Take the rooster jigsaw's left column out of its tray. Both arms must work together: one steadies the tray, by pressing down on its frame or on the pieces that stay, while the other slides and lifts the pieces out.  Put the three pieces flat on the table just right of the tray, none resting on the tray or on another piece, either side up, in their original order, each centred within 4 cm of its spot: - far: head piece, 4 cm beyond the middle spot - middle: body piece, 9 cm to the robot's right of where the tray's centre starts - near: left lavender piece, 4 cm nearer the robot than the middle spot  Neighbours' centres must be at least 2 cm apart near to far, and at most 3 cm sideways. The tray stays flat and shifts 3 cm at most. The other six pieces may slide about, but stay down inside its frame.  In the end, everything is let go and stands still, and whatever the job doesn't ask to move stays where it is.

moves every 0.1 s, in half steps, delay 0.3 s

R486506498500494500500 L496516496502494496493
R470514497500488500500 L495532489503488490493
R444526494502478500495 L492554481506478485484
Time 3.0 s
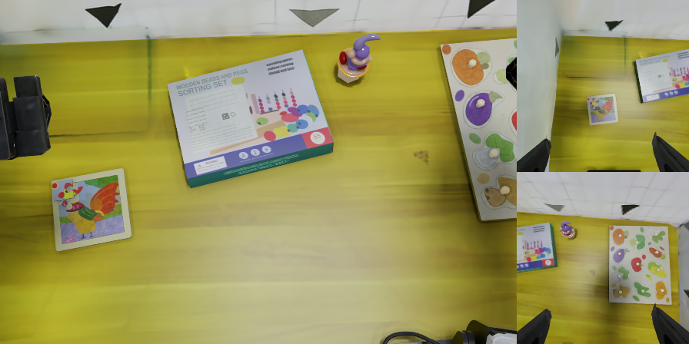C572 R576617308494587549599501511092 L441616295496587549600499509092

R428526494506472501495 L493562475511472477487
R443516491506478501500 L498546480510478479494
R443516491506478501495 L502542482509480479487
R434522492506476501495 L503542488510480479487
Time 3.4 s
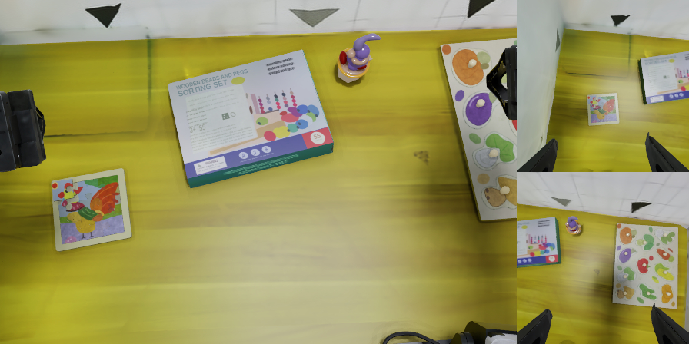C572 R572620308491588547599501516090 L440622294495587549599498514079

R425528489504472502500 L502550484509478477494
R423530489504472502495 L502552484511476475487
R423530491506472503495 L500552484511476475487
R423530489506472503500 L502552484511476475494
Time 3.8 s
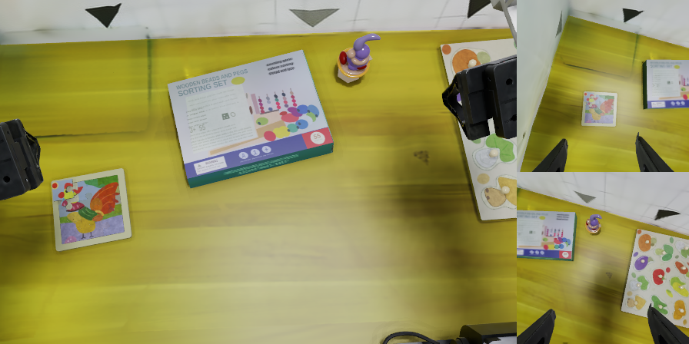C572 R560625307483587546594501533084 L438632290496586552596488527060

R425530487504472502495 L502550484511478475488
R423530487504472502495 L502550484511478475488
R425528489504472502500 L504550486511478477494
R423532489504472502495 L504552486513478477487
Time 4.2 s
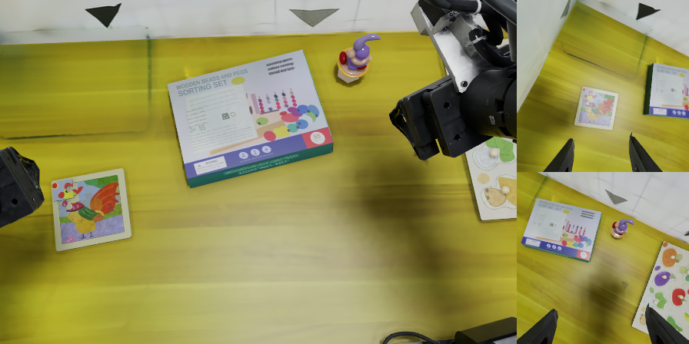C572 R547632306475586544587500550078 L436642286496584554589478539045

R421534489502472502495 L502552486513476475487
R423540489500470500500 L502550486511478475494
R423542491500470500494 L502550486511478475487
R419542489500468502495 L501552488513478475487
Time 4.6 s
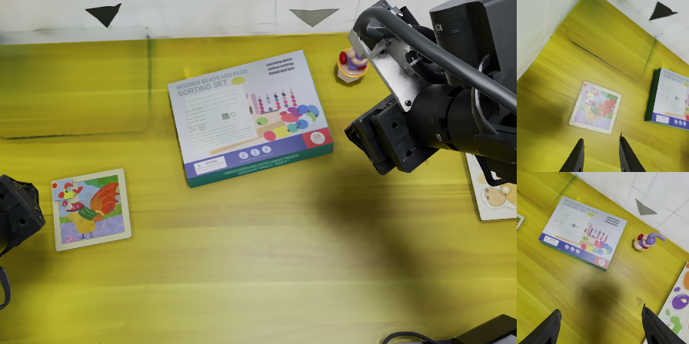C572 R534636304466585541577500563072 L435651283496582558581469549027

R419540487500466502500 L501552488513478477494
R417542484498466502495 L503552488513480477489
R415540484498464502495 L503552490511480477489
R416540482498464502500 L505552491511482477500
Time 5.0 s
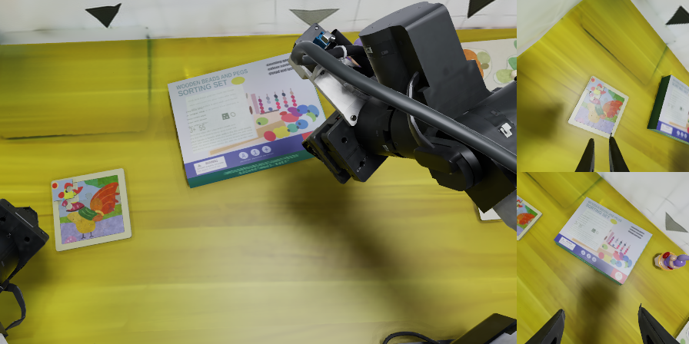C572 R522643304460584537567499575066 L433661280496580560570459558011

R416542482500464502495 L505552495510488483500
R414540480500462504495 L506552497509494489500
R416540478500462502500 L506550497507500493500
R416542478498462502495 L506542497505502493500
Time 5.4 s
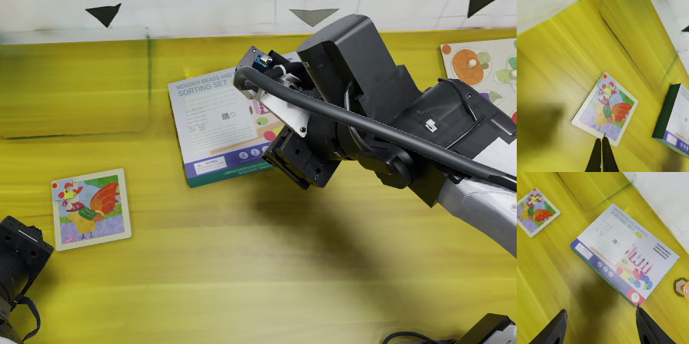C572 R509649303455584530553498585060 L432670277496578562559452564000

R412536482500462504495 L506530501505502495500
R409526485501462506500 L508526503504504496500
R405516489503462508495 L508518503504504498500
R401510488505460511495 L508510501
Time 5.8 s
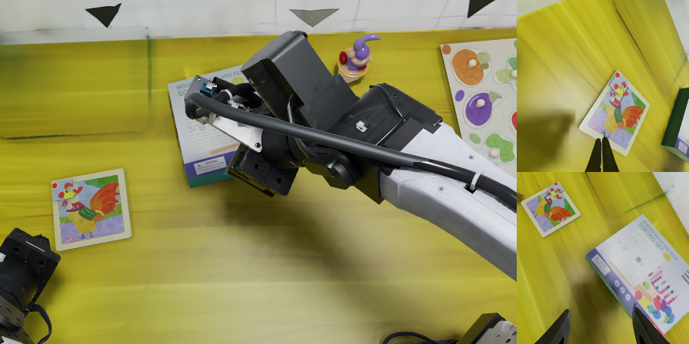C572 R499656301452585523539498592055 L432677276495577564556449565000

R403512489505462511500 L508504503504504498500
R403516487503460510494 L506502503504504498500
R401516486503460510495 L506502503
R401516486503460510500 L505502505504504498500
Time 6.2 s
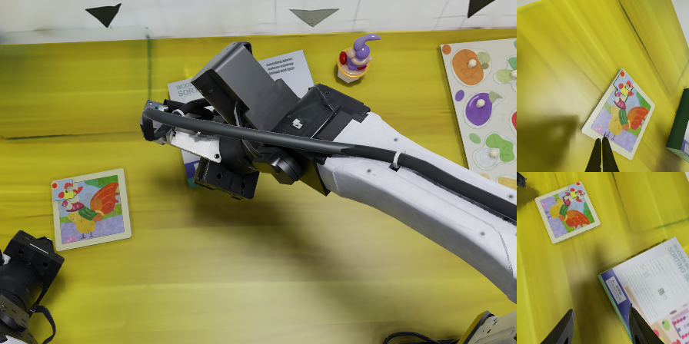C572 R485665299449585513521498598048 L432680276496577564556449565000

R401518484503460510495 L506502503
R405520485503460510495 L504500502
R415518486503464510500
R437508487501472510500
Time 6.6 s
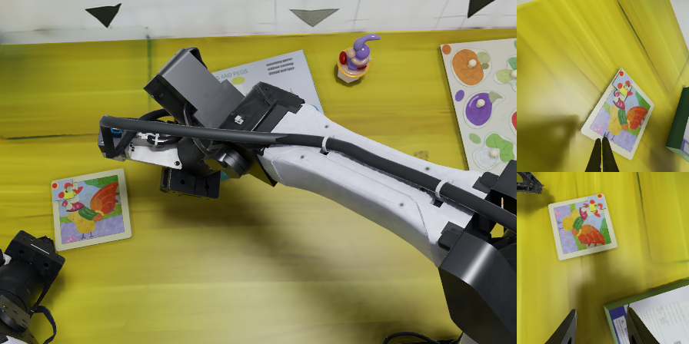C572 R472671299448585504503498600042 L432681276496576565557448564000

R449508490501482510500
R453510492499488508500
R455514493499490508500
R459514493499492508500
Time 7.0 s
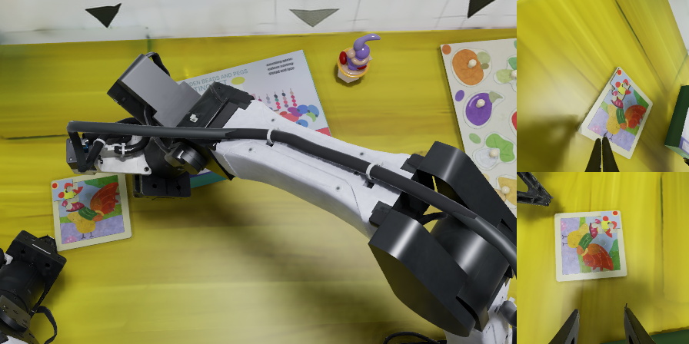C572 R462676298447585497489497599039 L433681277498576565557447563000

R462508494499494508500
R466496494499494508500
R466496494499494508500
R466498494499496508500
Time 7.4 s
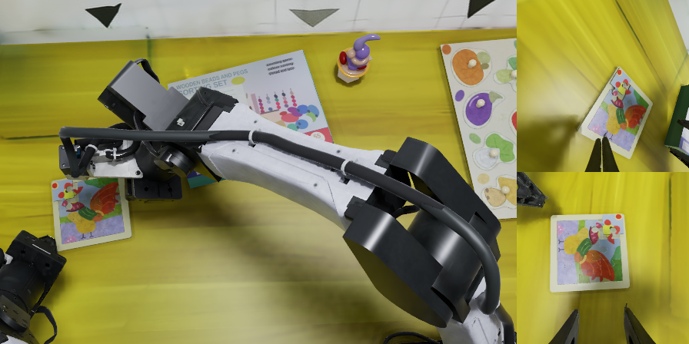C572 R459680298447585496487496599039 L433681277498576565557447563000

R468504494499496508500
R468506494499496508500
R470504495497496506500
R474500495497496506500
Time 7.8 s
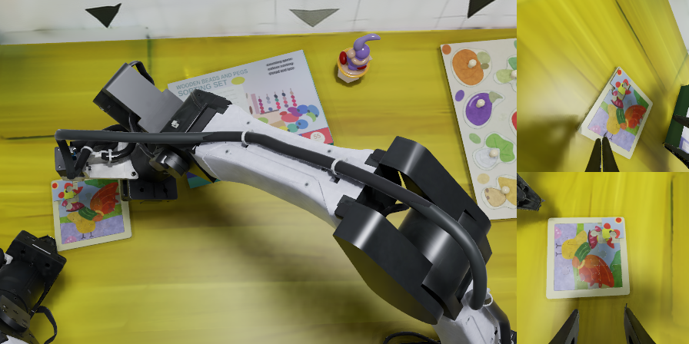C572 R457682298446584496486496599039 L433681277498576565557447563000

R477496493497496506500
R479492493497496506500
R479492493497496506500
R479492493497496506500
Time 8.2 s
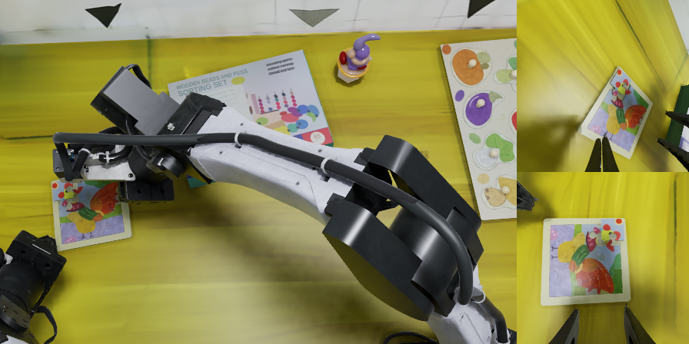C572 R456684298446584496486496599039 L433681277498576565557447563000

R481492492497496506500
R485494490497498506500
R489496493
R492498497
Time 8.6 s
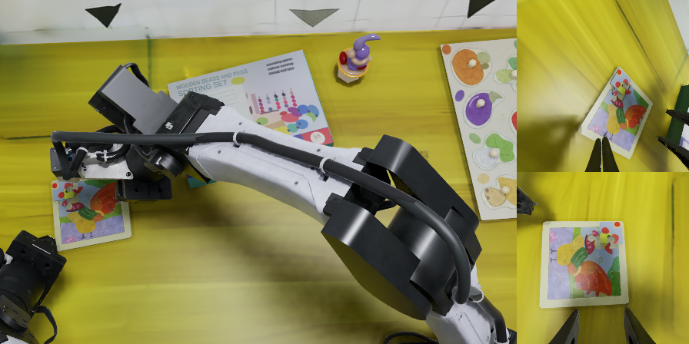C572 R455683298445584496485495599039 L433681277498576565557447563000

hold
hold
hold
hold
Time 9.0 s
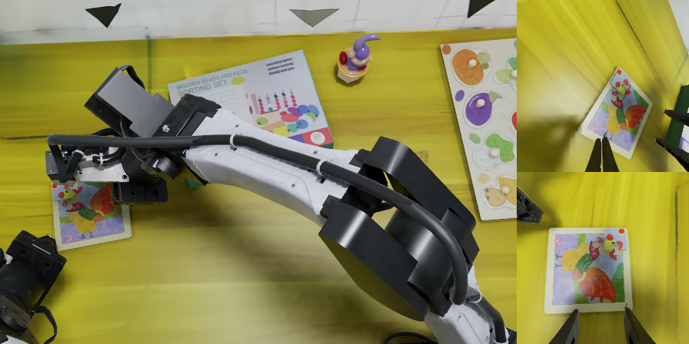C572 R453683297444583494484496599039 L433681277498576565557447563000

hold
R481500504502498500500 L498506498
R461500504 L496512498
R437502505504496502504 L500520498
R432506500504496500500 L507528495
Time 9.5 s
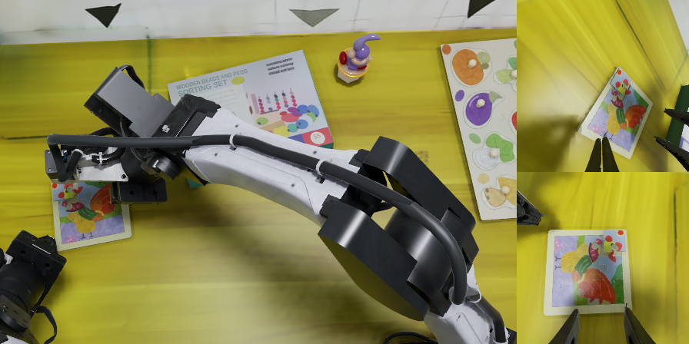C572 R452683298443582494485496599039 L433681277497575566557447563000

R441508503504498500500 L511528493
R451510504506500499500 L511528493
R463510510506502499500 L509526495
R469512510506502497500 L509526495
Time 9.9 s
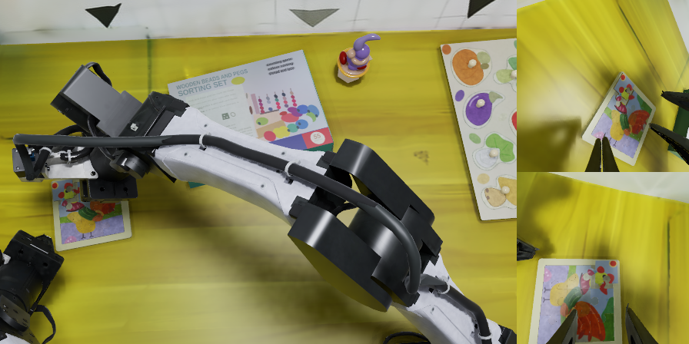C572 R441682298440580494482494598042 L431682277496575566557447563000

R481512508504502496500 L511522495
R491518507503504494500 L511522495
R499522506501504492500 L509522495
R501524506501504490500 L511522493
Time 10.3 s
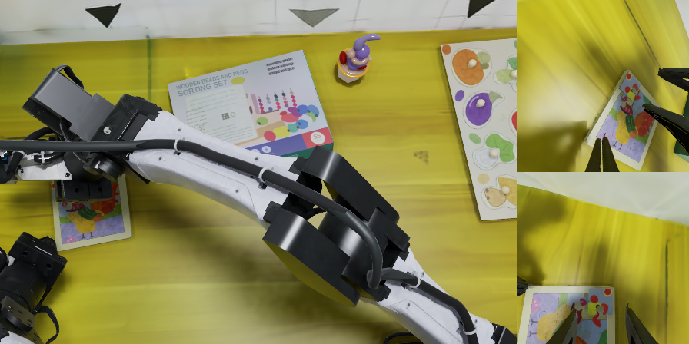C572 R433683299439579494480492598042 L431685277496575566557447563000

R504520504501502490500 L511524493
R505514505503502492500 L511524493
R505506505503502494500 L511524491
R505504505504502496500 L511524489
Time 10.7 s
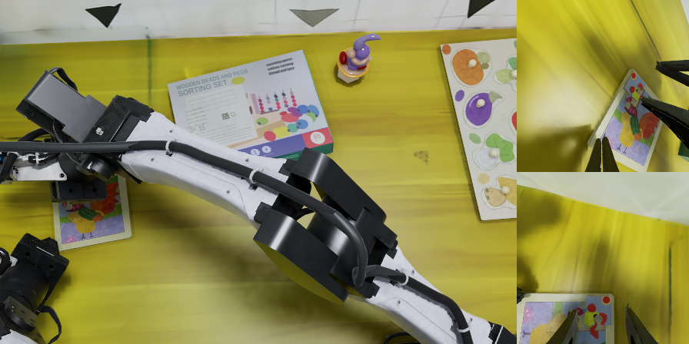C572 R431685299440580494480493598042 L431687277496575566557447563000

R505506505504502496500 L509518491
R507506505503502494500 L511514493
R507506505 L511512493
R506504503 L511512493
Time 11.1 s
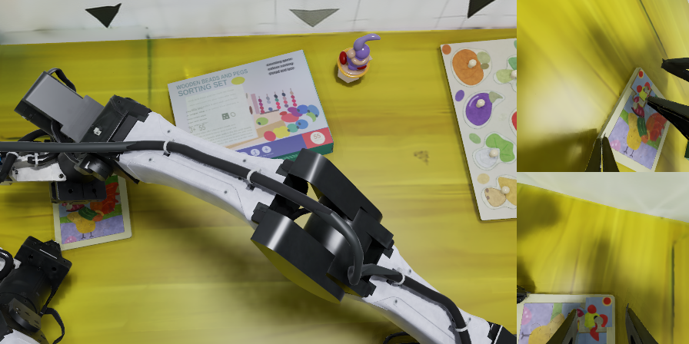C572 R431686299440580494480493598042 L431689277496575566556447564000

L511512493
L511512493
L511512493
L511512493
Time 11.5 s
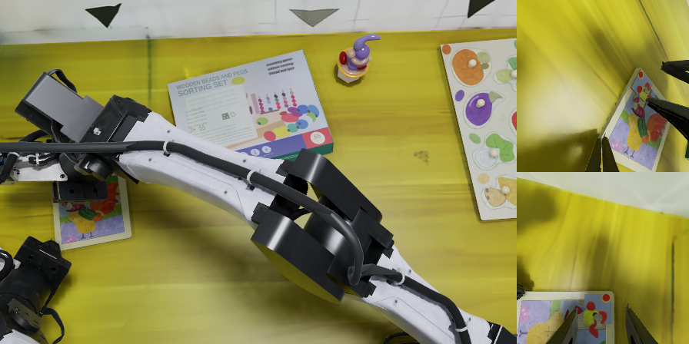C572 R432686299442581495481493598042 L431689277496575566557447563000

L511512493
L511510493
L509510493
L509510493
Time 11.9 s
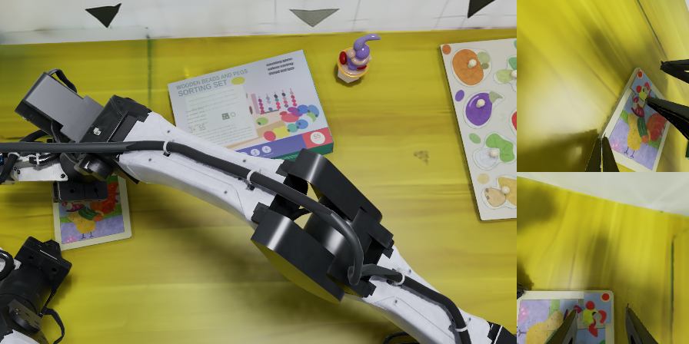C572 R432686299442581495481492598042 L431689277496574567558447562000

L509510493
L509510493
L509510493
L509510493
L509510493
L509510493
L509510493
R500508498 L509510493
R500514498 L509510493
R500518496498500498500 L509510493
R502524496 L507510493
R502526496 L507510493
R504522496498500496500 L509510493
R504522496 L509510493
R504520496 L509510493
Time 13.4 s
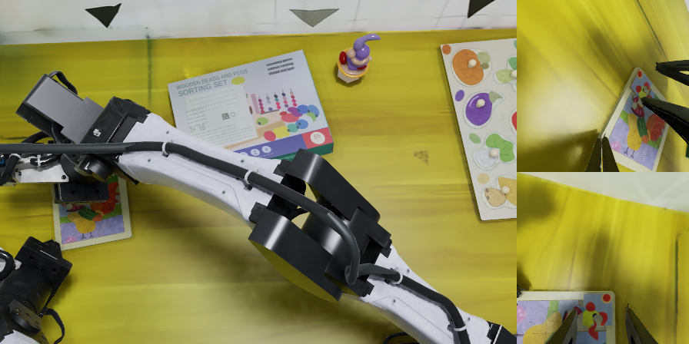C572 R432688299443582495481493598042 L431689277496574567558447562000

R504514496 L509510493
R502512496 L509510493
R502512496 L509510493
R502512496 L507510493
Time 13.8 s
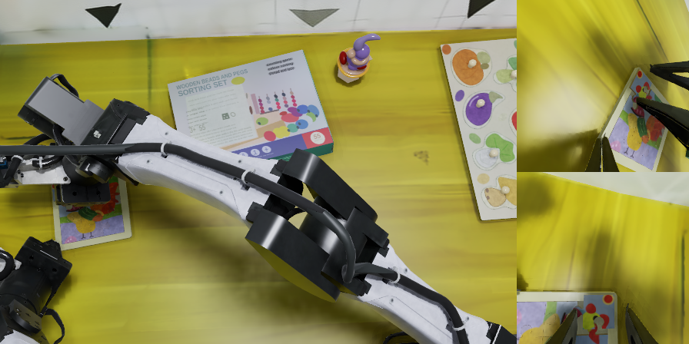C572 R432690299444582495481493598042 L431689277496574567558447562000

R504512498 L507510493
R504512498 L509510493
R504512498 L509510493
R504512498 L509510493
R506512499 L509510493
R506510499 L509510493
R506510499 L507510493
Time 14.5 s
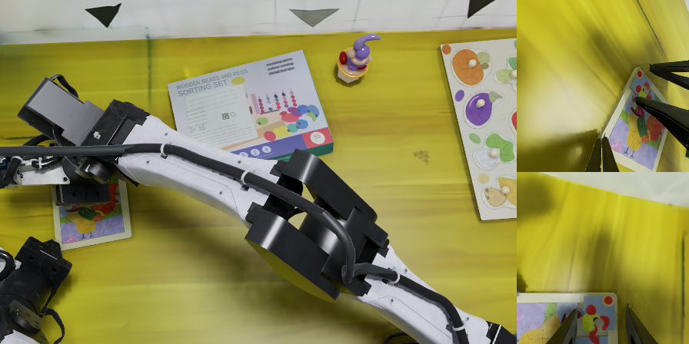C572 R432690299443582495481493598042 L431689277496574567558447562000

R506510497 L507510493
R506510497 L507510493
R506508497498500496495 L509510493
R507508495498500498495 L509510493
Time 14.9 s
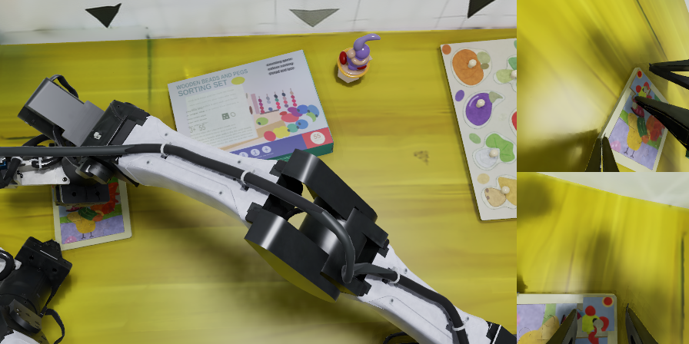C572 R432690299443582495481493598042 L431689277496574567558447562000

R507506495498500498491 L509510493
R504504496498502498494 L509510493
R504502498 L507510493
L507510493
R504502500 L507510493
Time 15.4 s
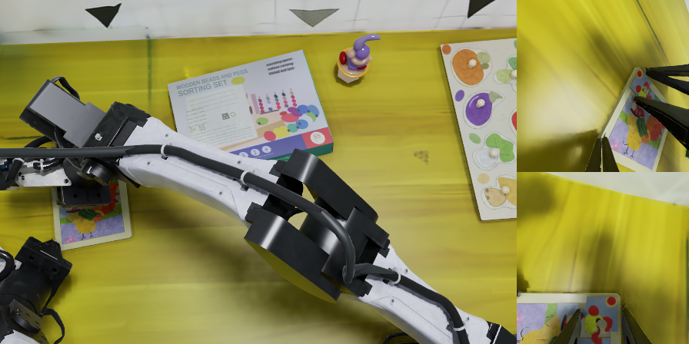C572 R432690298443582493480494598034 L431689277496574567558447562000

R504502500 L509510493
L509510493
L509510493
L507510493
L507510493
L509510493
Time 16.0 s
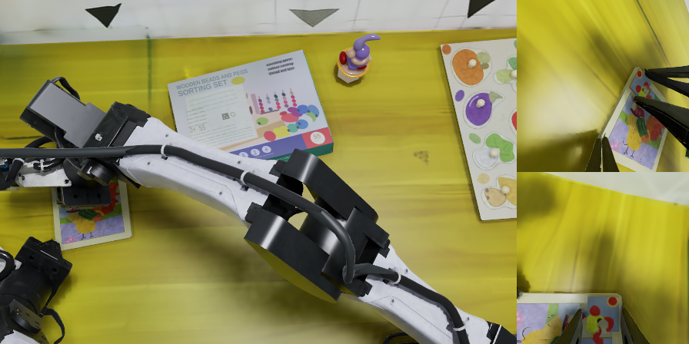C572 R432690298443582493481494598033 L431689277496574567558447562000

L509510493
L507510493
L507510493
L507510493
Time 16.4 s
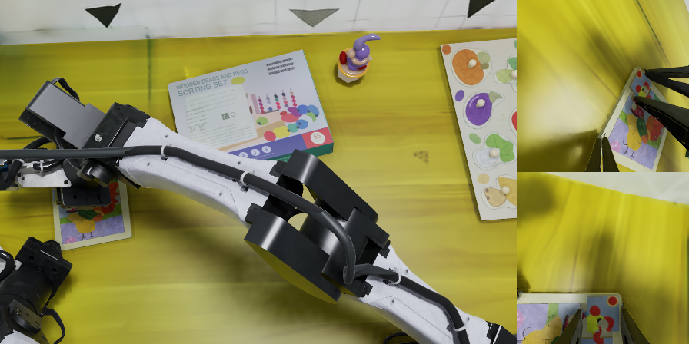C572 R432690298443582494481494598033 L431689277496574567558447562000

L509510493
L509510493
L507510493
L507510493
R500502502498500500500 L507510493
R500502504496498500500 L507510493
R498502504496500500495 L509510493
R498502504496500500495 L509510493
R495500505498500502490 L507510493
R493500507498500502490 L507510493
R493502507498500502490 L507510493
R493500507498500502495 L507510493
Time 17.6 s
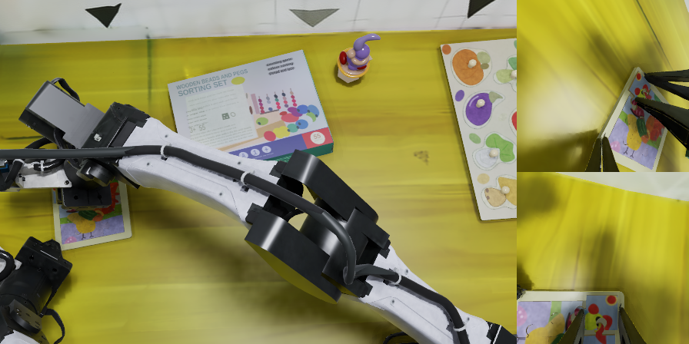C572 R433690298444583493481495598029 L431689277496574567558447562000

R494502503500498504495 L507510493
R496502502500498502495 L509510493
R496504502500500502505 L509510493
R496504502 L507510493
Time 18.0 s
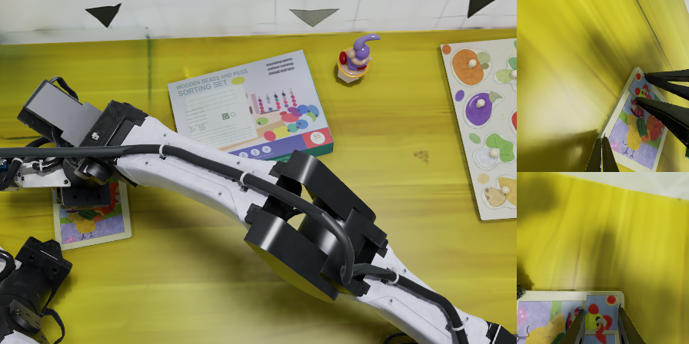C572 R433690298445583493481496598028 L431689277496574567558447562000

R496502502 L507510493
R498504502 L507510493
R498502502 L507510493
L507510493
L507510493
L507510493
L507510493
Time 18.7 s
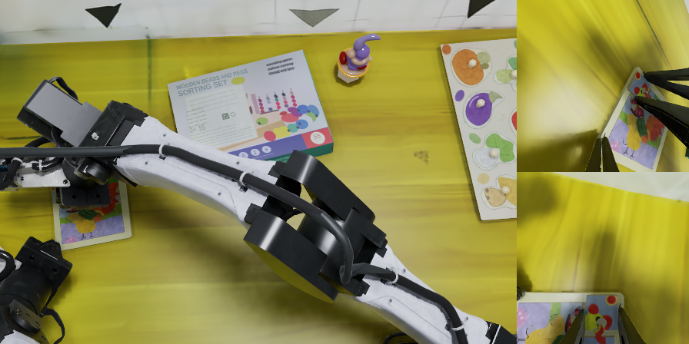C572 R432690298445583492481496598028 L431689277496574567558447562000

L507510493
L507510493
L507510493
R500498502 L507510493
R500494502 L507510493
R498486504502500502500 L507510493
R498476504502500504500 L507510493
R495464505503500506500 L507510493
R493450505505500509500 L507510493
R493450505505500509500 L507510493
R495450505505500509500 L507510493
R495450505505500509500 L507510493
R495452505505500509500 L507510493
R495452505505500509500 L507510493
R495452505505500509500 L507510493
R495452505505500509500 L507510493
R495454505503500508500 L507510493
R495454505503500506500 L507510493
R496456504503500506500 L507510493
R494464501503500506500 L507510493
R496476500 L507510493
R498492498 L507510493
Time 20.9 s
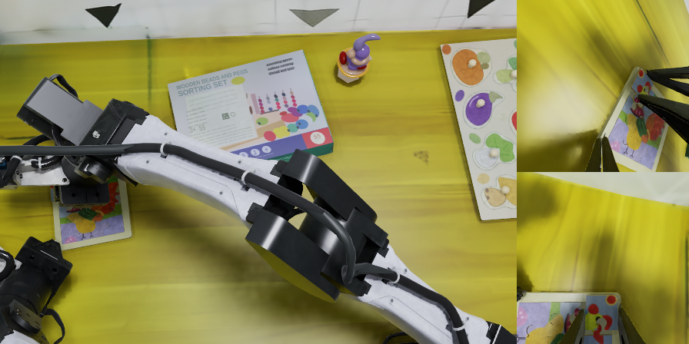C572 R432688298443582493481495598028 L431689277496574567558447562000

R498504498 L507510493
R498508498 L507510493
R498506498 L507510493
R498506498 L507510493
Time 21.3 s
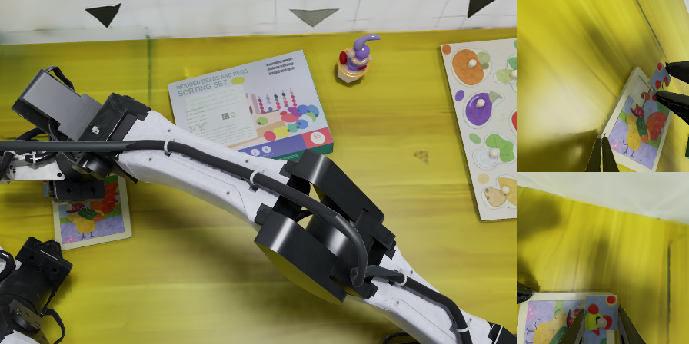C572 R432684299441580494481493598028 L431689277496574567558447562000

R498506498 L507510493
R498506498 L507510493
R498506498 L507510493
R500506498 L507510493
R500506500 L507510493
R500506500 L507510493
R510500501500504498500 L507510493
R522496503500508500500 L507510493
R552498506500518496500 L507510493
R577490511499528494500 L507510493
R590478521501536494500 L507510493
R594474527500540496500 L507510493
R576480523500534496500 L507510493
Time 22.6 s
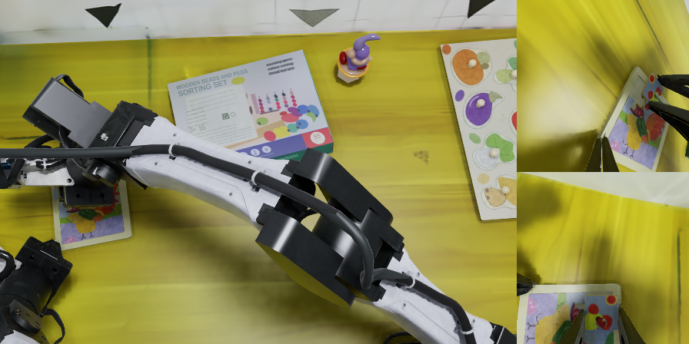C572 R436687297443582496484494599028 L431689277496574567558447562000

R572494518501534494500 L507510493
R569502516501532494500 L507510493
R569504514499532494500 L507510493
R559504515499526494500 L507510493
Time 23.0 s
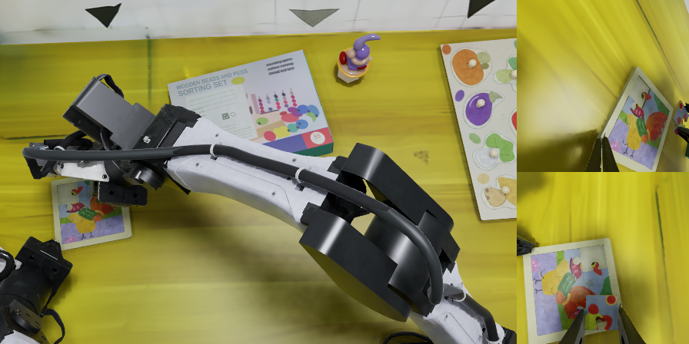C572 R449684300445584505500494600028 L431689277496574567558447562000

R547506514499520494500 L507510493
R537508510498514496500 L507510493
R527506507500510498500 L507510493
R519504506500508498500 L507510493
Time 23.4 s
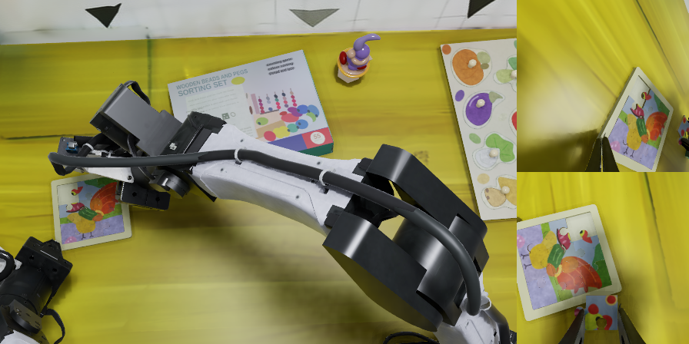C572 R458686301450586511511494599028 L431689277496574567558447562000

R514504504500506498500 L507510493
R514506504500506498500 L507510493
R512506503500506498500 L507510493
R514512502498506498500 L507510493
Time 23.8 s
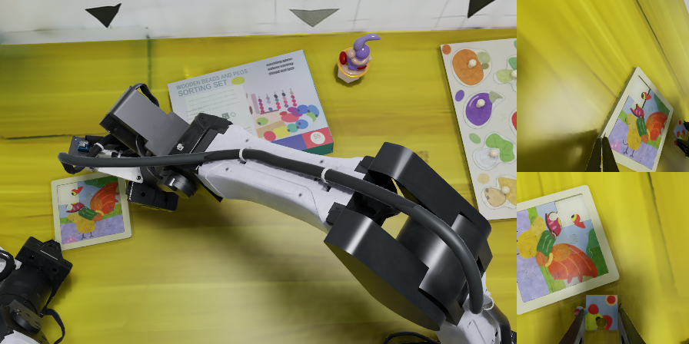C572 R460689301453587511514495599028 L431689277496574567558447562000

R514518502498506496500 L507510493
R514520500496504496500 L507510493
R514520500496504496500 L507510493
R514520500498504496500 L507510493
R514520500498504496500 L507510493
R514520500496504496500 L507510493
R514520500496504496500 L507510493
R514520500498504496500 L507510493
R514520500 L507510493
R510514501 L507510493
R504506502 L507510493
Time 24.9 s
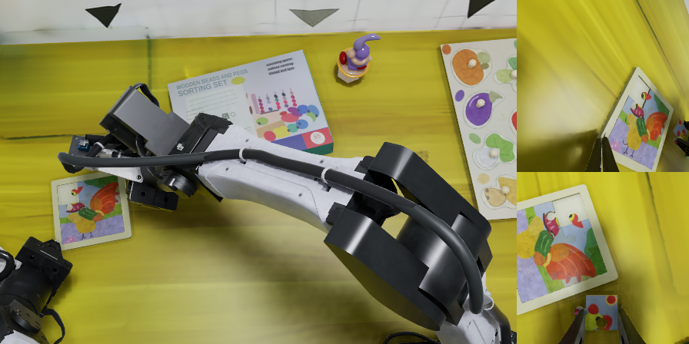C572 R461689301453588512515495599028 L431689277496574567558447562000

R502504502 L507510493
L507510493
L507510493
L507510493
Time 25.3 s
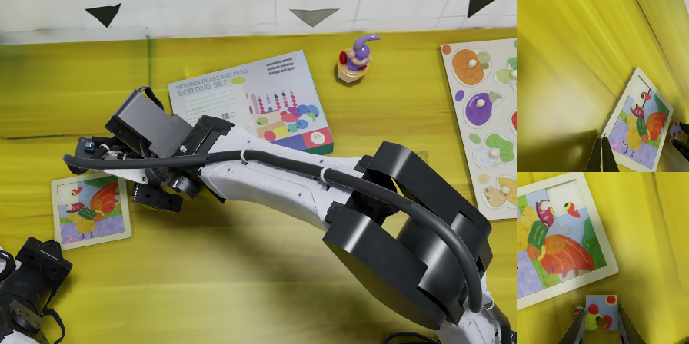C572 R462691301454588512517495598028 L431689277496574567558447562000

L507510493
L507510493
R500502500498500500514 L507510493
R500502500498500500508 L507510493
L507510493
L507510493
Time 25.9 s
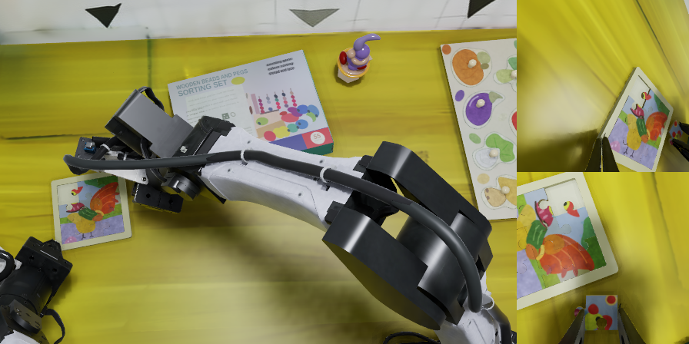C572 R462691301455588512517495598030 L431689277496574567558447562000

L507510493
L507510493
L507510493
R496496498 L507510493
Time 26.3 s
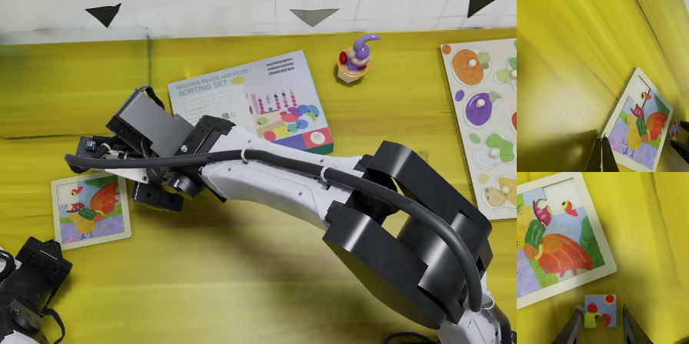C572 R463691302455588512517495598036 L431689277496574567558447562000

R496490500500500502500 L507510493
R494472501503500506500 L507510493
R492456503505500509500 L507510493
R489436505509498513500 L507510493
R487414507510498517500 L507510493
R487414507510498517500 L507510493
R487422505510498515500 L507510493
R490440503507498511500 L507510493
R492450501507498511500 L507510493
R492450501507498511500 L507510493
R492450501505498509500 L507510493
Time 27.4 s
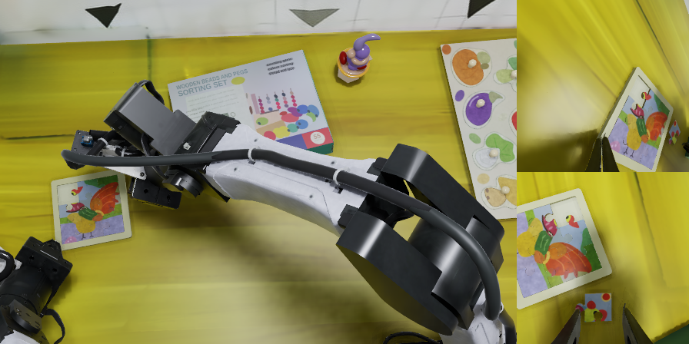C572 R462686302452587514518494598036 L431689277496574567558447562000

R494458501505498509500 L507510493
R494472499503498506500 L507510493
R496488500 L507510493
L507510493
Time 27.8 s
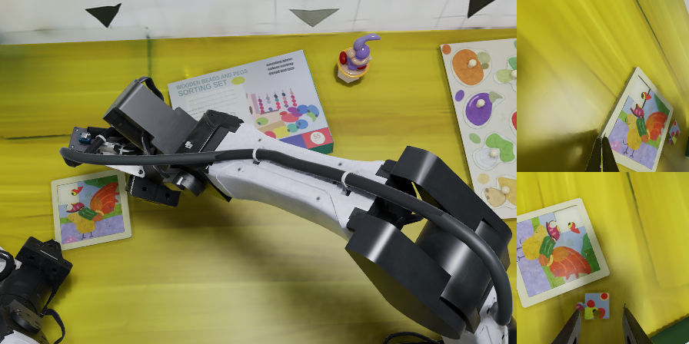C572 R461683303450585515518493598036 L431689277496574567558447562000

L507510493
L507510493
L507510493
R478498495502494504504 L507510493
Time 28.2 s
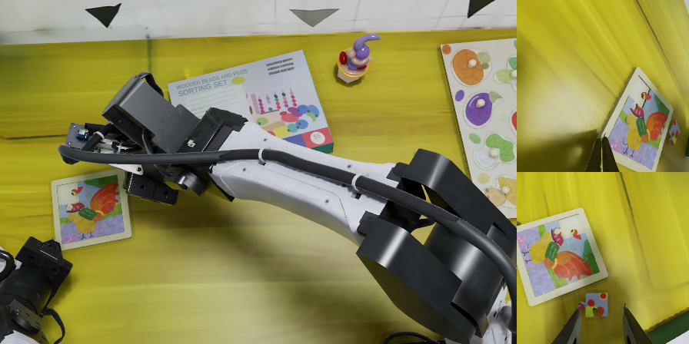C572 R461680302448584516518492598036 L431689277496574567558447562000

R459498491503488510500 L507510493
R431496486502480516510 L507510493
R412502478502472520509 L507510493
R421520473498472514505 L507510493
R426536465497472512509 L507510493
R429534470499472512508 L507510493
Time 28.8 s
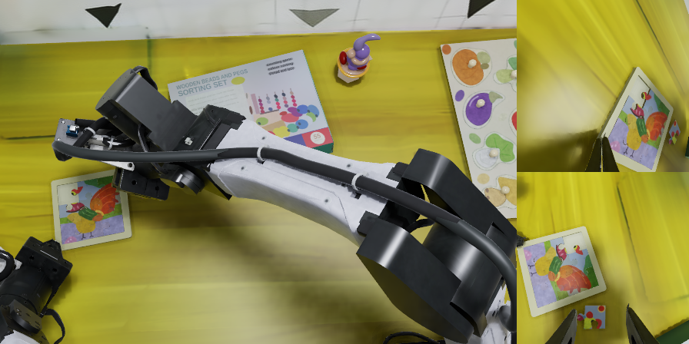C572 R457677303442580516515491598043 L431689277496574567558447562000

R429530472499474512500 L507510493
R445528473499478508500 L507510493
R455536475498482504500 L507510493
R462544477496486500500 L507510493
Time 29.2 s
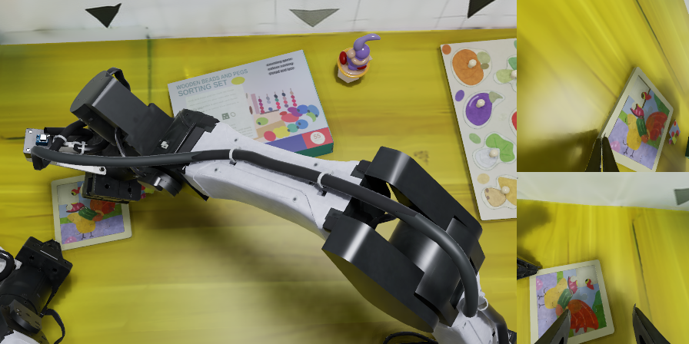C572 R443676301431572508502490599055 L431689277496574567558447562000

R466548480496488500500 L507510493
R472548481496490498500 L507510493
R480548484495492495500 L507510493
R484546484495494495500 L507510493
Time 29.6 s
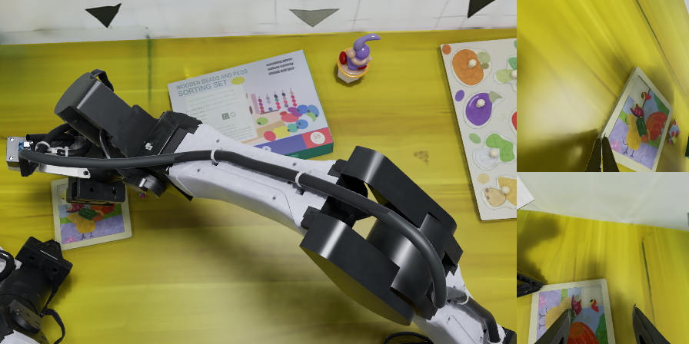C572 R437677299428569503494490599055 L431689277496574567558447562000

R490550485495496493500 L507510493
R492552485495496493500 L507510493
R492552485495496493500 L507510493
R491548487497496494500 L507510493
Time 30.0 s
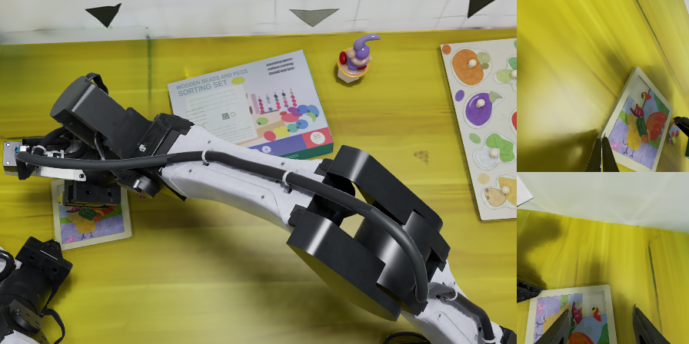C572 R435679299428569501492491599055 L431689277496574567558447562000

R491542487497498494500 L507510493
R491538487496498496500 L507510493
R491536487496498496500 L507510493
R491536489496498496500 L507510493
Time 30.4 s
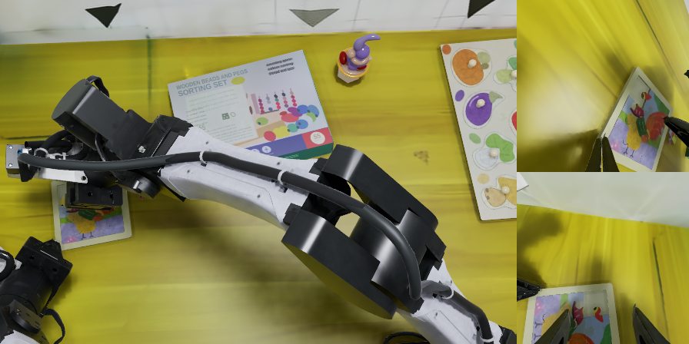C572 R436681298428570500491492599055 L431689277496574567558447562000

R493538487497498494500 L507510493
R493532489 L507510493
R497518494 L507510493
L507510493
R500496504 L507510493
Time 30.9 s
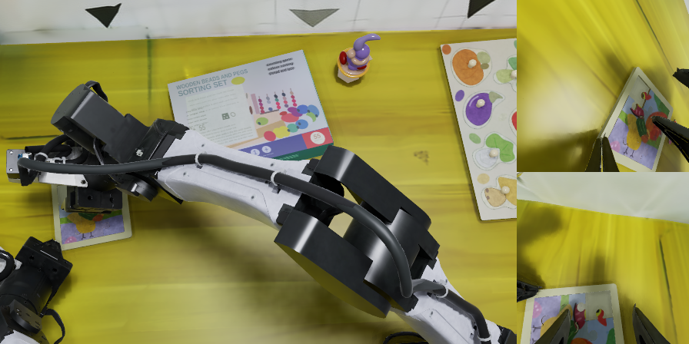C572 R435685297429571498490493599055 L431689277496574567558447562000

R500498504 L507510493
L507510493
L507510493
R502504500 L507510493
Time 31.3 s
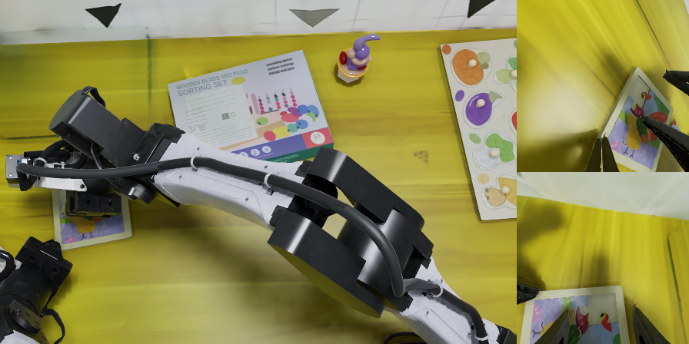C572 R434686296430571498490493599055 L431689277496574567558447562000

R502504500 L507510493
R502504502 L507510493
R502504500 L507510493
L507510493
L507510493
L507510493
R502508498 L507510493
R502516496498500498500 L507510493
R503520494 L507510493
R503522494 L507510493
R503520494498500496500 L507510493
R505522495 L507510493
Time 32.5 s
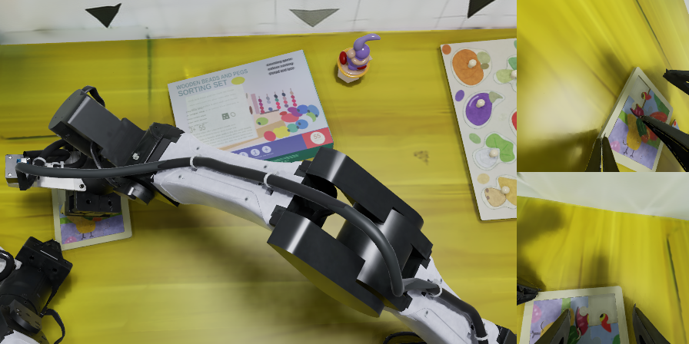C572 R434686296430571498490493599055 L431689277496574567558447562000

R505524495 L507510493
R502518496 L507510493
R503514494 L507510493
R502510496 L507510493
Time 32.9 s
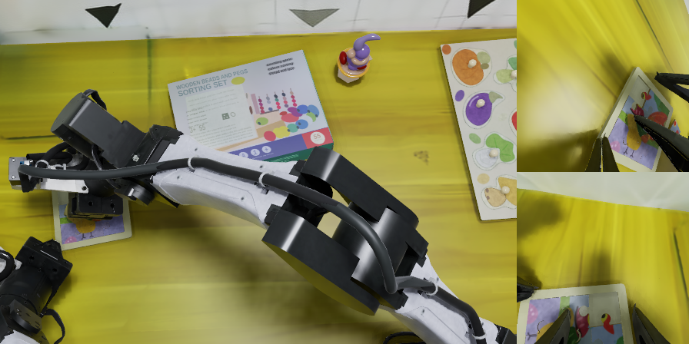C572 R435689296431572497490494599055 L431689277496574567558447562000

R502510496 L507510493
R503510494 L505510493
R503512494 L505510491
R505512495 L505510493
R507514495 L507510493
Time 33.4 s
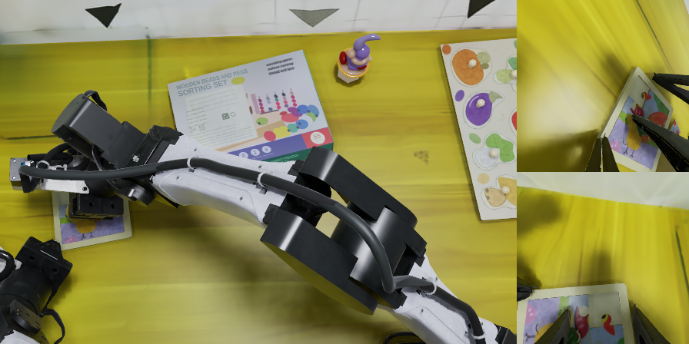C572 R435689296431573497490494599055 L431689277496574567558447562000

R507510495 L507510493
R507510495 L507510493
R507510495 L507510493
R507510495 L507510493
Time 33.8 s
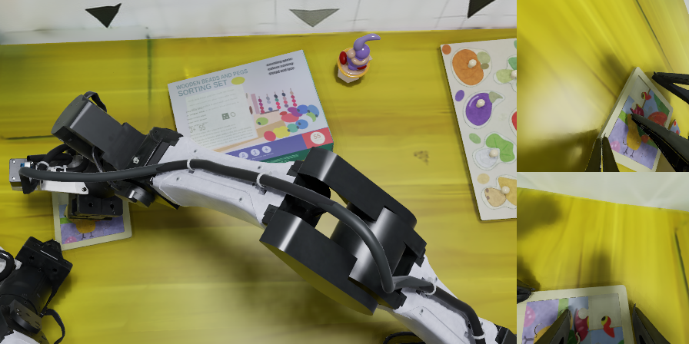C572 R434689296431572498490494599055 L431689277496574567558447562000

R506510497 L507510493
R506508497 L507510493
R506508497 L505510493
R506508497498498496493 L505510493
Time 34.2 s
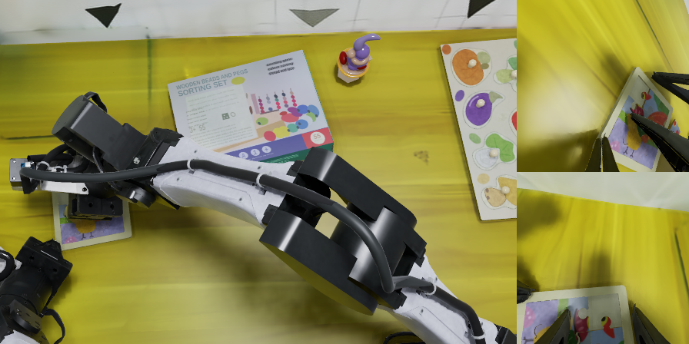C572 R434690296430572498490494599055 L431689277496574567558447562000

R506508497498498496493 L507510493
R504506498498500496490 L507510493
R504506500500500498494 L505510493
R502504504500500498491 L505510493
R503506506500502498494 L505510493
R503504508502502498491 L507510493
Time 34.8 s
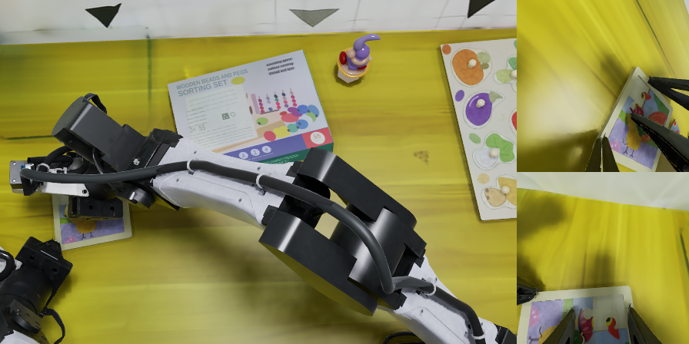C572 R434690295430572496489495599045 L431689277496574567558447562000

R503504510502502498494 L507510493
R503506512504504498491 L507510493
R502504514504504498494 L505510493
R504506517504504496491 L505510493
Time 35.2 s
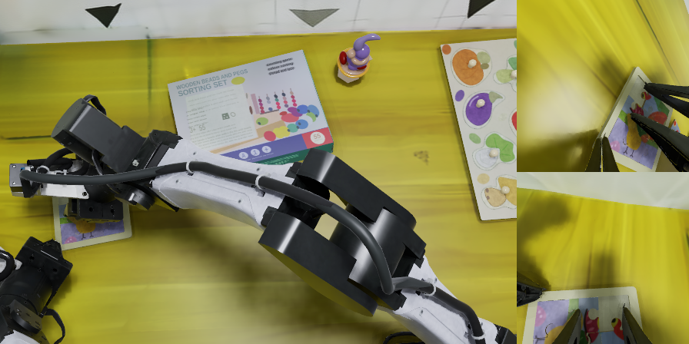C572 R434690294431572494488497599034 L431689277496574567558447562000

R504506519504506496494 L505510493
R504504521506506499491 L507510493
R503504525506506499493 L507510493
R505506523506506497500 L505510493
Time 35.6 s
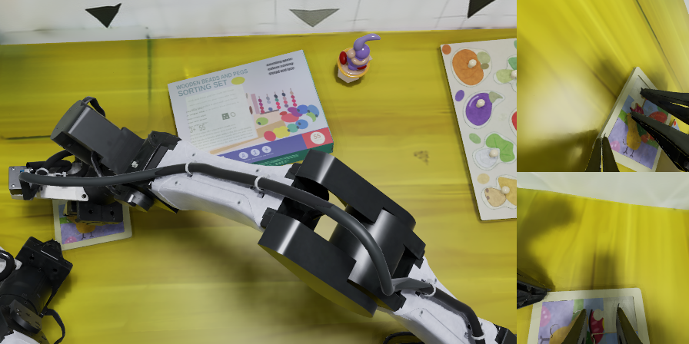C572 R434690293431572492487498599023 L431689277496574567558447562000

R503506523506506497500 L505510493
R503506523506506499500 L505510493
R503504525506506499500 L505510493
R505506523506506497500 L505510493
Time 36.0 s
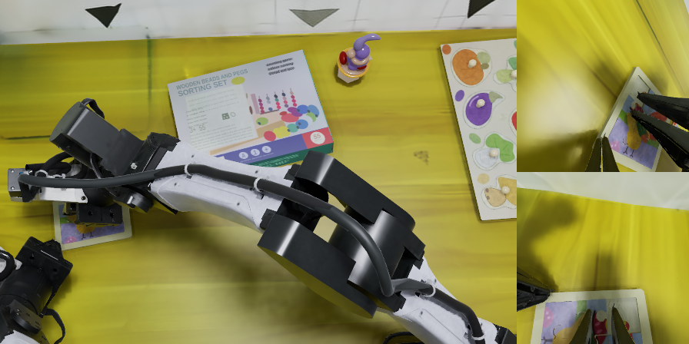C572 R434690292431572492486498599016 L431689277496574567558447562000

R503506523506506497500 L507510493
R503506525506506499500 L507510493
R503504525506506499500 L505510493
R505506525506506497500 L505510493
R503506523506506497500 L505510493
R503504523506506499500 L505510493
R503504525506506499500 L505510493
R505506523504506496500 L507510493
R503496525506506499500 L507510493
R499486524508506501500 L507510493
R499474526510506503500 L505510493
R497462526509506505500 L505510493
R497464528509508505500 L505510493
R497464526509508505500 L505510493
R497464526509506505500 L505510493
R499466526507506505500 L505510493
R499466526507506505500 L505510493
R497466524507506505500 L505510493
R495466522507506507500 L505510493
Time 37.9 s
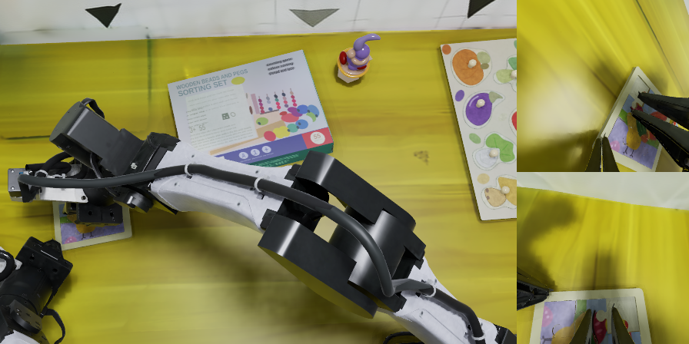C572 R434690292431572493486497599016 L431689277496574567558447562000

R494468517505504507500 L505510493
R494470513503502506500 L507510493
R493470507501500508500 L507510493
R492472503501498508500 L505510493
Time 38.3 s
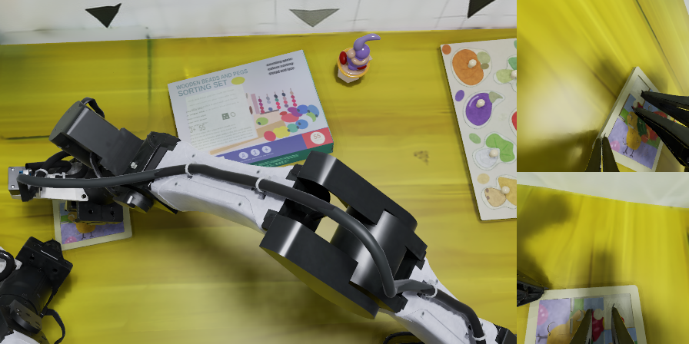C572 R435690294432573496488495599016 L431689277496574567558447562000

R490474497499496508500 L505510493
R489478493499496506500 L505510493
R491486493499496506500 L505510493
R491488493498496504500 L505510493
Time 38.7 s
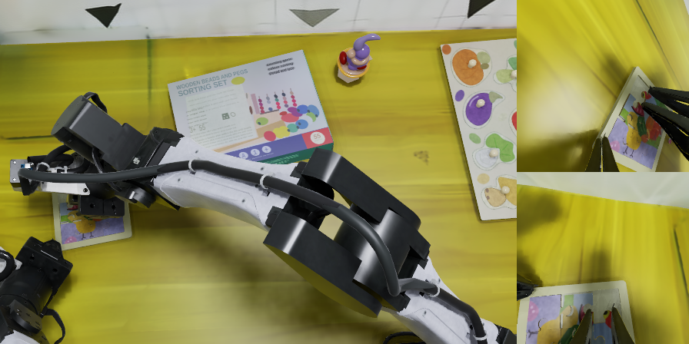C572 R435688296432573499491493599016 L431689277496574567558447562000

R493490493 L505510493
R493492495 L505510493
R494492497 L505510493
R494492499 L507510493
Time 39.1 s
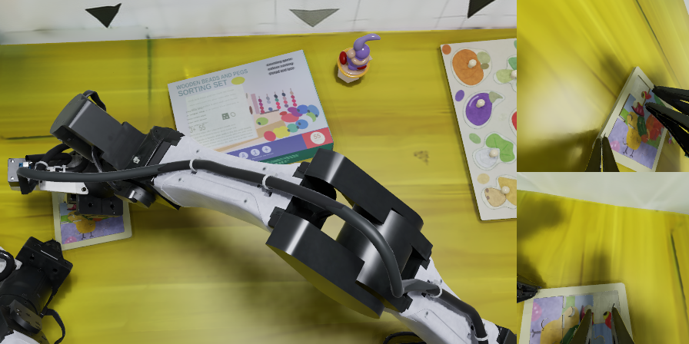C572 R435687296431572498490493599016 L431689277496574567558447562000

R496496502 L507510493
L505510493
L505510493
R502506498 L505510493
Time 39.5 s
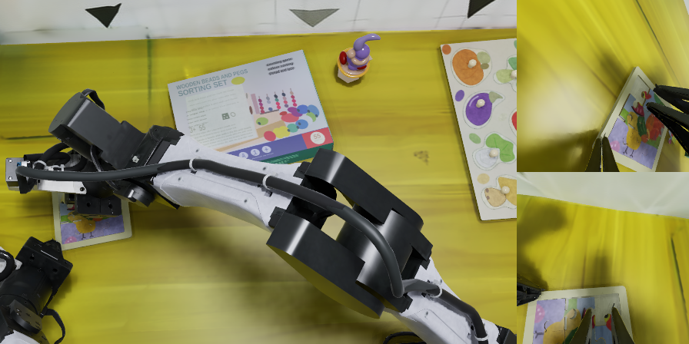C572 R434686296430571497489493599016 L431689277496574567558447562000

R502504500 L505510493
R502504500 L505510493
R502504500 L505510493
L505510493
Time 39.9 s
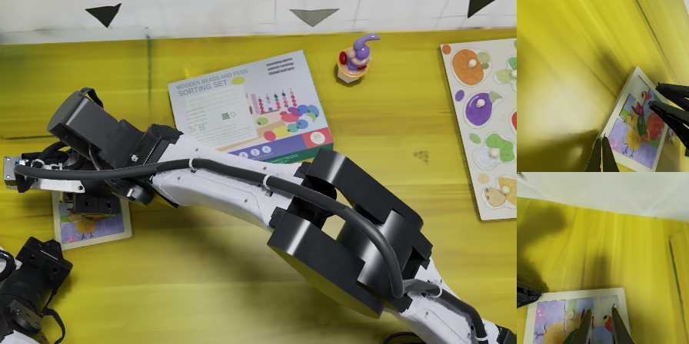C572 R434686296430571497489493599016 L431689277496574567558447562000

L507510493
L507510493
L505510493
R500504502496498500516 L505510493
R500506502492494499516 L505510493
R498506504488490499525 L505510493
R499512508486490498518 L505510493
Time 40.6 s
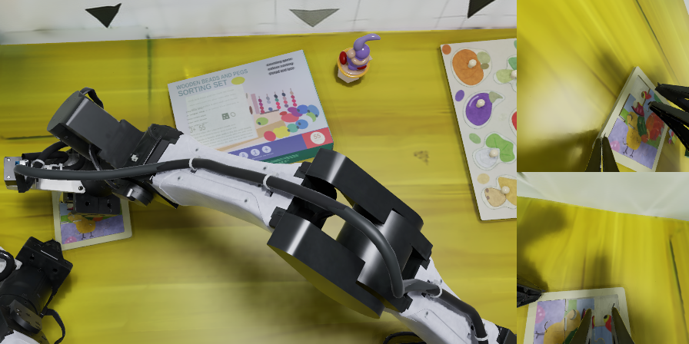C572 R434686296430571497489494599019 L431689277496574567558447562000

R501528508482488496526 L505510493
R506546503481488492517 L505510493
R504550498485490492508 L505510493
R502544498491494495500 L505510493
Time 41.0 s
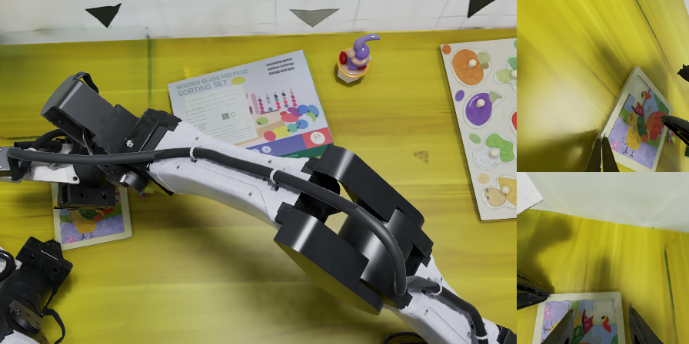C572 R433681296429570491485497599052 L431689277496574567558447562000

R502538496492496497500 L505510493
R504538498495498495500 L505510493
R504540500495500495500 L505510493
R504536502496500496500 L507510493
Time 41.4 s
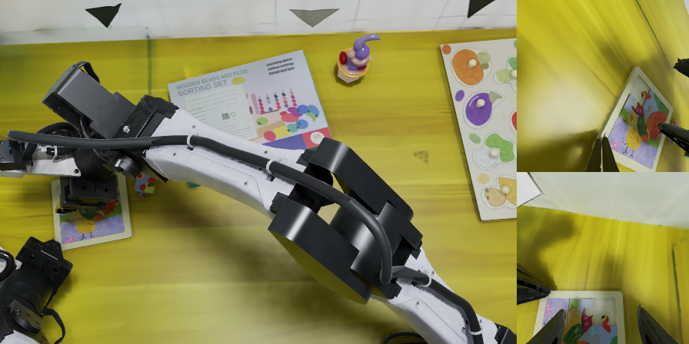C572 R434682297431571485481502598064 L431689277496574567558447562000

R504524502 L507510493
R502508502 L505510493
L505510493
L505510493
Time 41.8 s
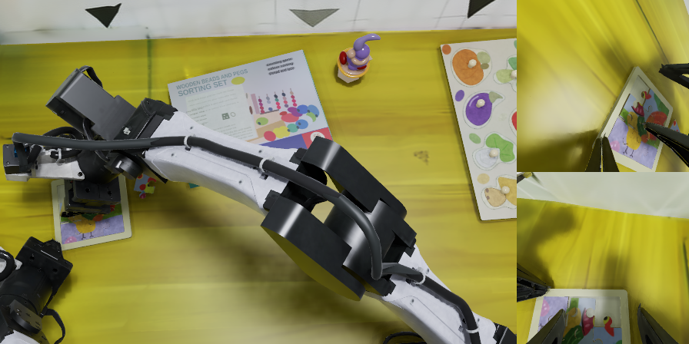C572 R434686296432572483480505598064 L431689277496574567558447562000

L505510493
L505510493
L505510493
R502508500498500498500 L505510493
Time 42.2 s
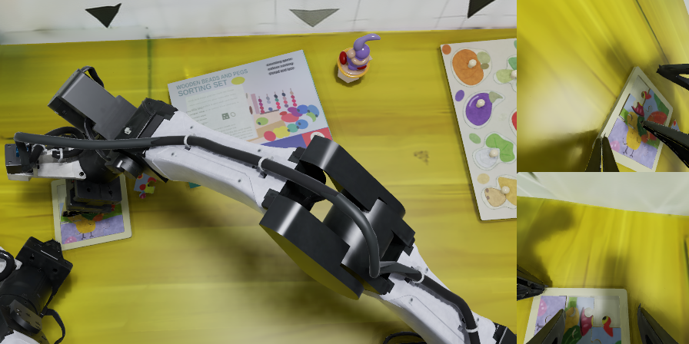C572 R434687296432571483480505598064 L431689277496574567558447562000

R504514500 L505510493
R504516500496502496500 L505510493
R506522501 L505510493
R504524500496500496500 L505510493
R504526498496500496500 L505510493
R504526498496500496500 L505510493
R504518498 L505510493
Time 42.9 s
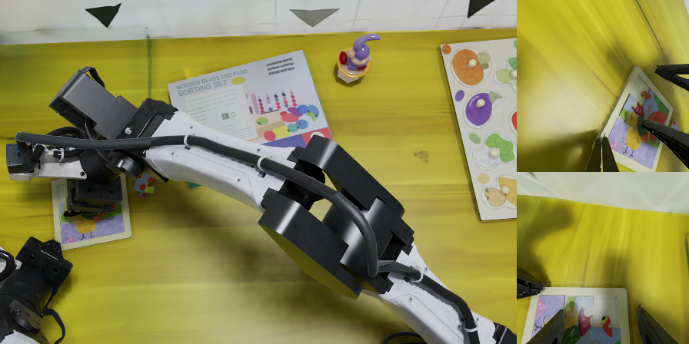C572 R434688297432572483481505598064 L431689277496574567558447562000

R502512498 L505510493
R502508500 L505510491
R502508500 L505510493
R502508500 L505510493
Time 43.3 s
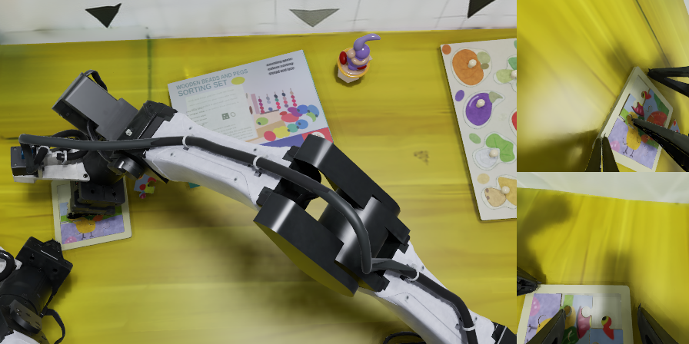C572 R435690296433572482481507598064 L431689277496574567558447562000

R502508498 L505510493
R502506498 L505510493
R502506498 L505510493
R502506500 L505510493
R502506500 L505510493
R500504500 L505510491
R500504500 L503510490
R500504500 L505510493
R500504500 L505508493
L505510493
L505508493
L505508493
L505508495
L505508495
L505508493
R500504498 L503508492
R498504496502498498500 L503508492
R498504496502500498495 L505508495
R498504498502500498495 L505508495
R500504500502502498494 L505508493
R500504502 L503510492
R502504504502502498495 L503508492
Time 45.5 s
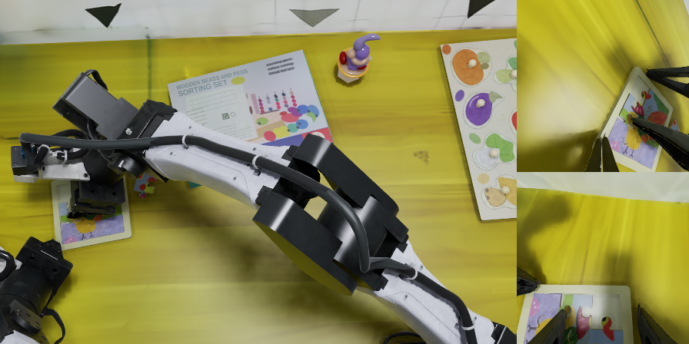C572 R435691296433572481480508598062 L431689277496574567558447562000

R502504504 L505510493
R503504506500504498495 L505508493
R503504506 L505508493
R503504506500506498494 L505508495
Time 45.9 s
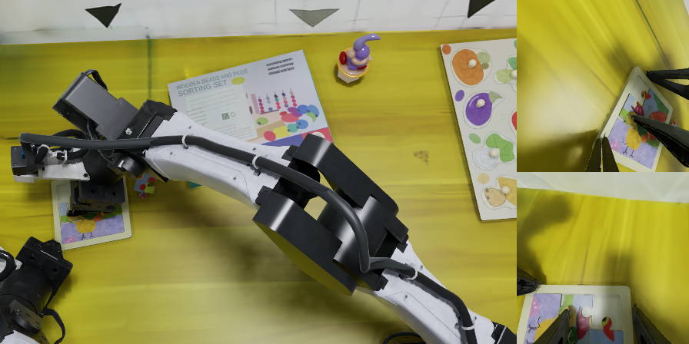C572 R435690296433572481480508598056 L431689277496574567558447562000

R503504506498506498500 L505508495
R504506504498506498494 L505508493
R504506504498506498500 L505510493
R504506502 L503508492
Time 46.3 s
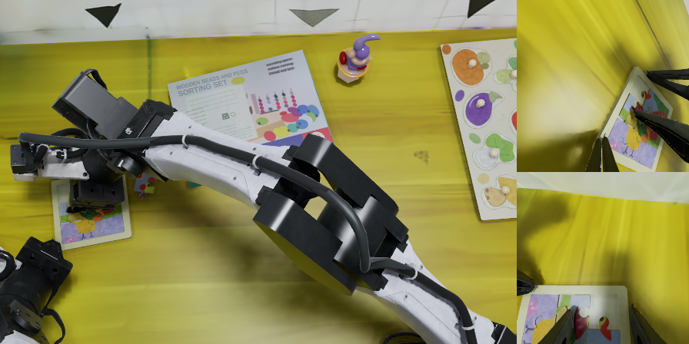C572 R434690297433572482481507598050 L431689277496574567558447562000

R504506500 L505508493
R504506500 L505508493
R504506500 L503508494
R504506500 L503508492
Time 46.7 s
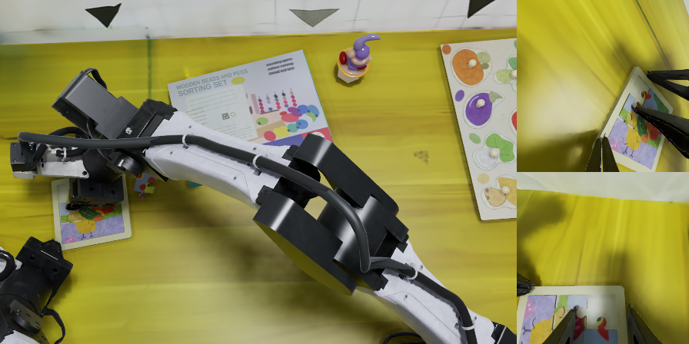C572 R434690298433573483483507598046 L431689277496574567558447562000

R504506500 L505508493
R504506498 L505508493
R502504498 L505508495
R502504498 L505508495
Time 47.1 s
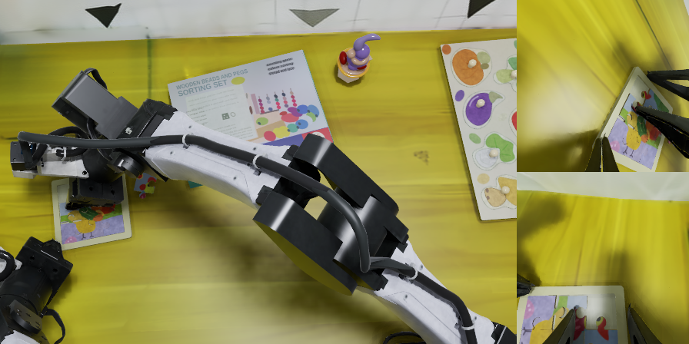C572 R434690298433573483484508598046 L431689277496574567558447562000

R504504498 L503508492
R504504498 L503510492
R502504496 L503508492
R504504498 L505508493
R504504498 L505508493
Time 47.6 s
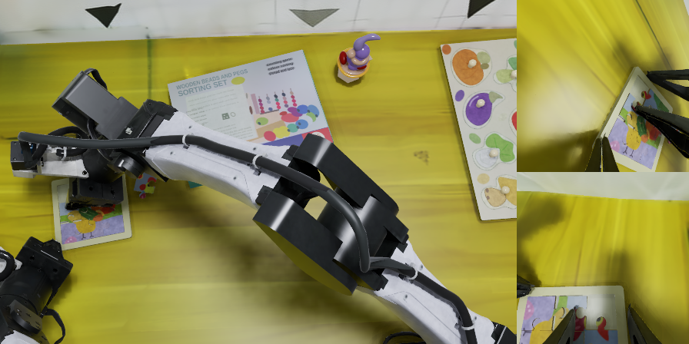C572 R434690298433572483484508598046 L431689277496574567558447562000

R502506498 L505508495
R502506498 L505508495
R500506500502502498500 L503508492
R498506500502504498500 L503508492
R500506502 L503508492
R502508502 L505508495
R502506502 L505508495
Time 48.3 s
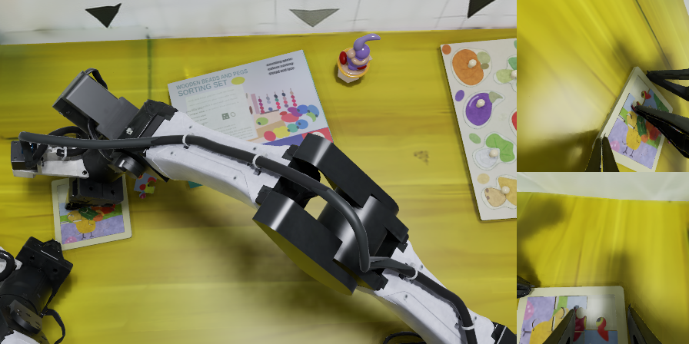C572 R434690298433572483484508598046 L431689277496574567558447562000

R502506502 L505508493
R502506502 L503508492
R502506502 L503508492
R502506502 L503508492
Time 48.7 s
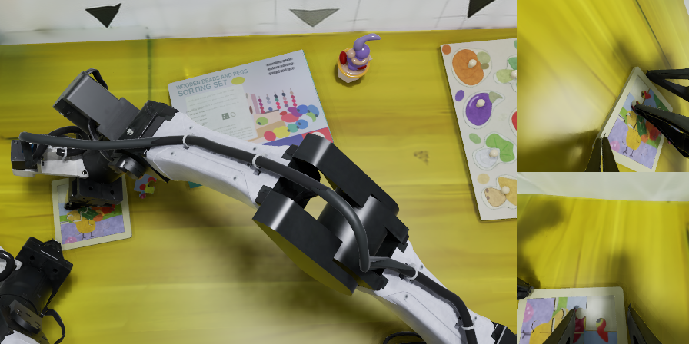C572 R434691298432572483485509598046 L431689277496574567558447562000

R502506502 L503508494
R502506502 L505508495
R502506502 L505508493
R502506502 L503510492
R502506502 L503508492
R502506502 L505508493
R504506504 L505508493
R503506506 L503508494
R505506507502502496495 L503508494
R505506509502504496495 L503508492
R505506509502504496494 L505510493
R507506509 L505508493
R507506507 L505508493
R507506507 L503508492
R507506507 L503508494
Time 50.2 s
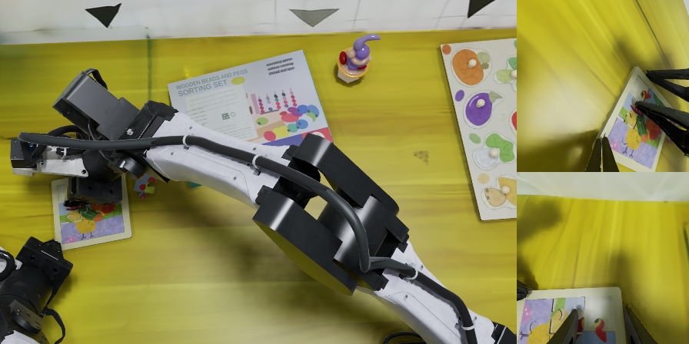C572 R434690298432572484486508599041 L431689277497574567558447562000

R507506507 L505508495
R507506505 L505508493
R507506505 L503508492
R507508505 L503508492
R507506505 L503508494
R507506507 L503508494
R505506505 L503508492
R505506505 L503510492
R505506505 L503508492
R504506504 L505508493
R504506502 L505508493
R504506502 L503508494
R504506502 L503508494
R506506503 L505508493
R506506503 L505510493
R506506503 L503508492
R506506499500498498500 L503508492
R505506495500496498500 L503508492
R503506494 L503508494
R501506494500498496500 L503508494
R500506496 L505508493
R498504498502502498500 L505510493
R498504498 L503508492
R500506496 L503508492
R500506496 L503508492
R500506496 L503508494
R500506496 L503508494
R500506496 L505508493
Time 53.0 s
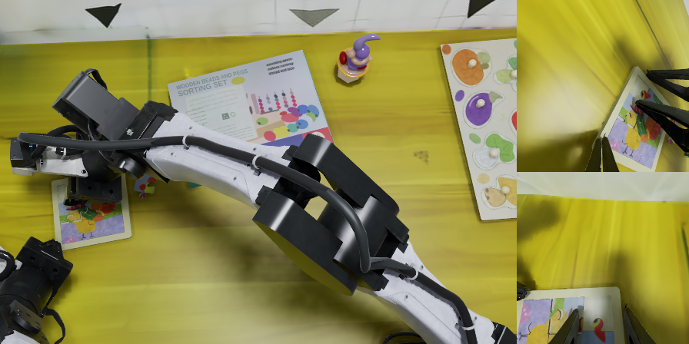C572 R434690298432572485486508599040 L432689277497574567558447561000

R500506496 L505510493
R500506496 L503508494
R500508496 L503508492
R500506496 L503510492
R500506496 L503508492
R500506496 L505510493
R500506496 L505508493
R502506498500500498505 L503508492
R504506500500498498505 L503508492
R506506499500496498506 L503508494
R507506495500494498500 L503508494
R505506495500492500500 L503508492
R505506495498494500500 L505508493
R505506493498494500500 L503508494
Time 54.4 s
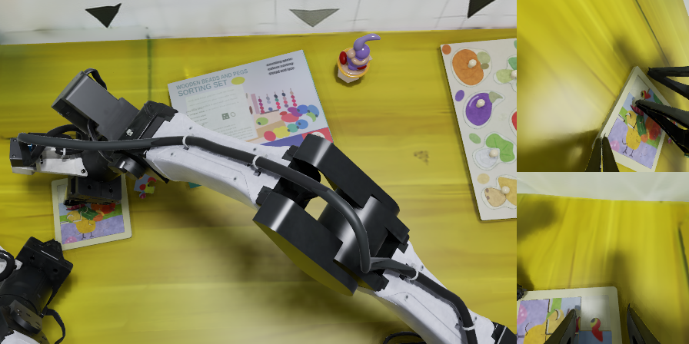C572 R434690299432572487487506599045 L432689277497574567558447561000

R503504492498494500500 L503508494
R505506493498494500500 L503508492
R505506493498494500500 L503510492
R505506491498494500500 L503508492
R505506491496494500500 L505508493
R505506491496494498500 L505508493
R505506491496494498500 L503508494
R503506490498494500500 L503508492
R503506492498494500500 L503508492
R505506493498494500500 L503508492
R503496492498494500500 L503508494
R503490492498494502500 L503508494
R501480494500494504500 L503508492
R499474494502494504500 L503510492
R499474494500494504500 L503508492
R499474494500494504500 L503508492
R499474494500494504500 L503508492
R499474494500494504500 L503508494
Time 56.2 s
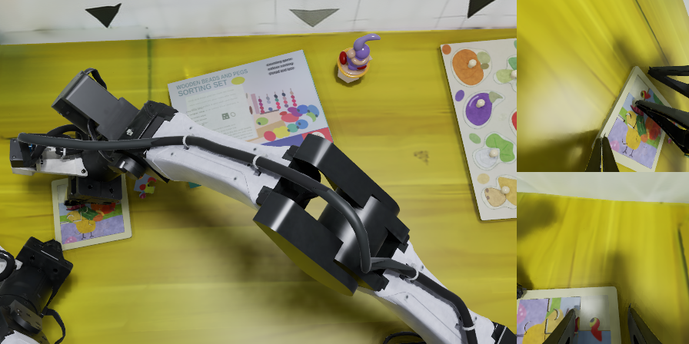C572 R434690299432572487486505599046 L432689277497574567558447561000

R498474496500496504500 L503508494
R498474496500496504500 L503508492
R496476496499496506500 L503508492
R494476497499496506500 L503508494
R494476497501496506500 L503508494
R494478499501498506500 L503508492
R494478499499498506500 L503510492
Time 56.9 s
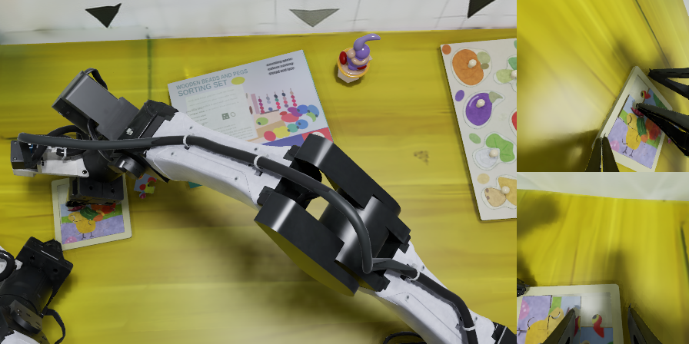C572 R434690299433573486485505599046 L432689277497574567558446561000

R494480497 L503508492
R494480497 L505508493
R494480499 L503508492
R494482499 L503508494
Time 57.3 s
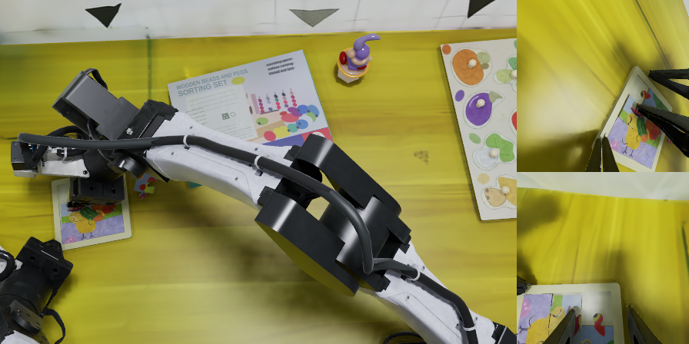C572 R435690299434573486485505599046 L432689277497574567558446561000

R494482499 L503508494
R494482501 L503508492
R496484502 L503510492
R496488504 L503508492
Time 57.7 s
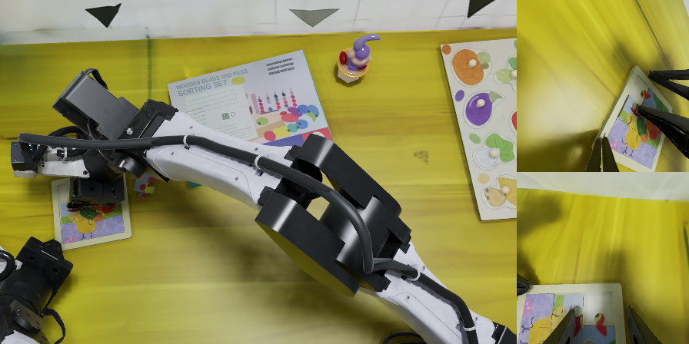C572 R435690298433573485484506599046 L432689277497574567558446561000

R496494504 L503508492
R498498504 L503508492
R498498504 L503508494
R498498504 L503508494
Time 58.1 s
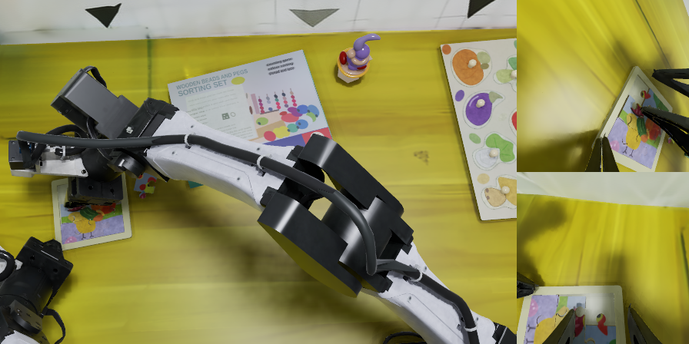C572 R434688298433572485484506598046 L432689277497574567558446561000

R498498504 L503508492
R498498504 L503508492
R498498504 L503508494
R498498504 L503508494
R498498504 L503508492
L503508492
L503508492
L503508494
R509502507502500500500 L503508494
R517502512502498500500 L503508492
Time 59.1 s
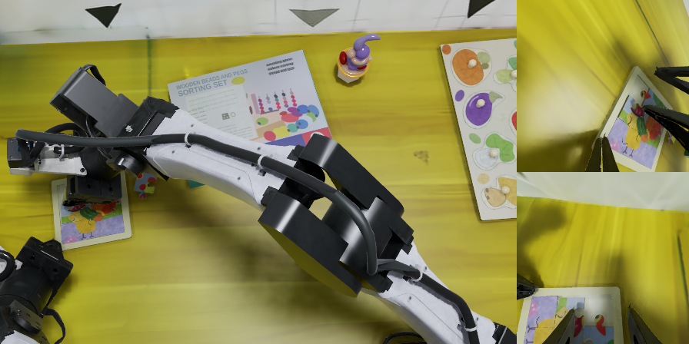C572 R434688298432572485484505599046 L432689277497574567558446561000

R522502517504496500500 L503508492
R519502508 L503508492
R518502502504494498500 L503508492
R519502496502494498500 L503508494
R523504497502494498500 L503508494
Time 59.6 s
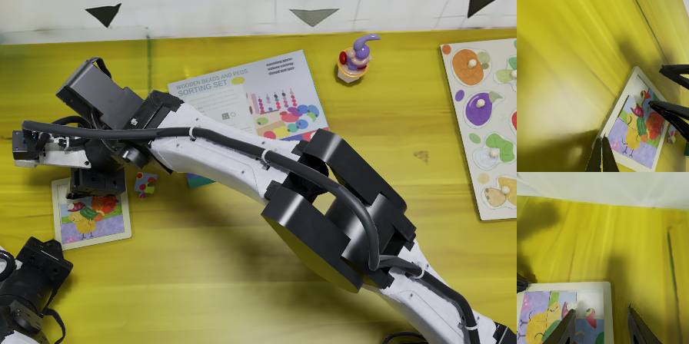C572 R435687302431571486485504599046 L432689277497574567558446561000

R526506499502494498500 L503508492
R528508501502494498500 L503510492
R523510497500494496500 L503508492
R515510492500494496500 L503510492
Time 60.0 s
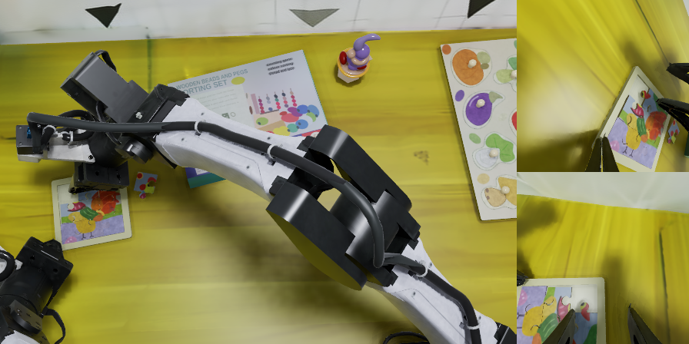C572 R437686303431571487484502599046 L432689277497574567558446561000

R512510487500494496500 L503508492
R510510487 L503508492
R510510487 L503508492
R510510487 L503508492
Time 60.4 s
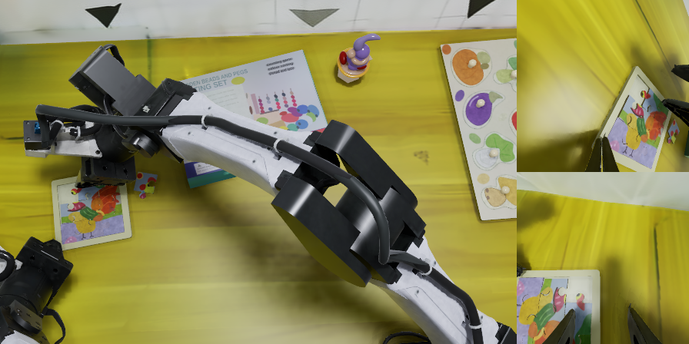C572 R438686305431571487483501599046 L432689277497574567558446561000

R510508487 L503508494
R507508489 L503508494
R505504493 L503508492
R502502496 L503510492
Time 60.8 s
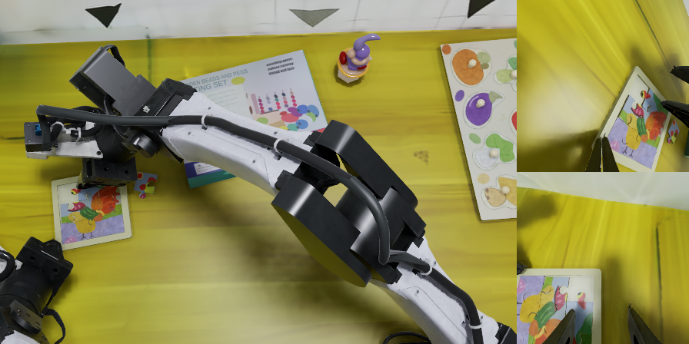C572 R439686304431571486482501598046 L432689277497574567558446561000

L503508492
L503508492
L503510492
L503508492
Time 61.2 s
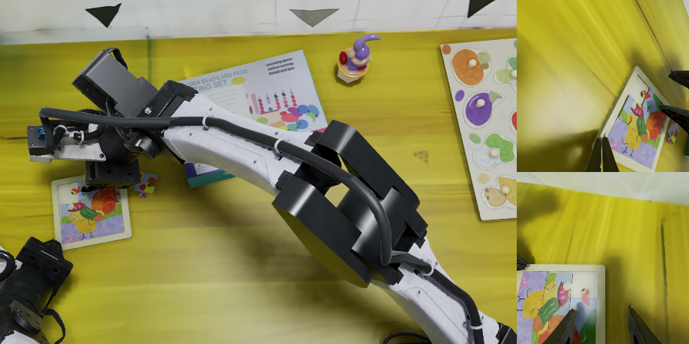C572 R440687304432572486481502598046 L432689277497574567558446561000

R498506496496500500500 L503508492
R499512492 L503508492
R499518492494502497500 L503508494
R500522496495502495500 L503508494
R498522498 L503508492
R498526498 L503508492
R498526498 L503508492
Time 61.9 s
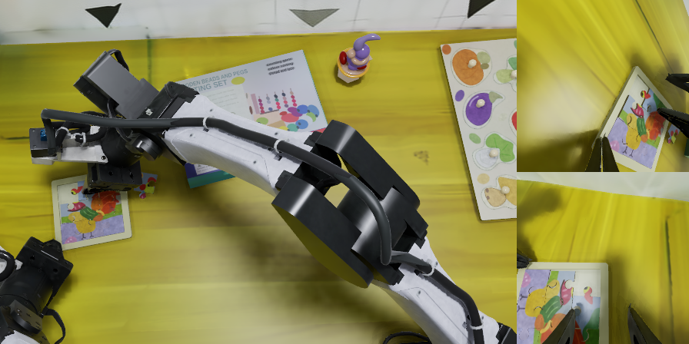C572 R440688303433572484480503598046 L432689277497574567558446561000

R498526498 L503508494
R500526498 L503508494
R502526498496498496500 L503508492
R504526498 L503508492
R504524500 L503508492
R506524501498496498500 L503508494
R508526501 L503508494
R506526501 L503508492
R506526501 L503508492
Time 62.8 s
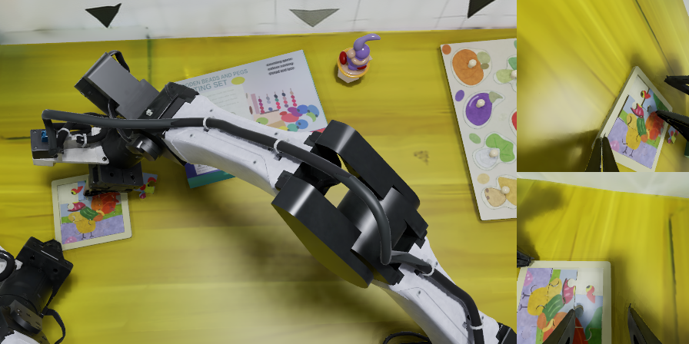C572 R441688302433572484480504598046 L432689277497574567558446561000

R506526503 L503508492
R508526503 L503508494
R508526503 L503508492
R506526503 L503508492
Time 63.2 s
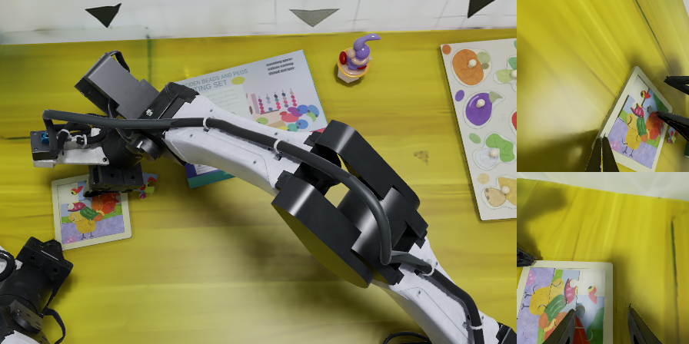C572 R441688302433572483478503598046 L432689277497574567558446561000

R506526503 L503508492
R504524500 L503508494
R502516500 L503508494
R500508500 L503508492
R500508500 L503508492
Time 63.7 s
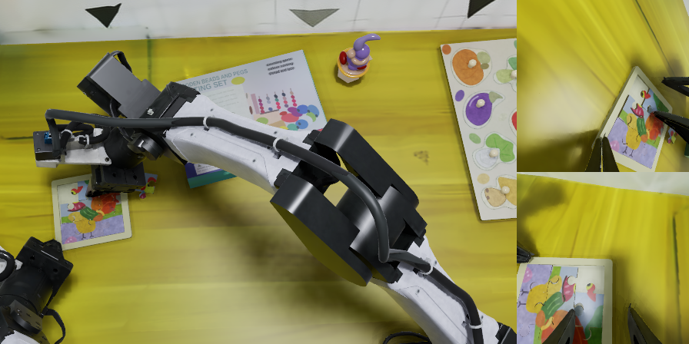C572 R441690302433572482478504597046 L432689277497574567558446561000

R500508500 L503508492
R500508500 L503508492
R500506500 L503508494
R500506500 L503508494
R500506500 L503508492
R500506500 L503508492
R500506500 L503508492
R500506500 L503508492
R500506500 L503508492
R500506500 L503508492
R502506504 L503508492
R503504508 L503508492
R505504511500504498500 L503508492
R507504513 L503508494
R508504517502506496500 L503508494
R510504519502506496500 L503508492
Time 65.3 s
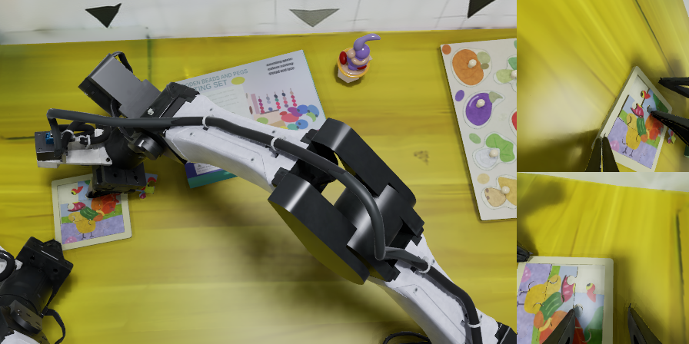C572 R441690302433572481478505597046 L432689277497574567558446561000

R510504519502504498500 L503510492
R512504518 L503508492
R512502518 L503508492
R512504518502504496500 L503508492
R512504518502504496500 L503508492
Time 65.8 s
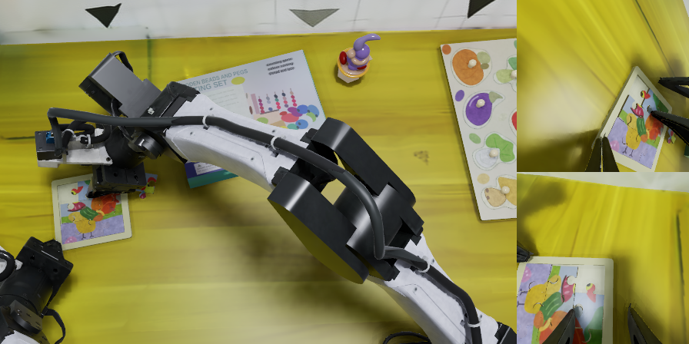C572 R441690302433572480477506597046 L432689277497574567558446561000

R512504518502504496500 L503508492
R512502518502504496500 L503508492
R510502517504504496500 L503508492
R508502515 L503508494
R505502513 L503508494
R505502509 L503508492
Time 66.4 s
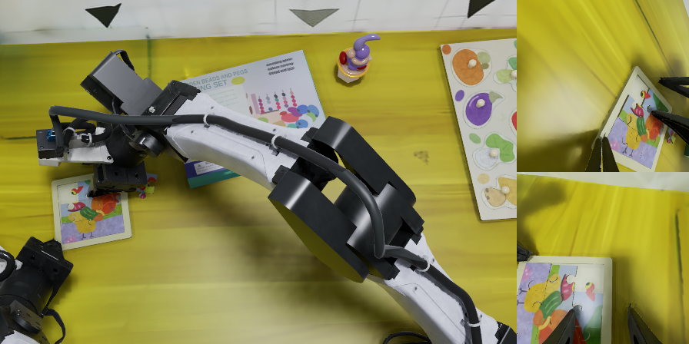C572 R441690303433572480478506597046 L432689277497574567558446561000

R503502508 L501510492
R501502506 L501508492
R501502506 L503510492
R502502504 L503508492
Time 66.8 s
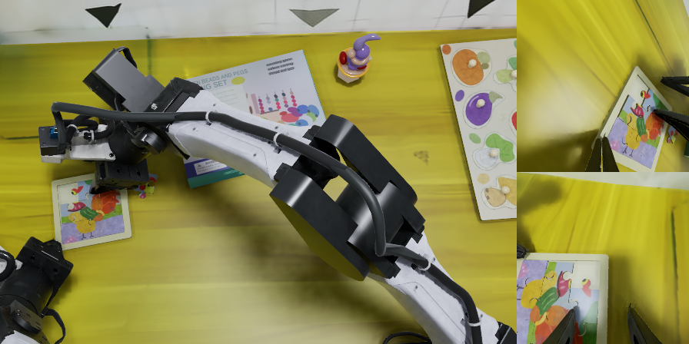C572 R442690304433572481478506597046 L432689277497574568558446561000

R502502502 L503508492
L503508492
R502502502 L503508494
R502502502 L503508494
L501508492
L501510492
L503508492
L505510493
L503508492
R502494502502502500500 L503508492
R500484502502502502500 L501508492
R500474504504502504500 L501508492
R498466504504502504500 L503508492
R498466504504500504500 L503508494
R498466502503500506500 L503508494
R496466502503500506500 L503508492
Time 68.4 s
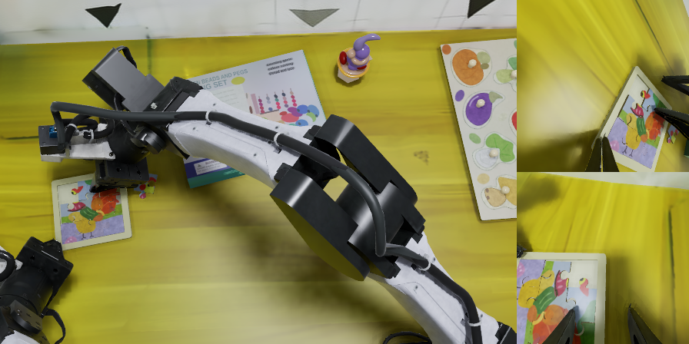C572 R442690304434573482479505598046 L432689277497574568558446561000

R498466500501500506500 L503508492
R498466500501500506500 L501508492
R496466500501500506500 L501508492
R496468498501498506500 L501508492
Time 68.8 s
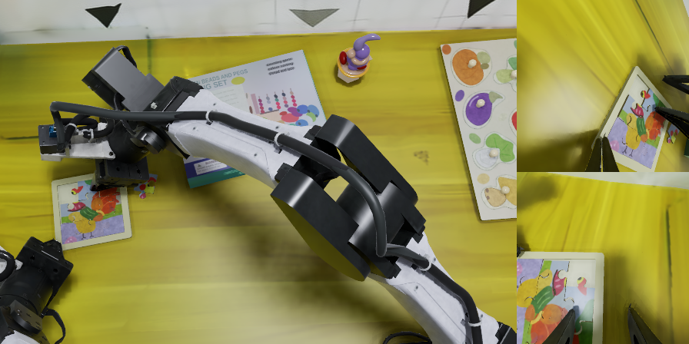C572 R442690305434573483479504598046 L432689277497574568558446561000

R497470494499498506500 L503508494
R495472491497496508500 L503508494
R490472485497496508500 L503508492
R486474480497494508500 L501508492
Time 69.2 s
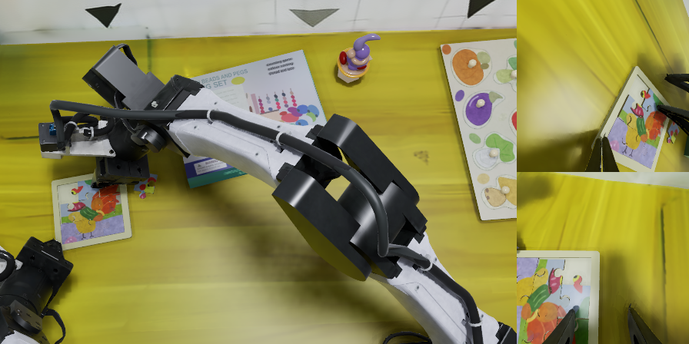C572 R443690306434574486481502598046 L432689277497574568558446561000

R486474482497494508500 L501508492
R488478484497494508500 L503508494
R489482487497496508500 L503508494
R491488489497496506500 L503508492
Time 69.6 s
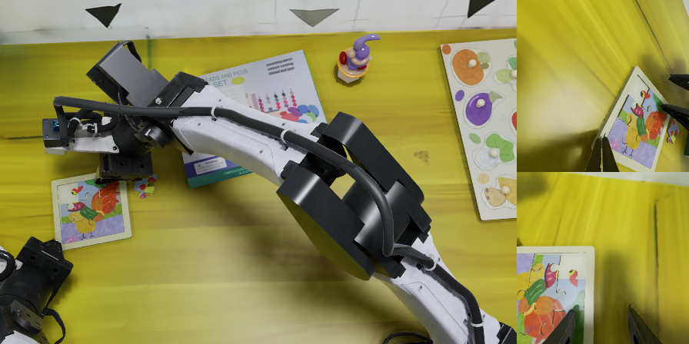C572 R444689307434574487482501598046 L432689277497574568558446561000

R493494491 L501510492
R493498495 L501508492
R494500497 L503510492
R496500498 L503508492
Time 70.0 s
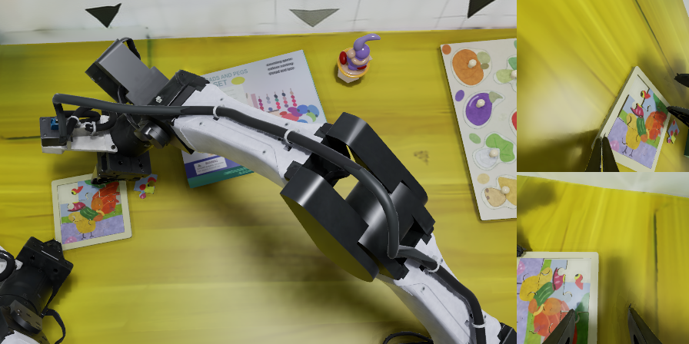C572 R443687306433572485481502598046 L432689277497574568558446561000

L503510492
L503508492
L503508492
R483504494 L503508492
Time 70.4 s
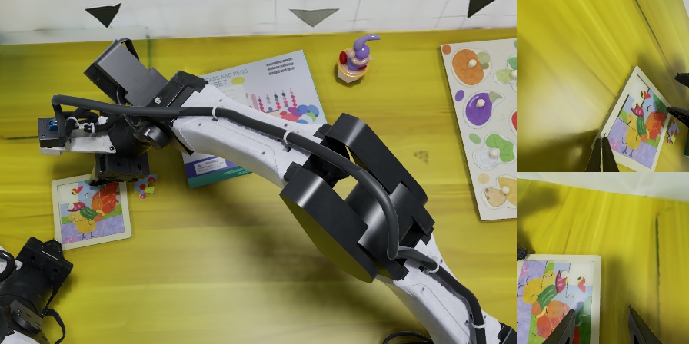C572 R443687306432572484480502598046 L432689277497574568558446561000

R469506488502502498500 L501508492
R469504492 L501508492
R466510498 L503508494
R471522505502506496500 L503508494
R475534507501508494500 L503508492
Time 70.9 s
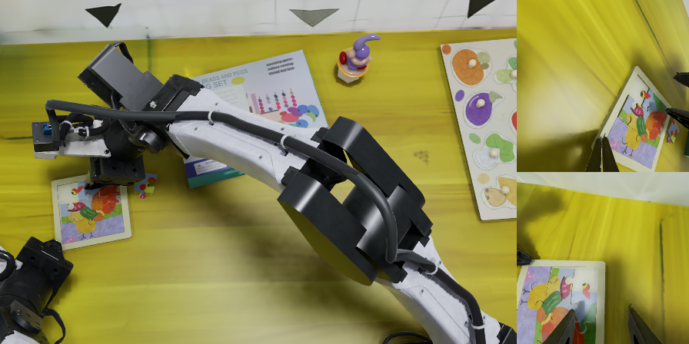C572 R440685303431571484479502598046 L432689277497574568558446561000

R481546504499508492500 L501508492
R489554507499506490500 L501508492
R497556512499506490500 L501508492
R498552514499506490500 L503508494
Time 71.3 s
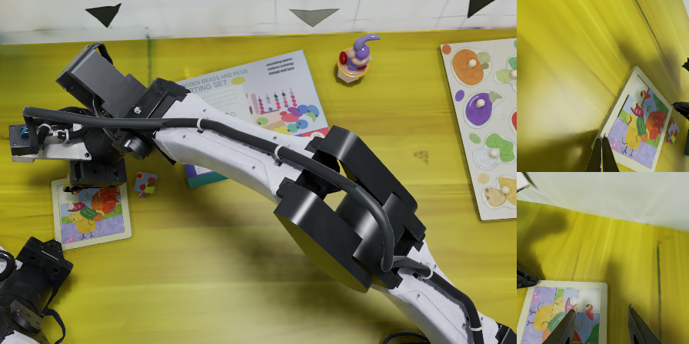C572 R435682302429569485478500598046 L432689277497574568558446561000

R500554514499506490500 L503508494
R501554512499506490500 L503508492
R503554512499504490500 L501510492
R503554512499504490500 L501508492
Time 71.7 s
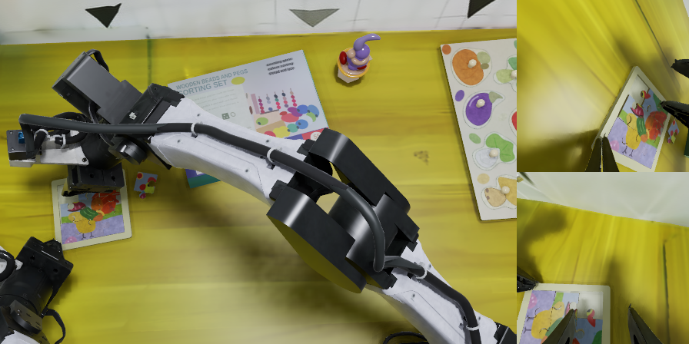C572 R435684301430570485479501598046 L432689277497574568558446561000

R501550512499504492500 L503508492
R501546512499504492500 L503508492
R501542512501504492500 L503508492
R501540512501504492500 L503508494
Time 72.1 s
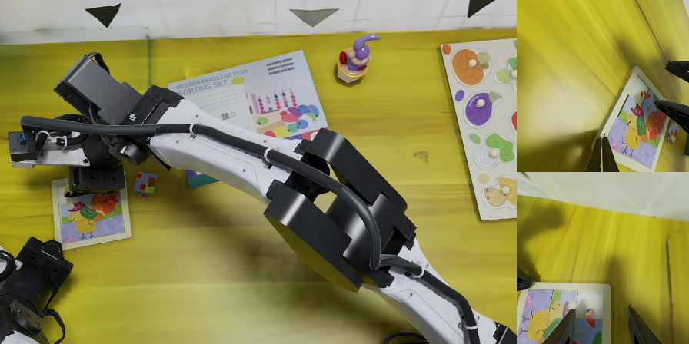C572 R435686301431571484479501598046 L432689277497574568558446561000

R501540512501504492500 L503508494
R501540512501504492500 L501508492
R503536508499504494500 L501510492
R503524506 L503508492
R502508504 L503508492
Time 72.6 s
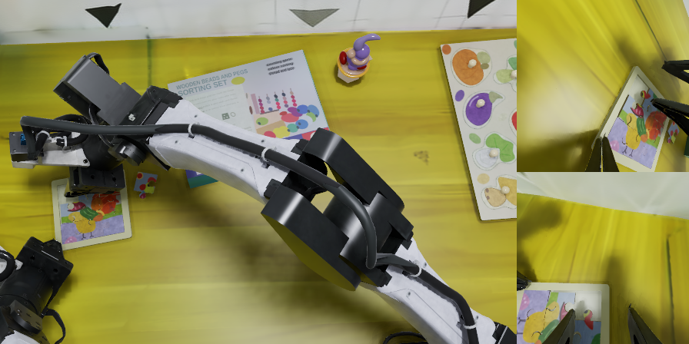C572 R434687302432571485480501598046 L432689277497574568558446561000

R502506504 L503508492
R502506504 L501508492
R502506504 L501508492
R502504504 L503508492
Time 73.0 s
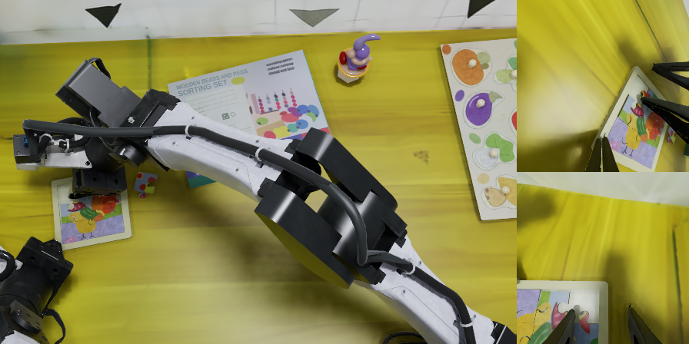C572 R435690302433573485481502598046 L432689277497574568558446561000

R502504502 L503508494
R502504502 L503508494
R502504502 L503508492
R502504502 L501508492
R502504500 L501508492
R502504500 L501508492
R502504498 L503508494
R502504498 L503508494
R502504498 L503508492
R506504499500496498500 L501510492
R510504497500492498500 L501508492
R511504495502490500500 L503510492
R513504495500488500500 L503508492
R515506494498488500500 L503510492
R517506496498490498500 L503508492
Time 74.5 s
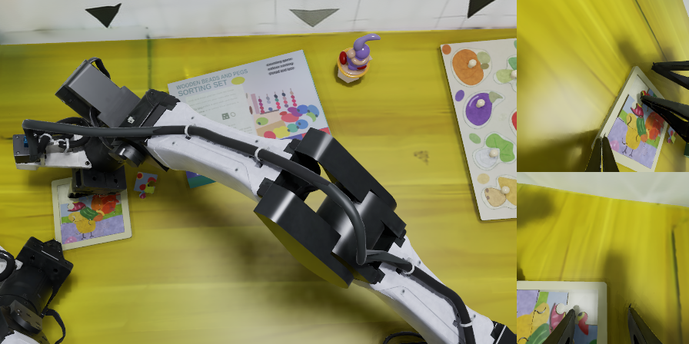C572 R434690302433573485480502598047 L432689277497574568558446561000

R517506496498490498500 L503508492
R516504498498492500500 L503508492
R516504500496492500500 L501508492
R516506498494494497500 L501508492
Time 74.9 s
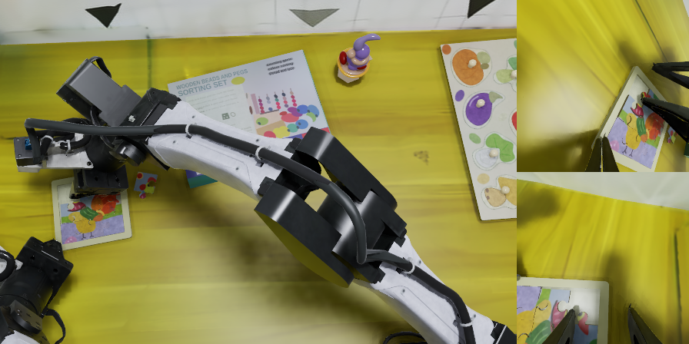C572 R435690302433572484477500597047 L432689277497574568558446561000

R516506500496496498500 L503508494
R514506500 L501508492
R514508500496496498500 L501508492
R512506499 L501508494
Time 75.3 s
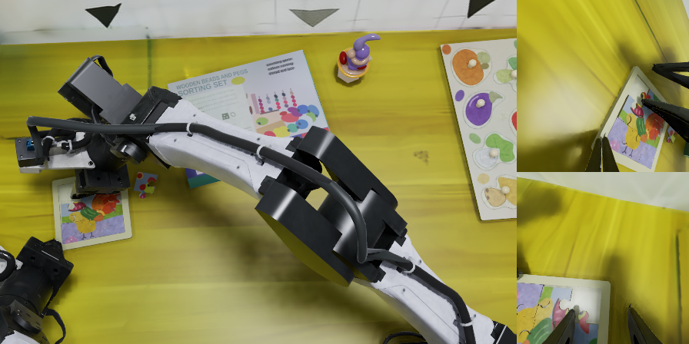C572 R435690302433572483475500597047 L432689277497574568558446561000

R510506501 L503508494
R506506501 L501508494
R504506500 L499508494
R504506500 L499508494
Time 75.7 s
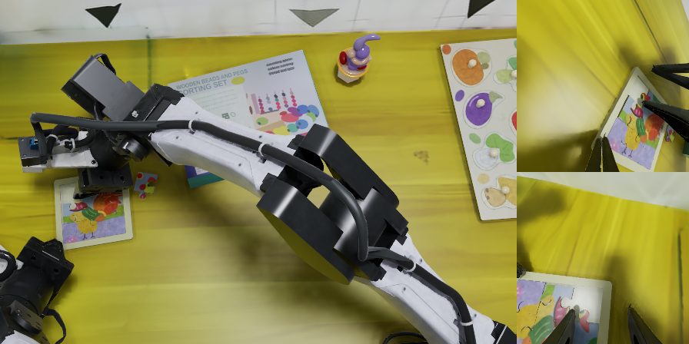C572 R436690302433572481473501596047 L432689277498573568558446561000

R504506500 L499508492
R504506500 L499508494
R504506500 L499508494
R504506500 L499508494
R504506500 L499508494
R504504500 L499508494
R502504500 L497508492
R502504500 L499508492
R498496500 L499506494
R494488499500500502500 L499508494
R494476501502500504500 L499506494
R492466503503500506500 L499506494
R492466503504502504500 L499506494
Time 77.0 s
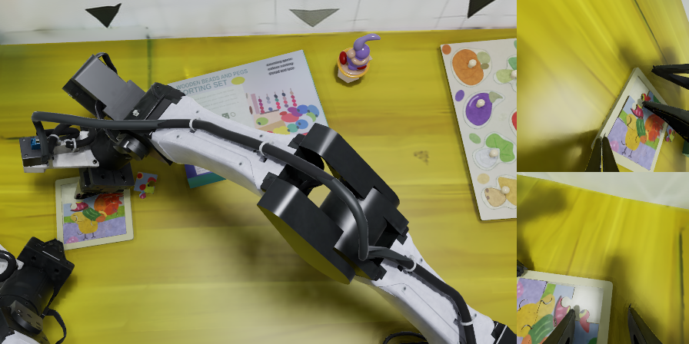C572 R436690302433572480473501596047 L432689277498573568558445560000

R492468503504502504500 L497508494
R492466503504500504500 L497506494
R492466503504500504500 L497506494
R490466503503500506500 L497506494
R490466503505500507500 L497508494
R490468503505500507500 L497506494
R490468503503500506500 L499508494
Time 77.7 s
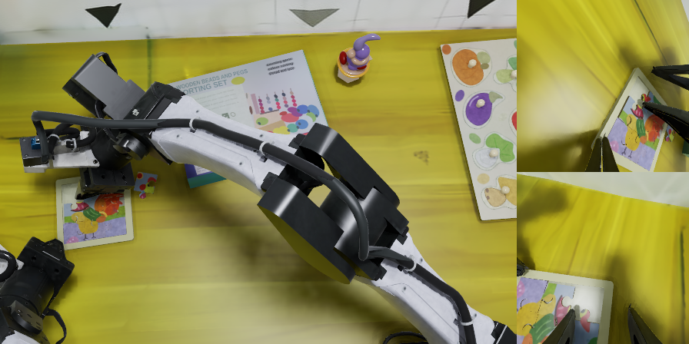C572 R437690301434572480473502596047 L432689277498573568558445560000

R490468503503500506500 L499506494
R490470503503500506500 L499508494
R490472503503500506500 L497508494
R490474503503500506500 L497508492
R490474501503500506500 L497508492
R490476499501498506500 L499506494
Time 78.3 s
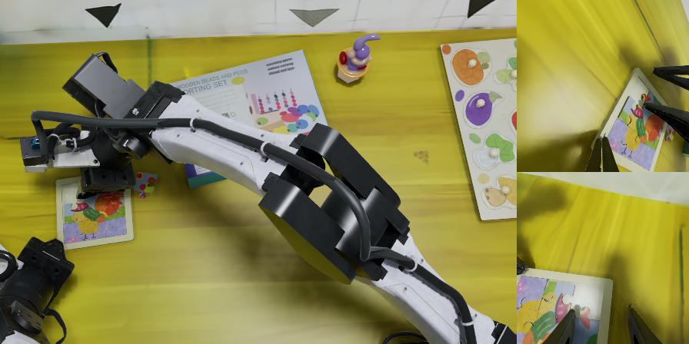C572 R437690302434573481473502596047 L432689277498573568558445560000

R490478497501498506500 L499508494
R490482497499498506500 L499506494
R493488495 L499508494
R495494495 L497506494
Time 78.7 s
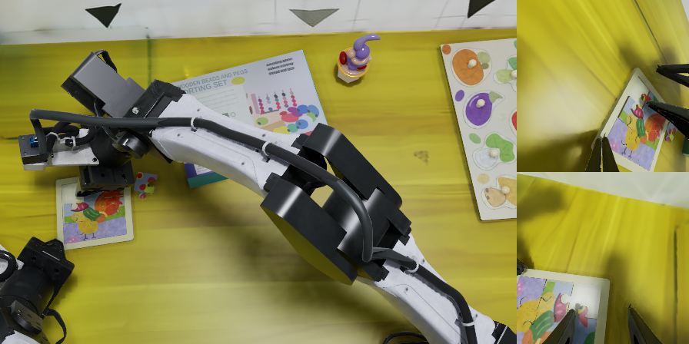C572 R437689302434573482474500597047 L432689277498573568558445560000

R496496496 L497506494
R496496496 L497506494
R498498496 L497506494
L497508494
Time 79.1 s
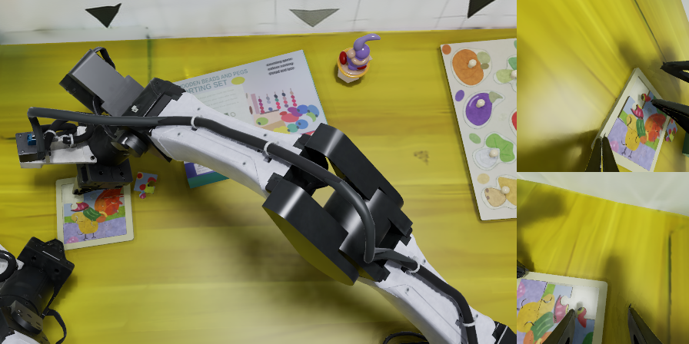C572 R436687303433572482474499596047 L432689277498573568558445560000

L499508494
L499508494
R501502492498506498508 L497508494
R500502486496510498508 L497506492
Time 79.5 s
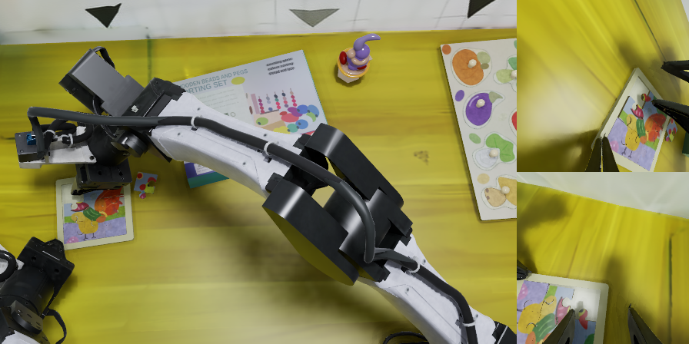C572 R436687302432571481473500596047 L432689277498573568558445560000

R504508482493514495500 L497508492
R509522475491514491507 L499506494
R511534471489516487507 L499506494
R513540471489516487500 L499506494
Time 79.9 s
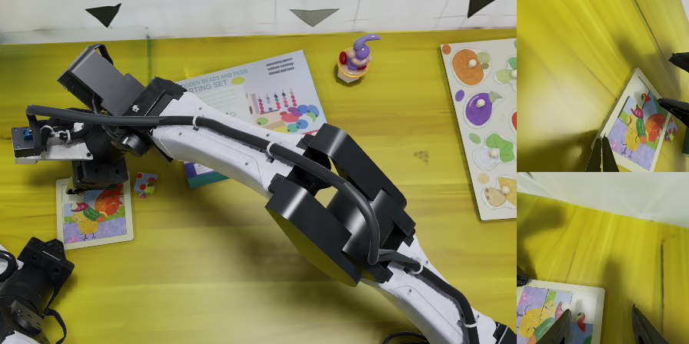C572 R435684303429569483476499597054 L432689277498573568558445560000

R513536477491514487500 L499506494
R514532485495510487500 L499506494
R513528491497506490500 L497506494
R513528491499504490500 L497506494
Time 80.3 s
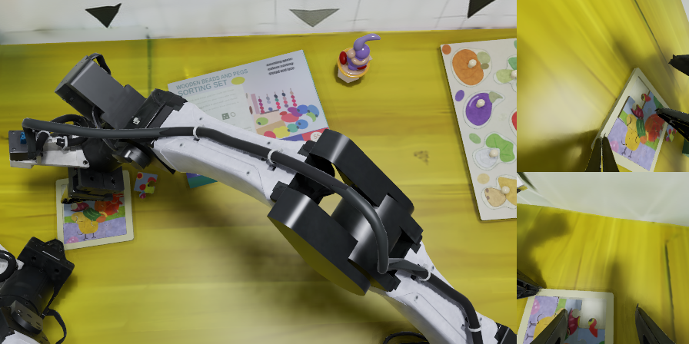C572 R434684300429568484482503598060 L432689277498573568558445560000

R513530491499504490500 L497508494
R513530491499504490500 L497508494
R509526493501502492500 L497508494
R505516495 L499508494
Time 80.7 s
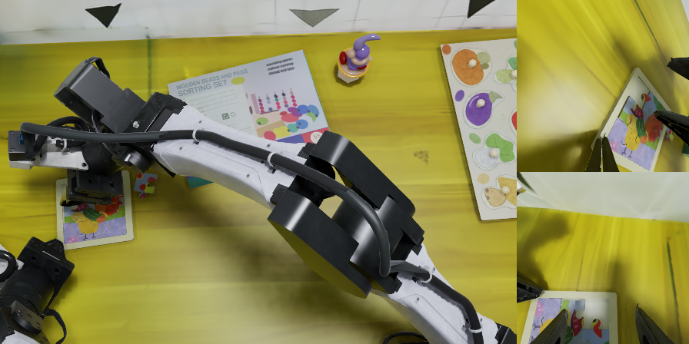C572 R435684299429569485484505599060 L432689277498573568558445560000

R502510498 L499508494
R502506500 L497508492
L497508492
L499508494
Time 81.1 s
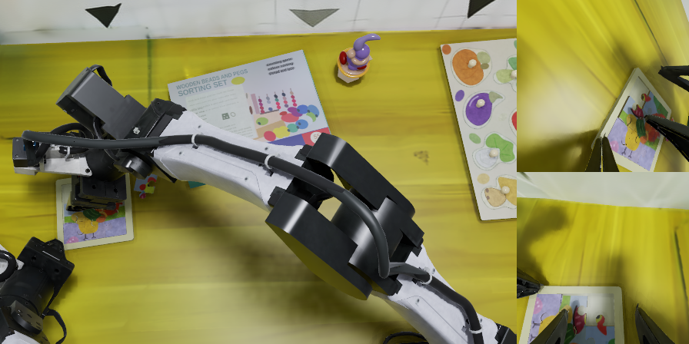C572 R436687298431571486485506599060 L432689277498573568558445560000

L499506494
L499506494
R500510496 L499510492
R501514494498500498500 L501512492
R501514492 L501512492
R501514494 L501512492494498499500
R500520496 L499510492494498499500
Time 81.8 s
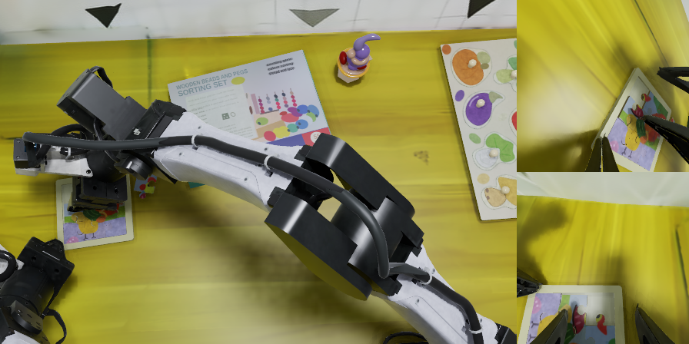C572 R436687298432572486486506599060 L432689277498573568558445560000

R500522498498500496500 L501512492494498499500
R502524498 L501512492494498499500
R500524498 L503512490494498499500
R500524496 L501512490494498499500
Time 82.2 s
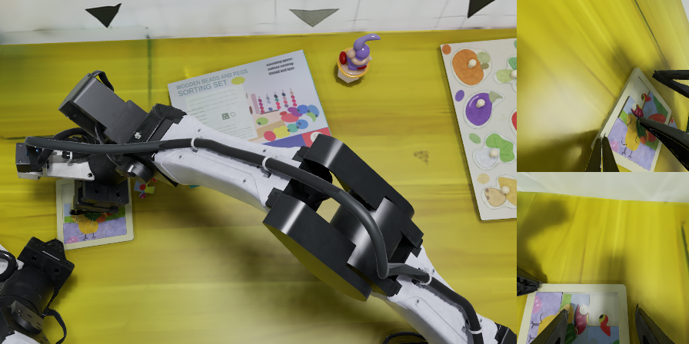C572 R436689297432572486485506599060 L432689277498573568558445560000

R500524496 L501512492494498499500
R500524498 L501512492
R502524498 L501512492494498499500
R502524498 L501512490494498499500
R502524498 L501512490494498499500
R502522498 L501512492494498499500
R502520498 L501512492
R500516498 L503512492494498499500
R500508500 L503512490494498499500
R500508500 L501512490494498499500
R500508500 L501512492494498499500
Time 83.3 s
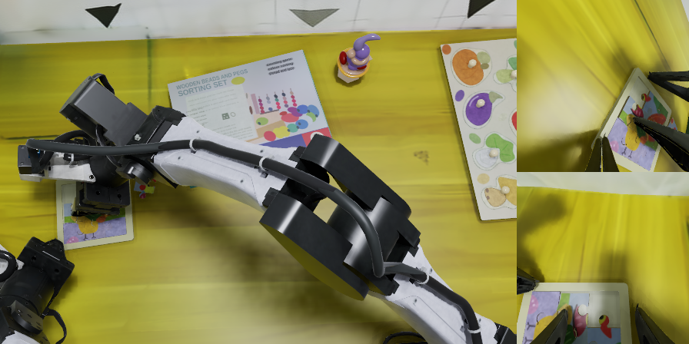C572 R437690297433573486486506599060 L432689277498573568558445560000

R500506500 L501512492
R500506500 L501512492494498499500
R500506500 L501512490494498499500
R500506500 L501512490494498499500
R500506500 L501512492494498499500
R500506500 L501512492
R502506500 L501512492494498499500
R502506500 L501512492494498499500
R502506500 L503512490494498499500
R500504498 L501512490494498499500
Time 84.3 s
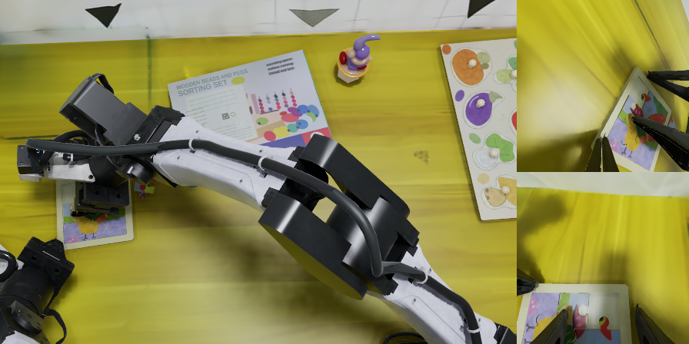C572 R436690297433572485485506599060 L432689277498573568558445560000

R498504496500498498500 L501512492494498499500
R498504496500498498495 L501512492
R499504494500500498495 L501512492494498499500
R502504498500502498495 L501512490494498499500
R504504500 L501512490494498499500
R504504502500502498495 L501512492494498499500
R505504505 L501512492
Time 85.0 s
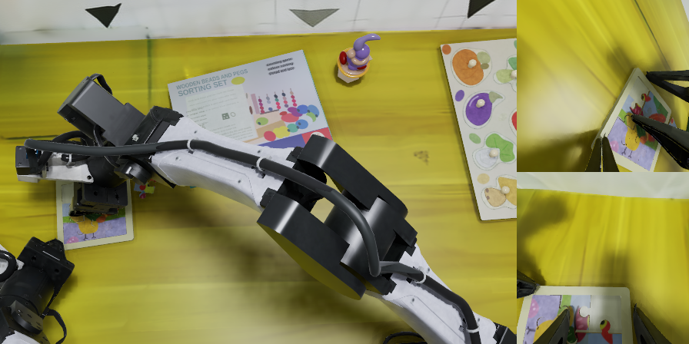C572 R436690297432572484485507599056 L432689277498573568558445560000

R505504505500502498495 L503512492494498499500
R507504505 L503512490494498499500
R507504505498504498495 L501512490494498499500
R507506507 L501512492494498499500
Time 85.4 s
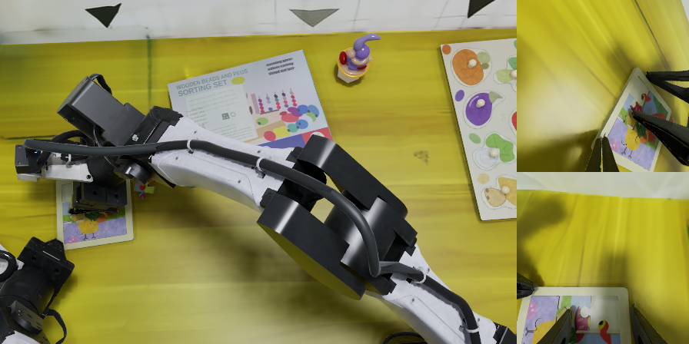C572 R436690297432572485486507599052 L432690277498573568558445560000

R507506507498506496495 L501512492
R507506507498506496500 L501512492494498499500
R507506507496506498494 L501512490494498499500
R507506505496506498500 L501512490494498499500
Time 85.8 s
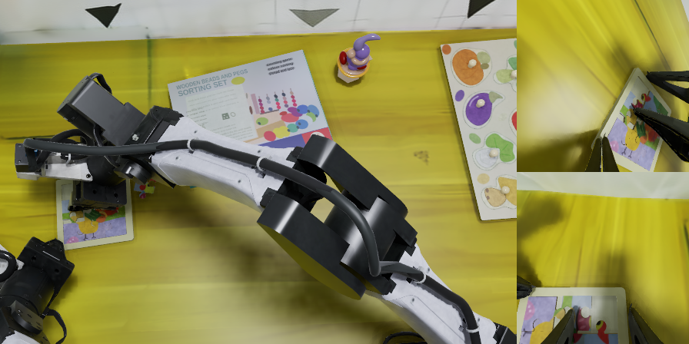C572 R435690297432572486487506599047 L432690277498573568558445560000

R509506505496504498500 L501512492494498499500
R510506503 L501512492
R510506503 L501512492494498499500
R508506503 L503512490494498499500
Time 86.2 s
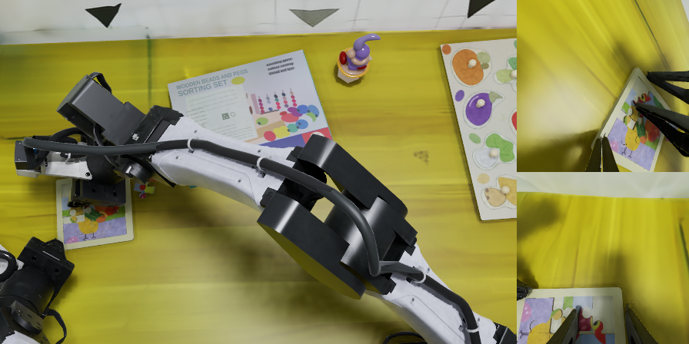C572 R435690298432572487488506599042 L432690277498573568558445560000

R508506501 L503512490494498499500
R508506501 L501512492494498499500
R506506499 L499512492
R506506497 L501512492494498499500
R506506497 L501512490494498499500
R506506497 L501512490494498499500
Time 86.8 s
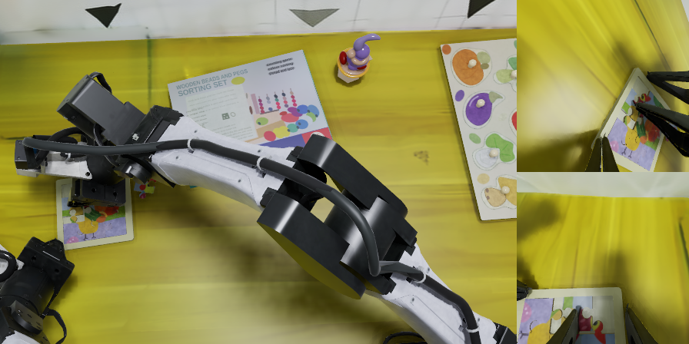C572 R435690298432572487489507599042 L432690277498573568558445560000

R506504497 L501512492494498499500
R506504497 L503512492
R504504498 L503512492494498499500
R504502498 L501512490494496499500
R504502498 L501512490494496499500
R504502498 L501512492494498499500
R504502498 L499510492
R504502498 L501512492494496499500
R504502498 L501512492494498499500
R502502498 L501512490494498499500
R504502498 L501512490494498499500
R502502498 L501512492494498499500
R504504500 L501512492
R504504502 L501512492494498499500
R504504502502502498495 L501512490494498499500
R505504505502502498495 L501512490494498499500
R505504505500502496495 L501512492494498499500
R506504503 L503512492
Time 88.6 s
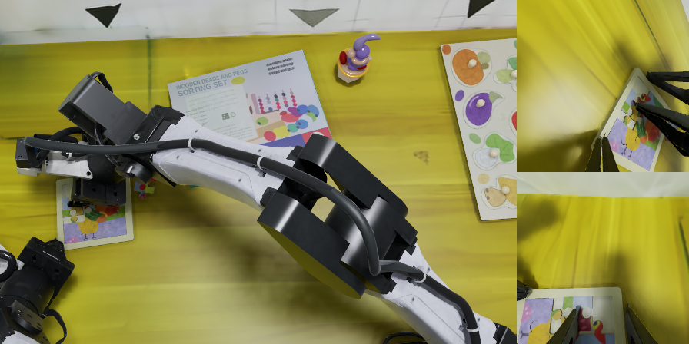C572 R435690298432572487489508599041 L432690277498573568558445560000

R504502500 L503512492494498499500
L501512490494498499500
L501512490494496499500
R504502500 L501512492494498499500
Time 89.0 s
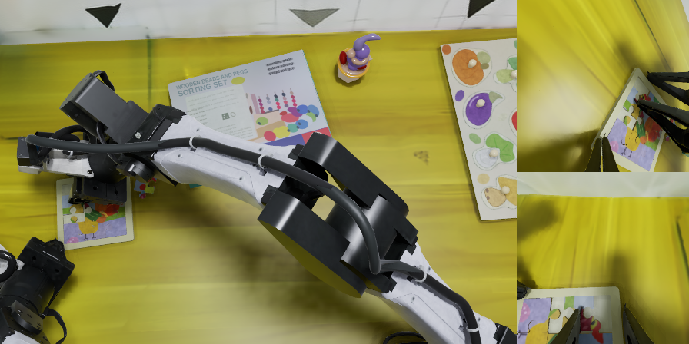C572 R436690299431571487490508599037 L432690277498573568558445560000

R504502500 L501512492494498499500
L501512492494496499500
L501512490494496499500
L501512490494496499500
L501512492494496499500
L499510492494496499500
L499510492494496499500
L501512492494496499500
L501512492494496499500
R502494502502502498500 L501512490494496499500
R500486504 L499512492494496499500
R500476504504502500500 L499512492494496499500
R497464506506502503500 L501512492494496499500
R497466506506502503500 L501512492494496499500
R497466506506502503500 L499512492494496499500
R497466506506502503500 L499510492494496499500
R497466506506502503500 L499512492494496499500
R497466506506502503500 L501512490494496499500
R495468507505502505500 L501512490494496499500
R493468507505500507500 L499512492494496499500
R491470505503500506500 L499510492494496499500
R491470505503500506500 L499512492494496499500
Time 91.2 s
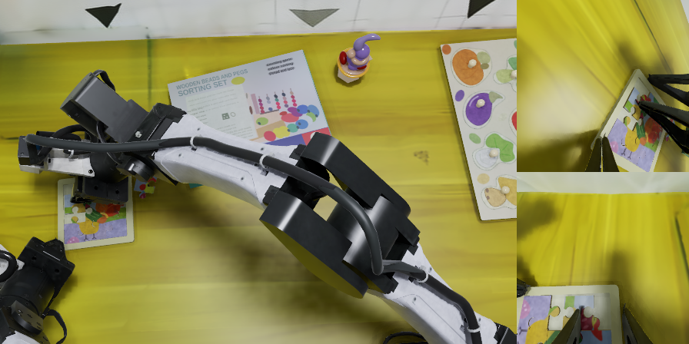C572 R437690299432573488491508599036 L432689277498573568558445560000

R489472505503500506500 L501512490494496499500
R489472505503498508500 L501512490494496499500
R490474503503498508500 L499512492494496499500
R490476503503498506500 L499510492494496499500
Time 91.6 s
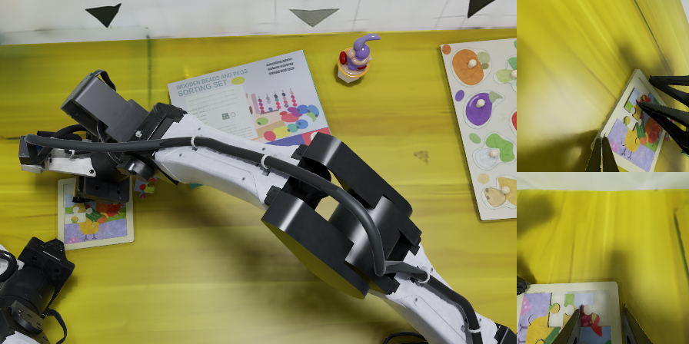C572 R437690299433574489492508599036 L432690277498573568558445560000

R490478501501498506500 L499512492494496499500
R492484501501498506500 L501512490494496499500
R492488501 L501512490494496499500
R492490501 L499512492494496499500
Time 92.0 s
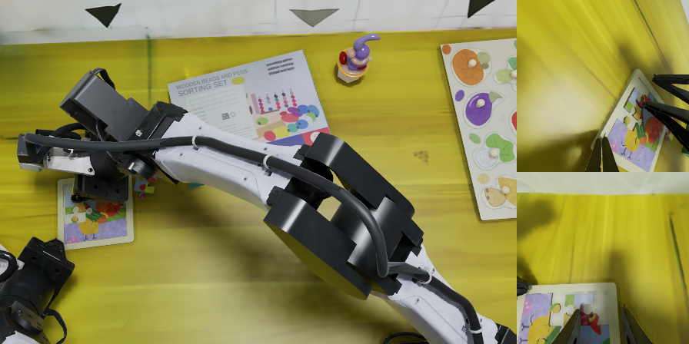C572 R437689299433573489492507599036 L432690277498573568558445560000

R494492499 L499510492494496499500
R496492500 L499512492494496499500
R496494500 L501512490494496499500
R496494500 L501512490494496499500
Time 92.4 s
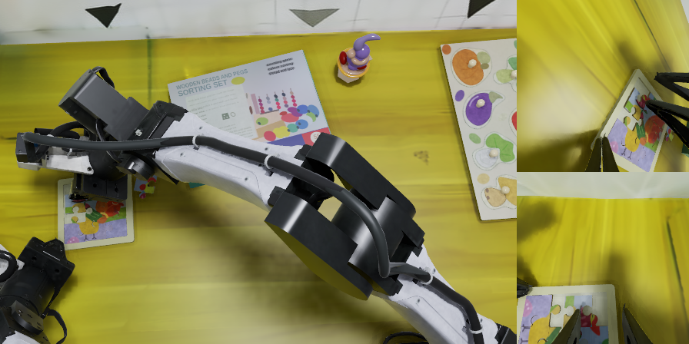C572 R437688300432573490492506599036 L432690277498573568558445560000

R496494500 L499512490494496499500
R498496502 L499510492494496499500
R498496502 L499512492494496499500
L501512492494496499500
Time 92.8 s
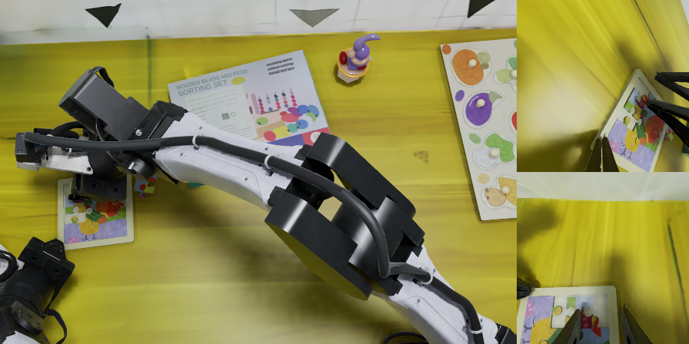C572 R436688299431572489491507599036 L432690277498573568558445560000

L501512490494496499500
L499512490494496499500
L499512492494496499500
R501500490504498500505 L499512492494496499500
R502500484506496501505 L501512492494496499500
R507504479508496499500 L499512490494496499500
R511516475505496495500 L499512492494496499500
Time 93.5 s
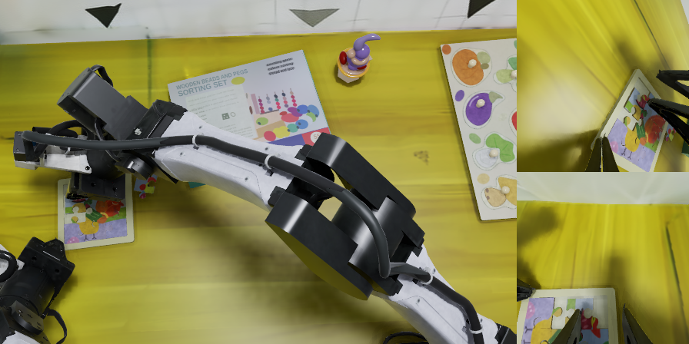C572 R436687300431571489491506599037 L432690277498573568558445560000

R511530471503496492505 L499510492494496499500
R513536471505498493505 L499512492494496499500
R515536472505498491500 L501512490494496499500
R516530470507498491500 L501512490494496499500
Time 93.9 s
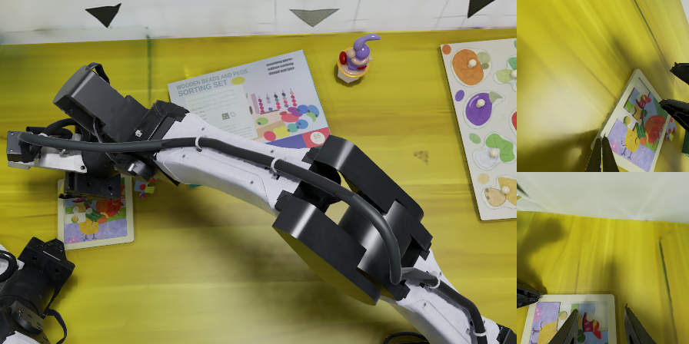C572 R434683299428569491489502599041 L432690277498573568558445560000

R515526478507498493500 L499512492494496499500
R514528485505500493500 L499510492494496499500
R515530490501500490500 L499512490494496499500
R515532492501502490500 L499512490494496499500
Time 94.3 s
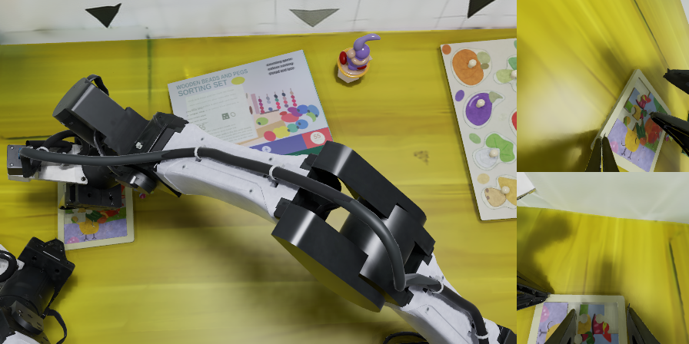C572 R435683296428569491487500599044 L432690277498573568558445560000

R515532492501502490500 L501512490494496499500
R515532492499502490500 L501512492494498499500
R511528491499500492500 L501512492494498499500
R507520493 L501512492494496499500
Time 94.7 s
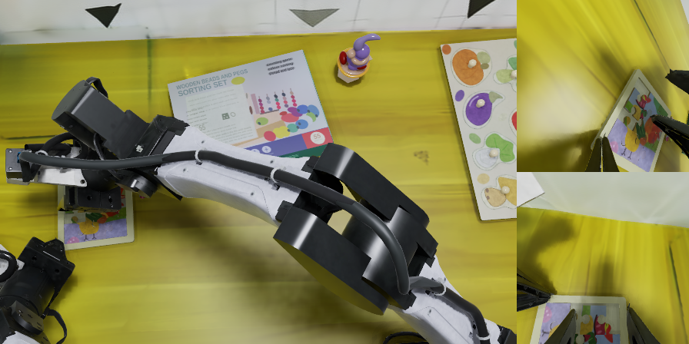C572 R435683295428568491487498599044 L432690277498573568558445560000

R507516495 L501512490494496499500
R504512496 L499512490494496499500
R504510496 L499512492494496499500
R502508498 L499512492494498499500
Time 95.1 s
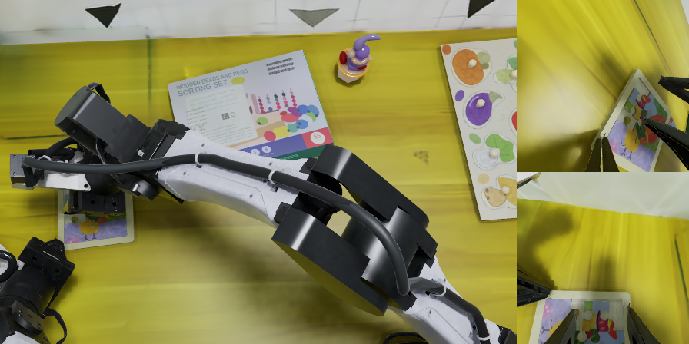C572 R436685295429570492487498599044 L432690277498573568558445560000

R502506498 L501512490494496499500
R500504500 L501512490494498499500
R500504500 L501512492494498499500
L501512492494498499500
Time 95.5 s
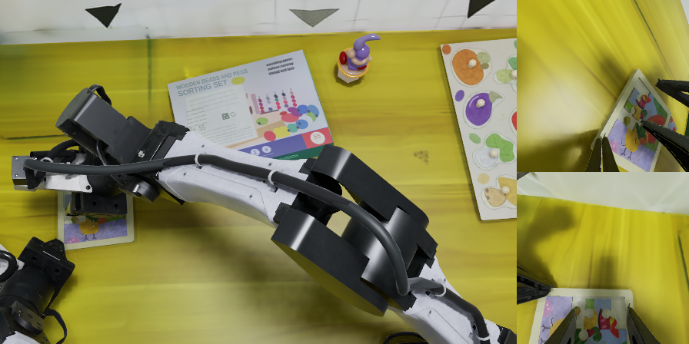C572 R436686294430571492487499599044 L432690277498573568558445560000

L501512490494498499500
L501512490494496499500
L501512492494498499500
L501512492494498499500
L501512490494498499500
L501512490494498499500
R500508496 L501512492494498499500
R503512494498502498500 L501512492494498499500
R505518495 L501512492494498499500
R505524495 L501512492494498499500
R502524496496502496500 L501512490494498499500
R502526498 L501512490494498499500
R502530498496502496500 L501512492494498499500
R502530496496502496500 L501512492494498499500
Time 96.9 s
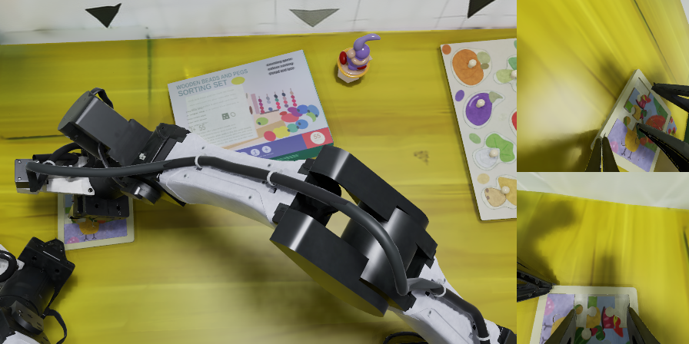C572 R437687294431572491487499599044 L432690277498573568558445560000

R502528498496502496500 L501512492494498499500
R502524498 L501512490494498499500
R502522498 L501512490494498499500
R502522498 L501512492494498499500
R502522498 L501512492494498499500
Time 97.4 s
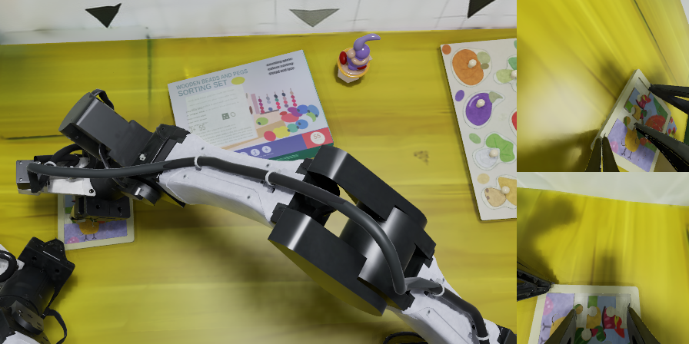C572 R437688293431572491487500599044 L432690277498573568558445560000

R500520498 L501512492494498499500
R500512498 L501512492494498499500
R500506500 L501512490494498499500
R500506500 L501512490494498499500
R502506500 L501512492494498499500
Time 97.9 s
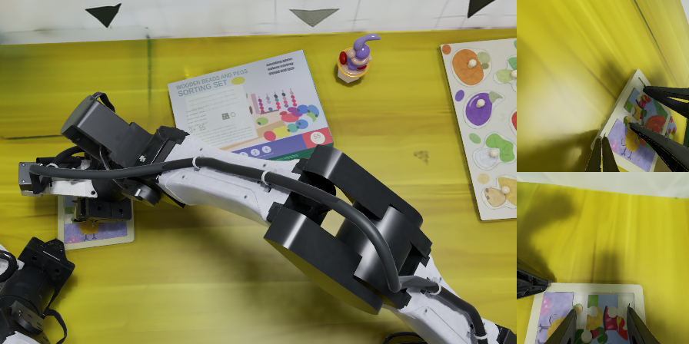C572 R437690293432573490487501599044 L432690277498573568558445560000

R502506500 L501512492494498499500
R502506500 L501512492494498499500
R502506500 L501512490494498499500
R502506500 L501512492494498499500
R502504500 L501512492494498499500
R502504500 L501512492494498499500
R502504500 L501512490494498499500
R502504500500500498495 L501512490494498499500
R502506500500500498495 L501512492494498499500
R502504502500500498490 L501512492494498499500
R502504502500500498490 L501512492494498499500
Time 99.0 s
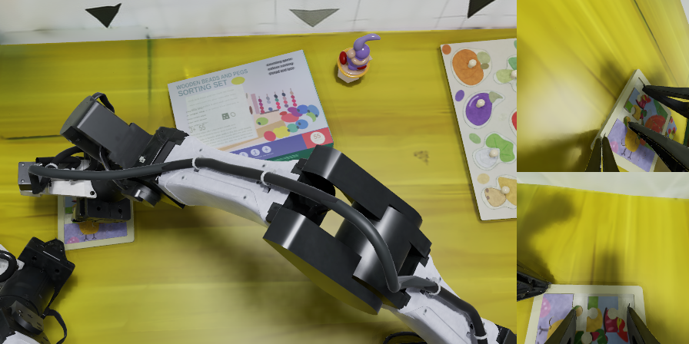C572 R437690293432572490487501599044 L432690277498573568558445560000

R504504504500502498490 L501512490494498499500
R504504504500502500490 L501512490494498499500
R504504504500502500490 L501512492494498499500
R504504504500502498490 L501512492494498499500
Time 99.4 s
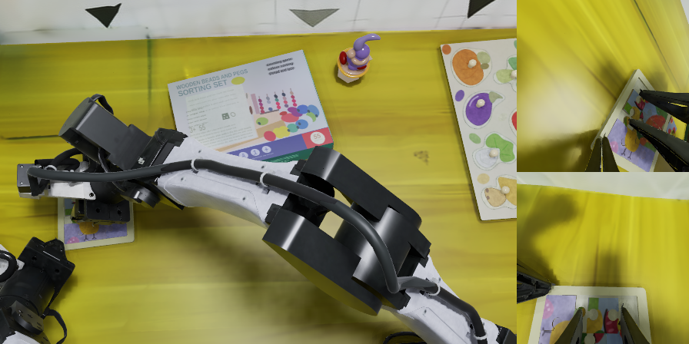C572 R437690292432572490487501599031 L432690277498573568558445560000

R504504504500502498495 L501512492494498499500
R502504504500502500495 L501512492494498499500
R502504502500500500495 L501512490494498499500
R502504500500500498505 L501512490494498499500
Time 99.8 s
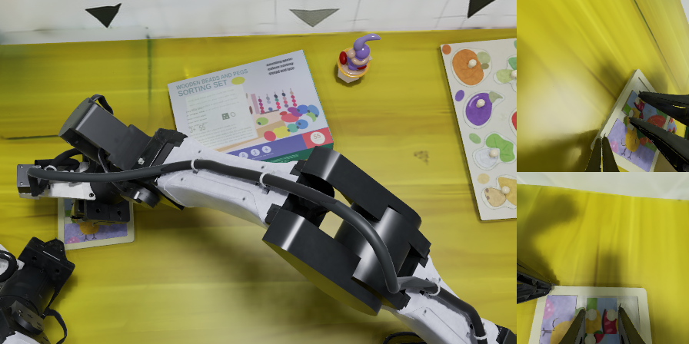C572 R437690292432572490486501599028 L432690277498573568558445560000

R502504500 L501512492494498499500
L501512492494498499500
L501512492494498499500
L501512490494498499500
L501512490494498499500
L501512492494498499500
L501512492494498499500
L501512492494498499500
L501512492494498499500
L501512490494498499500
L501512490494498499500
R498496502 L501512492494498499500
R498492502502500502500 L501512492494498499500
R496484504 L501512492494498499500
R498476504504500504500 L501512490494498499500
R494462503505500509500 L501512490494498499500
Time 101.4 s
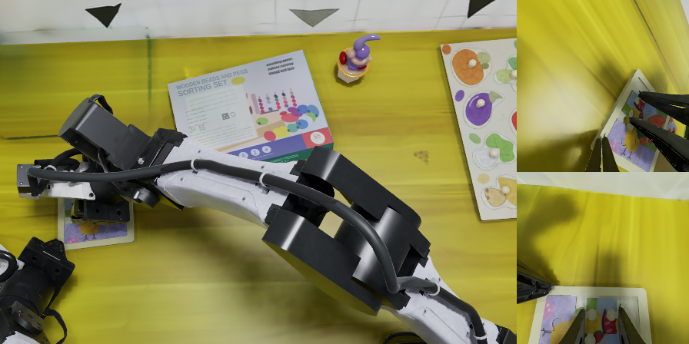C572 R437690292432572490487501599028 L433690277498573568558445560000

R493448505505500509500 L501512492494498499500
R493450505505500509500 L501512492494498499500
R493450505505500509500 L501512492494498499500
R493450505505500511500 L501512492494498499500
R493450505505500511500 L501512490494498499500
R494450503505500509500 L501512490494498499500
R494450503505500509500 L501512492494498499500
R494452503505500509500 L501512492494498499500
R494452503505500509500 L501512492494498499500
R494454501503498510500 L501512490494498499500
R492462497501498508500 L501512490494498499500
R493478495499498506500 L501512492494498499500
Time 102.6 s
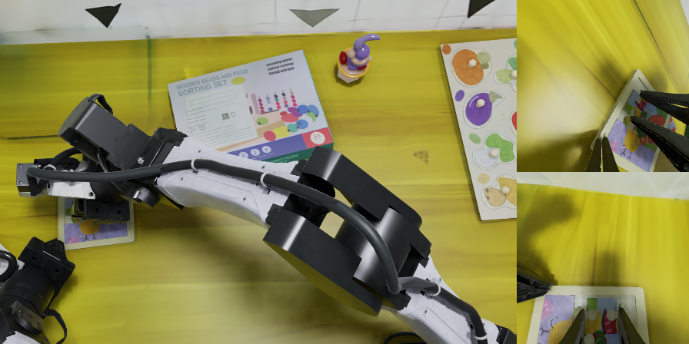C572 R437690293432573492488500599028 L433689277498573569558445560000

R495492495 L501512492494498499500
R496498496 L501512492494498499500
R496498496 L501512490494498499500
R497498494 L501512490494496499500
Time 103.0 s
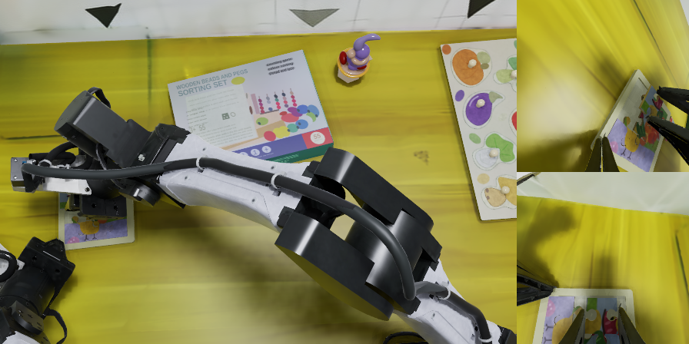C572 R437685294430571494488497599028 L433689277498573569558445560000

R496498496 L501512492494498499500
R496498498 L499512492494498499500
L499512492494498499500
L501512492494498499500
L501512490492498499500
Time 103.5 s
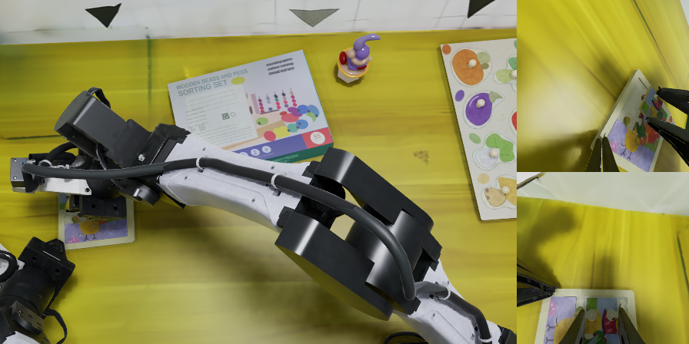C572 R436685293430571493488498599028 L433689277498573569558445560000

L501512490492498499500
R514496500500504500500 L499512492494498499500
R528490499502510500500 L499512492494496499500
R559494495500518496500 L499512492494498499500
R579492499501526494500 L501512490494498499500
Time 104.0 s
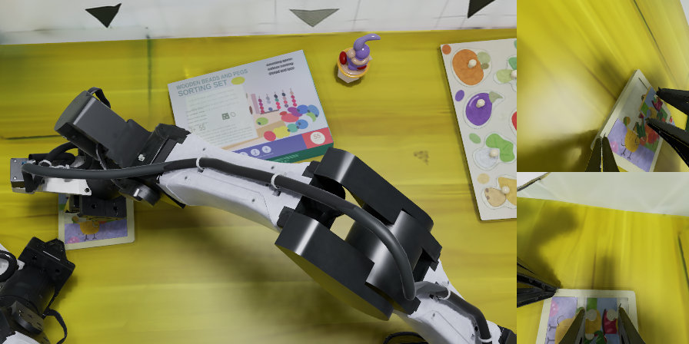C572 R436685293430571492487498599028 L433689277498573569558445560000

R576494505501528492500 L501512490494498499500
R579502511499532490500 L501512492494498499500
R583510514499536488500 L499512492494498499500
R583514512500536486500 L501512492494498499500
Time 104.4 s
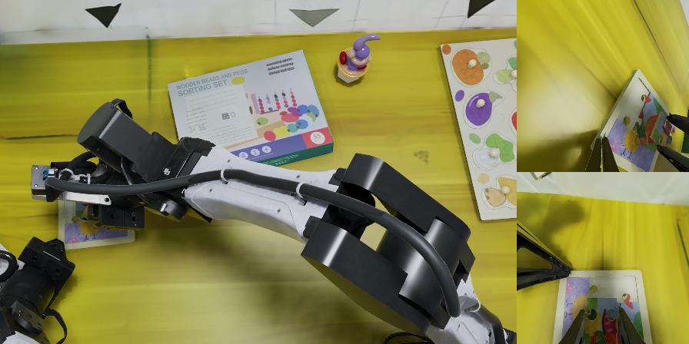C572 R445683290429571496493499600028 L433689277498573569558445560000

R561510515501528490500 L501512492494498499500
R549514516501524490500 L501512490494498499500
R545522515501520490500 L501512490494498499500
R545528513499518488500 L501512492494498499500
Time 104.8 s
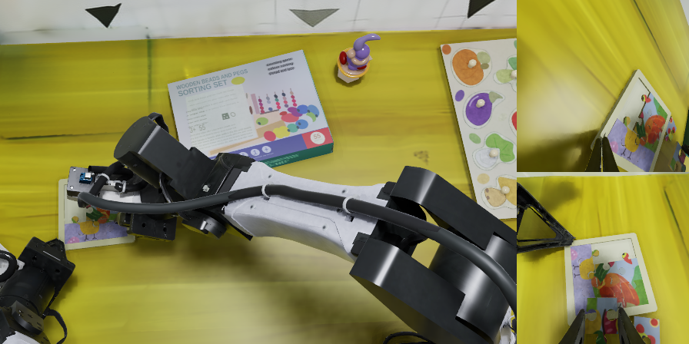C572 R456683289432574504506500600028 L433689277498573569558445560000

R535522514501514490500 L499512492494498499500
R525520513501512492500 L501512492494498499500
R519520510501510492500 L501512490494498499500
R517524510501508492500 L501512490494498499500
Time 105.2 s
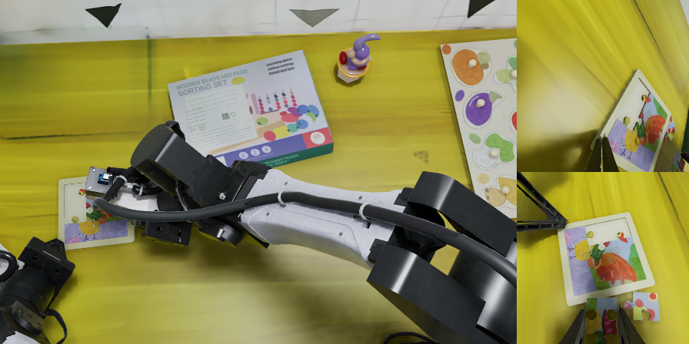C572 R462686289435576508512501599028 L433689277498573569558445560000

R515524510501508492500 L501512492494498499500
R517530508499506490500 L501512492494498499500
R517536508499506490500 L501512492494498499500
R517538508499506490500 L501512490494498499500
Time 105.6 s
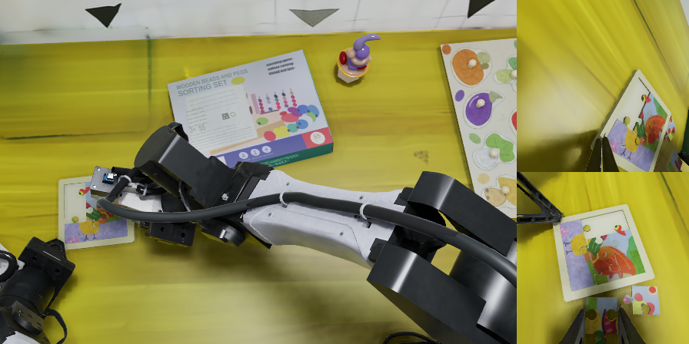C572 R463686289436577508514501599028 L433689277498573569558445560000

R517536508499506490500 L501512490494498499500
R517538508499506490500 L501512492494498499500
R517538508499506490500 L499512492494498499500
R517538506499506490500 L501512492494498499500
R519538506499506488500 L501512492494498499500
R517534506499506490500 L501512490494498499500
R511524505499504492500 L501512490492498499500
R506514503 L501512492494498499500
R502504500 L499512492494498499500
L499512492494496499500
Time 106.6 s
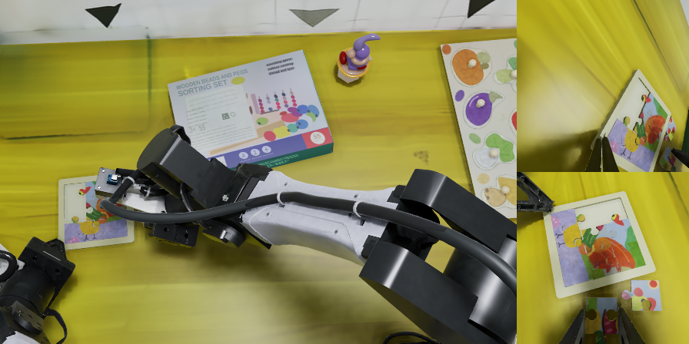C572 R465690290439579510516500599028 L433689277498573569558445560000

L501512492494498499500
L501512490492498499500
L501512490492496499500
L499512492494496501500
R500502498500500500514 L497512492494496499500
R500502500500500500509 L499512490494496499500
L499512490492496499500
L501512490494496499500
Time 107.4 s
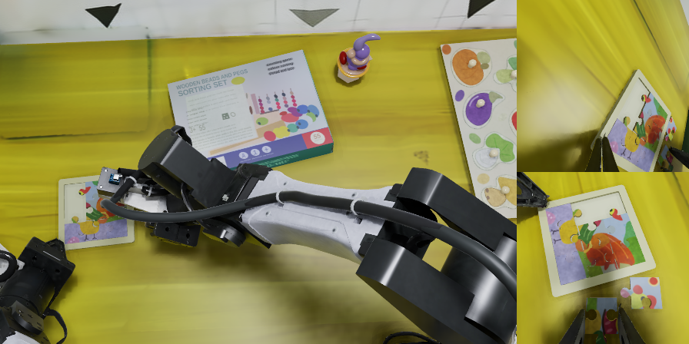C572 R465691290440580510517500599030 L433689277498573569558445560000

L499512492494496499500
L499512492494496499500
L499512490494496499500
R498494500 L499512490492496499500
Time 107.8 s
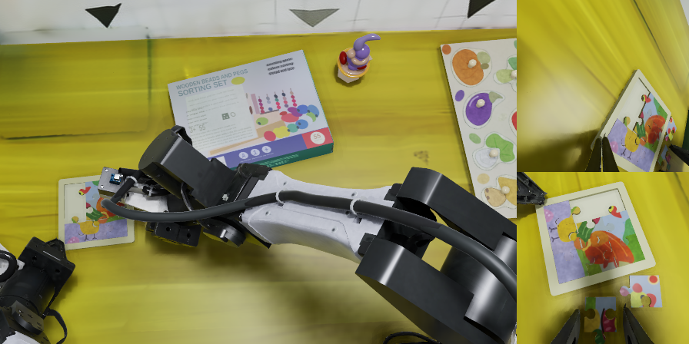C572 R465691290441580510517500598037 L433689277498573569558445560000

R496488500502500502500 L499512490494496499500
R494472501503500506500 L499512492494496499500
R491454505505500511500 L499512492494496499500
R489434507508500515500 L501512490494496499500
R485412506512500519500 L499512490492496499500
R487414507510500519500 L499512490494496499500
R489428505508500515500 L497512492494496499500
R492450503507500511500 L499512492494496499500
R494458501505500509500 L501512490492498499500
R494458501505500509500 L501512490492496499500
R494458501505500509500 L499512492494496501500
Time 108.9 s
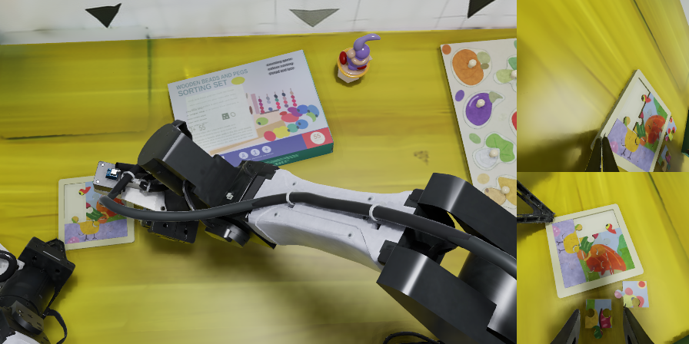C572 R464685291437577512517498598037 L433689277498573569558445560000

R494462501505500509500 L497512492494496499500
R496476502503500506500 L499512490494496499500
R498490502 L499512490492496499500
R500500500 L501512490494496499500
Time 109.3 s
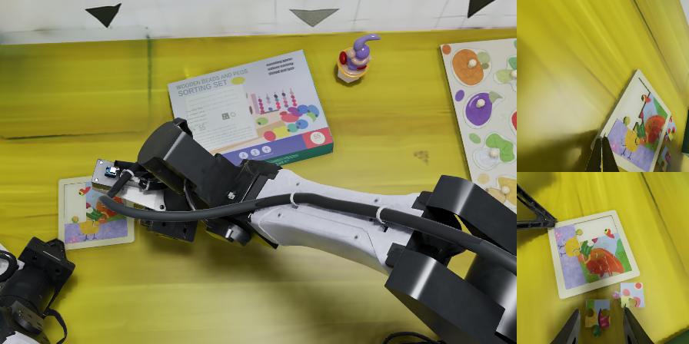C572 R464682291436575513518497598037 L433690277498573569558445560000

L499512492494496499500
L497512492494496499500
L499512490494496499500
L501512490492496499500
L501512490492498499500
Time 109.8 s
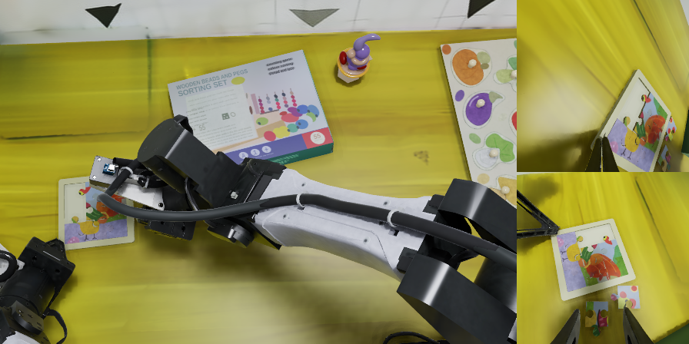C572 R463680291434574514518497598037 L433689277498573569558445560000

L497512492494496499500
L497512492494496501500
L499512492494496499500
L499512490492496499500
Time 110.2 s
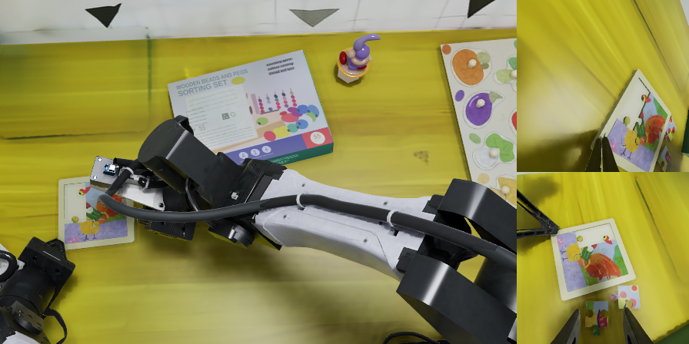C572 R464680291434574514518497598037 L433690277498573569558445560000

R478500501498492502509 L499512490492496499500
R457498505498486504509 L499512490494496499500
R427498508497478506523 L497512492494496499500
R409508505496470504518 L499512492494496499500
R421518501494470501509 L501512490494498499500
R424520497496468504520 L501512490492496499500
R426516495495468505519 L499512492494496499500
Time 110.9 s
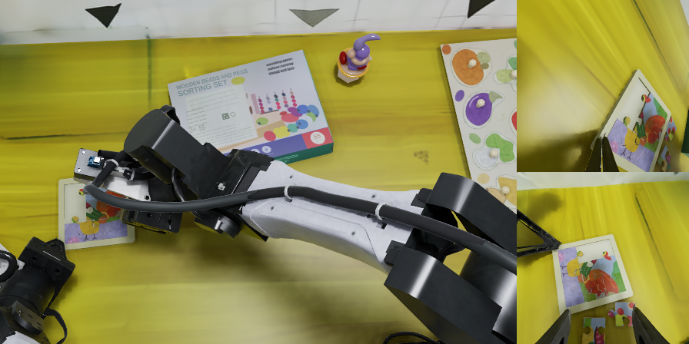C572 R457678293431572512514497599059 L433689277498573569558445560000

R430516496495470505509 L499512492494496499500
R445520492496474504500 L499512490494496499500
R455528491494478499507 L499512490492496499500
R463532490494482497507 L499512490494496499500
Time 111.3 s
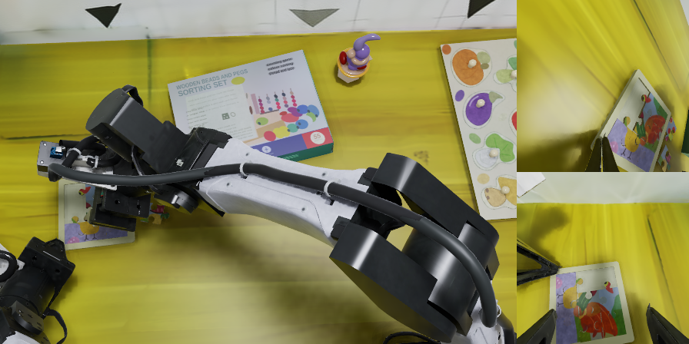C572 R445678295429570502502499600081 L433690277498573569558445560000

R467536490494484497500 L499512492494496499500
R473536489494486497500 L499512492494496499500
R479532488494488497500 L501512490494498499500
R484532486494490497500 L499512490492496499500
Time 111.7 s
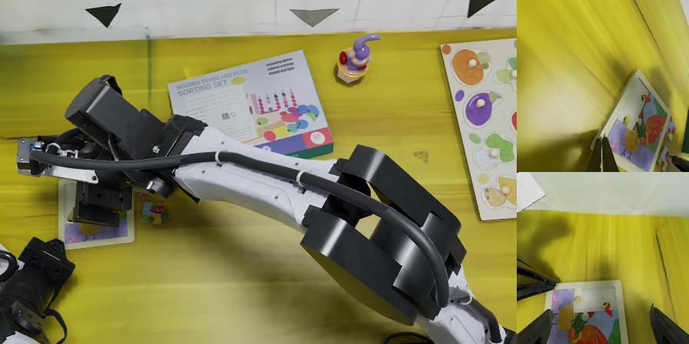C572 R440679296428569496495500600088 L433689277498573569558445560000

R487536486495490495500 L501512490494498499500
R489540487495492495500 L499512492494498499500
R492542485495492493500 L499512492494498499500
R491536487496492496500 L501512492494498499500
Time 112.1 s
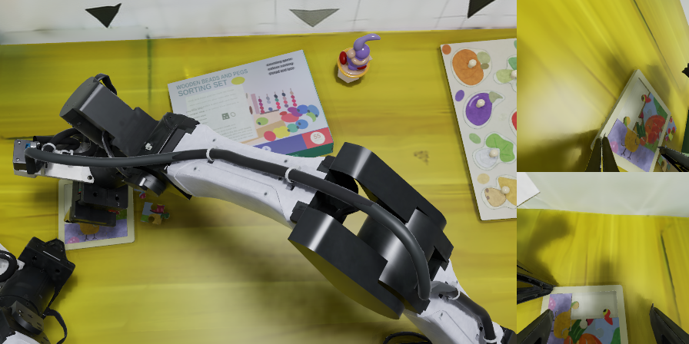C572 R438681296429570494493501600088 L433689277498573569558445560000

R491532487496492496500 L501512492494498499500
R489530487496492498500 L501512492494498499500
R489528487496492498500 L501512490494498499500
R489528487496492498500 L501512490492498499500
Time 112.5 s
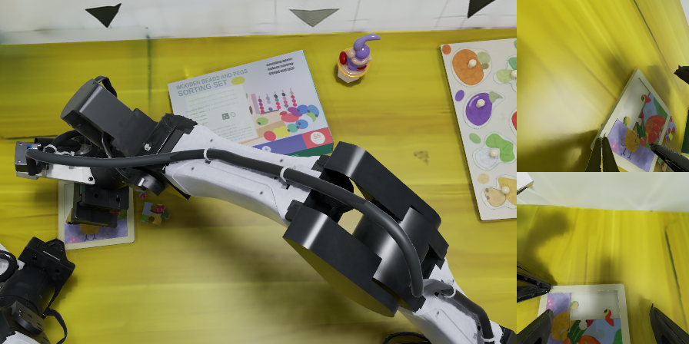C572 R438683296429570493493502600088 L433690277498573569558445560000

R489528487496492498500 L501512492494498499500
R493524487496494498500 L499512492494498501500
R495510489 L499512492494496499500
R496498496 L501512490494496499500
R496496500 L499514490492496499500
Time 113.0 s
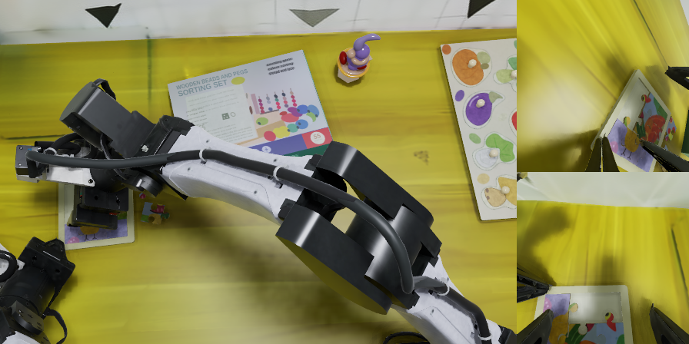C572 R437686295430571491491503600088 L433690277498573569558445560000

L499512490494496499500
L499512490494496499500
R502504500 L499512490494496499500
R502504500 L501512492494498499500
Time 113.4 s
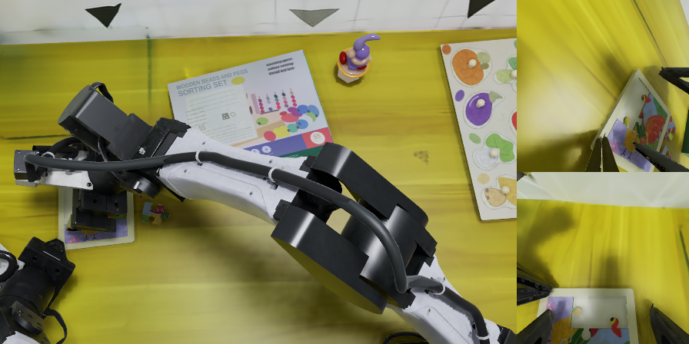C572 R437686294430571490489504599088 L433690277498573569558445560000

L501512492494498499500
L501512490492498499500
L501512490492496499500
L499512492494496501500
L497512492494496499500
R502510500500500498500 L499512490494496499500
R504516502500500496500 L499512490492496499500
R504516502 L501512490494496499500
R502514502 L499512492494496499500
R502510504500500498500 L497512492494496499500
R502512502 L499512490494496499500
R502516502500500498500 L501512490492496499500
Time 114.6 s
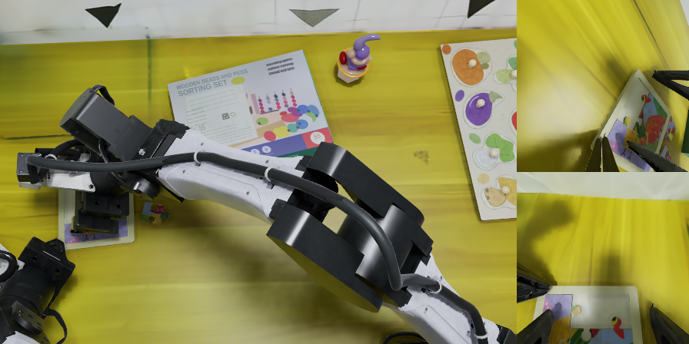C572 R437689294432572489489505599088 L433690277498573569558445560000

R502512504 L501512490492498499500
R500508504 L497512492494496499500
R500508504 L497512492494496501500
R500506504 L499512492494496499500
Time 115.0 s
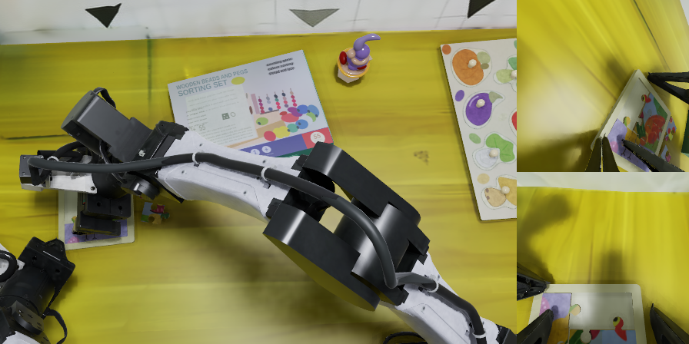C572 R438691294432573488489506599088 L433690277498573569558445560000

R500506504 L499512490492496499500
R500506504 L499512490492496499500
R502506504 L499512490494496499500
R502508504 L497512492494496499500
R502506502 L499512492494496499500
R502506502 L501512490494498499500
R504506502 L501512490494496499500
R504506502 L499512492494496499500
R504506502 L499512492494498499500
R504506502 L499512490492496499500
R502506500500498498500 L501512490492498499500
R502506498502496498500 L499512492494498499500
R500504496502496498495 L499512492494496501500
R502504496500496498495 L499512492494498499500
R502506498500498498493 L499512490492496499500
R502504502500502498495 L499512490494496499500
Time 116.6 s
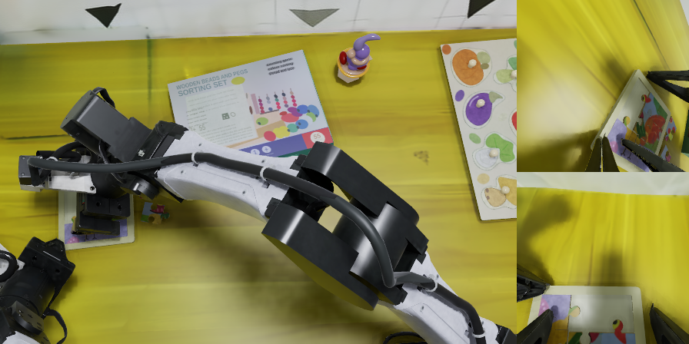C572 R437691294432572488488505599087 L433690277498573569558445560000

R503504506500504496494 L499512492494498499500
R503504506500504496500 L499512492494496499500
R503504506500506496495 L501512492494498499500
R505506507500506496500 L501512490492498499500
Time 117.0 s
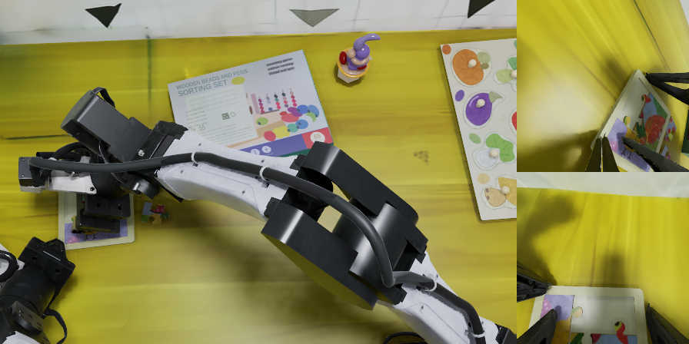C572 R437690293432572487486505599080 L433690277498573569558445560000

R505506507498506496495 L501512490492496499500
R505506507498506496500 L499512492494496499500
R505506507498506496495 L497512492494496499500
R505506505498506496500 L499512490494496499500
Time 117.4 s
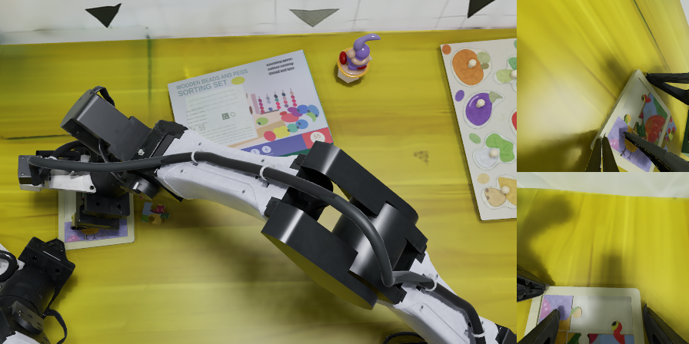C572 R437690294431572488487505599075 L433690277498573569558445560000

R505506505496506496495 L499512490492496499500
R505506505496508496500 L501512490494498499500
R505506505496508496495 L499512492494496499500
R505506505496508496500 L499512492494498499500
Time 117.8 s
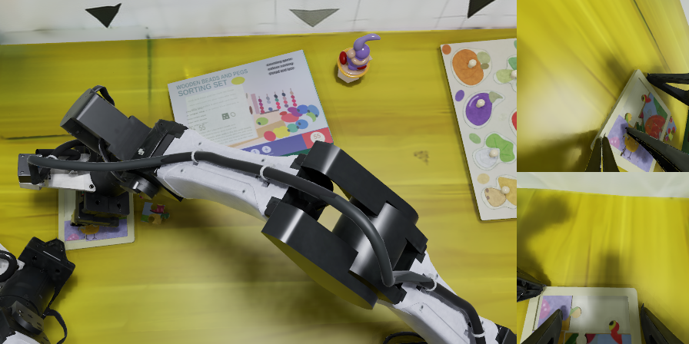C572 R437690295431572489488504599069 L433690277498573569558445560000

R505506505496506498495 L501512492494498499500
R505506505496506498500 L501512490492498499500
R506506503496506498495 L501512490494498499500
R505506505496506496500 L499512492494496501500
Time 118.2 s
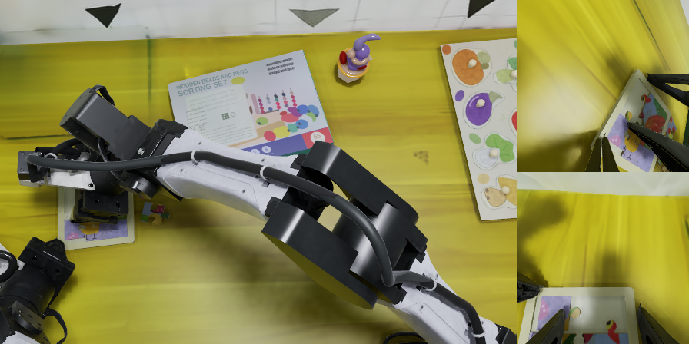C572 R437690295432572490491504599064 L433690277498573569558445560000

R506508503496506496495 L499512492494498501500
R506506503496506498500 L499512490494496499500
R504504502496504498500 L499512490494496499500
R504504500 L499512490494496499500
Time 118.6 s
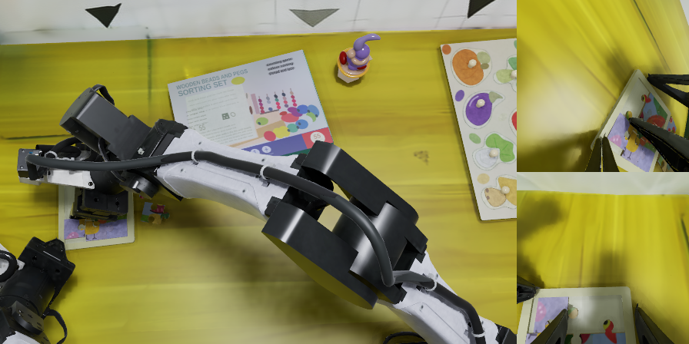C572 R437690296432572491492504600060 L433690277498573569558445560000

R504504500 L501512492494498499500
R504502500 L501512492494498499500
R504502500 L501512490492498499500
L501512490492496499500
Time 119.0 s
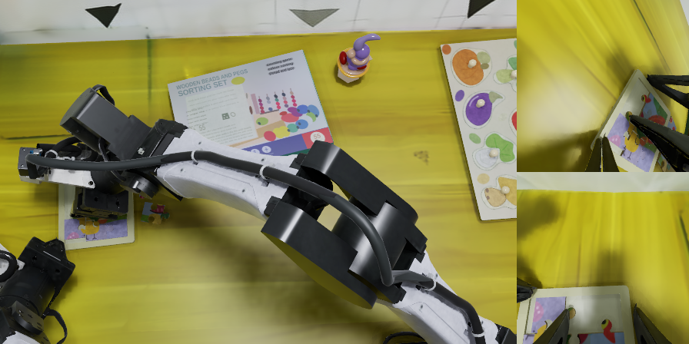C572 R437691296432573492494505600057 L433690277498573569558445560000

L499512492494496501500
L497512492494496501500
L499512490494496499500
L499512490494496499500
L499512490494496499500
L499512492494496499500
L501512492494498499500
R500492502502500502500 L501512490492498499500
R497482506 L501512490492496499500
R497474506504500504500 L499512492494496501500
R493462505505500507500 L497512492494496499500
R493464505505500509500 L497512490494496499500
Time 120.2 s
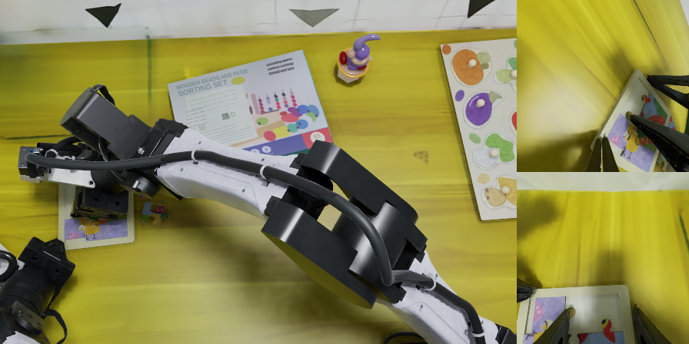C572 R437691296432573492495506600057 L433690277498573569558445560000

R493464505505500507500 L499512490492496499500
R496466504503500506500 L501512490492498499500
R495466505505500507500 L499512492494496499500
R493464505505500507500 L497512492494496501500
R496466504505500507500 L499512492494496499500
R495466505505500507500 L499512490492496499500
R496468504503500506500 L499512490492496499500
R496468504503500506500 L499512490494496499500
R494468501503500506500 L497512492494496499500
R494474499503500506500 L499512492494496499500
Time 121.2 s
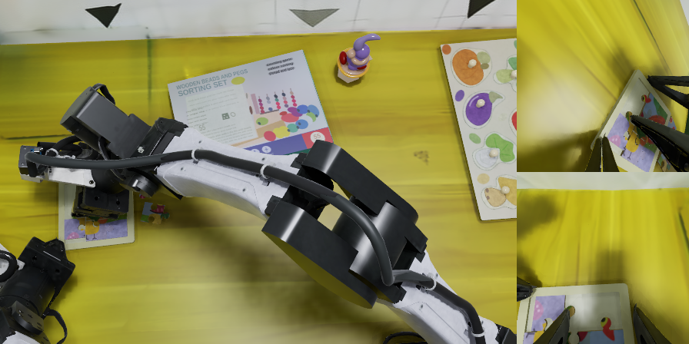C572 R437691297433574492495506600056 L433690277498573569558445560000

R494484497 L501512490494496499500
R496496498 L499512490492496499500
R496502498 L499512490494496499500
R496502498 L497512492494496501500
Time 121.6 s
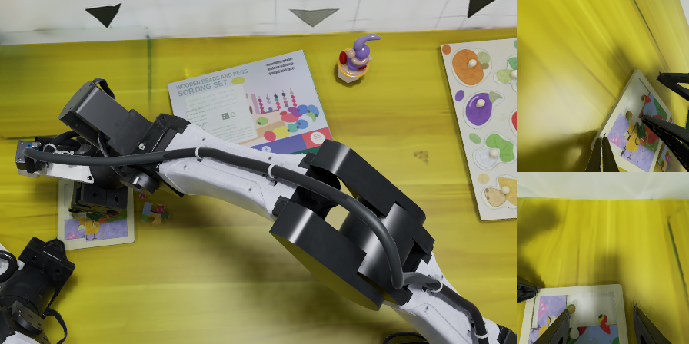C572 R437687297431572494495504600056 L433690277498573569558445560000

R496502498 L499512492494496499500
R498504498 L499512490492496499500
R498504498 L499512490492496499500
R500504498 L499512490494496499500
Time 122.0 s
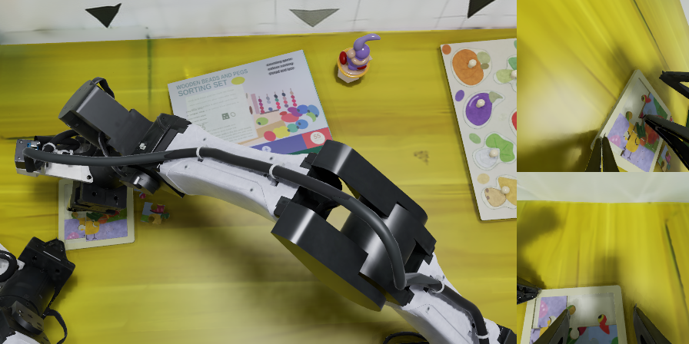C572 R437686298431572494496504600056 L433690277498573569558445560000

R500504498 L497512492494496501500
R500504498 L499512492494496499500
L499512490492496499500
L499512490492496499500
L497512492494496499500
L497512492494496501500
L499512490494496499500
R501504494500496500514 L499512490492496499500
R501504488500492500514 L499512490492496499500
R500504484500488500522 L499512492494496499500
R501502478500486500515 L497512492494496501500
R500502480500486500507 L499512490494496499500
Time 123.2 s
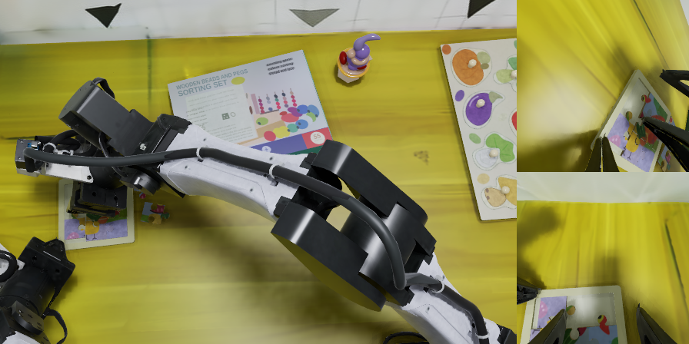C572 R437687298431572494496504600066 L433690277498573569558445560000

R500502482498490500500 L499512490492496499500
R500502482498492500500 L499512490494496499500
R500502484498492500500 L497512492494496501500
R500502484498492500500 L499512492494496499500
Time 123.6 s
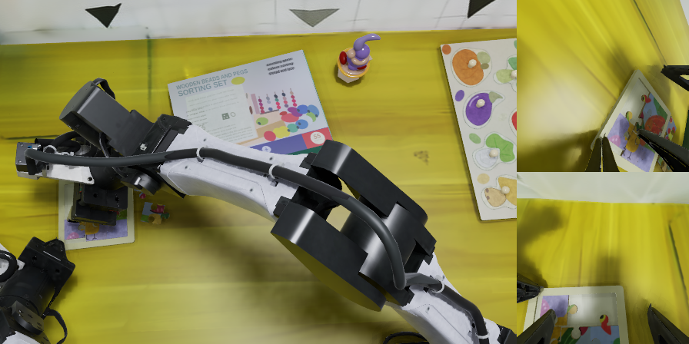C572 R437687297431572493493503600084 L433690277498573569558445560000

R500500486498492500500 L499512490492496499500
R499500488498494500500 L499512490492496499500
R497500492 L499512490494496499500
R497498494 L497512492494496499500
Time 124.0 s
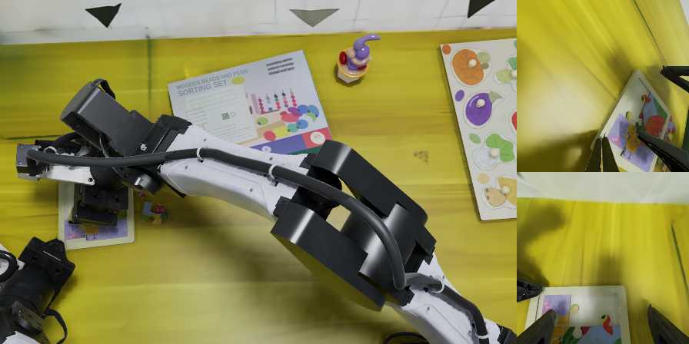C572 R437687296431572492492503600084 L433690277498573569558445560000

R496500496 L497512492494496501500
L501512490494496499500
L499512490492496499500
L499512490494496499500
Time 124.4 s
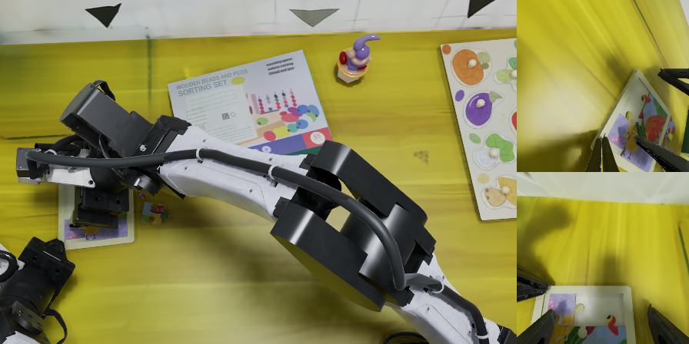C572 R437687295431571490490504599084 L433690277498573569558445560000

L497512492494496499500
R500506500 L499512492494496499500
R502512500500500498500 L501512490492498499500
R502512500 L501512490492498499500
R502518500 L499512492494496501500
R504522498498500496500 L497512492494496501500
R504528498 L499512490494496499500
R504534498499500494500 L499512490492496499500
R506536499497500494500 L499512490494496499500
R506536499497502494500 L497512492494496501500
R504534498497502494500 L499512492494496499500
R504534498497502494500 L499512490492496499500
R504532498499500494500 L499512490492496499500
R506532499499500494500 L499512490494496499500
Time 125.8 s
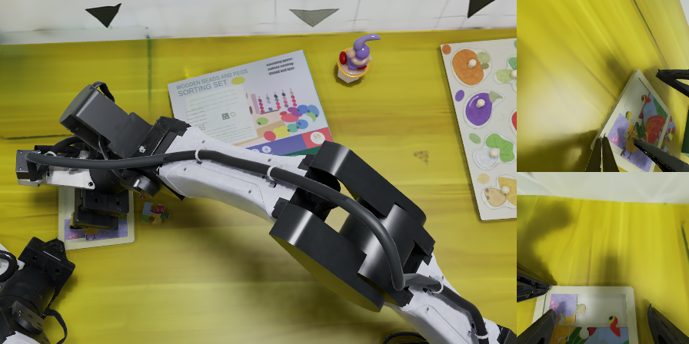C572 R437687295431572489489504599084 L433690277498573569558445560000

R504526500 L497512492494496501500
R502514500 L499512492494496499500
R502508500 L499512490492496499500
R502506502 L499512490492496499500
R502506502 L497512490494496499500
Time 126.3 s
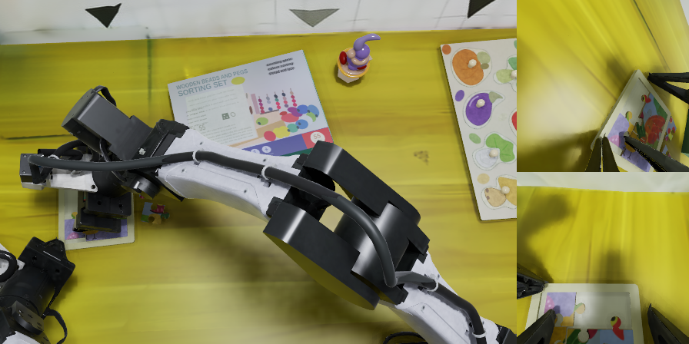C572 R438691294432573489489505599084 L433690277498573569558445560000

R502506500 L497512492494496499500
R502506500 L499512492494496499500
R502506502 L501512490492498499500
R502506500 L501512490492496499500
R502506500 L499512492494496501500
R502506502 L497512492494496499500
R502506500 L499512490494496499500
R500504498500498500496 L499512490492496499500
R500504496502496500500 L499512490492496499500
R500506498502498500495 L499512492494496499500
R502506502 L497512492494496499500
R504508504 L499512490494496499500
R503508508500502500500 L499512490492496499500
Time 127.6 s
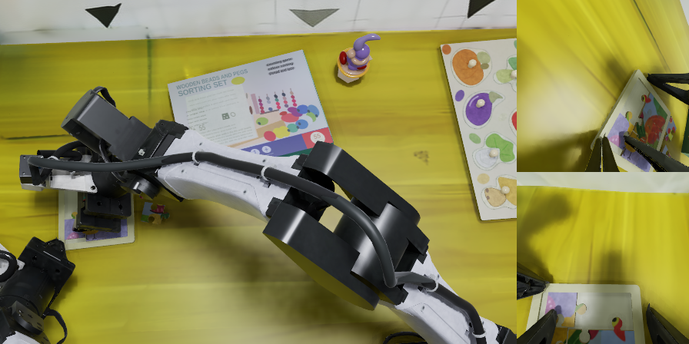C572 R437691294432573488488505599080 L433690277498573569558445560000

R505508509500502498495 L501512490492498499500
R505510509500504498495 L499512492494496499500
R505508511500504498494 L497512492494496501500
R505510509498504498495 L499512492494496499500
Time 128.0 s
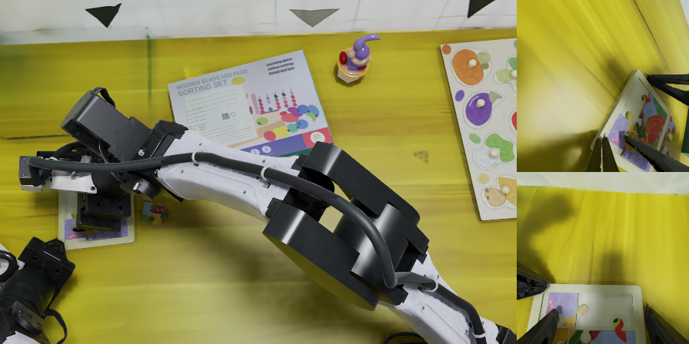C572 R437690294432573488488505599078 L433690277498573569558445560000

R505508509498504498495 L499512490492496499500
R505510509 L499512490492496499500
R505510511498506498495 L497512490494496499500
R505510511496506498500 L497512492494496499500
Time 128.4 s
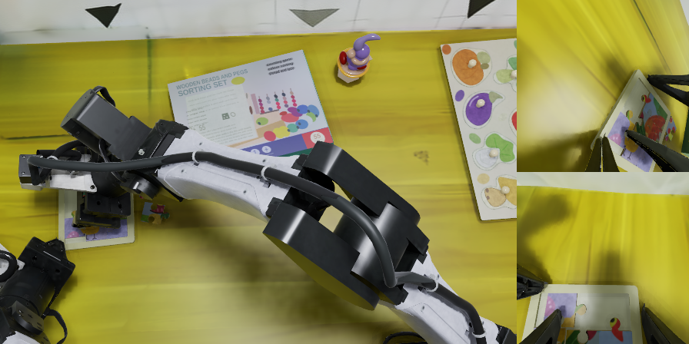C572 R437690294432573489489504599072 L433690277498573569558445560000

R507510509496506498500 L499512492494496501500
R507510507496504498500 L501512490492498499500
R507510507 L499512490492496499500
R507510507 L497512492494496501500
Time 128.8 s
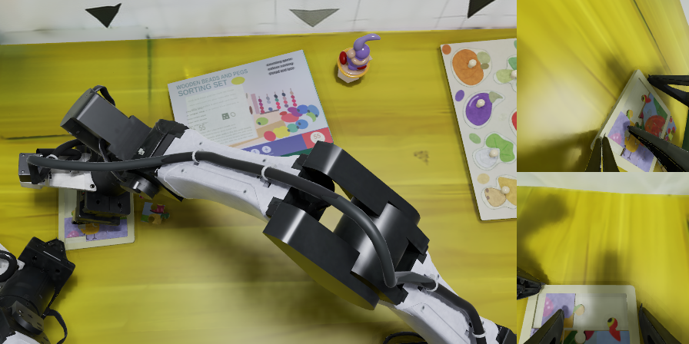C572 R437690295432573490489504599067 L433690277498573569558445560000

R505510507 L497512492494496501500
R505510505 L499512490494496499500
R504510502 L499512490492496499500
R504510502 L499512490492496499500
R504508502 L497512492494496501500
R504508500 L497512492494496501500
R504508500 L499512490494496499500
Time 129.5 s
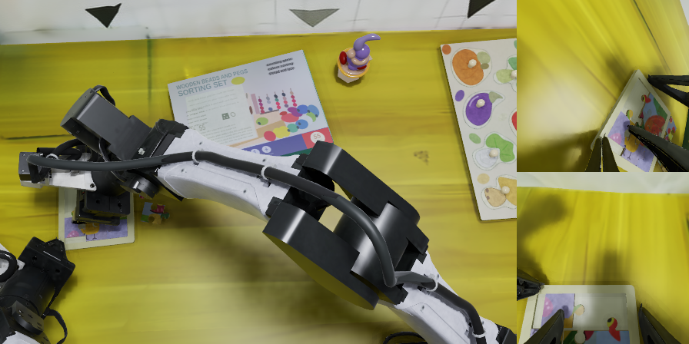C572 R437690295432573490490505599067 L433690277498573569558445560000

R502506500 L499512490492496499500
R502506500 L499512490492496499500
R502506500 L497512492494496501500
R502506500 L497512492494496501500
R502506500 L499512490492496499500
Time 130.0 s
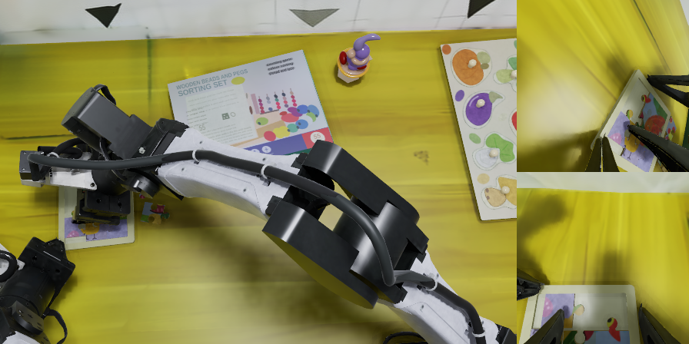C572 R437691295432572489490506599067 L433690277498573569558445560000

R502506500 L499512490492496499500
R502506500 L497512490494496499500
R502506500 L497512492494496499500
R502506500 L499512492494496499500
R502506500 L501512490492498499500
R504506500 L501512490492498499500
R506506501 L499512492494496501500
R506506503 L497512492494496501500
R508506503 L497512490494496499500
R508506503500500500495 L499512490492496499500
R507506505500500500495 L499512490492496499500
R508506503500500498494 L499512492494496499500
R508506503 L497512492494496501500
R508506501 L499512490494496499500
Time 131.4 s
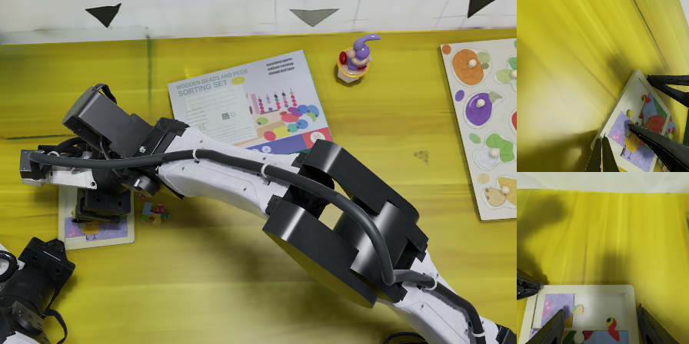C572 R437691295432572489490506599064 L433690277499573569558445560000

R506506501 L499512490492496499500
R506506501 L499512490492496499500
R508506501 L497512492494496501500
R506506501 L497512492494496501500
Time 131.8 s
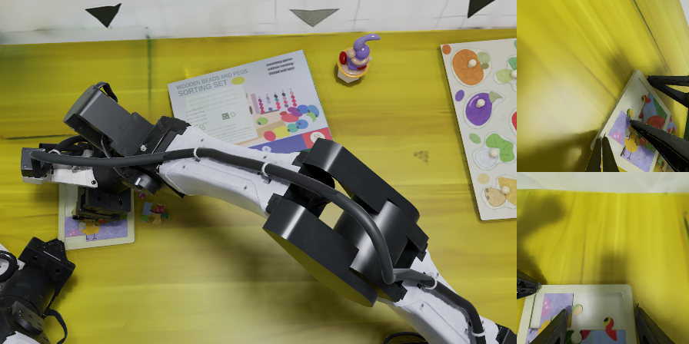C572 R437691296431572489490506599060 L433690277499573569558445560000

R506506501 L499512490492496499500
R506504501 L499512490492496499500
R506504501 L497512492494496499500
R506504501 L497512492494496501500
R506504501 L499512490492496499500
R506504501 L499512490492496499500
R506504501 L497512490494496499500
R504504500 L497512492494496501500
R504504500 L499512492494496501500
R504504500 L499512490492496499500
R504504500 L499512490492496499500
R502494502502500500500 L497512490494496499500
R498484504502500502500 L497512492494496501500
R497474506504502504500 L499512492494496501500
R495462507505502507500 L499512490492496499500
R495464505503502506500 L497512490492496499500
R497466506504502504500 L497512490494496499500
R497466506504502504500 L497512492494496501500
R495464505504502504500 L499512492494498499500
R495464505503502506500 L501512490492496499500
R495464507505502507500 L501512490492498499500
R495464505504502504500 L499512492494496501500
R495466505504500504500 L497512492494496501500
R491466505503500506500 L497512490492496499500
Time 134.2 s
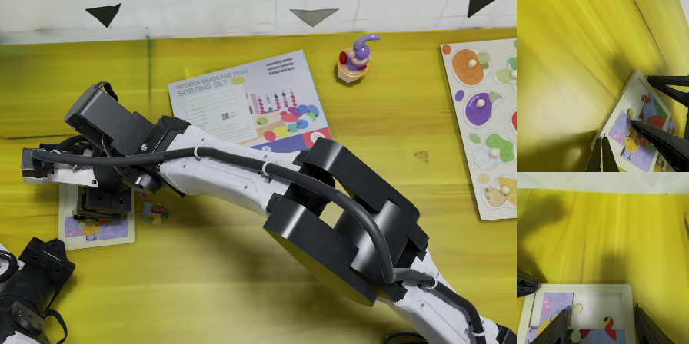C572 R438690296431572489490506599060 L433690277499573569558445560000

R489468505503500508500 L497512490492496499500
R488470503503500508500 L497512492494496501500
R490470503503500508500 L499512492494496501500
R490472503501498508500 L499512490492496499500
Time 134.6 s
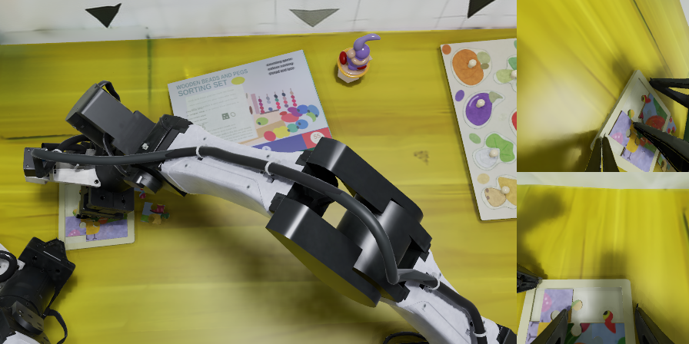C572 R439690296433573490491506599060 L433690277499573569558445560000

R490474499501498508500 L497512490492496499500
R488476497501498508500 L497512490494496499500
R489478495499498506500 L497512492494496501500
R493486493 L499512492494498501500
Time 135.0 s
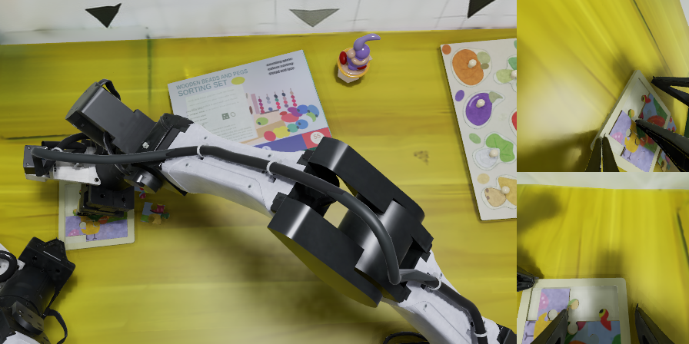C572 R439690297433573491492504600060 L433690277499573569558445560000

R495494493 L501512490492496499500
R495496493 L499512490492496499500
R495496493 L497512490494496499500
R495496495 L497512492494496501500
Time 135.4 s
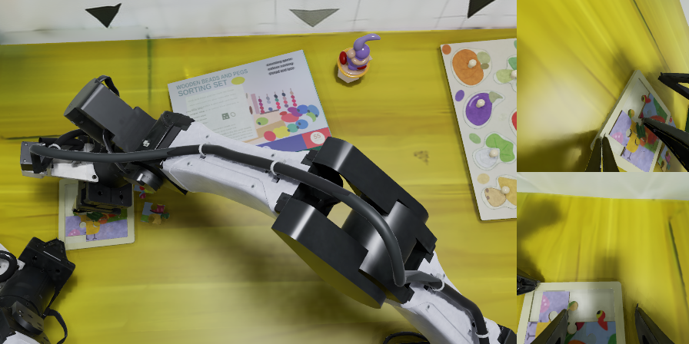C572 R438688298431572492492503600060 L433690277499573569558445560000

R496496500 L499512492494496501500
R498496502 L499512490492496499500
R498498502 L497512490492496499500
L497512490492496499500
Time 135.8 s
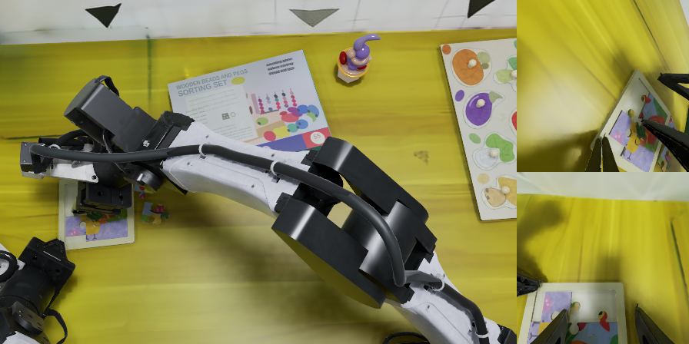C572 R438687297431572491491503600060 L433690277499573569558445560000

L497512492494496501500
L497512492494496501500
L499512490492496499500
L499512490492496499500
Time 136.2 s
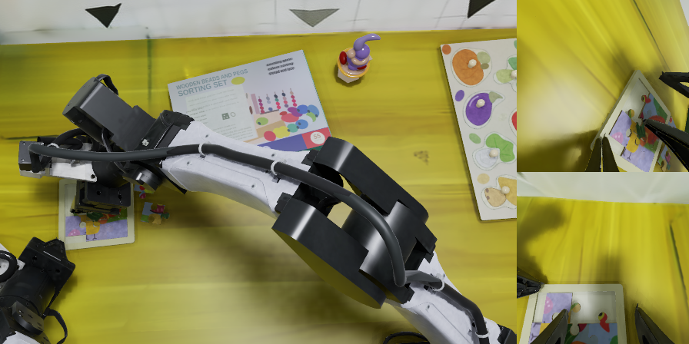C572 R438687297430571491491503600060 L433690277499573569558445560000

R500504482502498500491 L497512490494496501500
R500504468504498500491 L497512492494496501500
R501504458506498501495 L497512490494496499500
R504508462 L499512490492496499500
R506506468504500496491 L499512490492496499500
R509508479504502496491 L499512492494496501500
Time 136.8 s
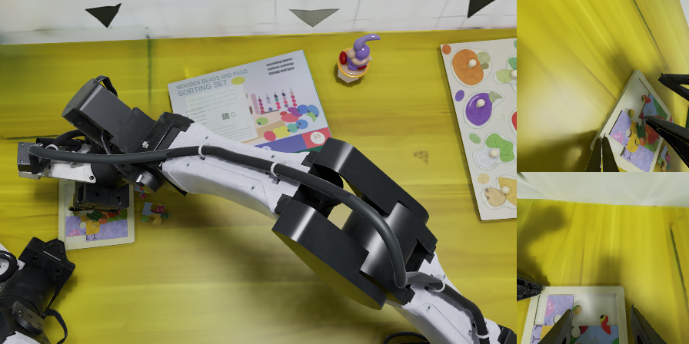C572 R437686296430570491490503599051 L433690277499573569558445560000

R509508479506504497500 L497512492494496501500
R509508477506502499500 L497512490492496499500
R509508475506502497500 L499512490492496499500
R509508477504502496500 L497512490494496501500
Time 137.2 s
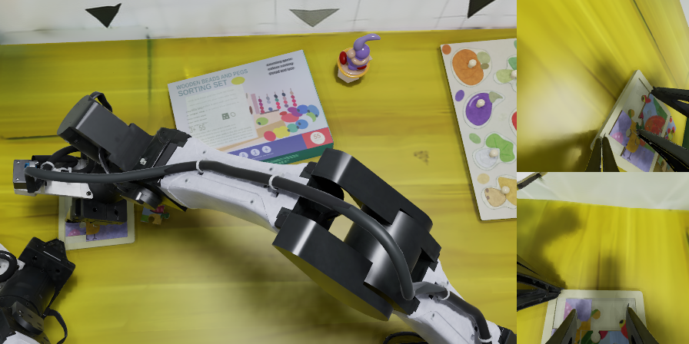C572 R437686291430570491489502599043 L433690277499573569558445560000

R509508479506502497500 L497512492494496501500
R508508485504502498500 L497512490494496499500
R509510491 L499512490492496499500
R509510495 L499512490492496499500
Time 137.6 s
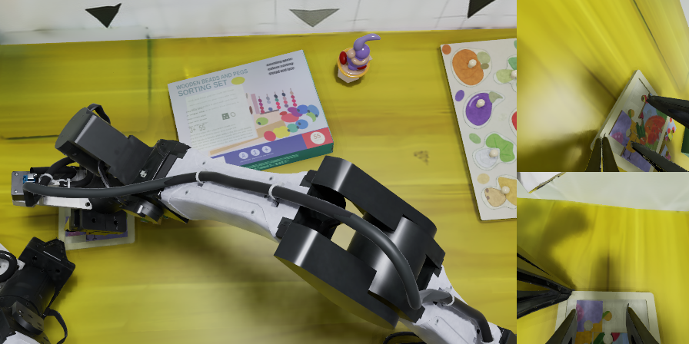C572 R437686288430570491488501599043 L433690277499573569558445560000

R511508495 L499512492494496501500
R511508495 L497512492494496501500
R509510495504502496500 L497512490492496499500
R506506497 L497512490492496499500
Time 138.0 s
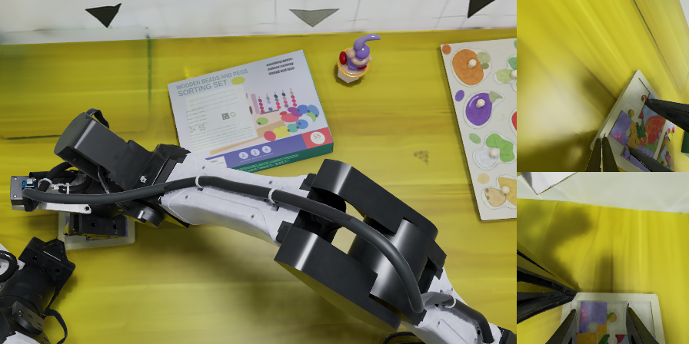C572 R436686287429570491488501599043 L433690277499573569558445560000

R502504496 L497512490494496499500
L499512492494496501500
L499512492494498501500
L499512490492496499500
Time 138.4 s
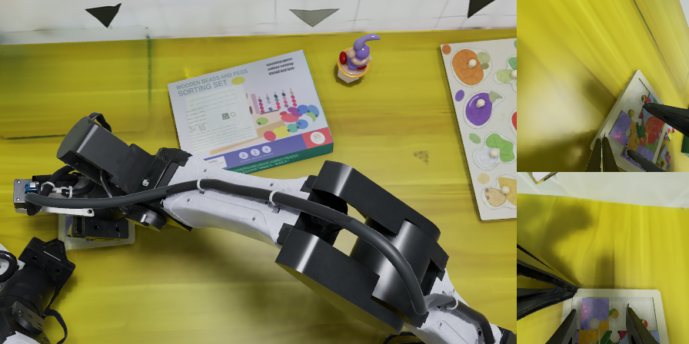C572 R438687287430571493489500599043 L433690277499573569558445560000

L499512490492496499500
L497512490494496499500
R500504498 L497512492494496501500
R502510498 L499512492494496501500
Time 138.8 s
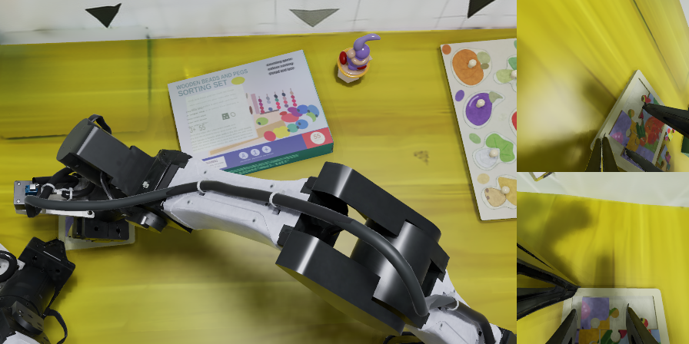C572 R438687287430571493490499599043 L433690277499573569558445560000

R502516498498500498500 L501512490492496499500
R504520498 L497512490492496499500
R502520498496500496500 L497512490494496501500
R504524496497500494500 L497512492494496501500
R504528496497500494500 L499512490492496499500
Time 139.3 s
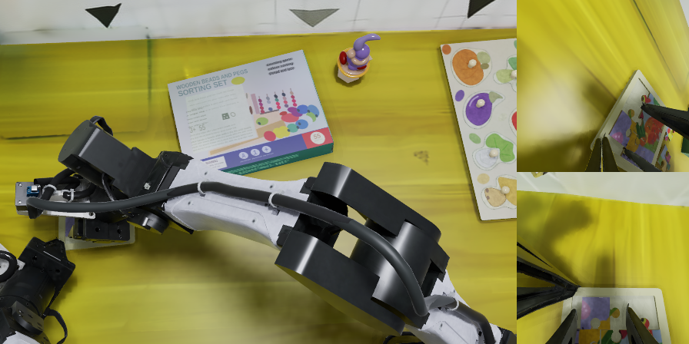C572 R438688287430571494490499599043 L433690277499573569558445560000

R504528498497500494500 L499512490492496499500
R504528498497500494500 L497512492494496501500
R504528498497500494500 L497512492494496501500
R504528498497500494500 L497512490492496499500
R504528498497500494500 L499512490492496499500
R504528498497500494500 L497512490492496499500
R504526498497500494500 L497512492494496501500
R502522498 L497512492494496501500
R498512500 L499512490492496499500
R496504502 L499512490492496499500
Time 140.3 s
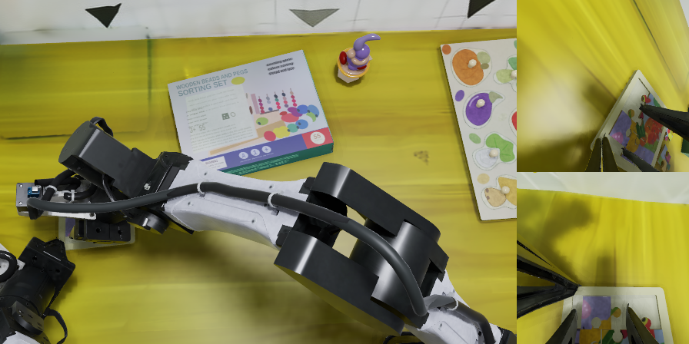C572 R438689286431572493490499599043 L433690277499573569558445560000

R498506502 L497512490494496501500
R500504500 L497512492494496501500
R500506500 L497512490494496501500
R500504500 L499512490492496499500
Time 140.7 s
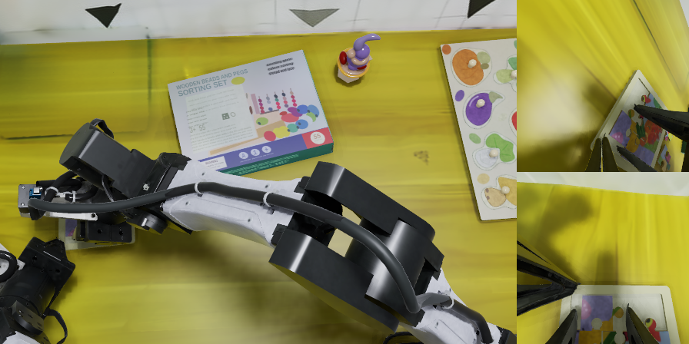C572 R438690286432573493490500599043 L433690277499573569558445560000

R502504500 L499512490492496499500
R502504498 L497512490494496501500
R502504498 L497512492494496501500
R502504500 L497512492494496501500
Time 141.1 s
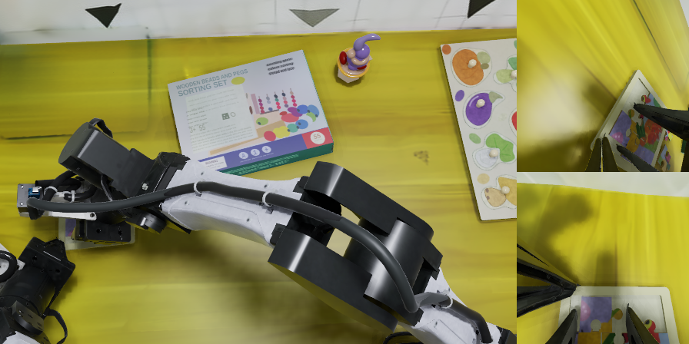C572 R438690286432573493490500599043 L433690277499573569558445560000

R502504500 L499512490492496499500
R502504498500500500495 L499512490492496499500
R502504496500500500495 L497512490492496499500
R502504498500500500490 L497512492494496501500
R504506500500500500490 L497512492494496501500
R504504502500500500490 L499512490492496499500
R506504503500502500490 L499512490492496499500
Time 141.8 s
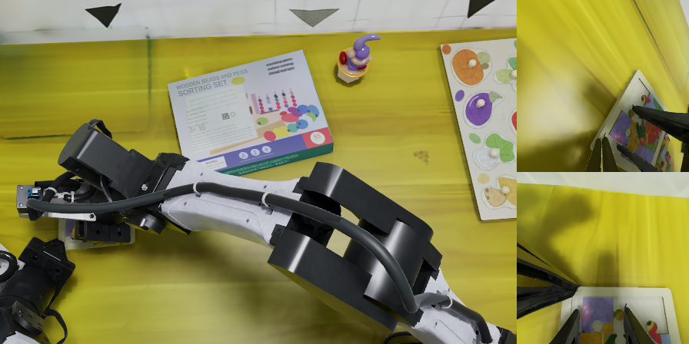C572 R438690286432573492489500599036 L433690277499573569558445560000

R506504503500502500490 L497512490494496501500
R506506503500502498495 L497512492494496501500
R506504503500502498495 L497512490494496499500
R506504503500502498495 L499512490492496499500
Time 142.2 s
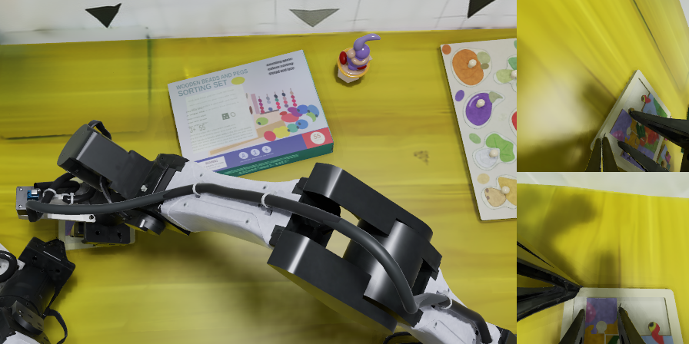C572 R438690286432572492489500599028 L433690277499573569558445560000

R506504501500500498505 L499512490492496499500
R504504500 L499512492494496501500
R504504498 L497512492494496501500
R504504498 L497512490492496499500
R504504498 L497512490492496499500
R504504498 L497512490494496499500
R502504498 L497512492494496501500
R502504498 L499512492494498501500
R502502498 L501512490492496499500
R502502498 L499512490492496499500
R502502498 L497512490494496501500
R502502498 L497512492494496501500
R502498498 L497512490494496501500
R500494500 L499512490492496499500
R498484502502500504500 L499512490492496499500
R498476502 L497512492494496501500
R496462502503500506500 L497512492494496501500
R494448503505500509500 L499512490492496499500
R491448505505500511500 L499512490492496499500
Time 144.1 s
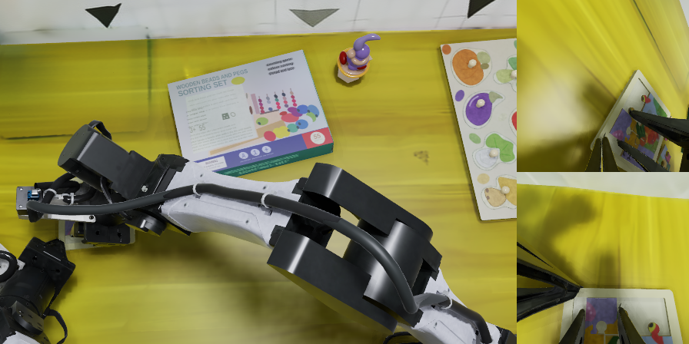C572 R438690286431572492489500599028 L433690277499573569558445560000

R489450505505500511500 L497512490492496501500
R489450505505500511500 L497512490494496501500
R489452505505500509500 L497512490492496501500
R489450505505500509500 L497512490492496501500
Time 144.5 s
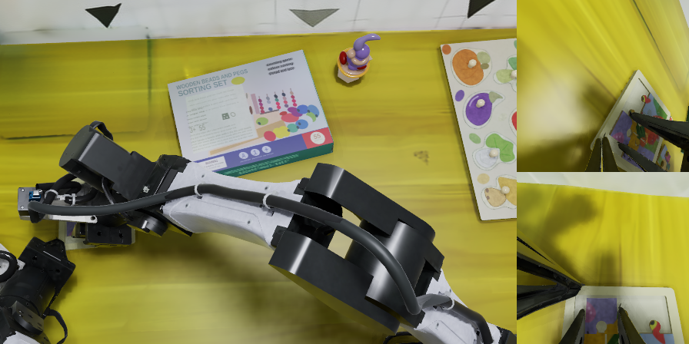C572 R438690285432572492489500599028 L433689277499573569558445560000

R489450505505500511500 L495512489492496501500
R489450507505500511500 L495512489492496501500
R489456505503500508500 L495512489492496501500
R489466505503500508500 L495512489492496501500
R487476505503500506500 L495512489492496501500
R489482505501500506500 L497512492492496501500
R489484505 L497512492492496501500
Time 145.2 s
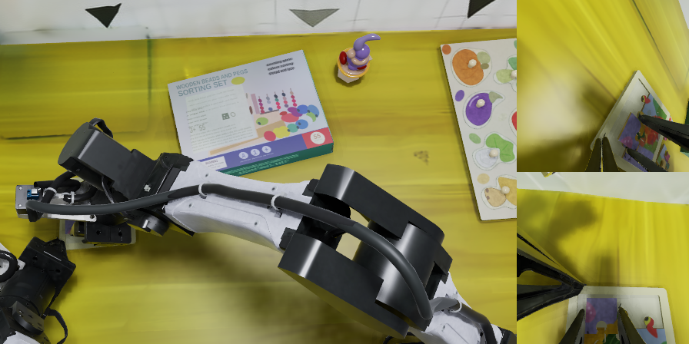C572 R439687285431572493489499599028 L433689277499572569558444559000

R490484503 L495512489492496501500
R490484503 L495512489492496501500
R492486501 L495512489492496501500
R492488501 L495512491492496501500
R494490501 L495512491492496501500
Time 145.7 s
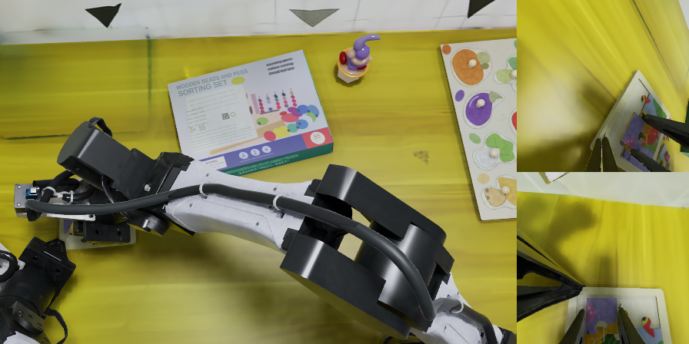C572 R438686286430572494489499599028 L433689277499572569558444559000

R494492501 L495512489492496501500
R496496500 L495512489492496501500
L495512489492496501500
L495512491492496501500
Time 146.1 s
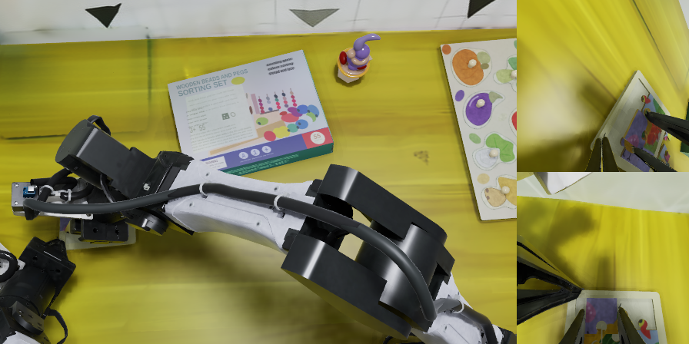C572 R437685286429571494489498599028 L433689277499572569558444559000

R500502496 L495512491494496501500
R500502496 L495512489492496501500
L497512490492496501500
L497512492492496501500
L495512491492496501500
L495512489492496501500
L495512489492496501500
R522500501 L495512491492496501500
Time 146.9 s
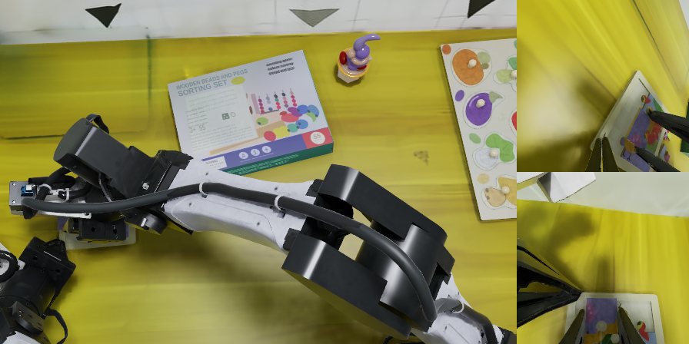C572 R437684286429570494489498599028 L433690277499572569558444559000

R542496499 L495512491492496501500
R570498490500512500500 L495512489492496501500
R588506488500522500500 L495512489492496501500
R586520488496524496500 L495512491492496501500
R590532488495530491500 L495512491492496501500
R590536490497534492500 L495512489492496501500
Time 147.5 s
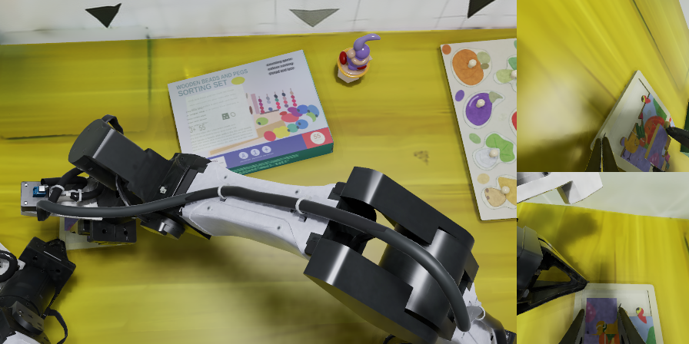C572 R442681285426567496491497600028 L433690277499572569558444559000

R590536488497534490500 L495512489492496501500
R567532496499528490500 L495512491492496501500
R555538496497522490500 L495512491492496501500
R547544493497518488500 L495512489492496501500
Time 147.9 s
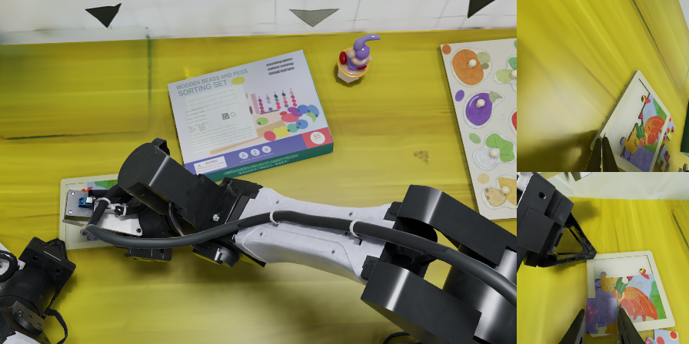C572 R455680282425566504503498600028 L433690277499572569558444559000

R548550489498516486500 L495512489492496501500
R537542490499512488500 L495512489492496501500
R529540493499508490500 L495510491494496501500
R523540495499506488500 L497512492492496501500
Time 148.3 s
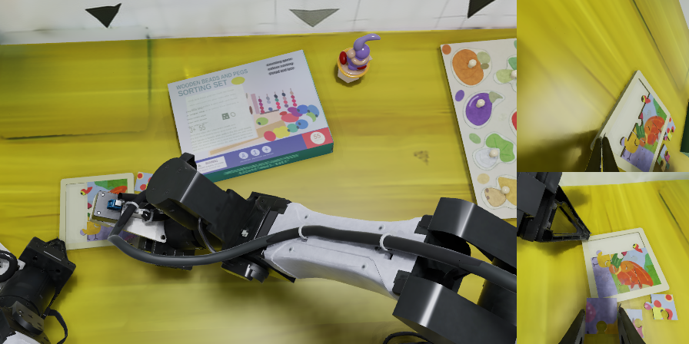C572 R462682281426567510513499599028 L433690277499572569558444559000

R521544494499504488500 L497512492492496501500
R521546494499504488500 L495512489492496501500
R523552493498504486500 L495512489492496501500
R525558491498504484500 L495512489492496501500
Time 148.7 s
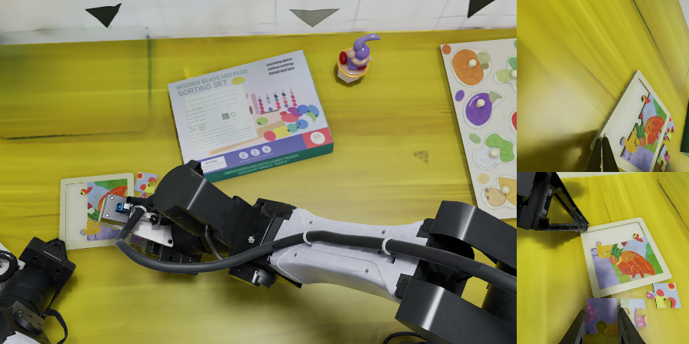C572 R464684281427568511516500599028 L433690277499572569558444559000

R525560491498504484500 L495512491492496501500
R525560491498504484500 L495512491492496501500
R525560491498502484500 L495512489492496501500
R523558491498502484500 L495512489492496501500
R523558491498502484500 L495510491492496501500
R523558491498502484500 L495512491492496501500
R523558491498502484500 L495512491492496501500
R521550492498502486500 L495512489492496501500
R513530495499502492500 L495512489492496501500
R506512499 L495512489492496501500
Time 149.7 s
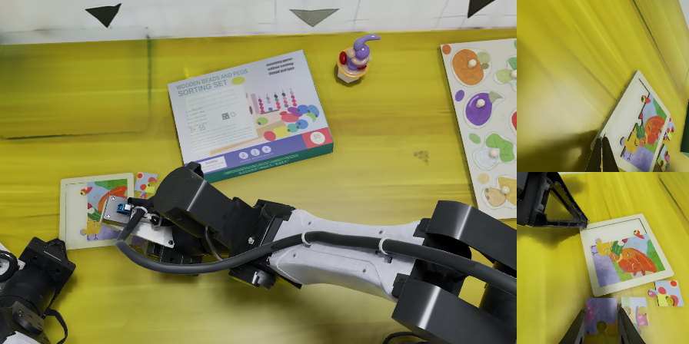C572 R465686280429569511516501599028 L433690277499572569558444559000

R502504498 L495512491492496501500
L495510491494496501500
L495512489492496501500
L495512489492496501500
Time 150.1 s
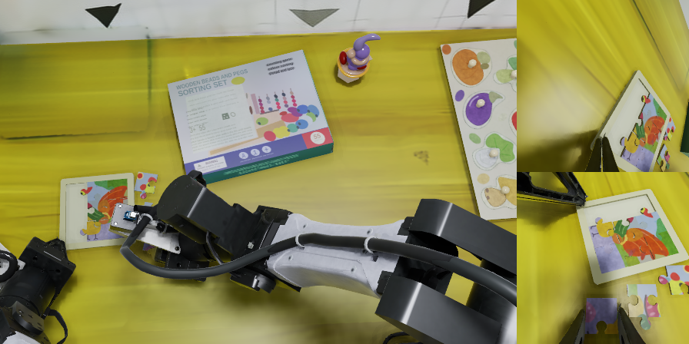C572 R467691279432573512517500599028 L433690277499572569558444559000

R500500500500500500514 L497510492492496501500
R500500500500500500509 L497512492492496501500
L495510491494496501500
L495512489492496501500
L495512489492496501500
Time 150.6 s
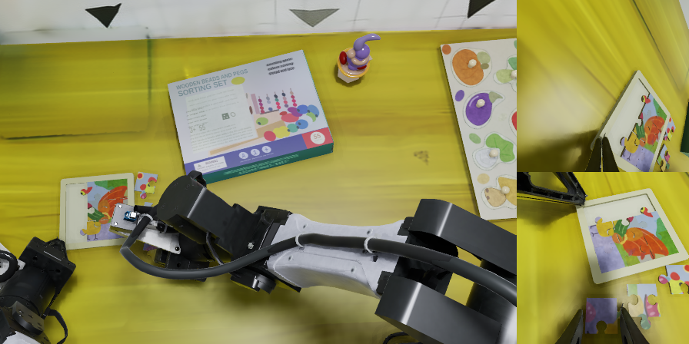C572 R467691279432573512517500598035 L433690277499572569558444559000

L495512491492496501500
L495510491492496501500
L495512489492496501500
L495512489492496501500
L495512491492496501500
L495510491494496501500
L495512489492496501500
L495512489492496501500
L497512492492496501500
L497512492492496501500
L495512489492496501500
L495512489492496501500
L495512489492496501500
L495512491492496501500
L495512491492496501500
R500496500 L495502491492496501500
R498490502502500502500 L495492493492496501500
R494472503503500506500 L495470493494496501500
R492456503505500511500 L490452497496496504500
R489434505506500515500 L481428508501496510500
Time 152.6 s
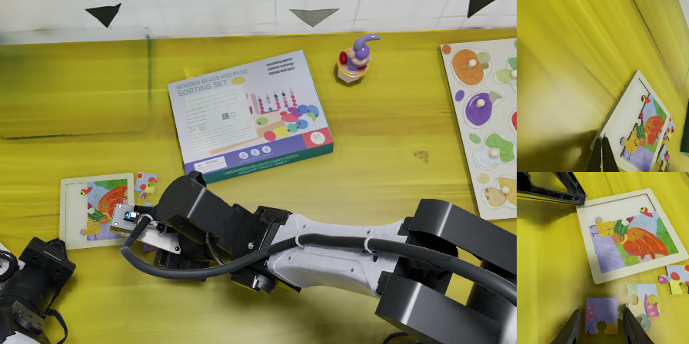C572 R467691279432573512517500598037 L433689277500573568558444560000

R485412506510500521500 L467396524510498515500
R487422507508500519500 L465384528518500518500
R491444505507500513500 L465382528522502519500
R496466504503500508500 L471406527520502518500
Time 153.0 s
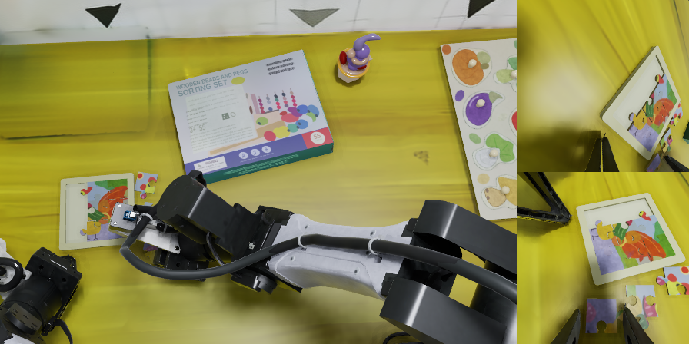C572 R467690279432572512517500599037 L437690272504581559552448568000

R496470504503500506500 L471410527522504519500
R496470504503500506500 L475414523520504516500
R498470504503500506500 L473414523520504516500
R498472504503500506500 L475416525522504517500
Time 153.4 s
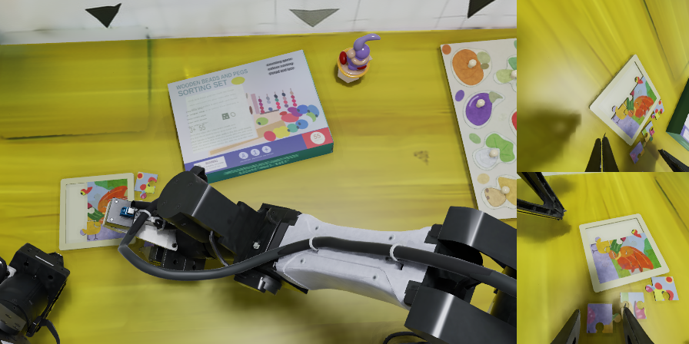C572 R465684280428568514517498598037 L436680271502581559552449568000

R498480502 L477420525522504517500
R500494502 L479422526522506515500
L479420526522506515500
L479420528522506515500
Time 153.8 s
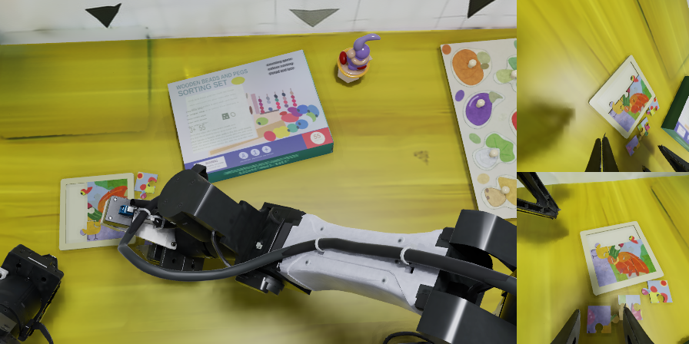C572 R465681280426566515517498598037 L436676269501582558552450569000

L479426528522506515500
L481434528522504515500
L481438528520504514500
L483440528520504514500
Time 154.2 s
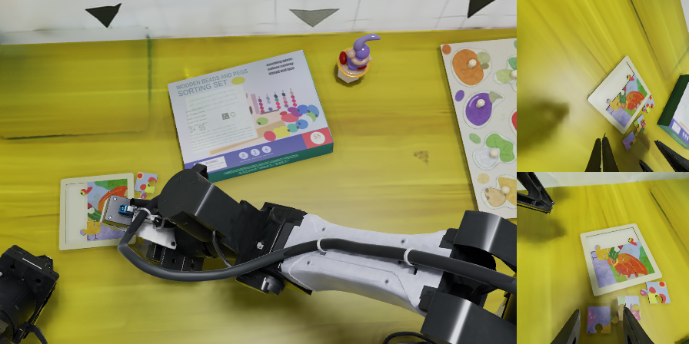C572 R465680280426566515517497598037 L436673269501581558553450569000

L483440528521504512500
L483440528521504512500
L485450524519504512500
L492470515511502507500
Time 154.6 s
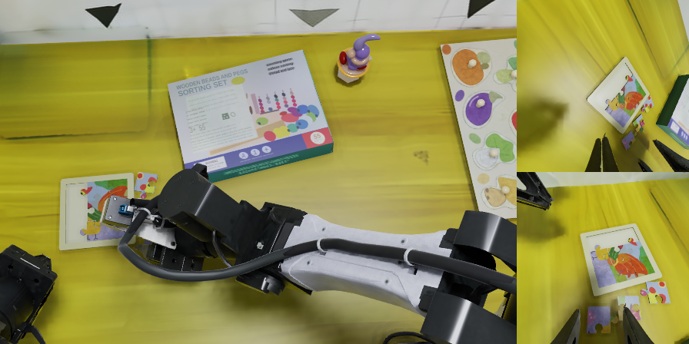C572 R465680280426566515517497598037 L435672269501581559553450568000

L495484509507502505500
L495492505
L498496502
L496498500
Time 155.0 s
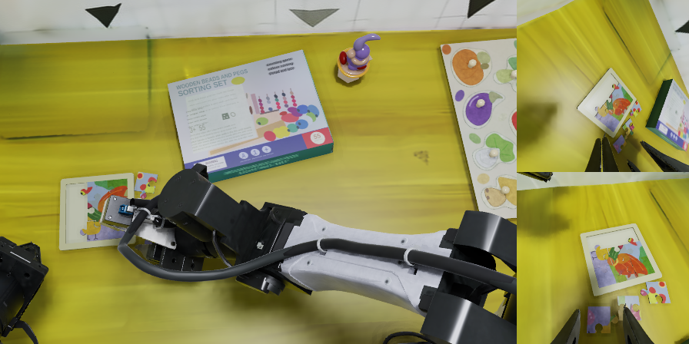C572 R465680280426566515517497598037 L434666272498576564556447564000

hold
hold
hold
hold
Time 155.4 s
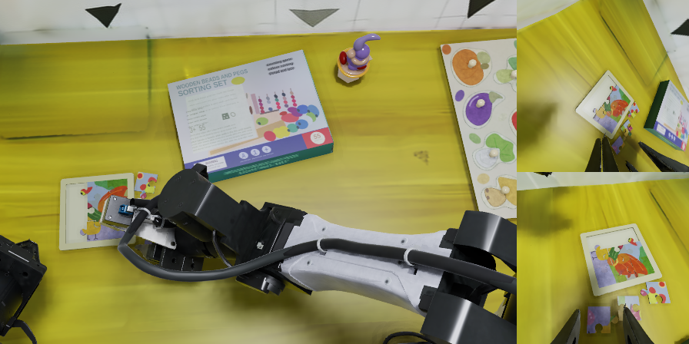C572 R465680280426566515517497598037 L433665272498575566557447563000

R498502516499500492500
R494504532496500481500
R483500560495500471500
R470494585498500470500
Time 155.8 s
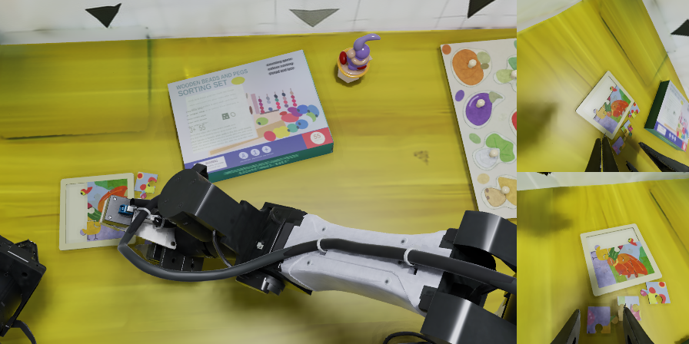C572 R465680280427566515517498598037 L433665272498575566557447563000

R470500587498498468500
R473504577499496472500
R474504565501496476500
R481504546502496484500
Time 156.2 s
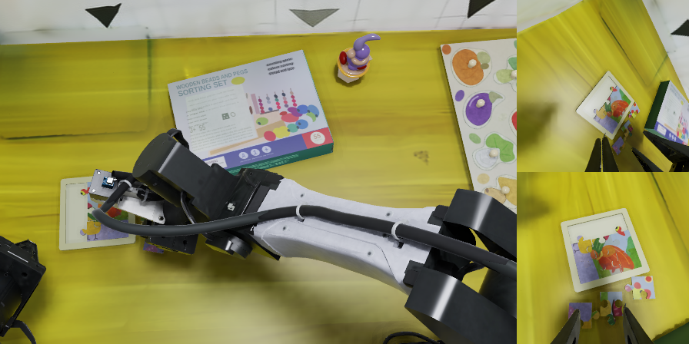C572 R465681288441580512518499598037 L433665272498575566557447563000

R485510539502496486500
R490516533498498486500
R492520533498498486500
R493520529497500488500
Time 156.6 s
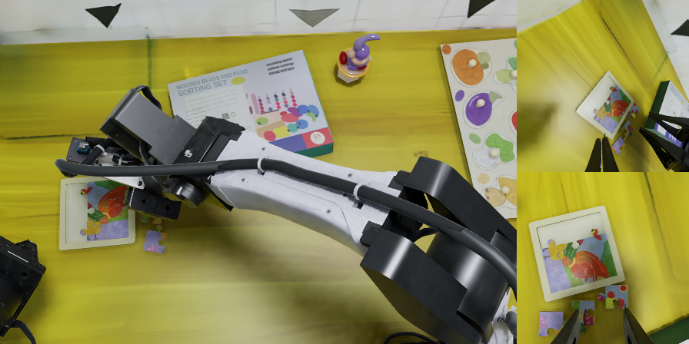C572 R462681297452587510517498599037 L433665272498575566557447563000

R493520521499500490500
R494522515499500494500
R499524512499500494500
R499526510497500494500
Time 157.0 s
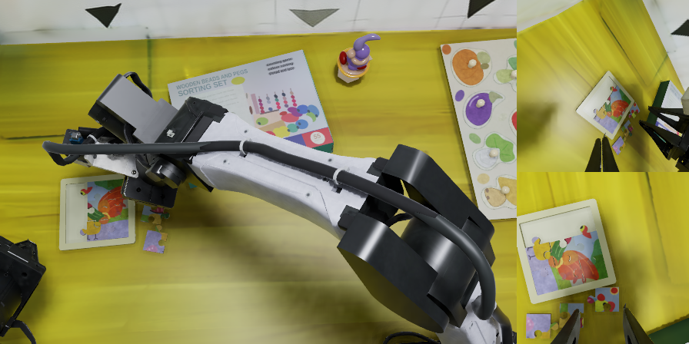C572 R462683300458590508516499599037 L433665272498575566557447563000

R499522510497500494500
R497518510
R497512510
R497510510
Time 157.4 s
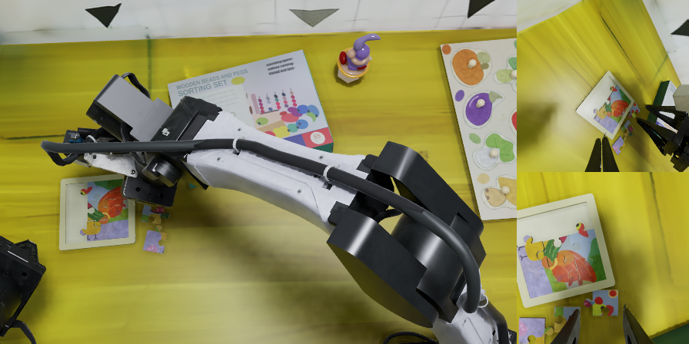C572 R462685300460591507516499599037 L433665272498575566557447563000

R497508510
R497510510
R499508508
R500506504
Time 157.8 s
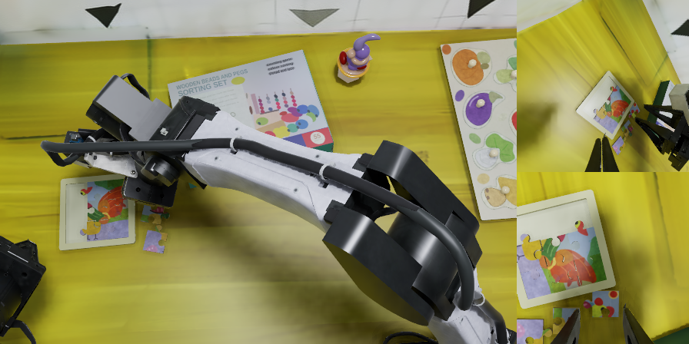C572 R462686301461592507516499599037 L433665272498575566557447563000

hold
hold
hold
hold
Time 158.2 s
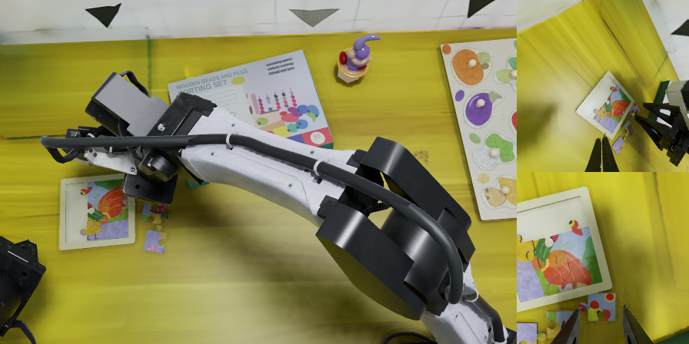C572 R462687302462592506516500599037 L433665272498575566557447563000

hold
R502506500
R504512500498500498500
R504514500
R506518501
R504516498498500498500
R504514498
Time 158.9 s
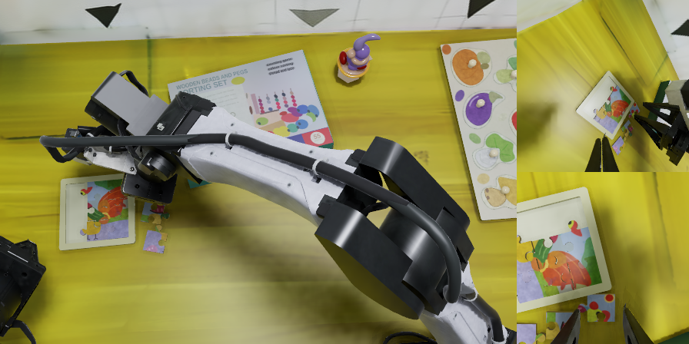C572 R462688302462592506516500599037 L433665272498575566557447563000

R504516496498500498500
R504514498498500498495
R502510498498500498495
R502508498498500500490
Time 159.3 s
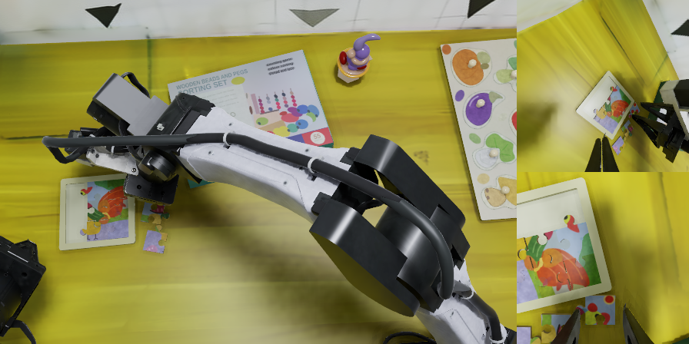C572 R462690302463593506516500599037 L433665272498575566557447563000

R502504498500500500490
R502500498500500500490
R502500498500500500490
R500500498500500500495
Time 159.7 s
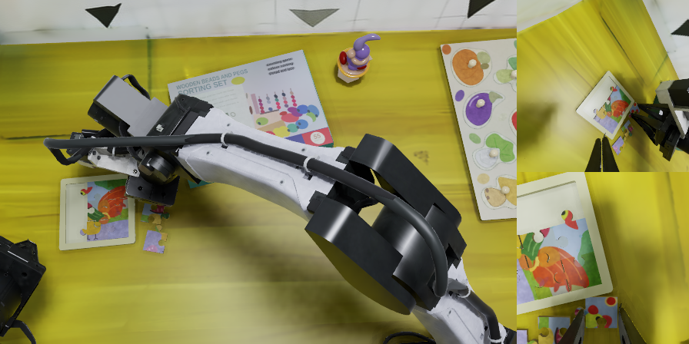C572 R462691302464593505516501599029 L433665272498575566557447563000

R500500498500500500495
R502500498500500500495
R502500498500500500505
R502502498
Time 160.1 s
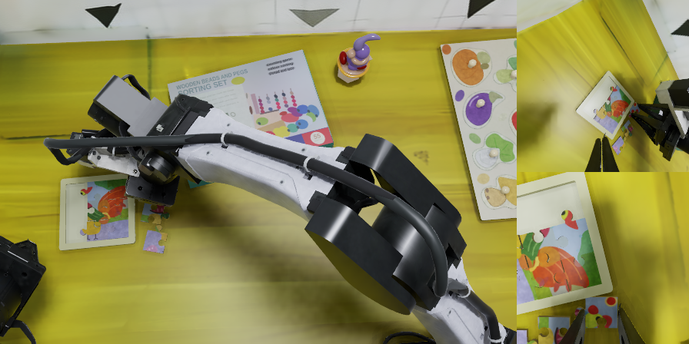C572 R462691302464593505516501599028 L433665272498575566557447563000

hold
R506500499
R510498499
R512500497
R516500498
R516500498
R516500498
R514500498
R512500497
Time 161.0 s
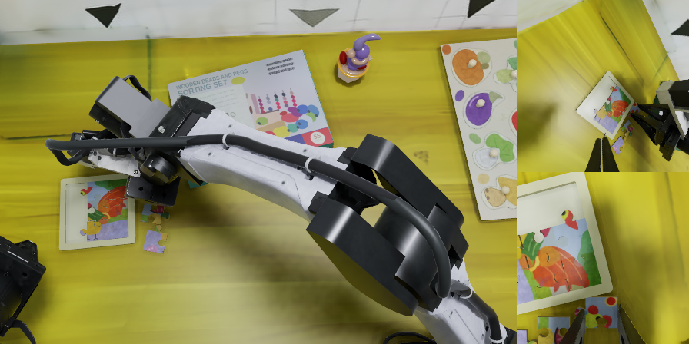C572 R463691302464593506516500599028 L433665272498575566557447563000

R512500497
R510500497
R506500499
hold
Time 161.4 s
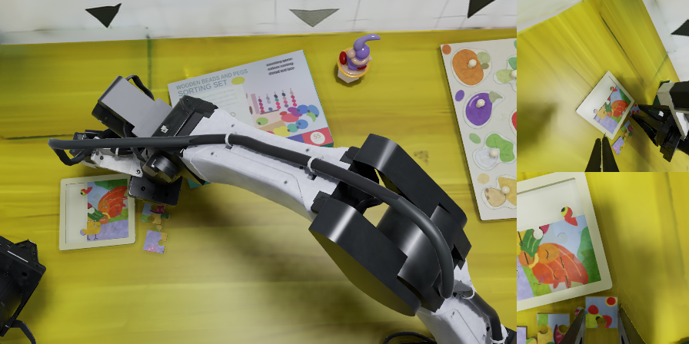C572 R463691302464593505516500599028 L433665272498575566557447563000

hold
hold
R502500498500500500514
R500500498500500500509
hold
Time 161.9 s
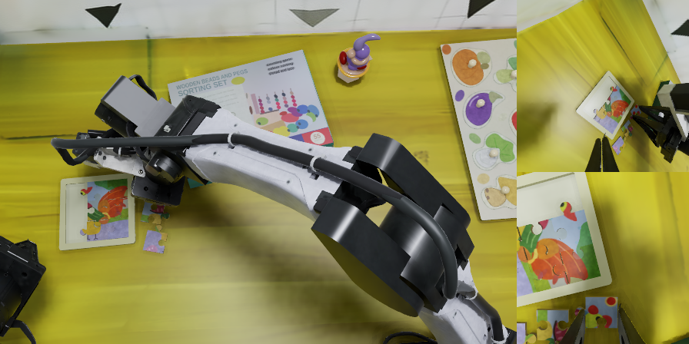C572 R464691302464593505516500599028 L433665272498575566557447563000

R496498498
R496498498
R496498498
hold
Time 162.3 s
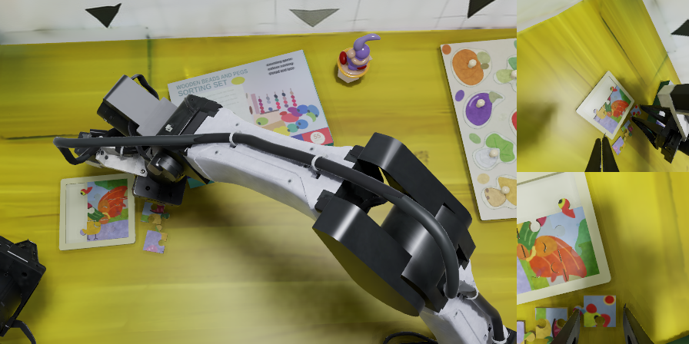C572 R465691302464593505516501599037 L433665272498575566557447563000

R496494500
R496488502
R495470505503500506500
R489454509507500511500
R487430509508500515500
R483410510512500519500
R490408497510500515500
R498418482507498511500
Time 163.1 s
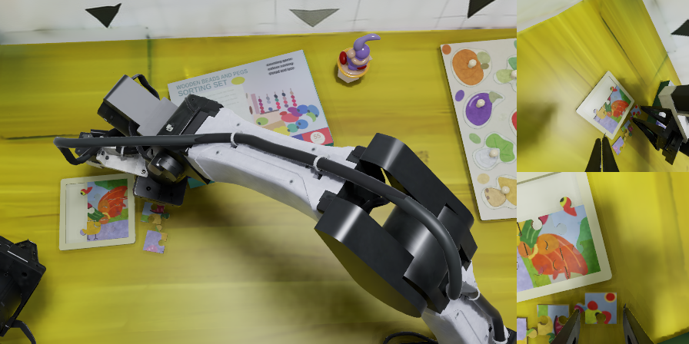C572 R465690302464593505516501599037 L433665272498575566557447563000

R507428473503500506500
R508434465
R504440468
R499448474503500506500
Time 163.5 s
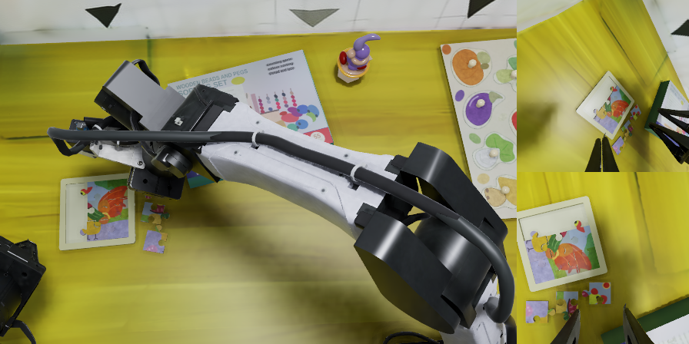C572 R465678301459591509516498599037 L433665272498575566557447563000

R496464485504502504500
R495478491
R495484493
R493484495
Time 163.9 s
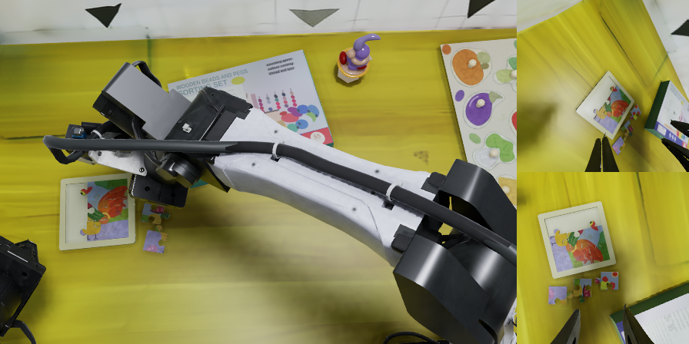C572 R467671297458590509515497599037 L433665272498575566557447563000

R493484495
R493484495
R494486499
R496490502
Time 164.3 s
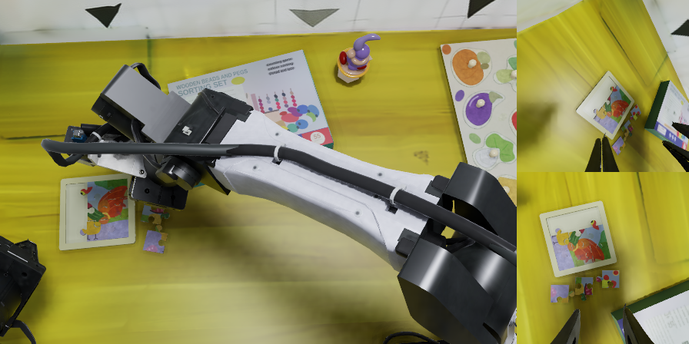C572 R467671296459591510515497599037 L433665272498575566557447563000

R498494502
R498494502
R498496502
R498496502
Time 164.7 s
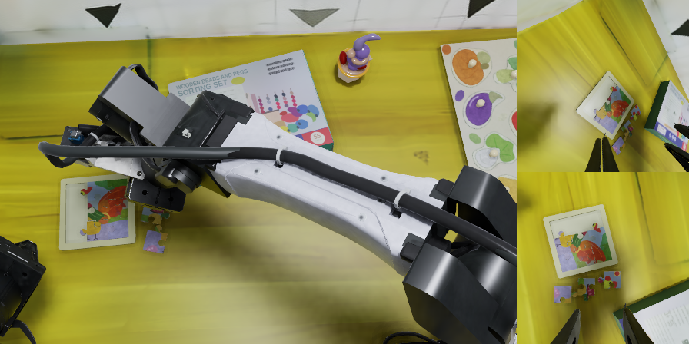C572 R467669296458590510516496599037 L433665272498575566557447563000

R498496502
R498496502
R498496502
R498496502
R498496502
R498496502
R498496502
R498496502
R498496502
R498496502
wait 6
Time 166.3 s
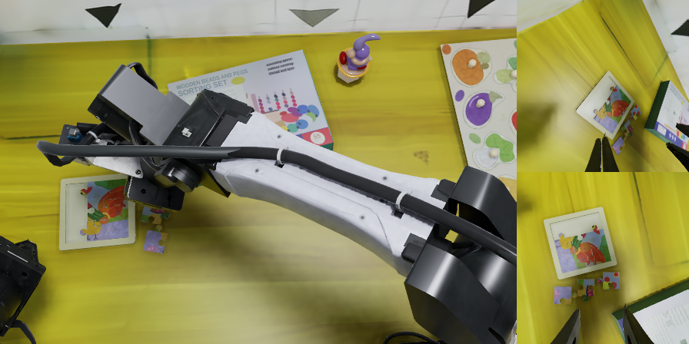C572 R467669296457590510516496599037 L433665272498575566557447563000

hold
hold
hold
hold
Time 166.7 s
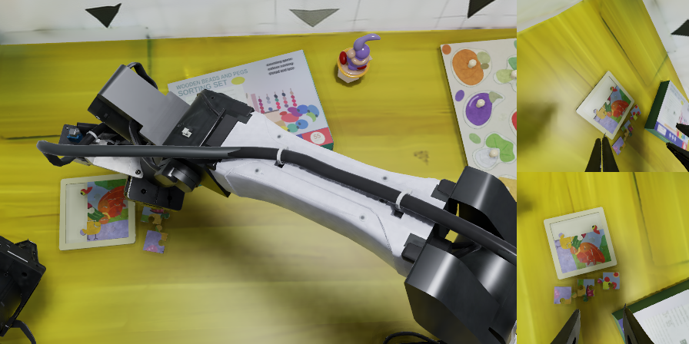C572 R466669296457590510516496599037 L433665272498575566557447563000

done
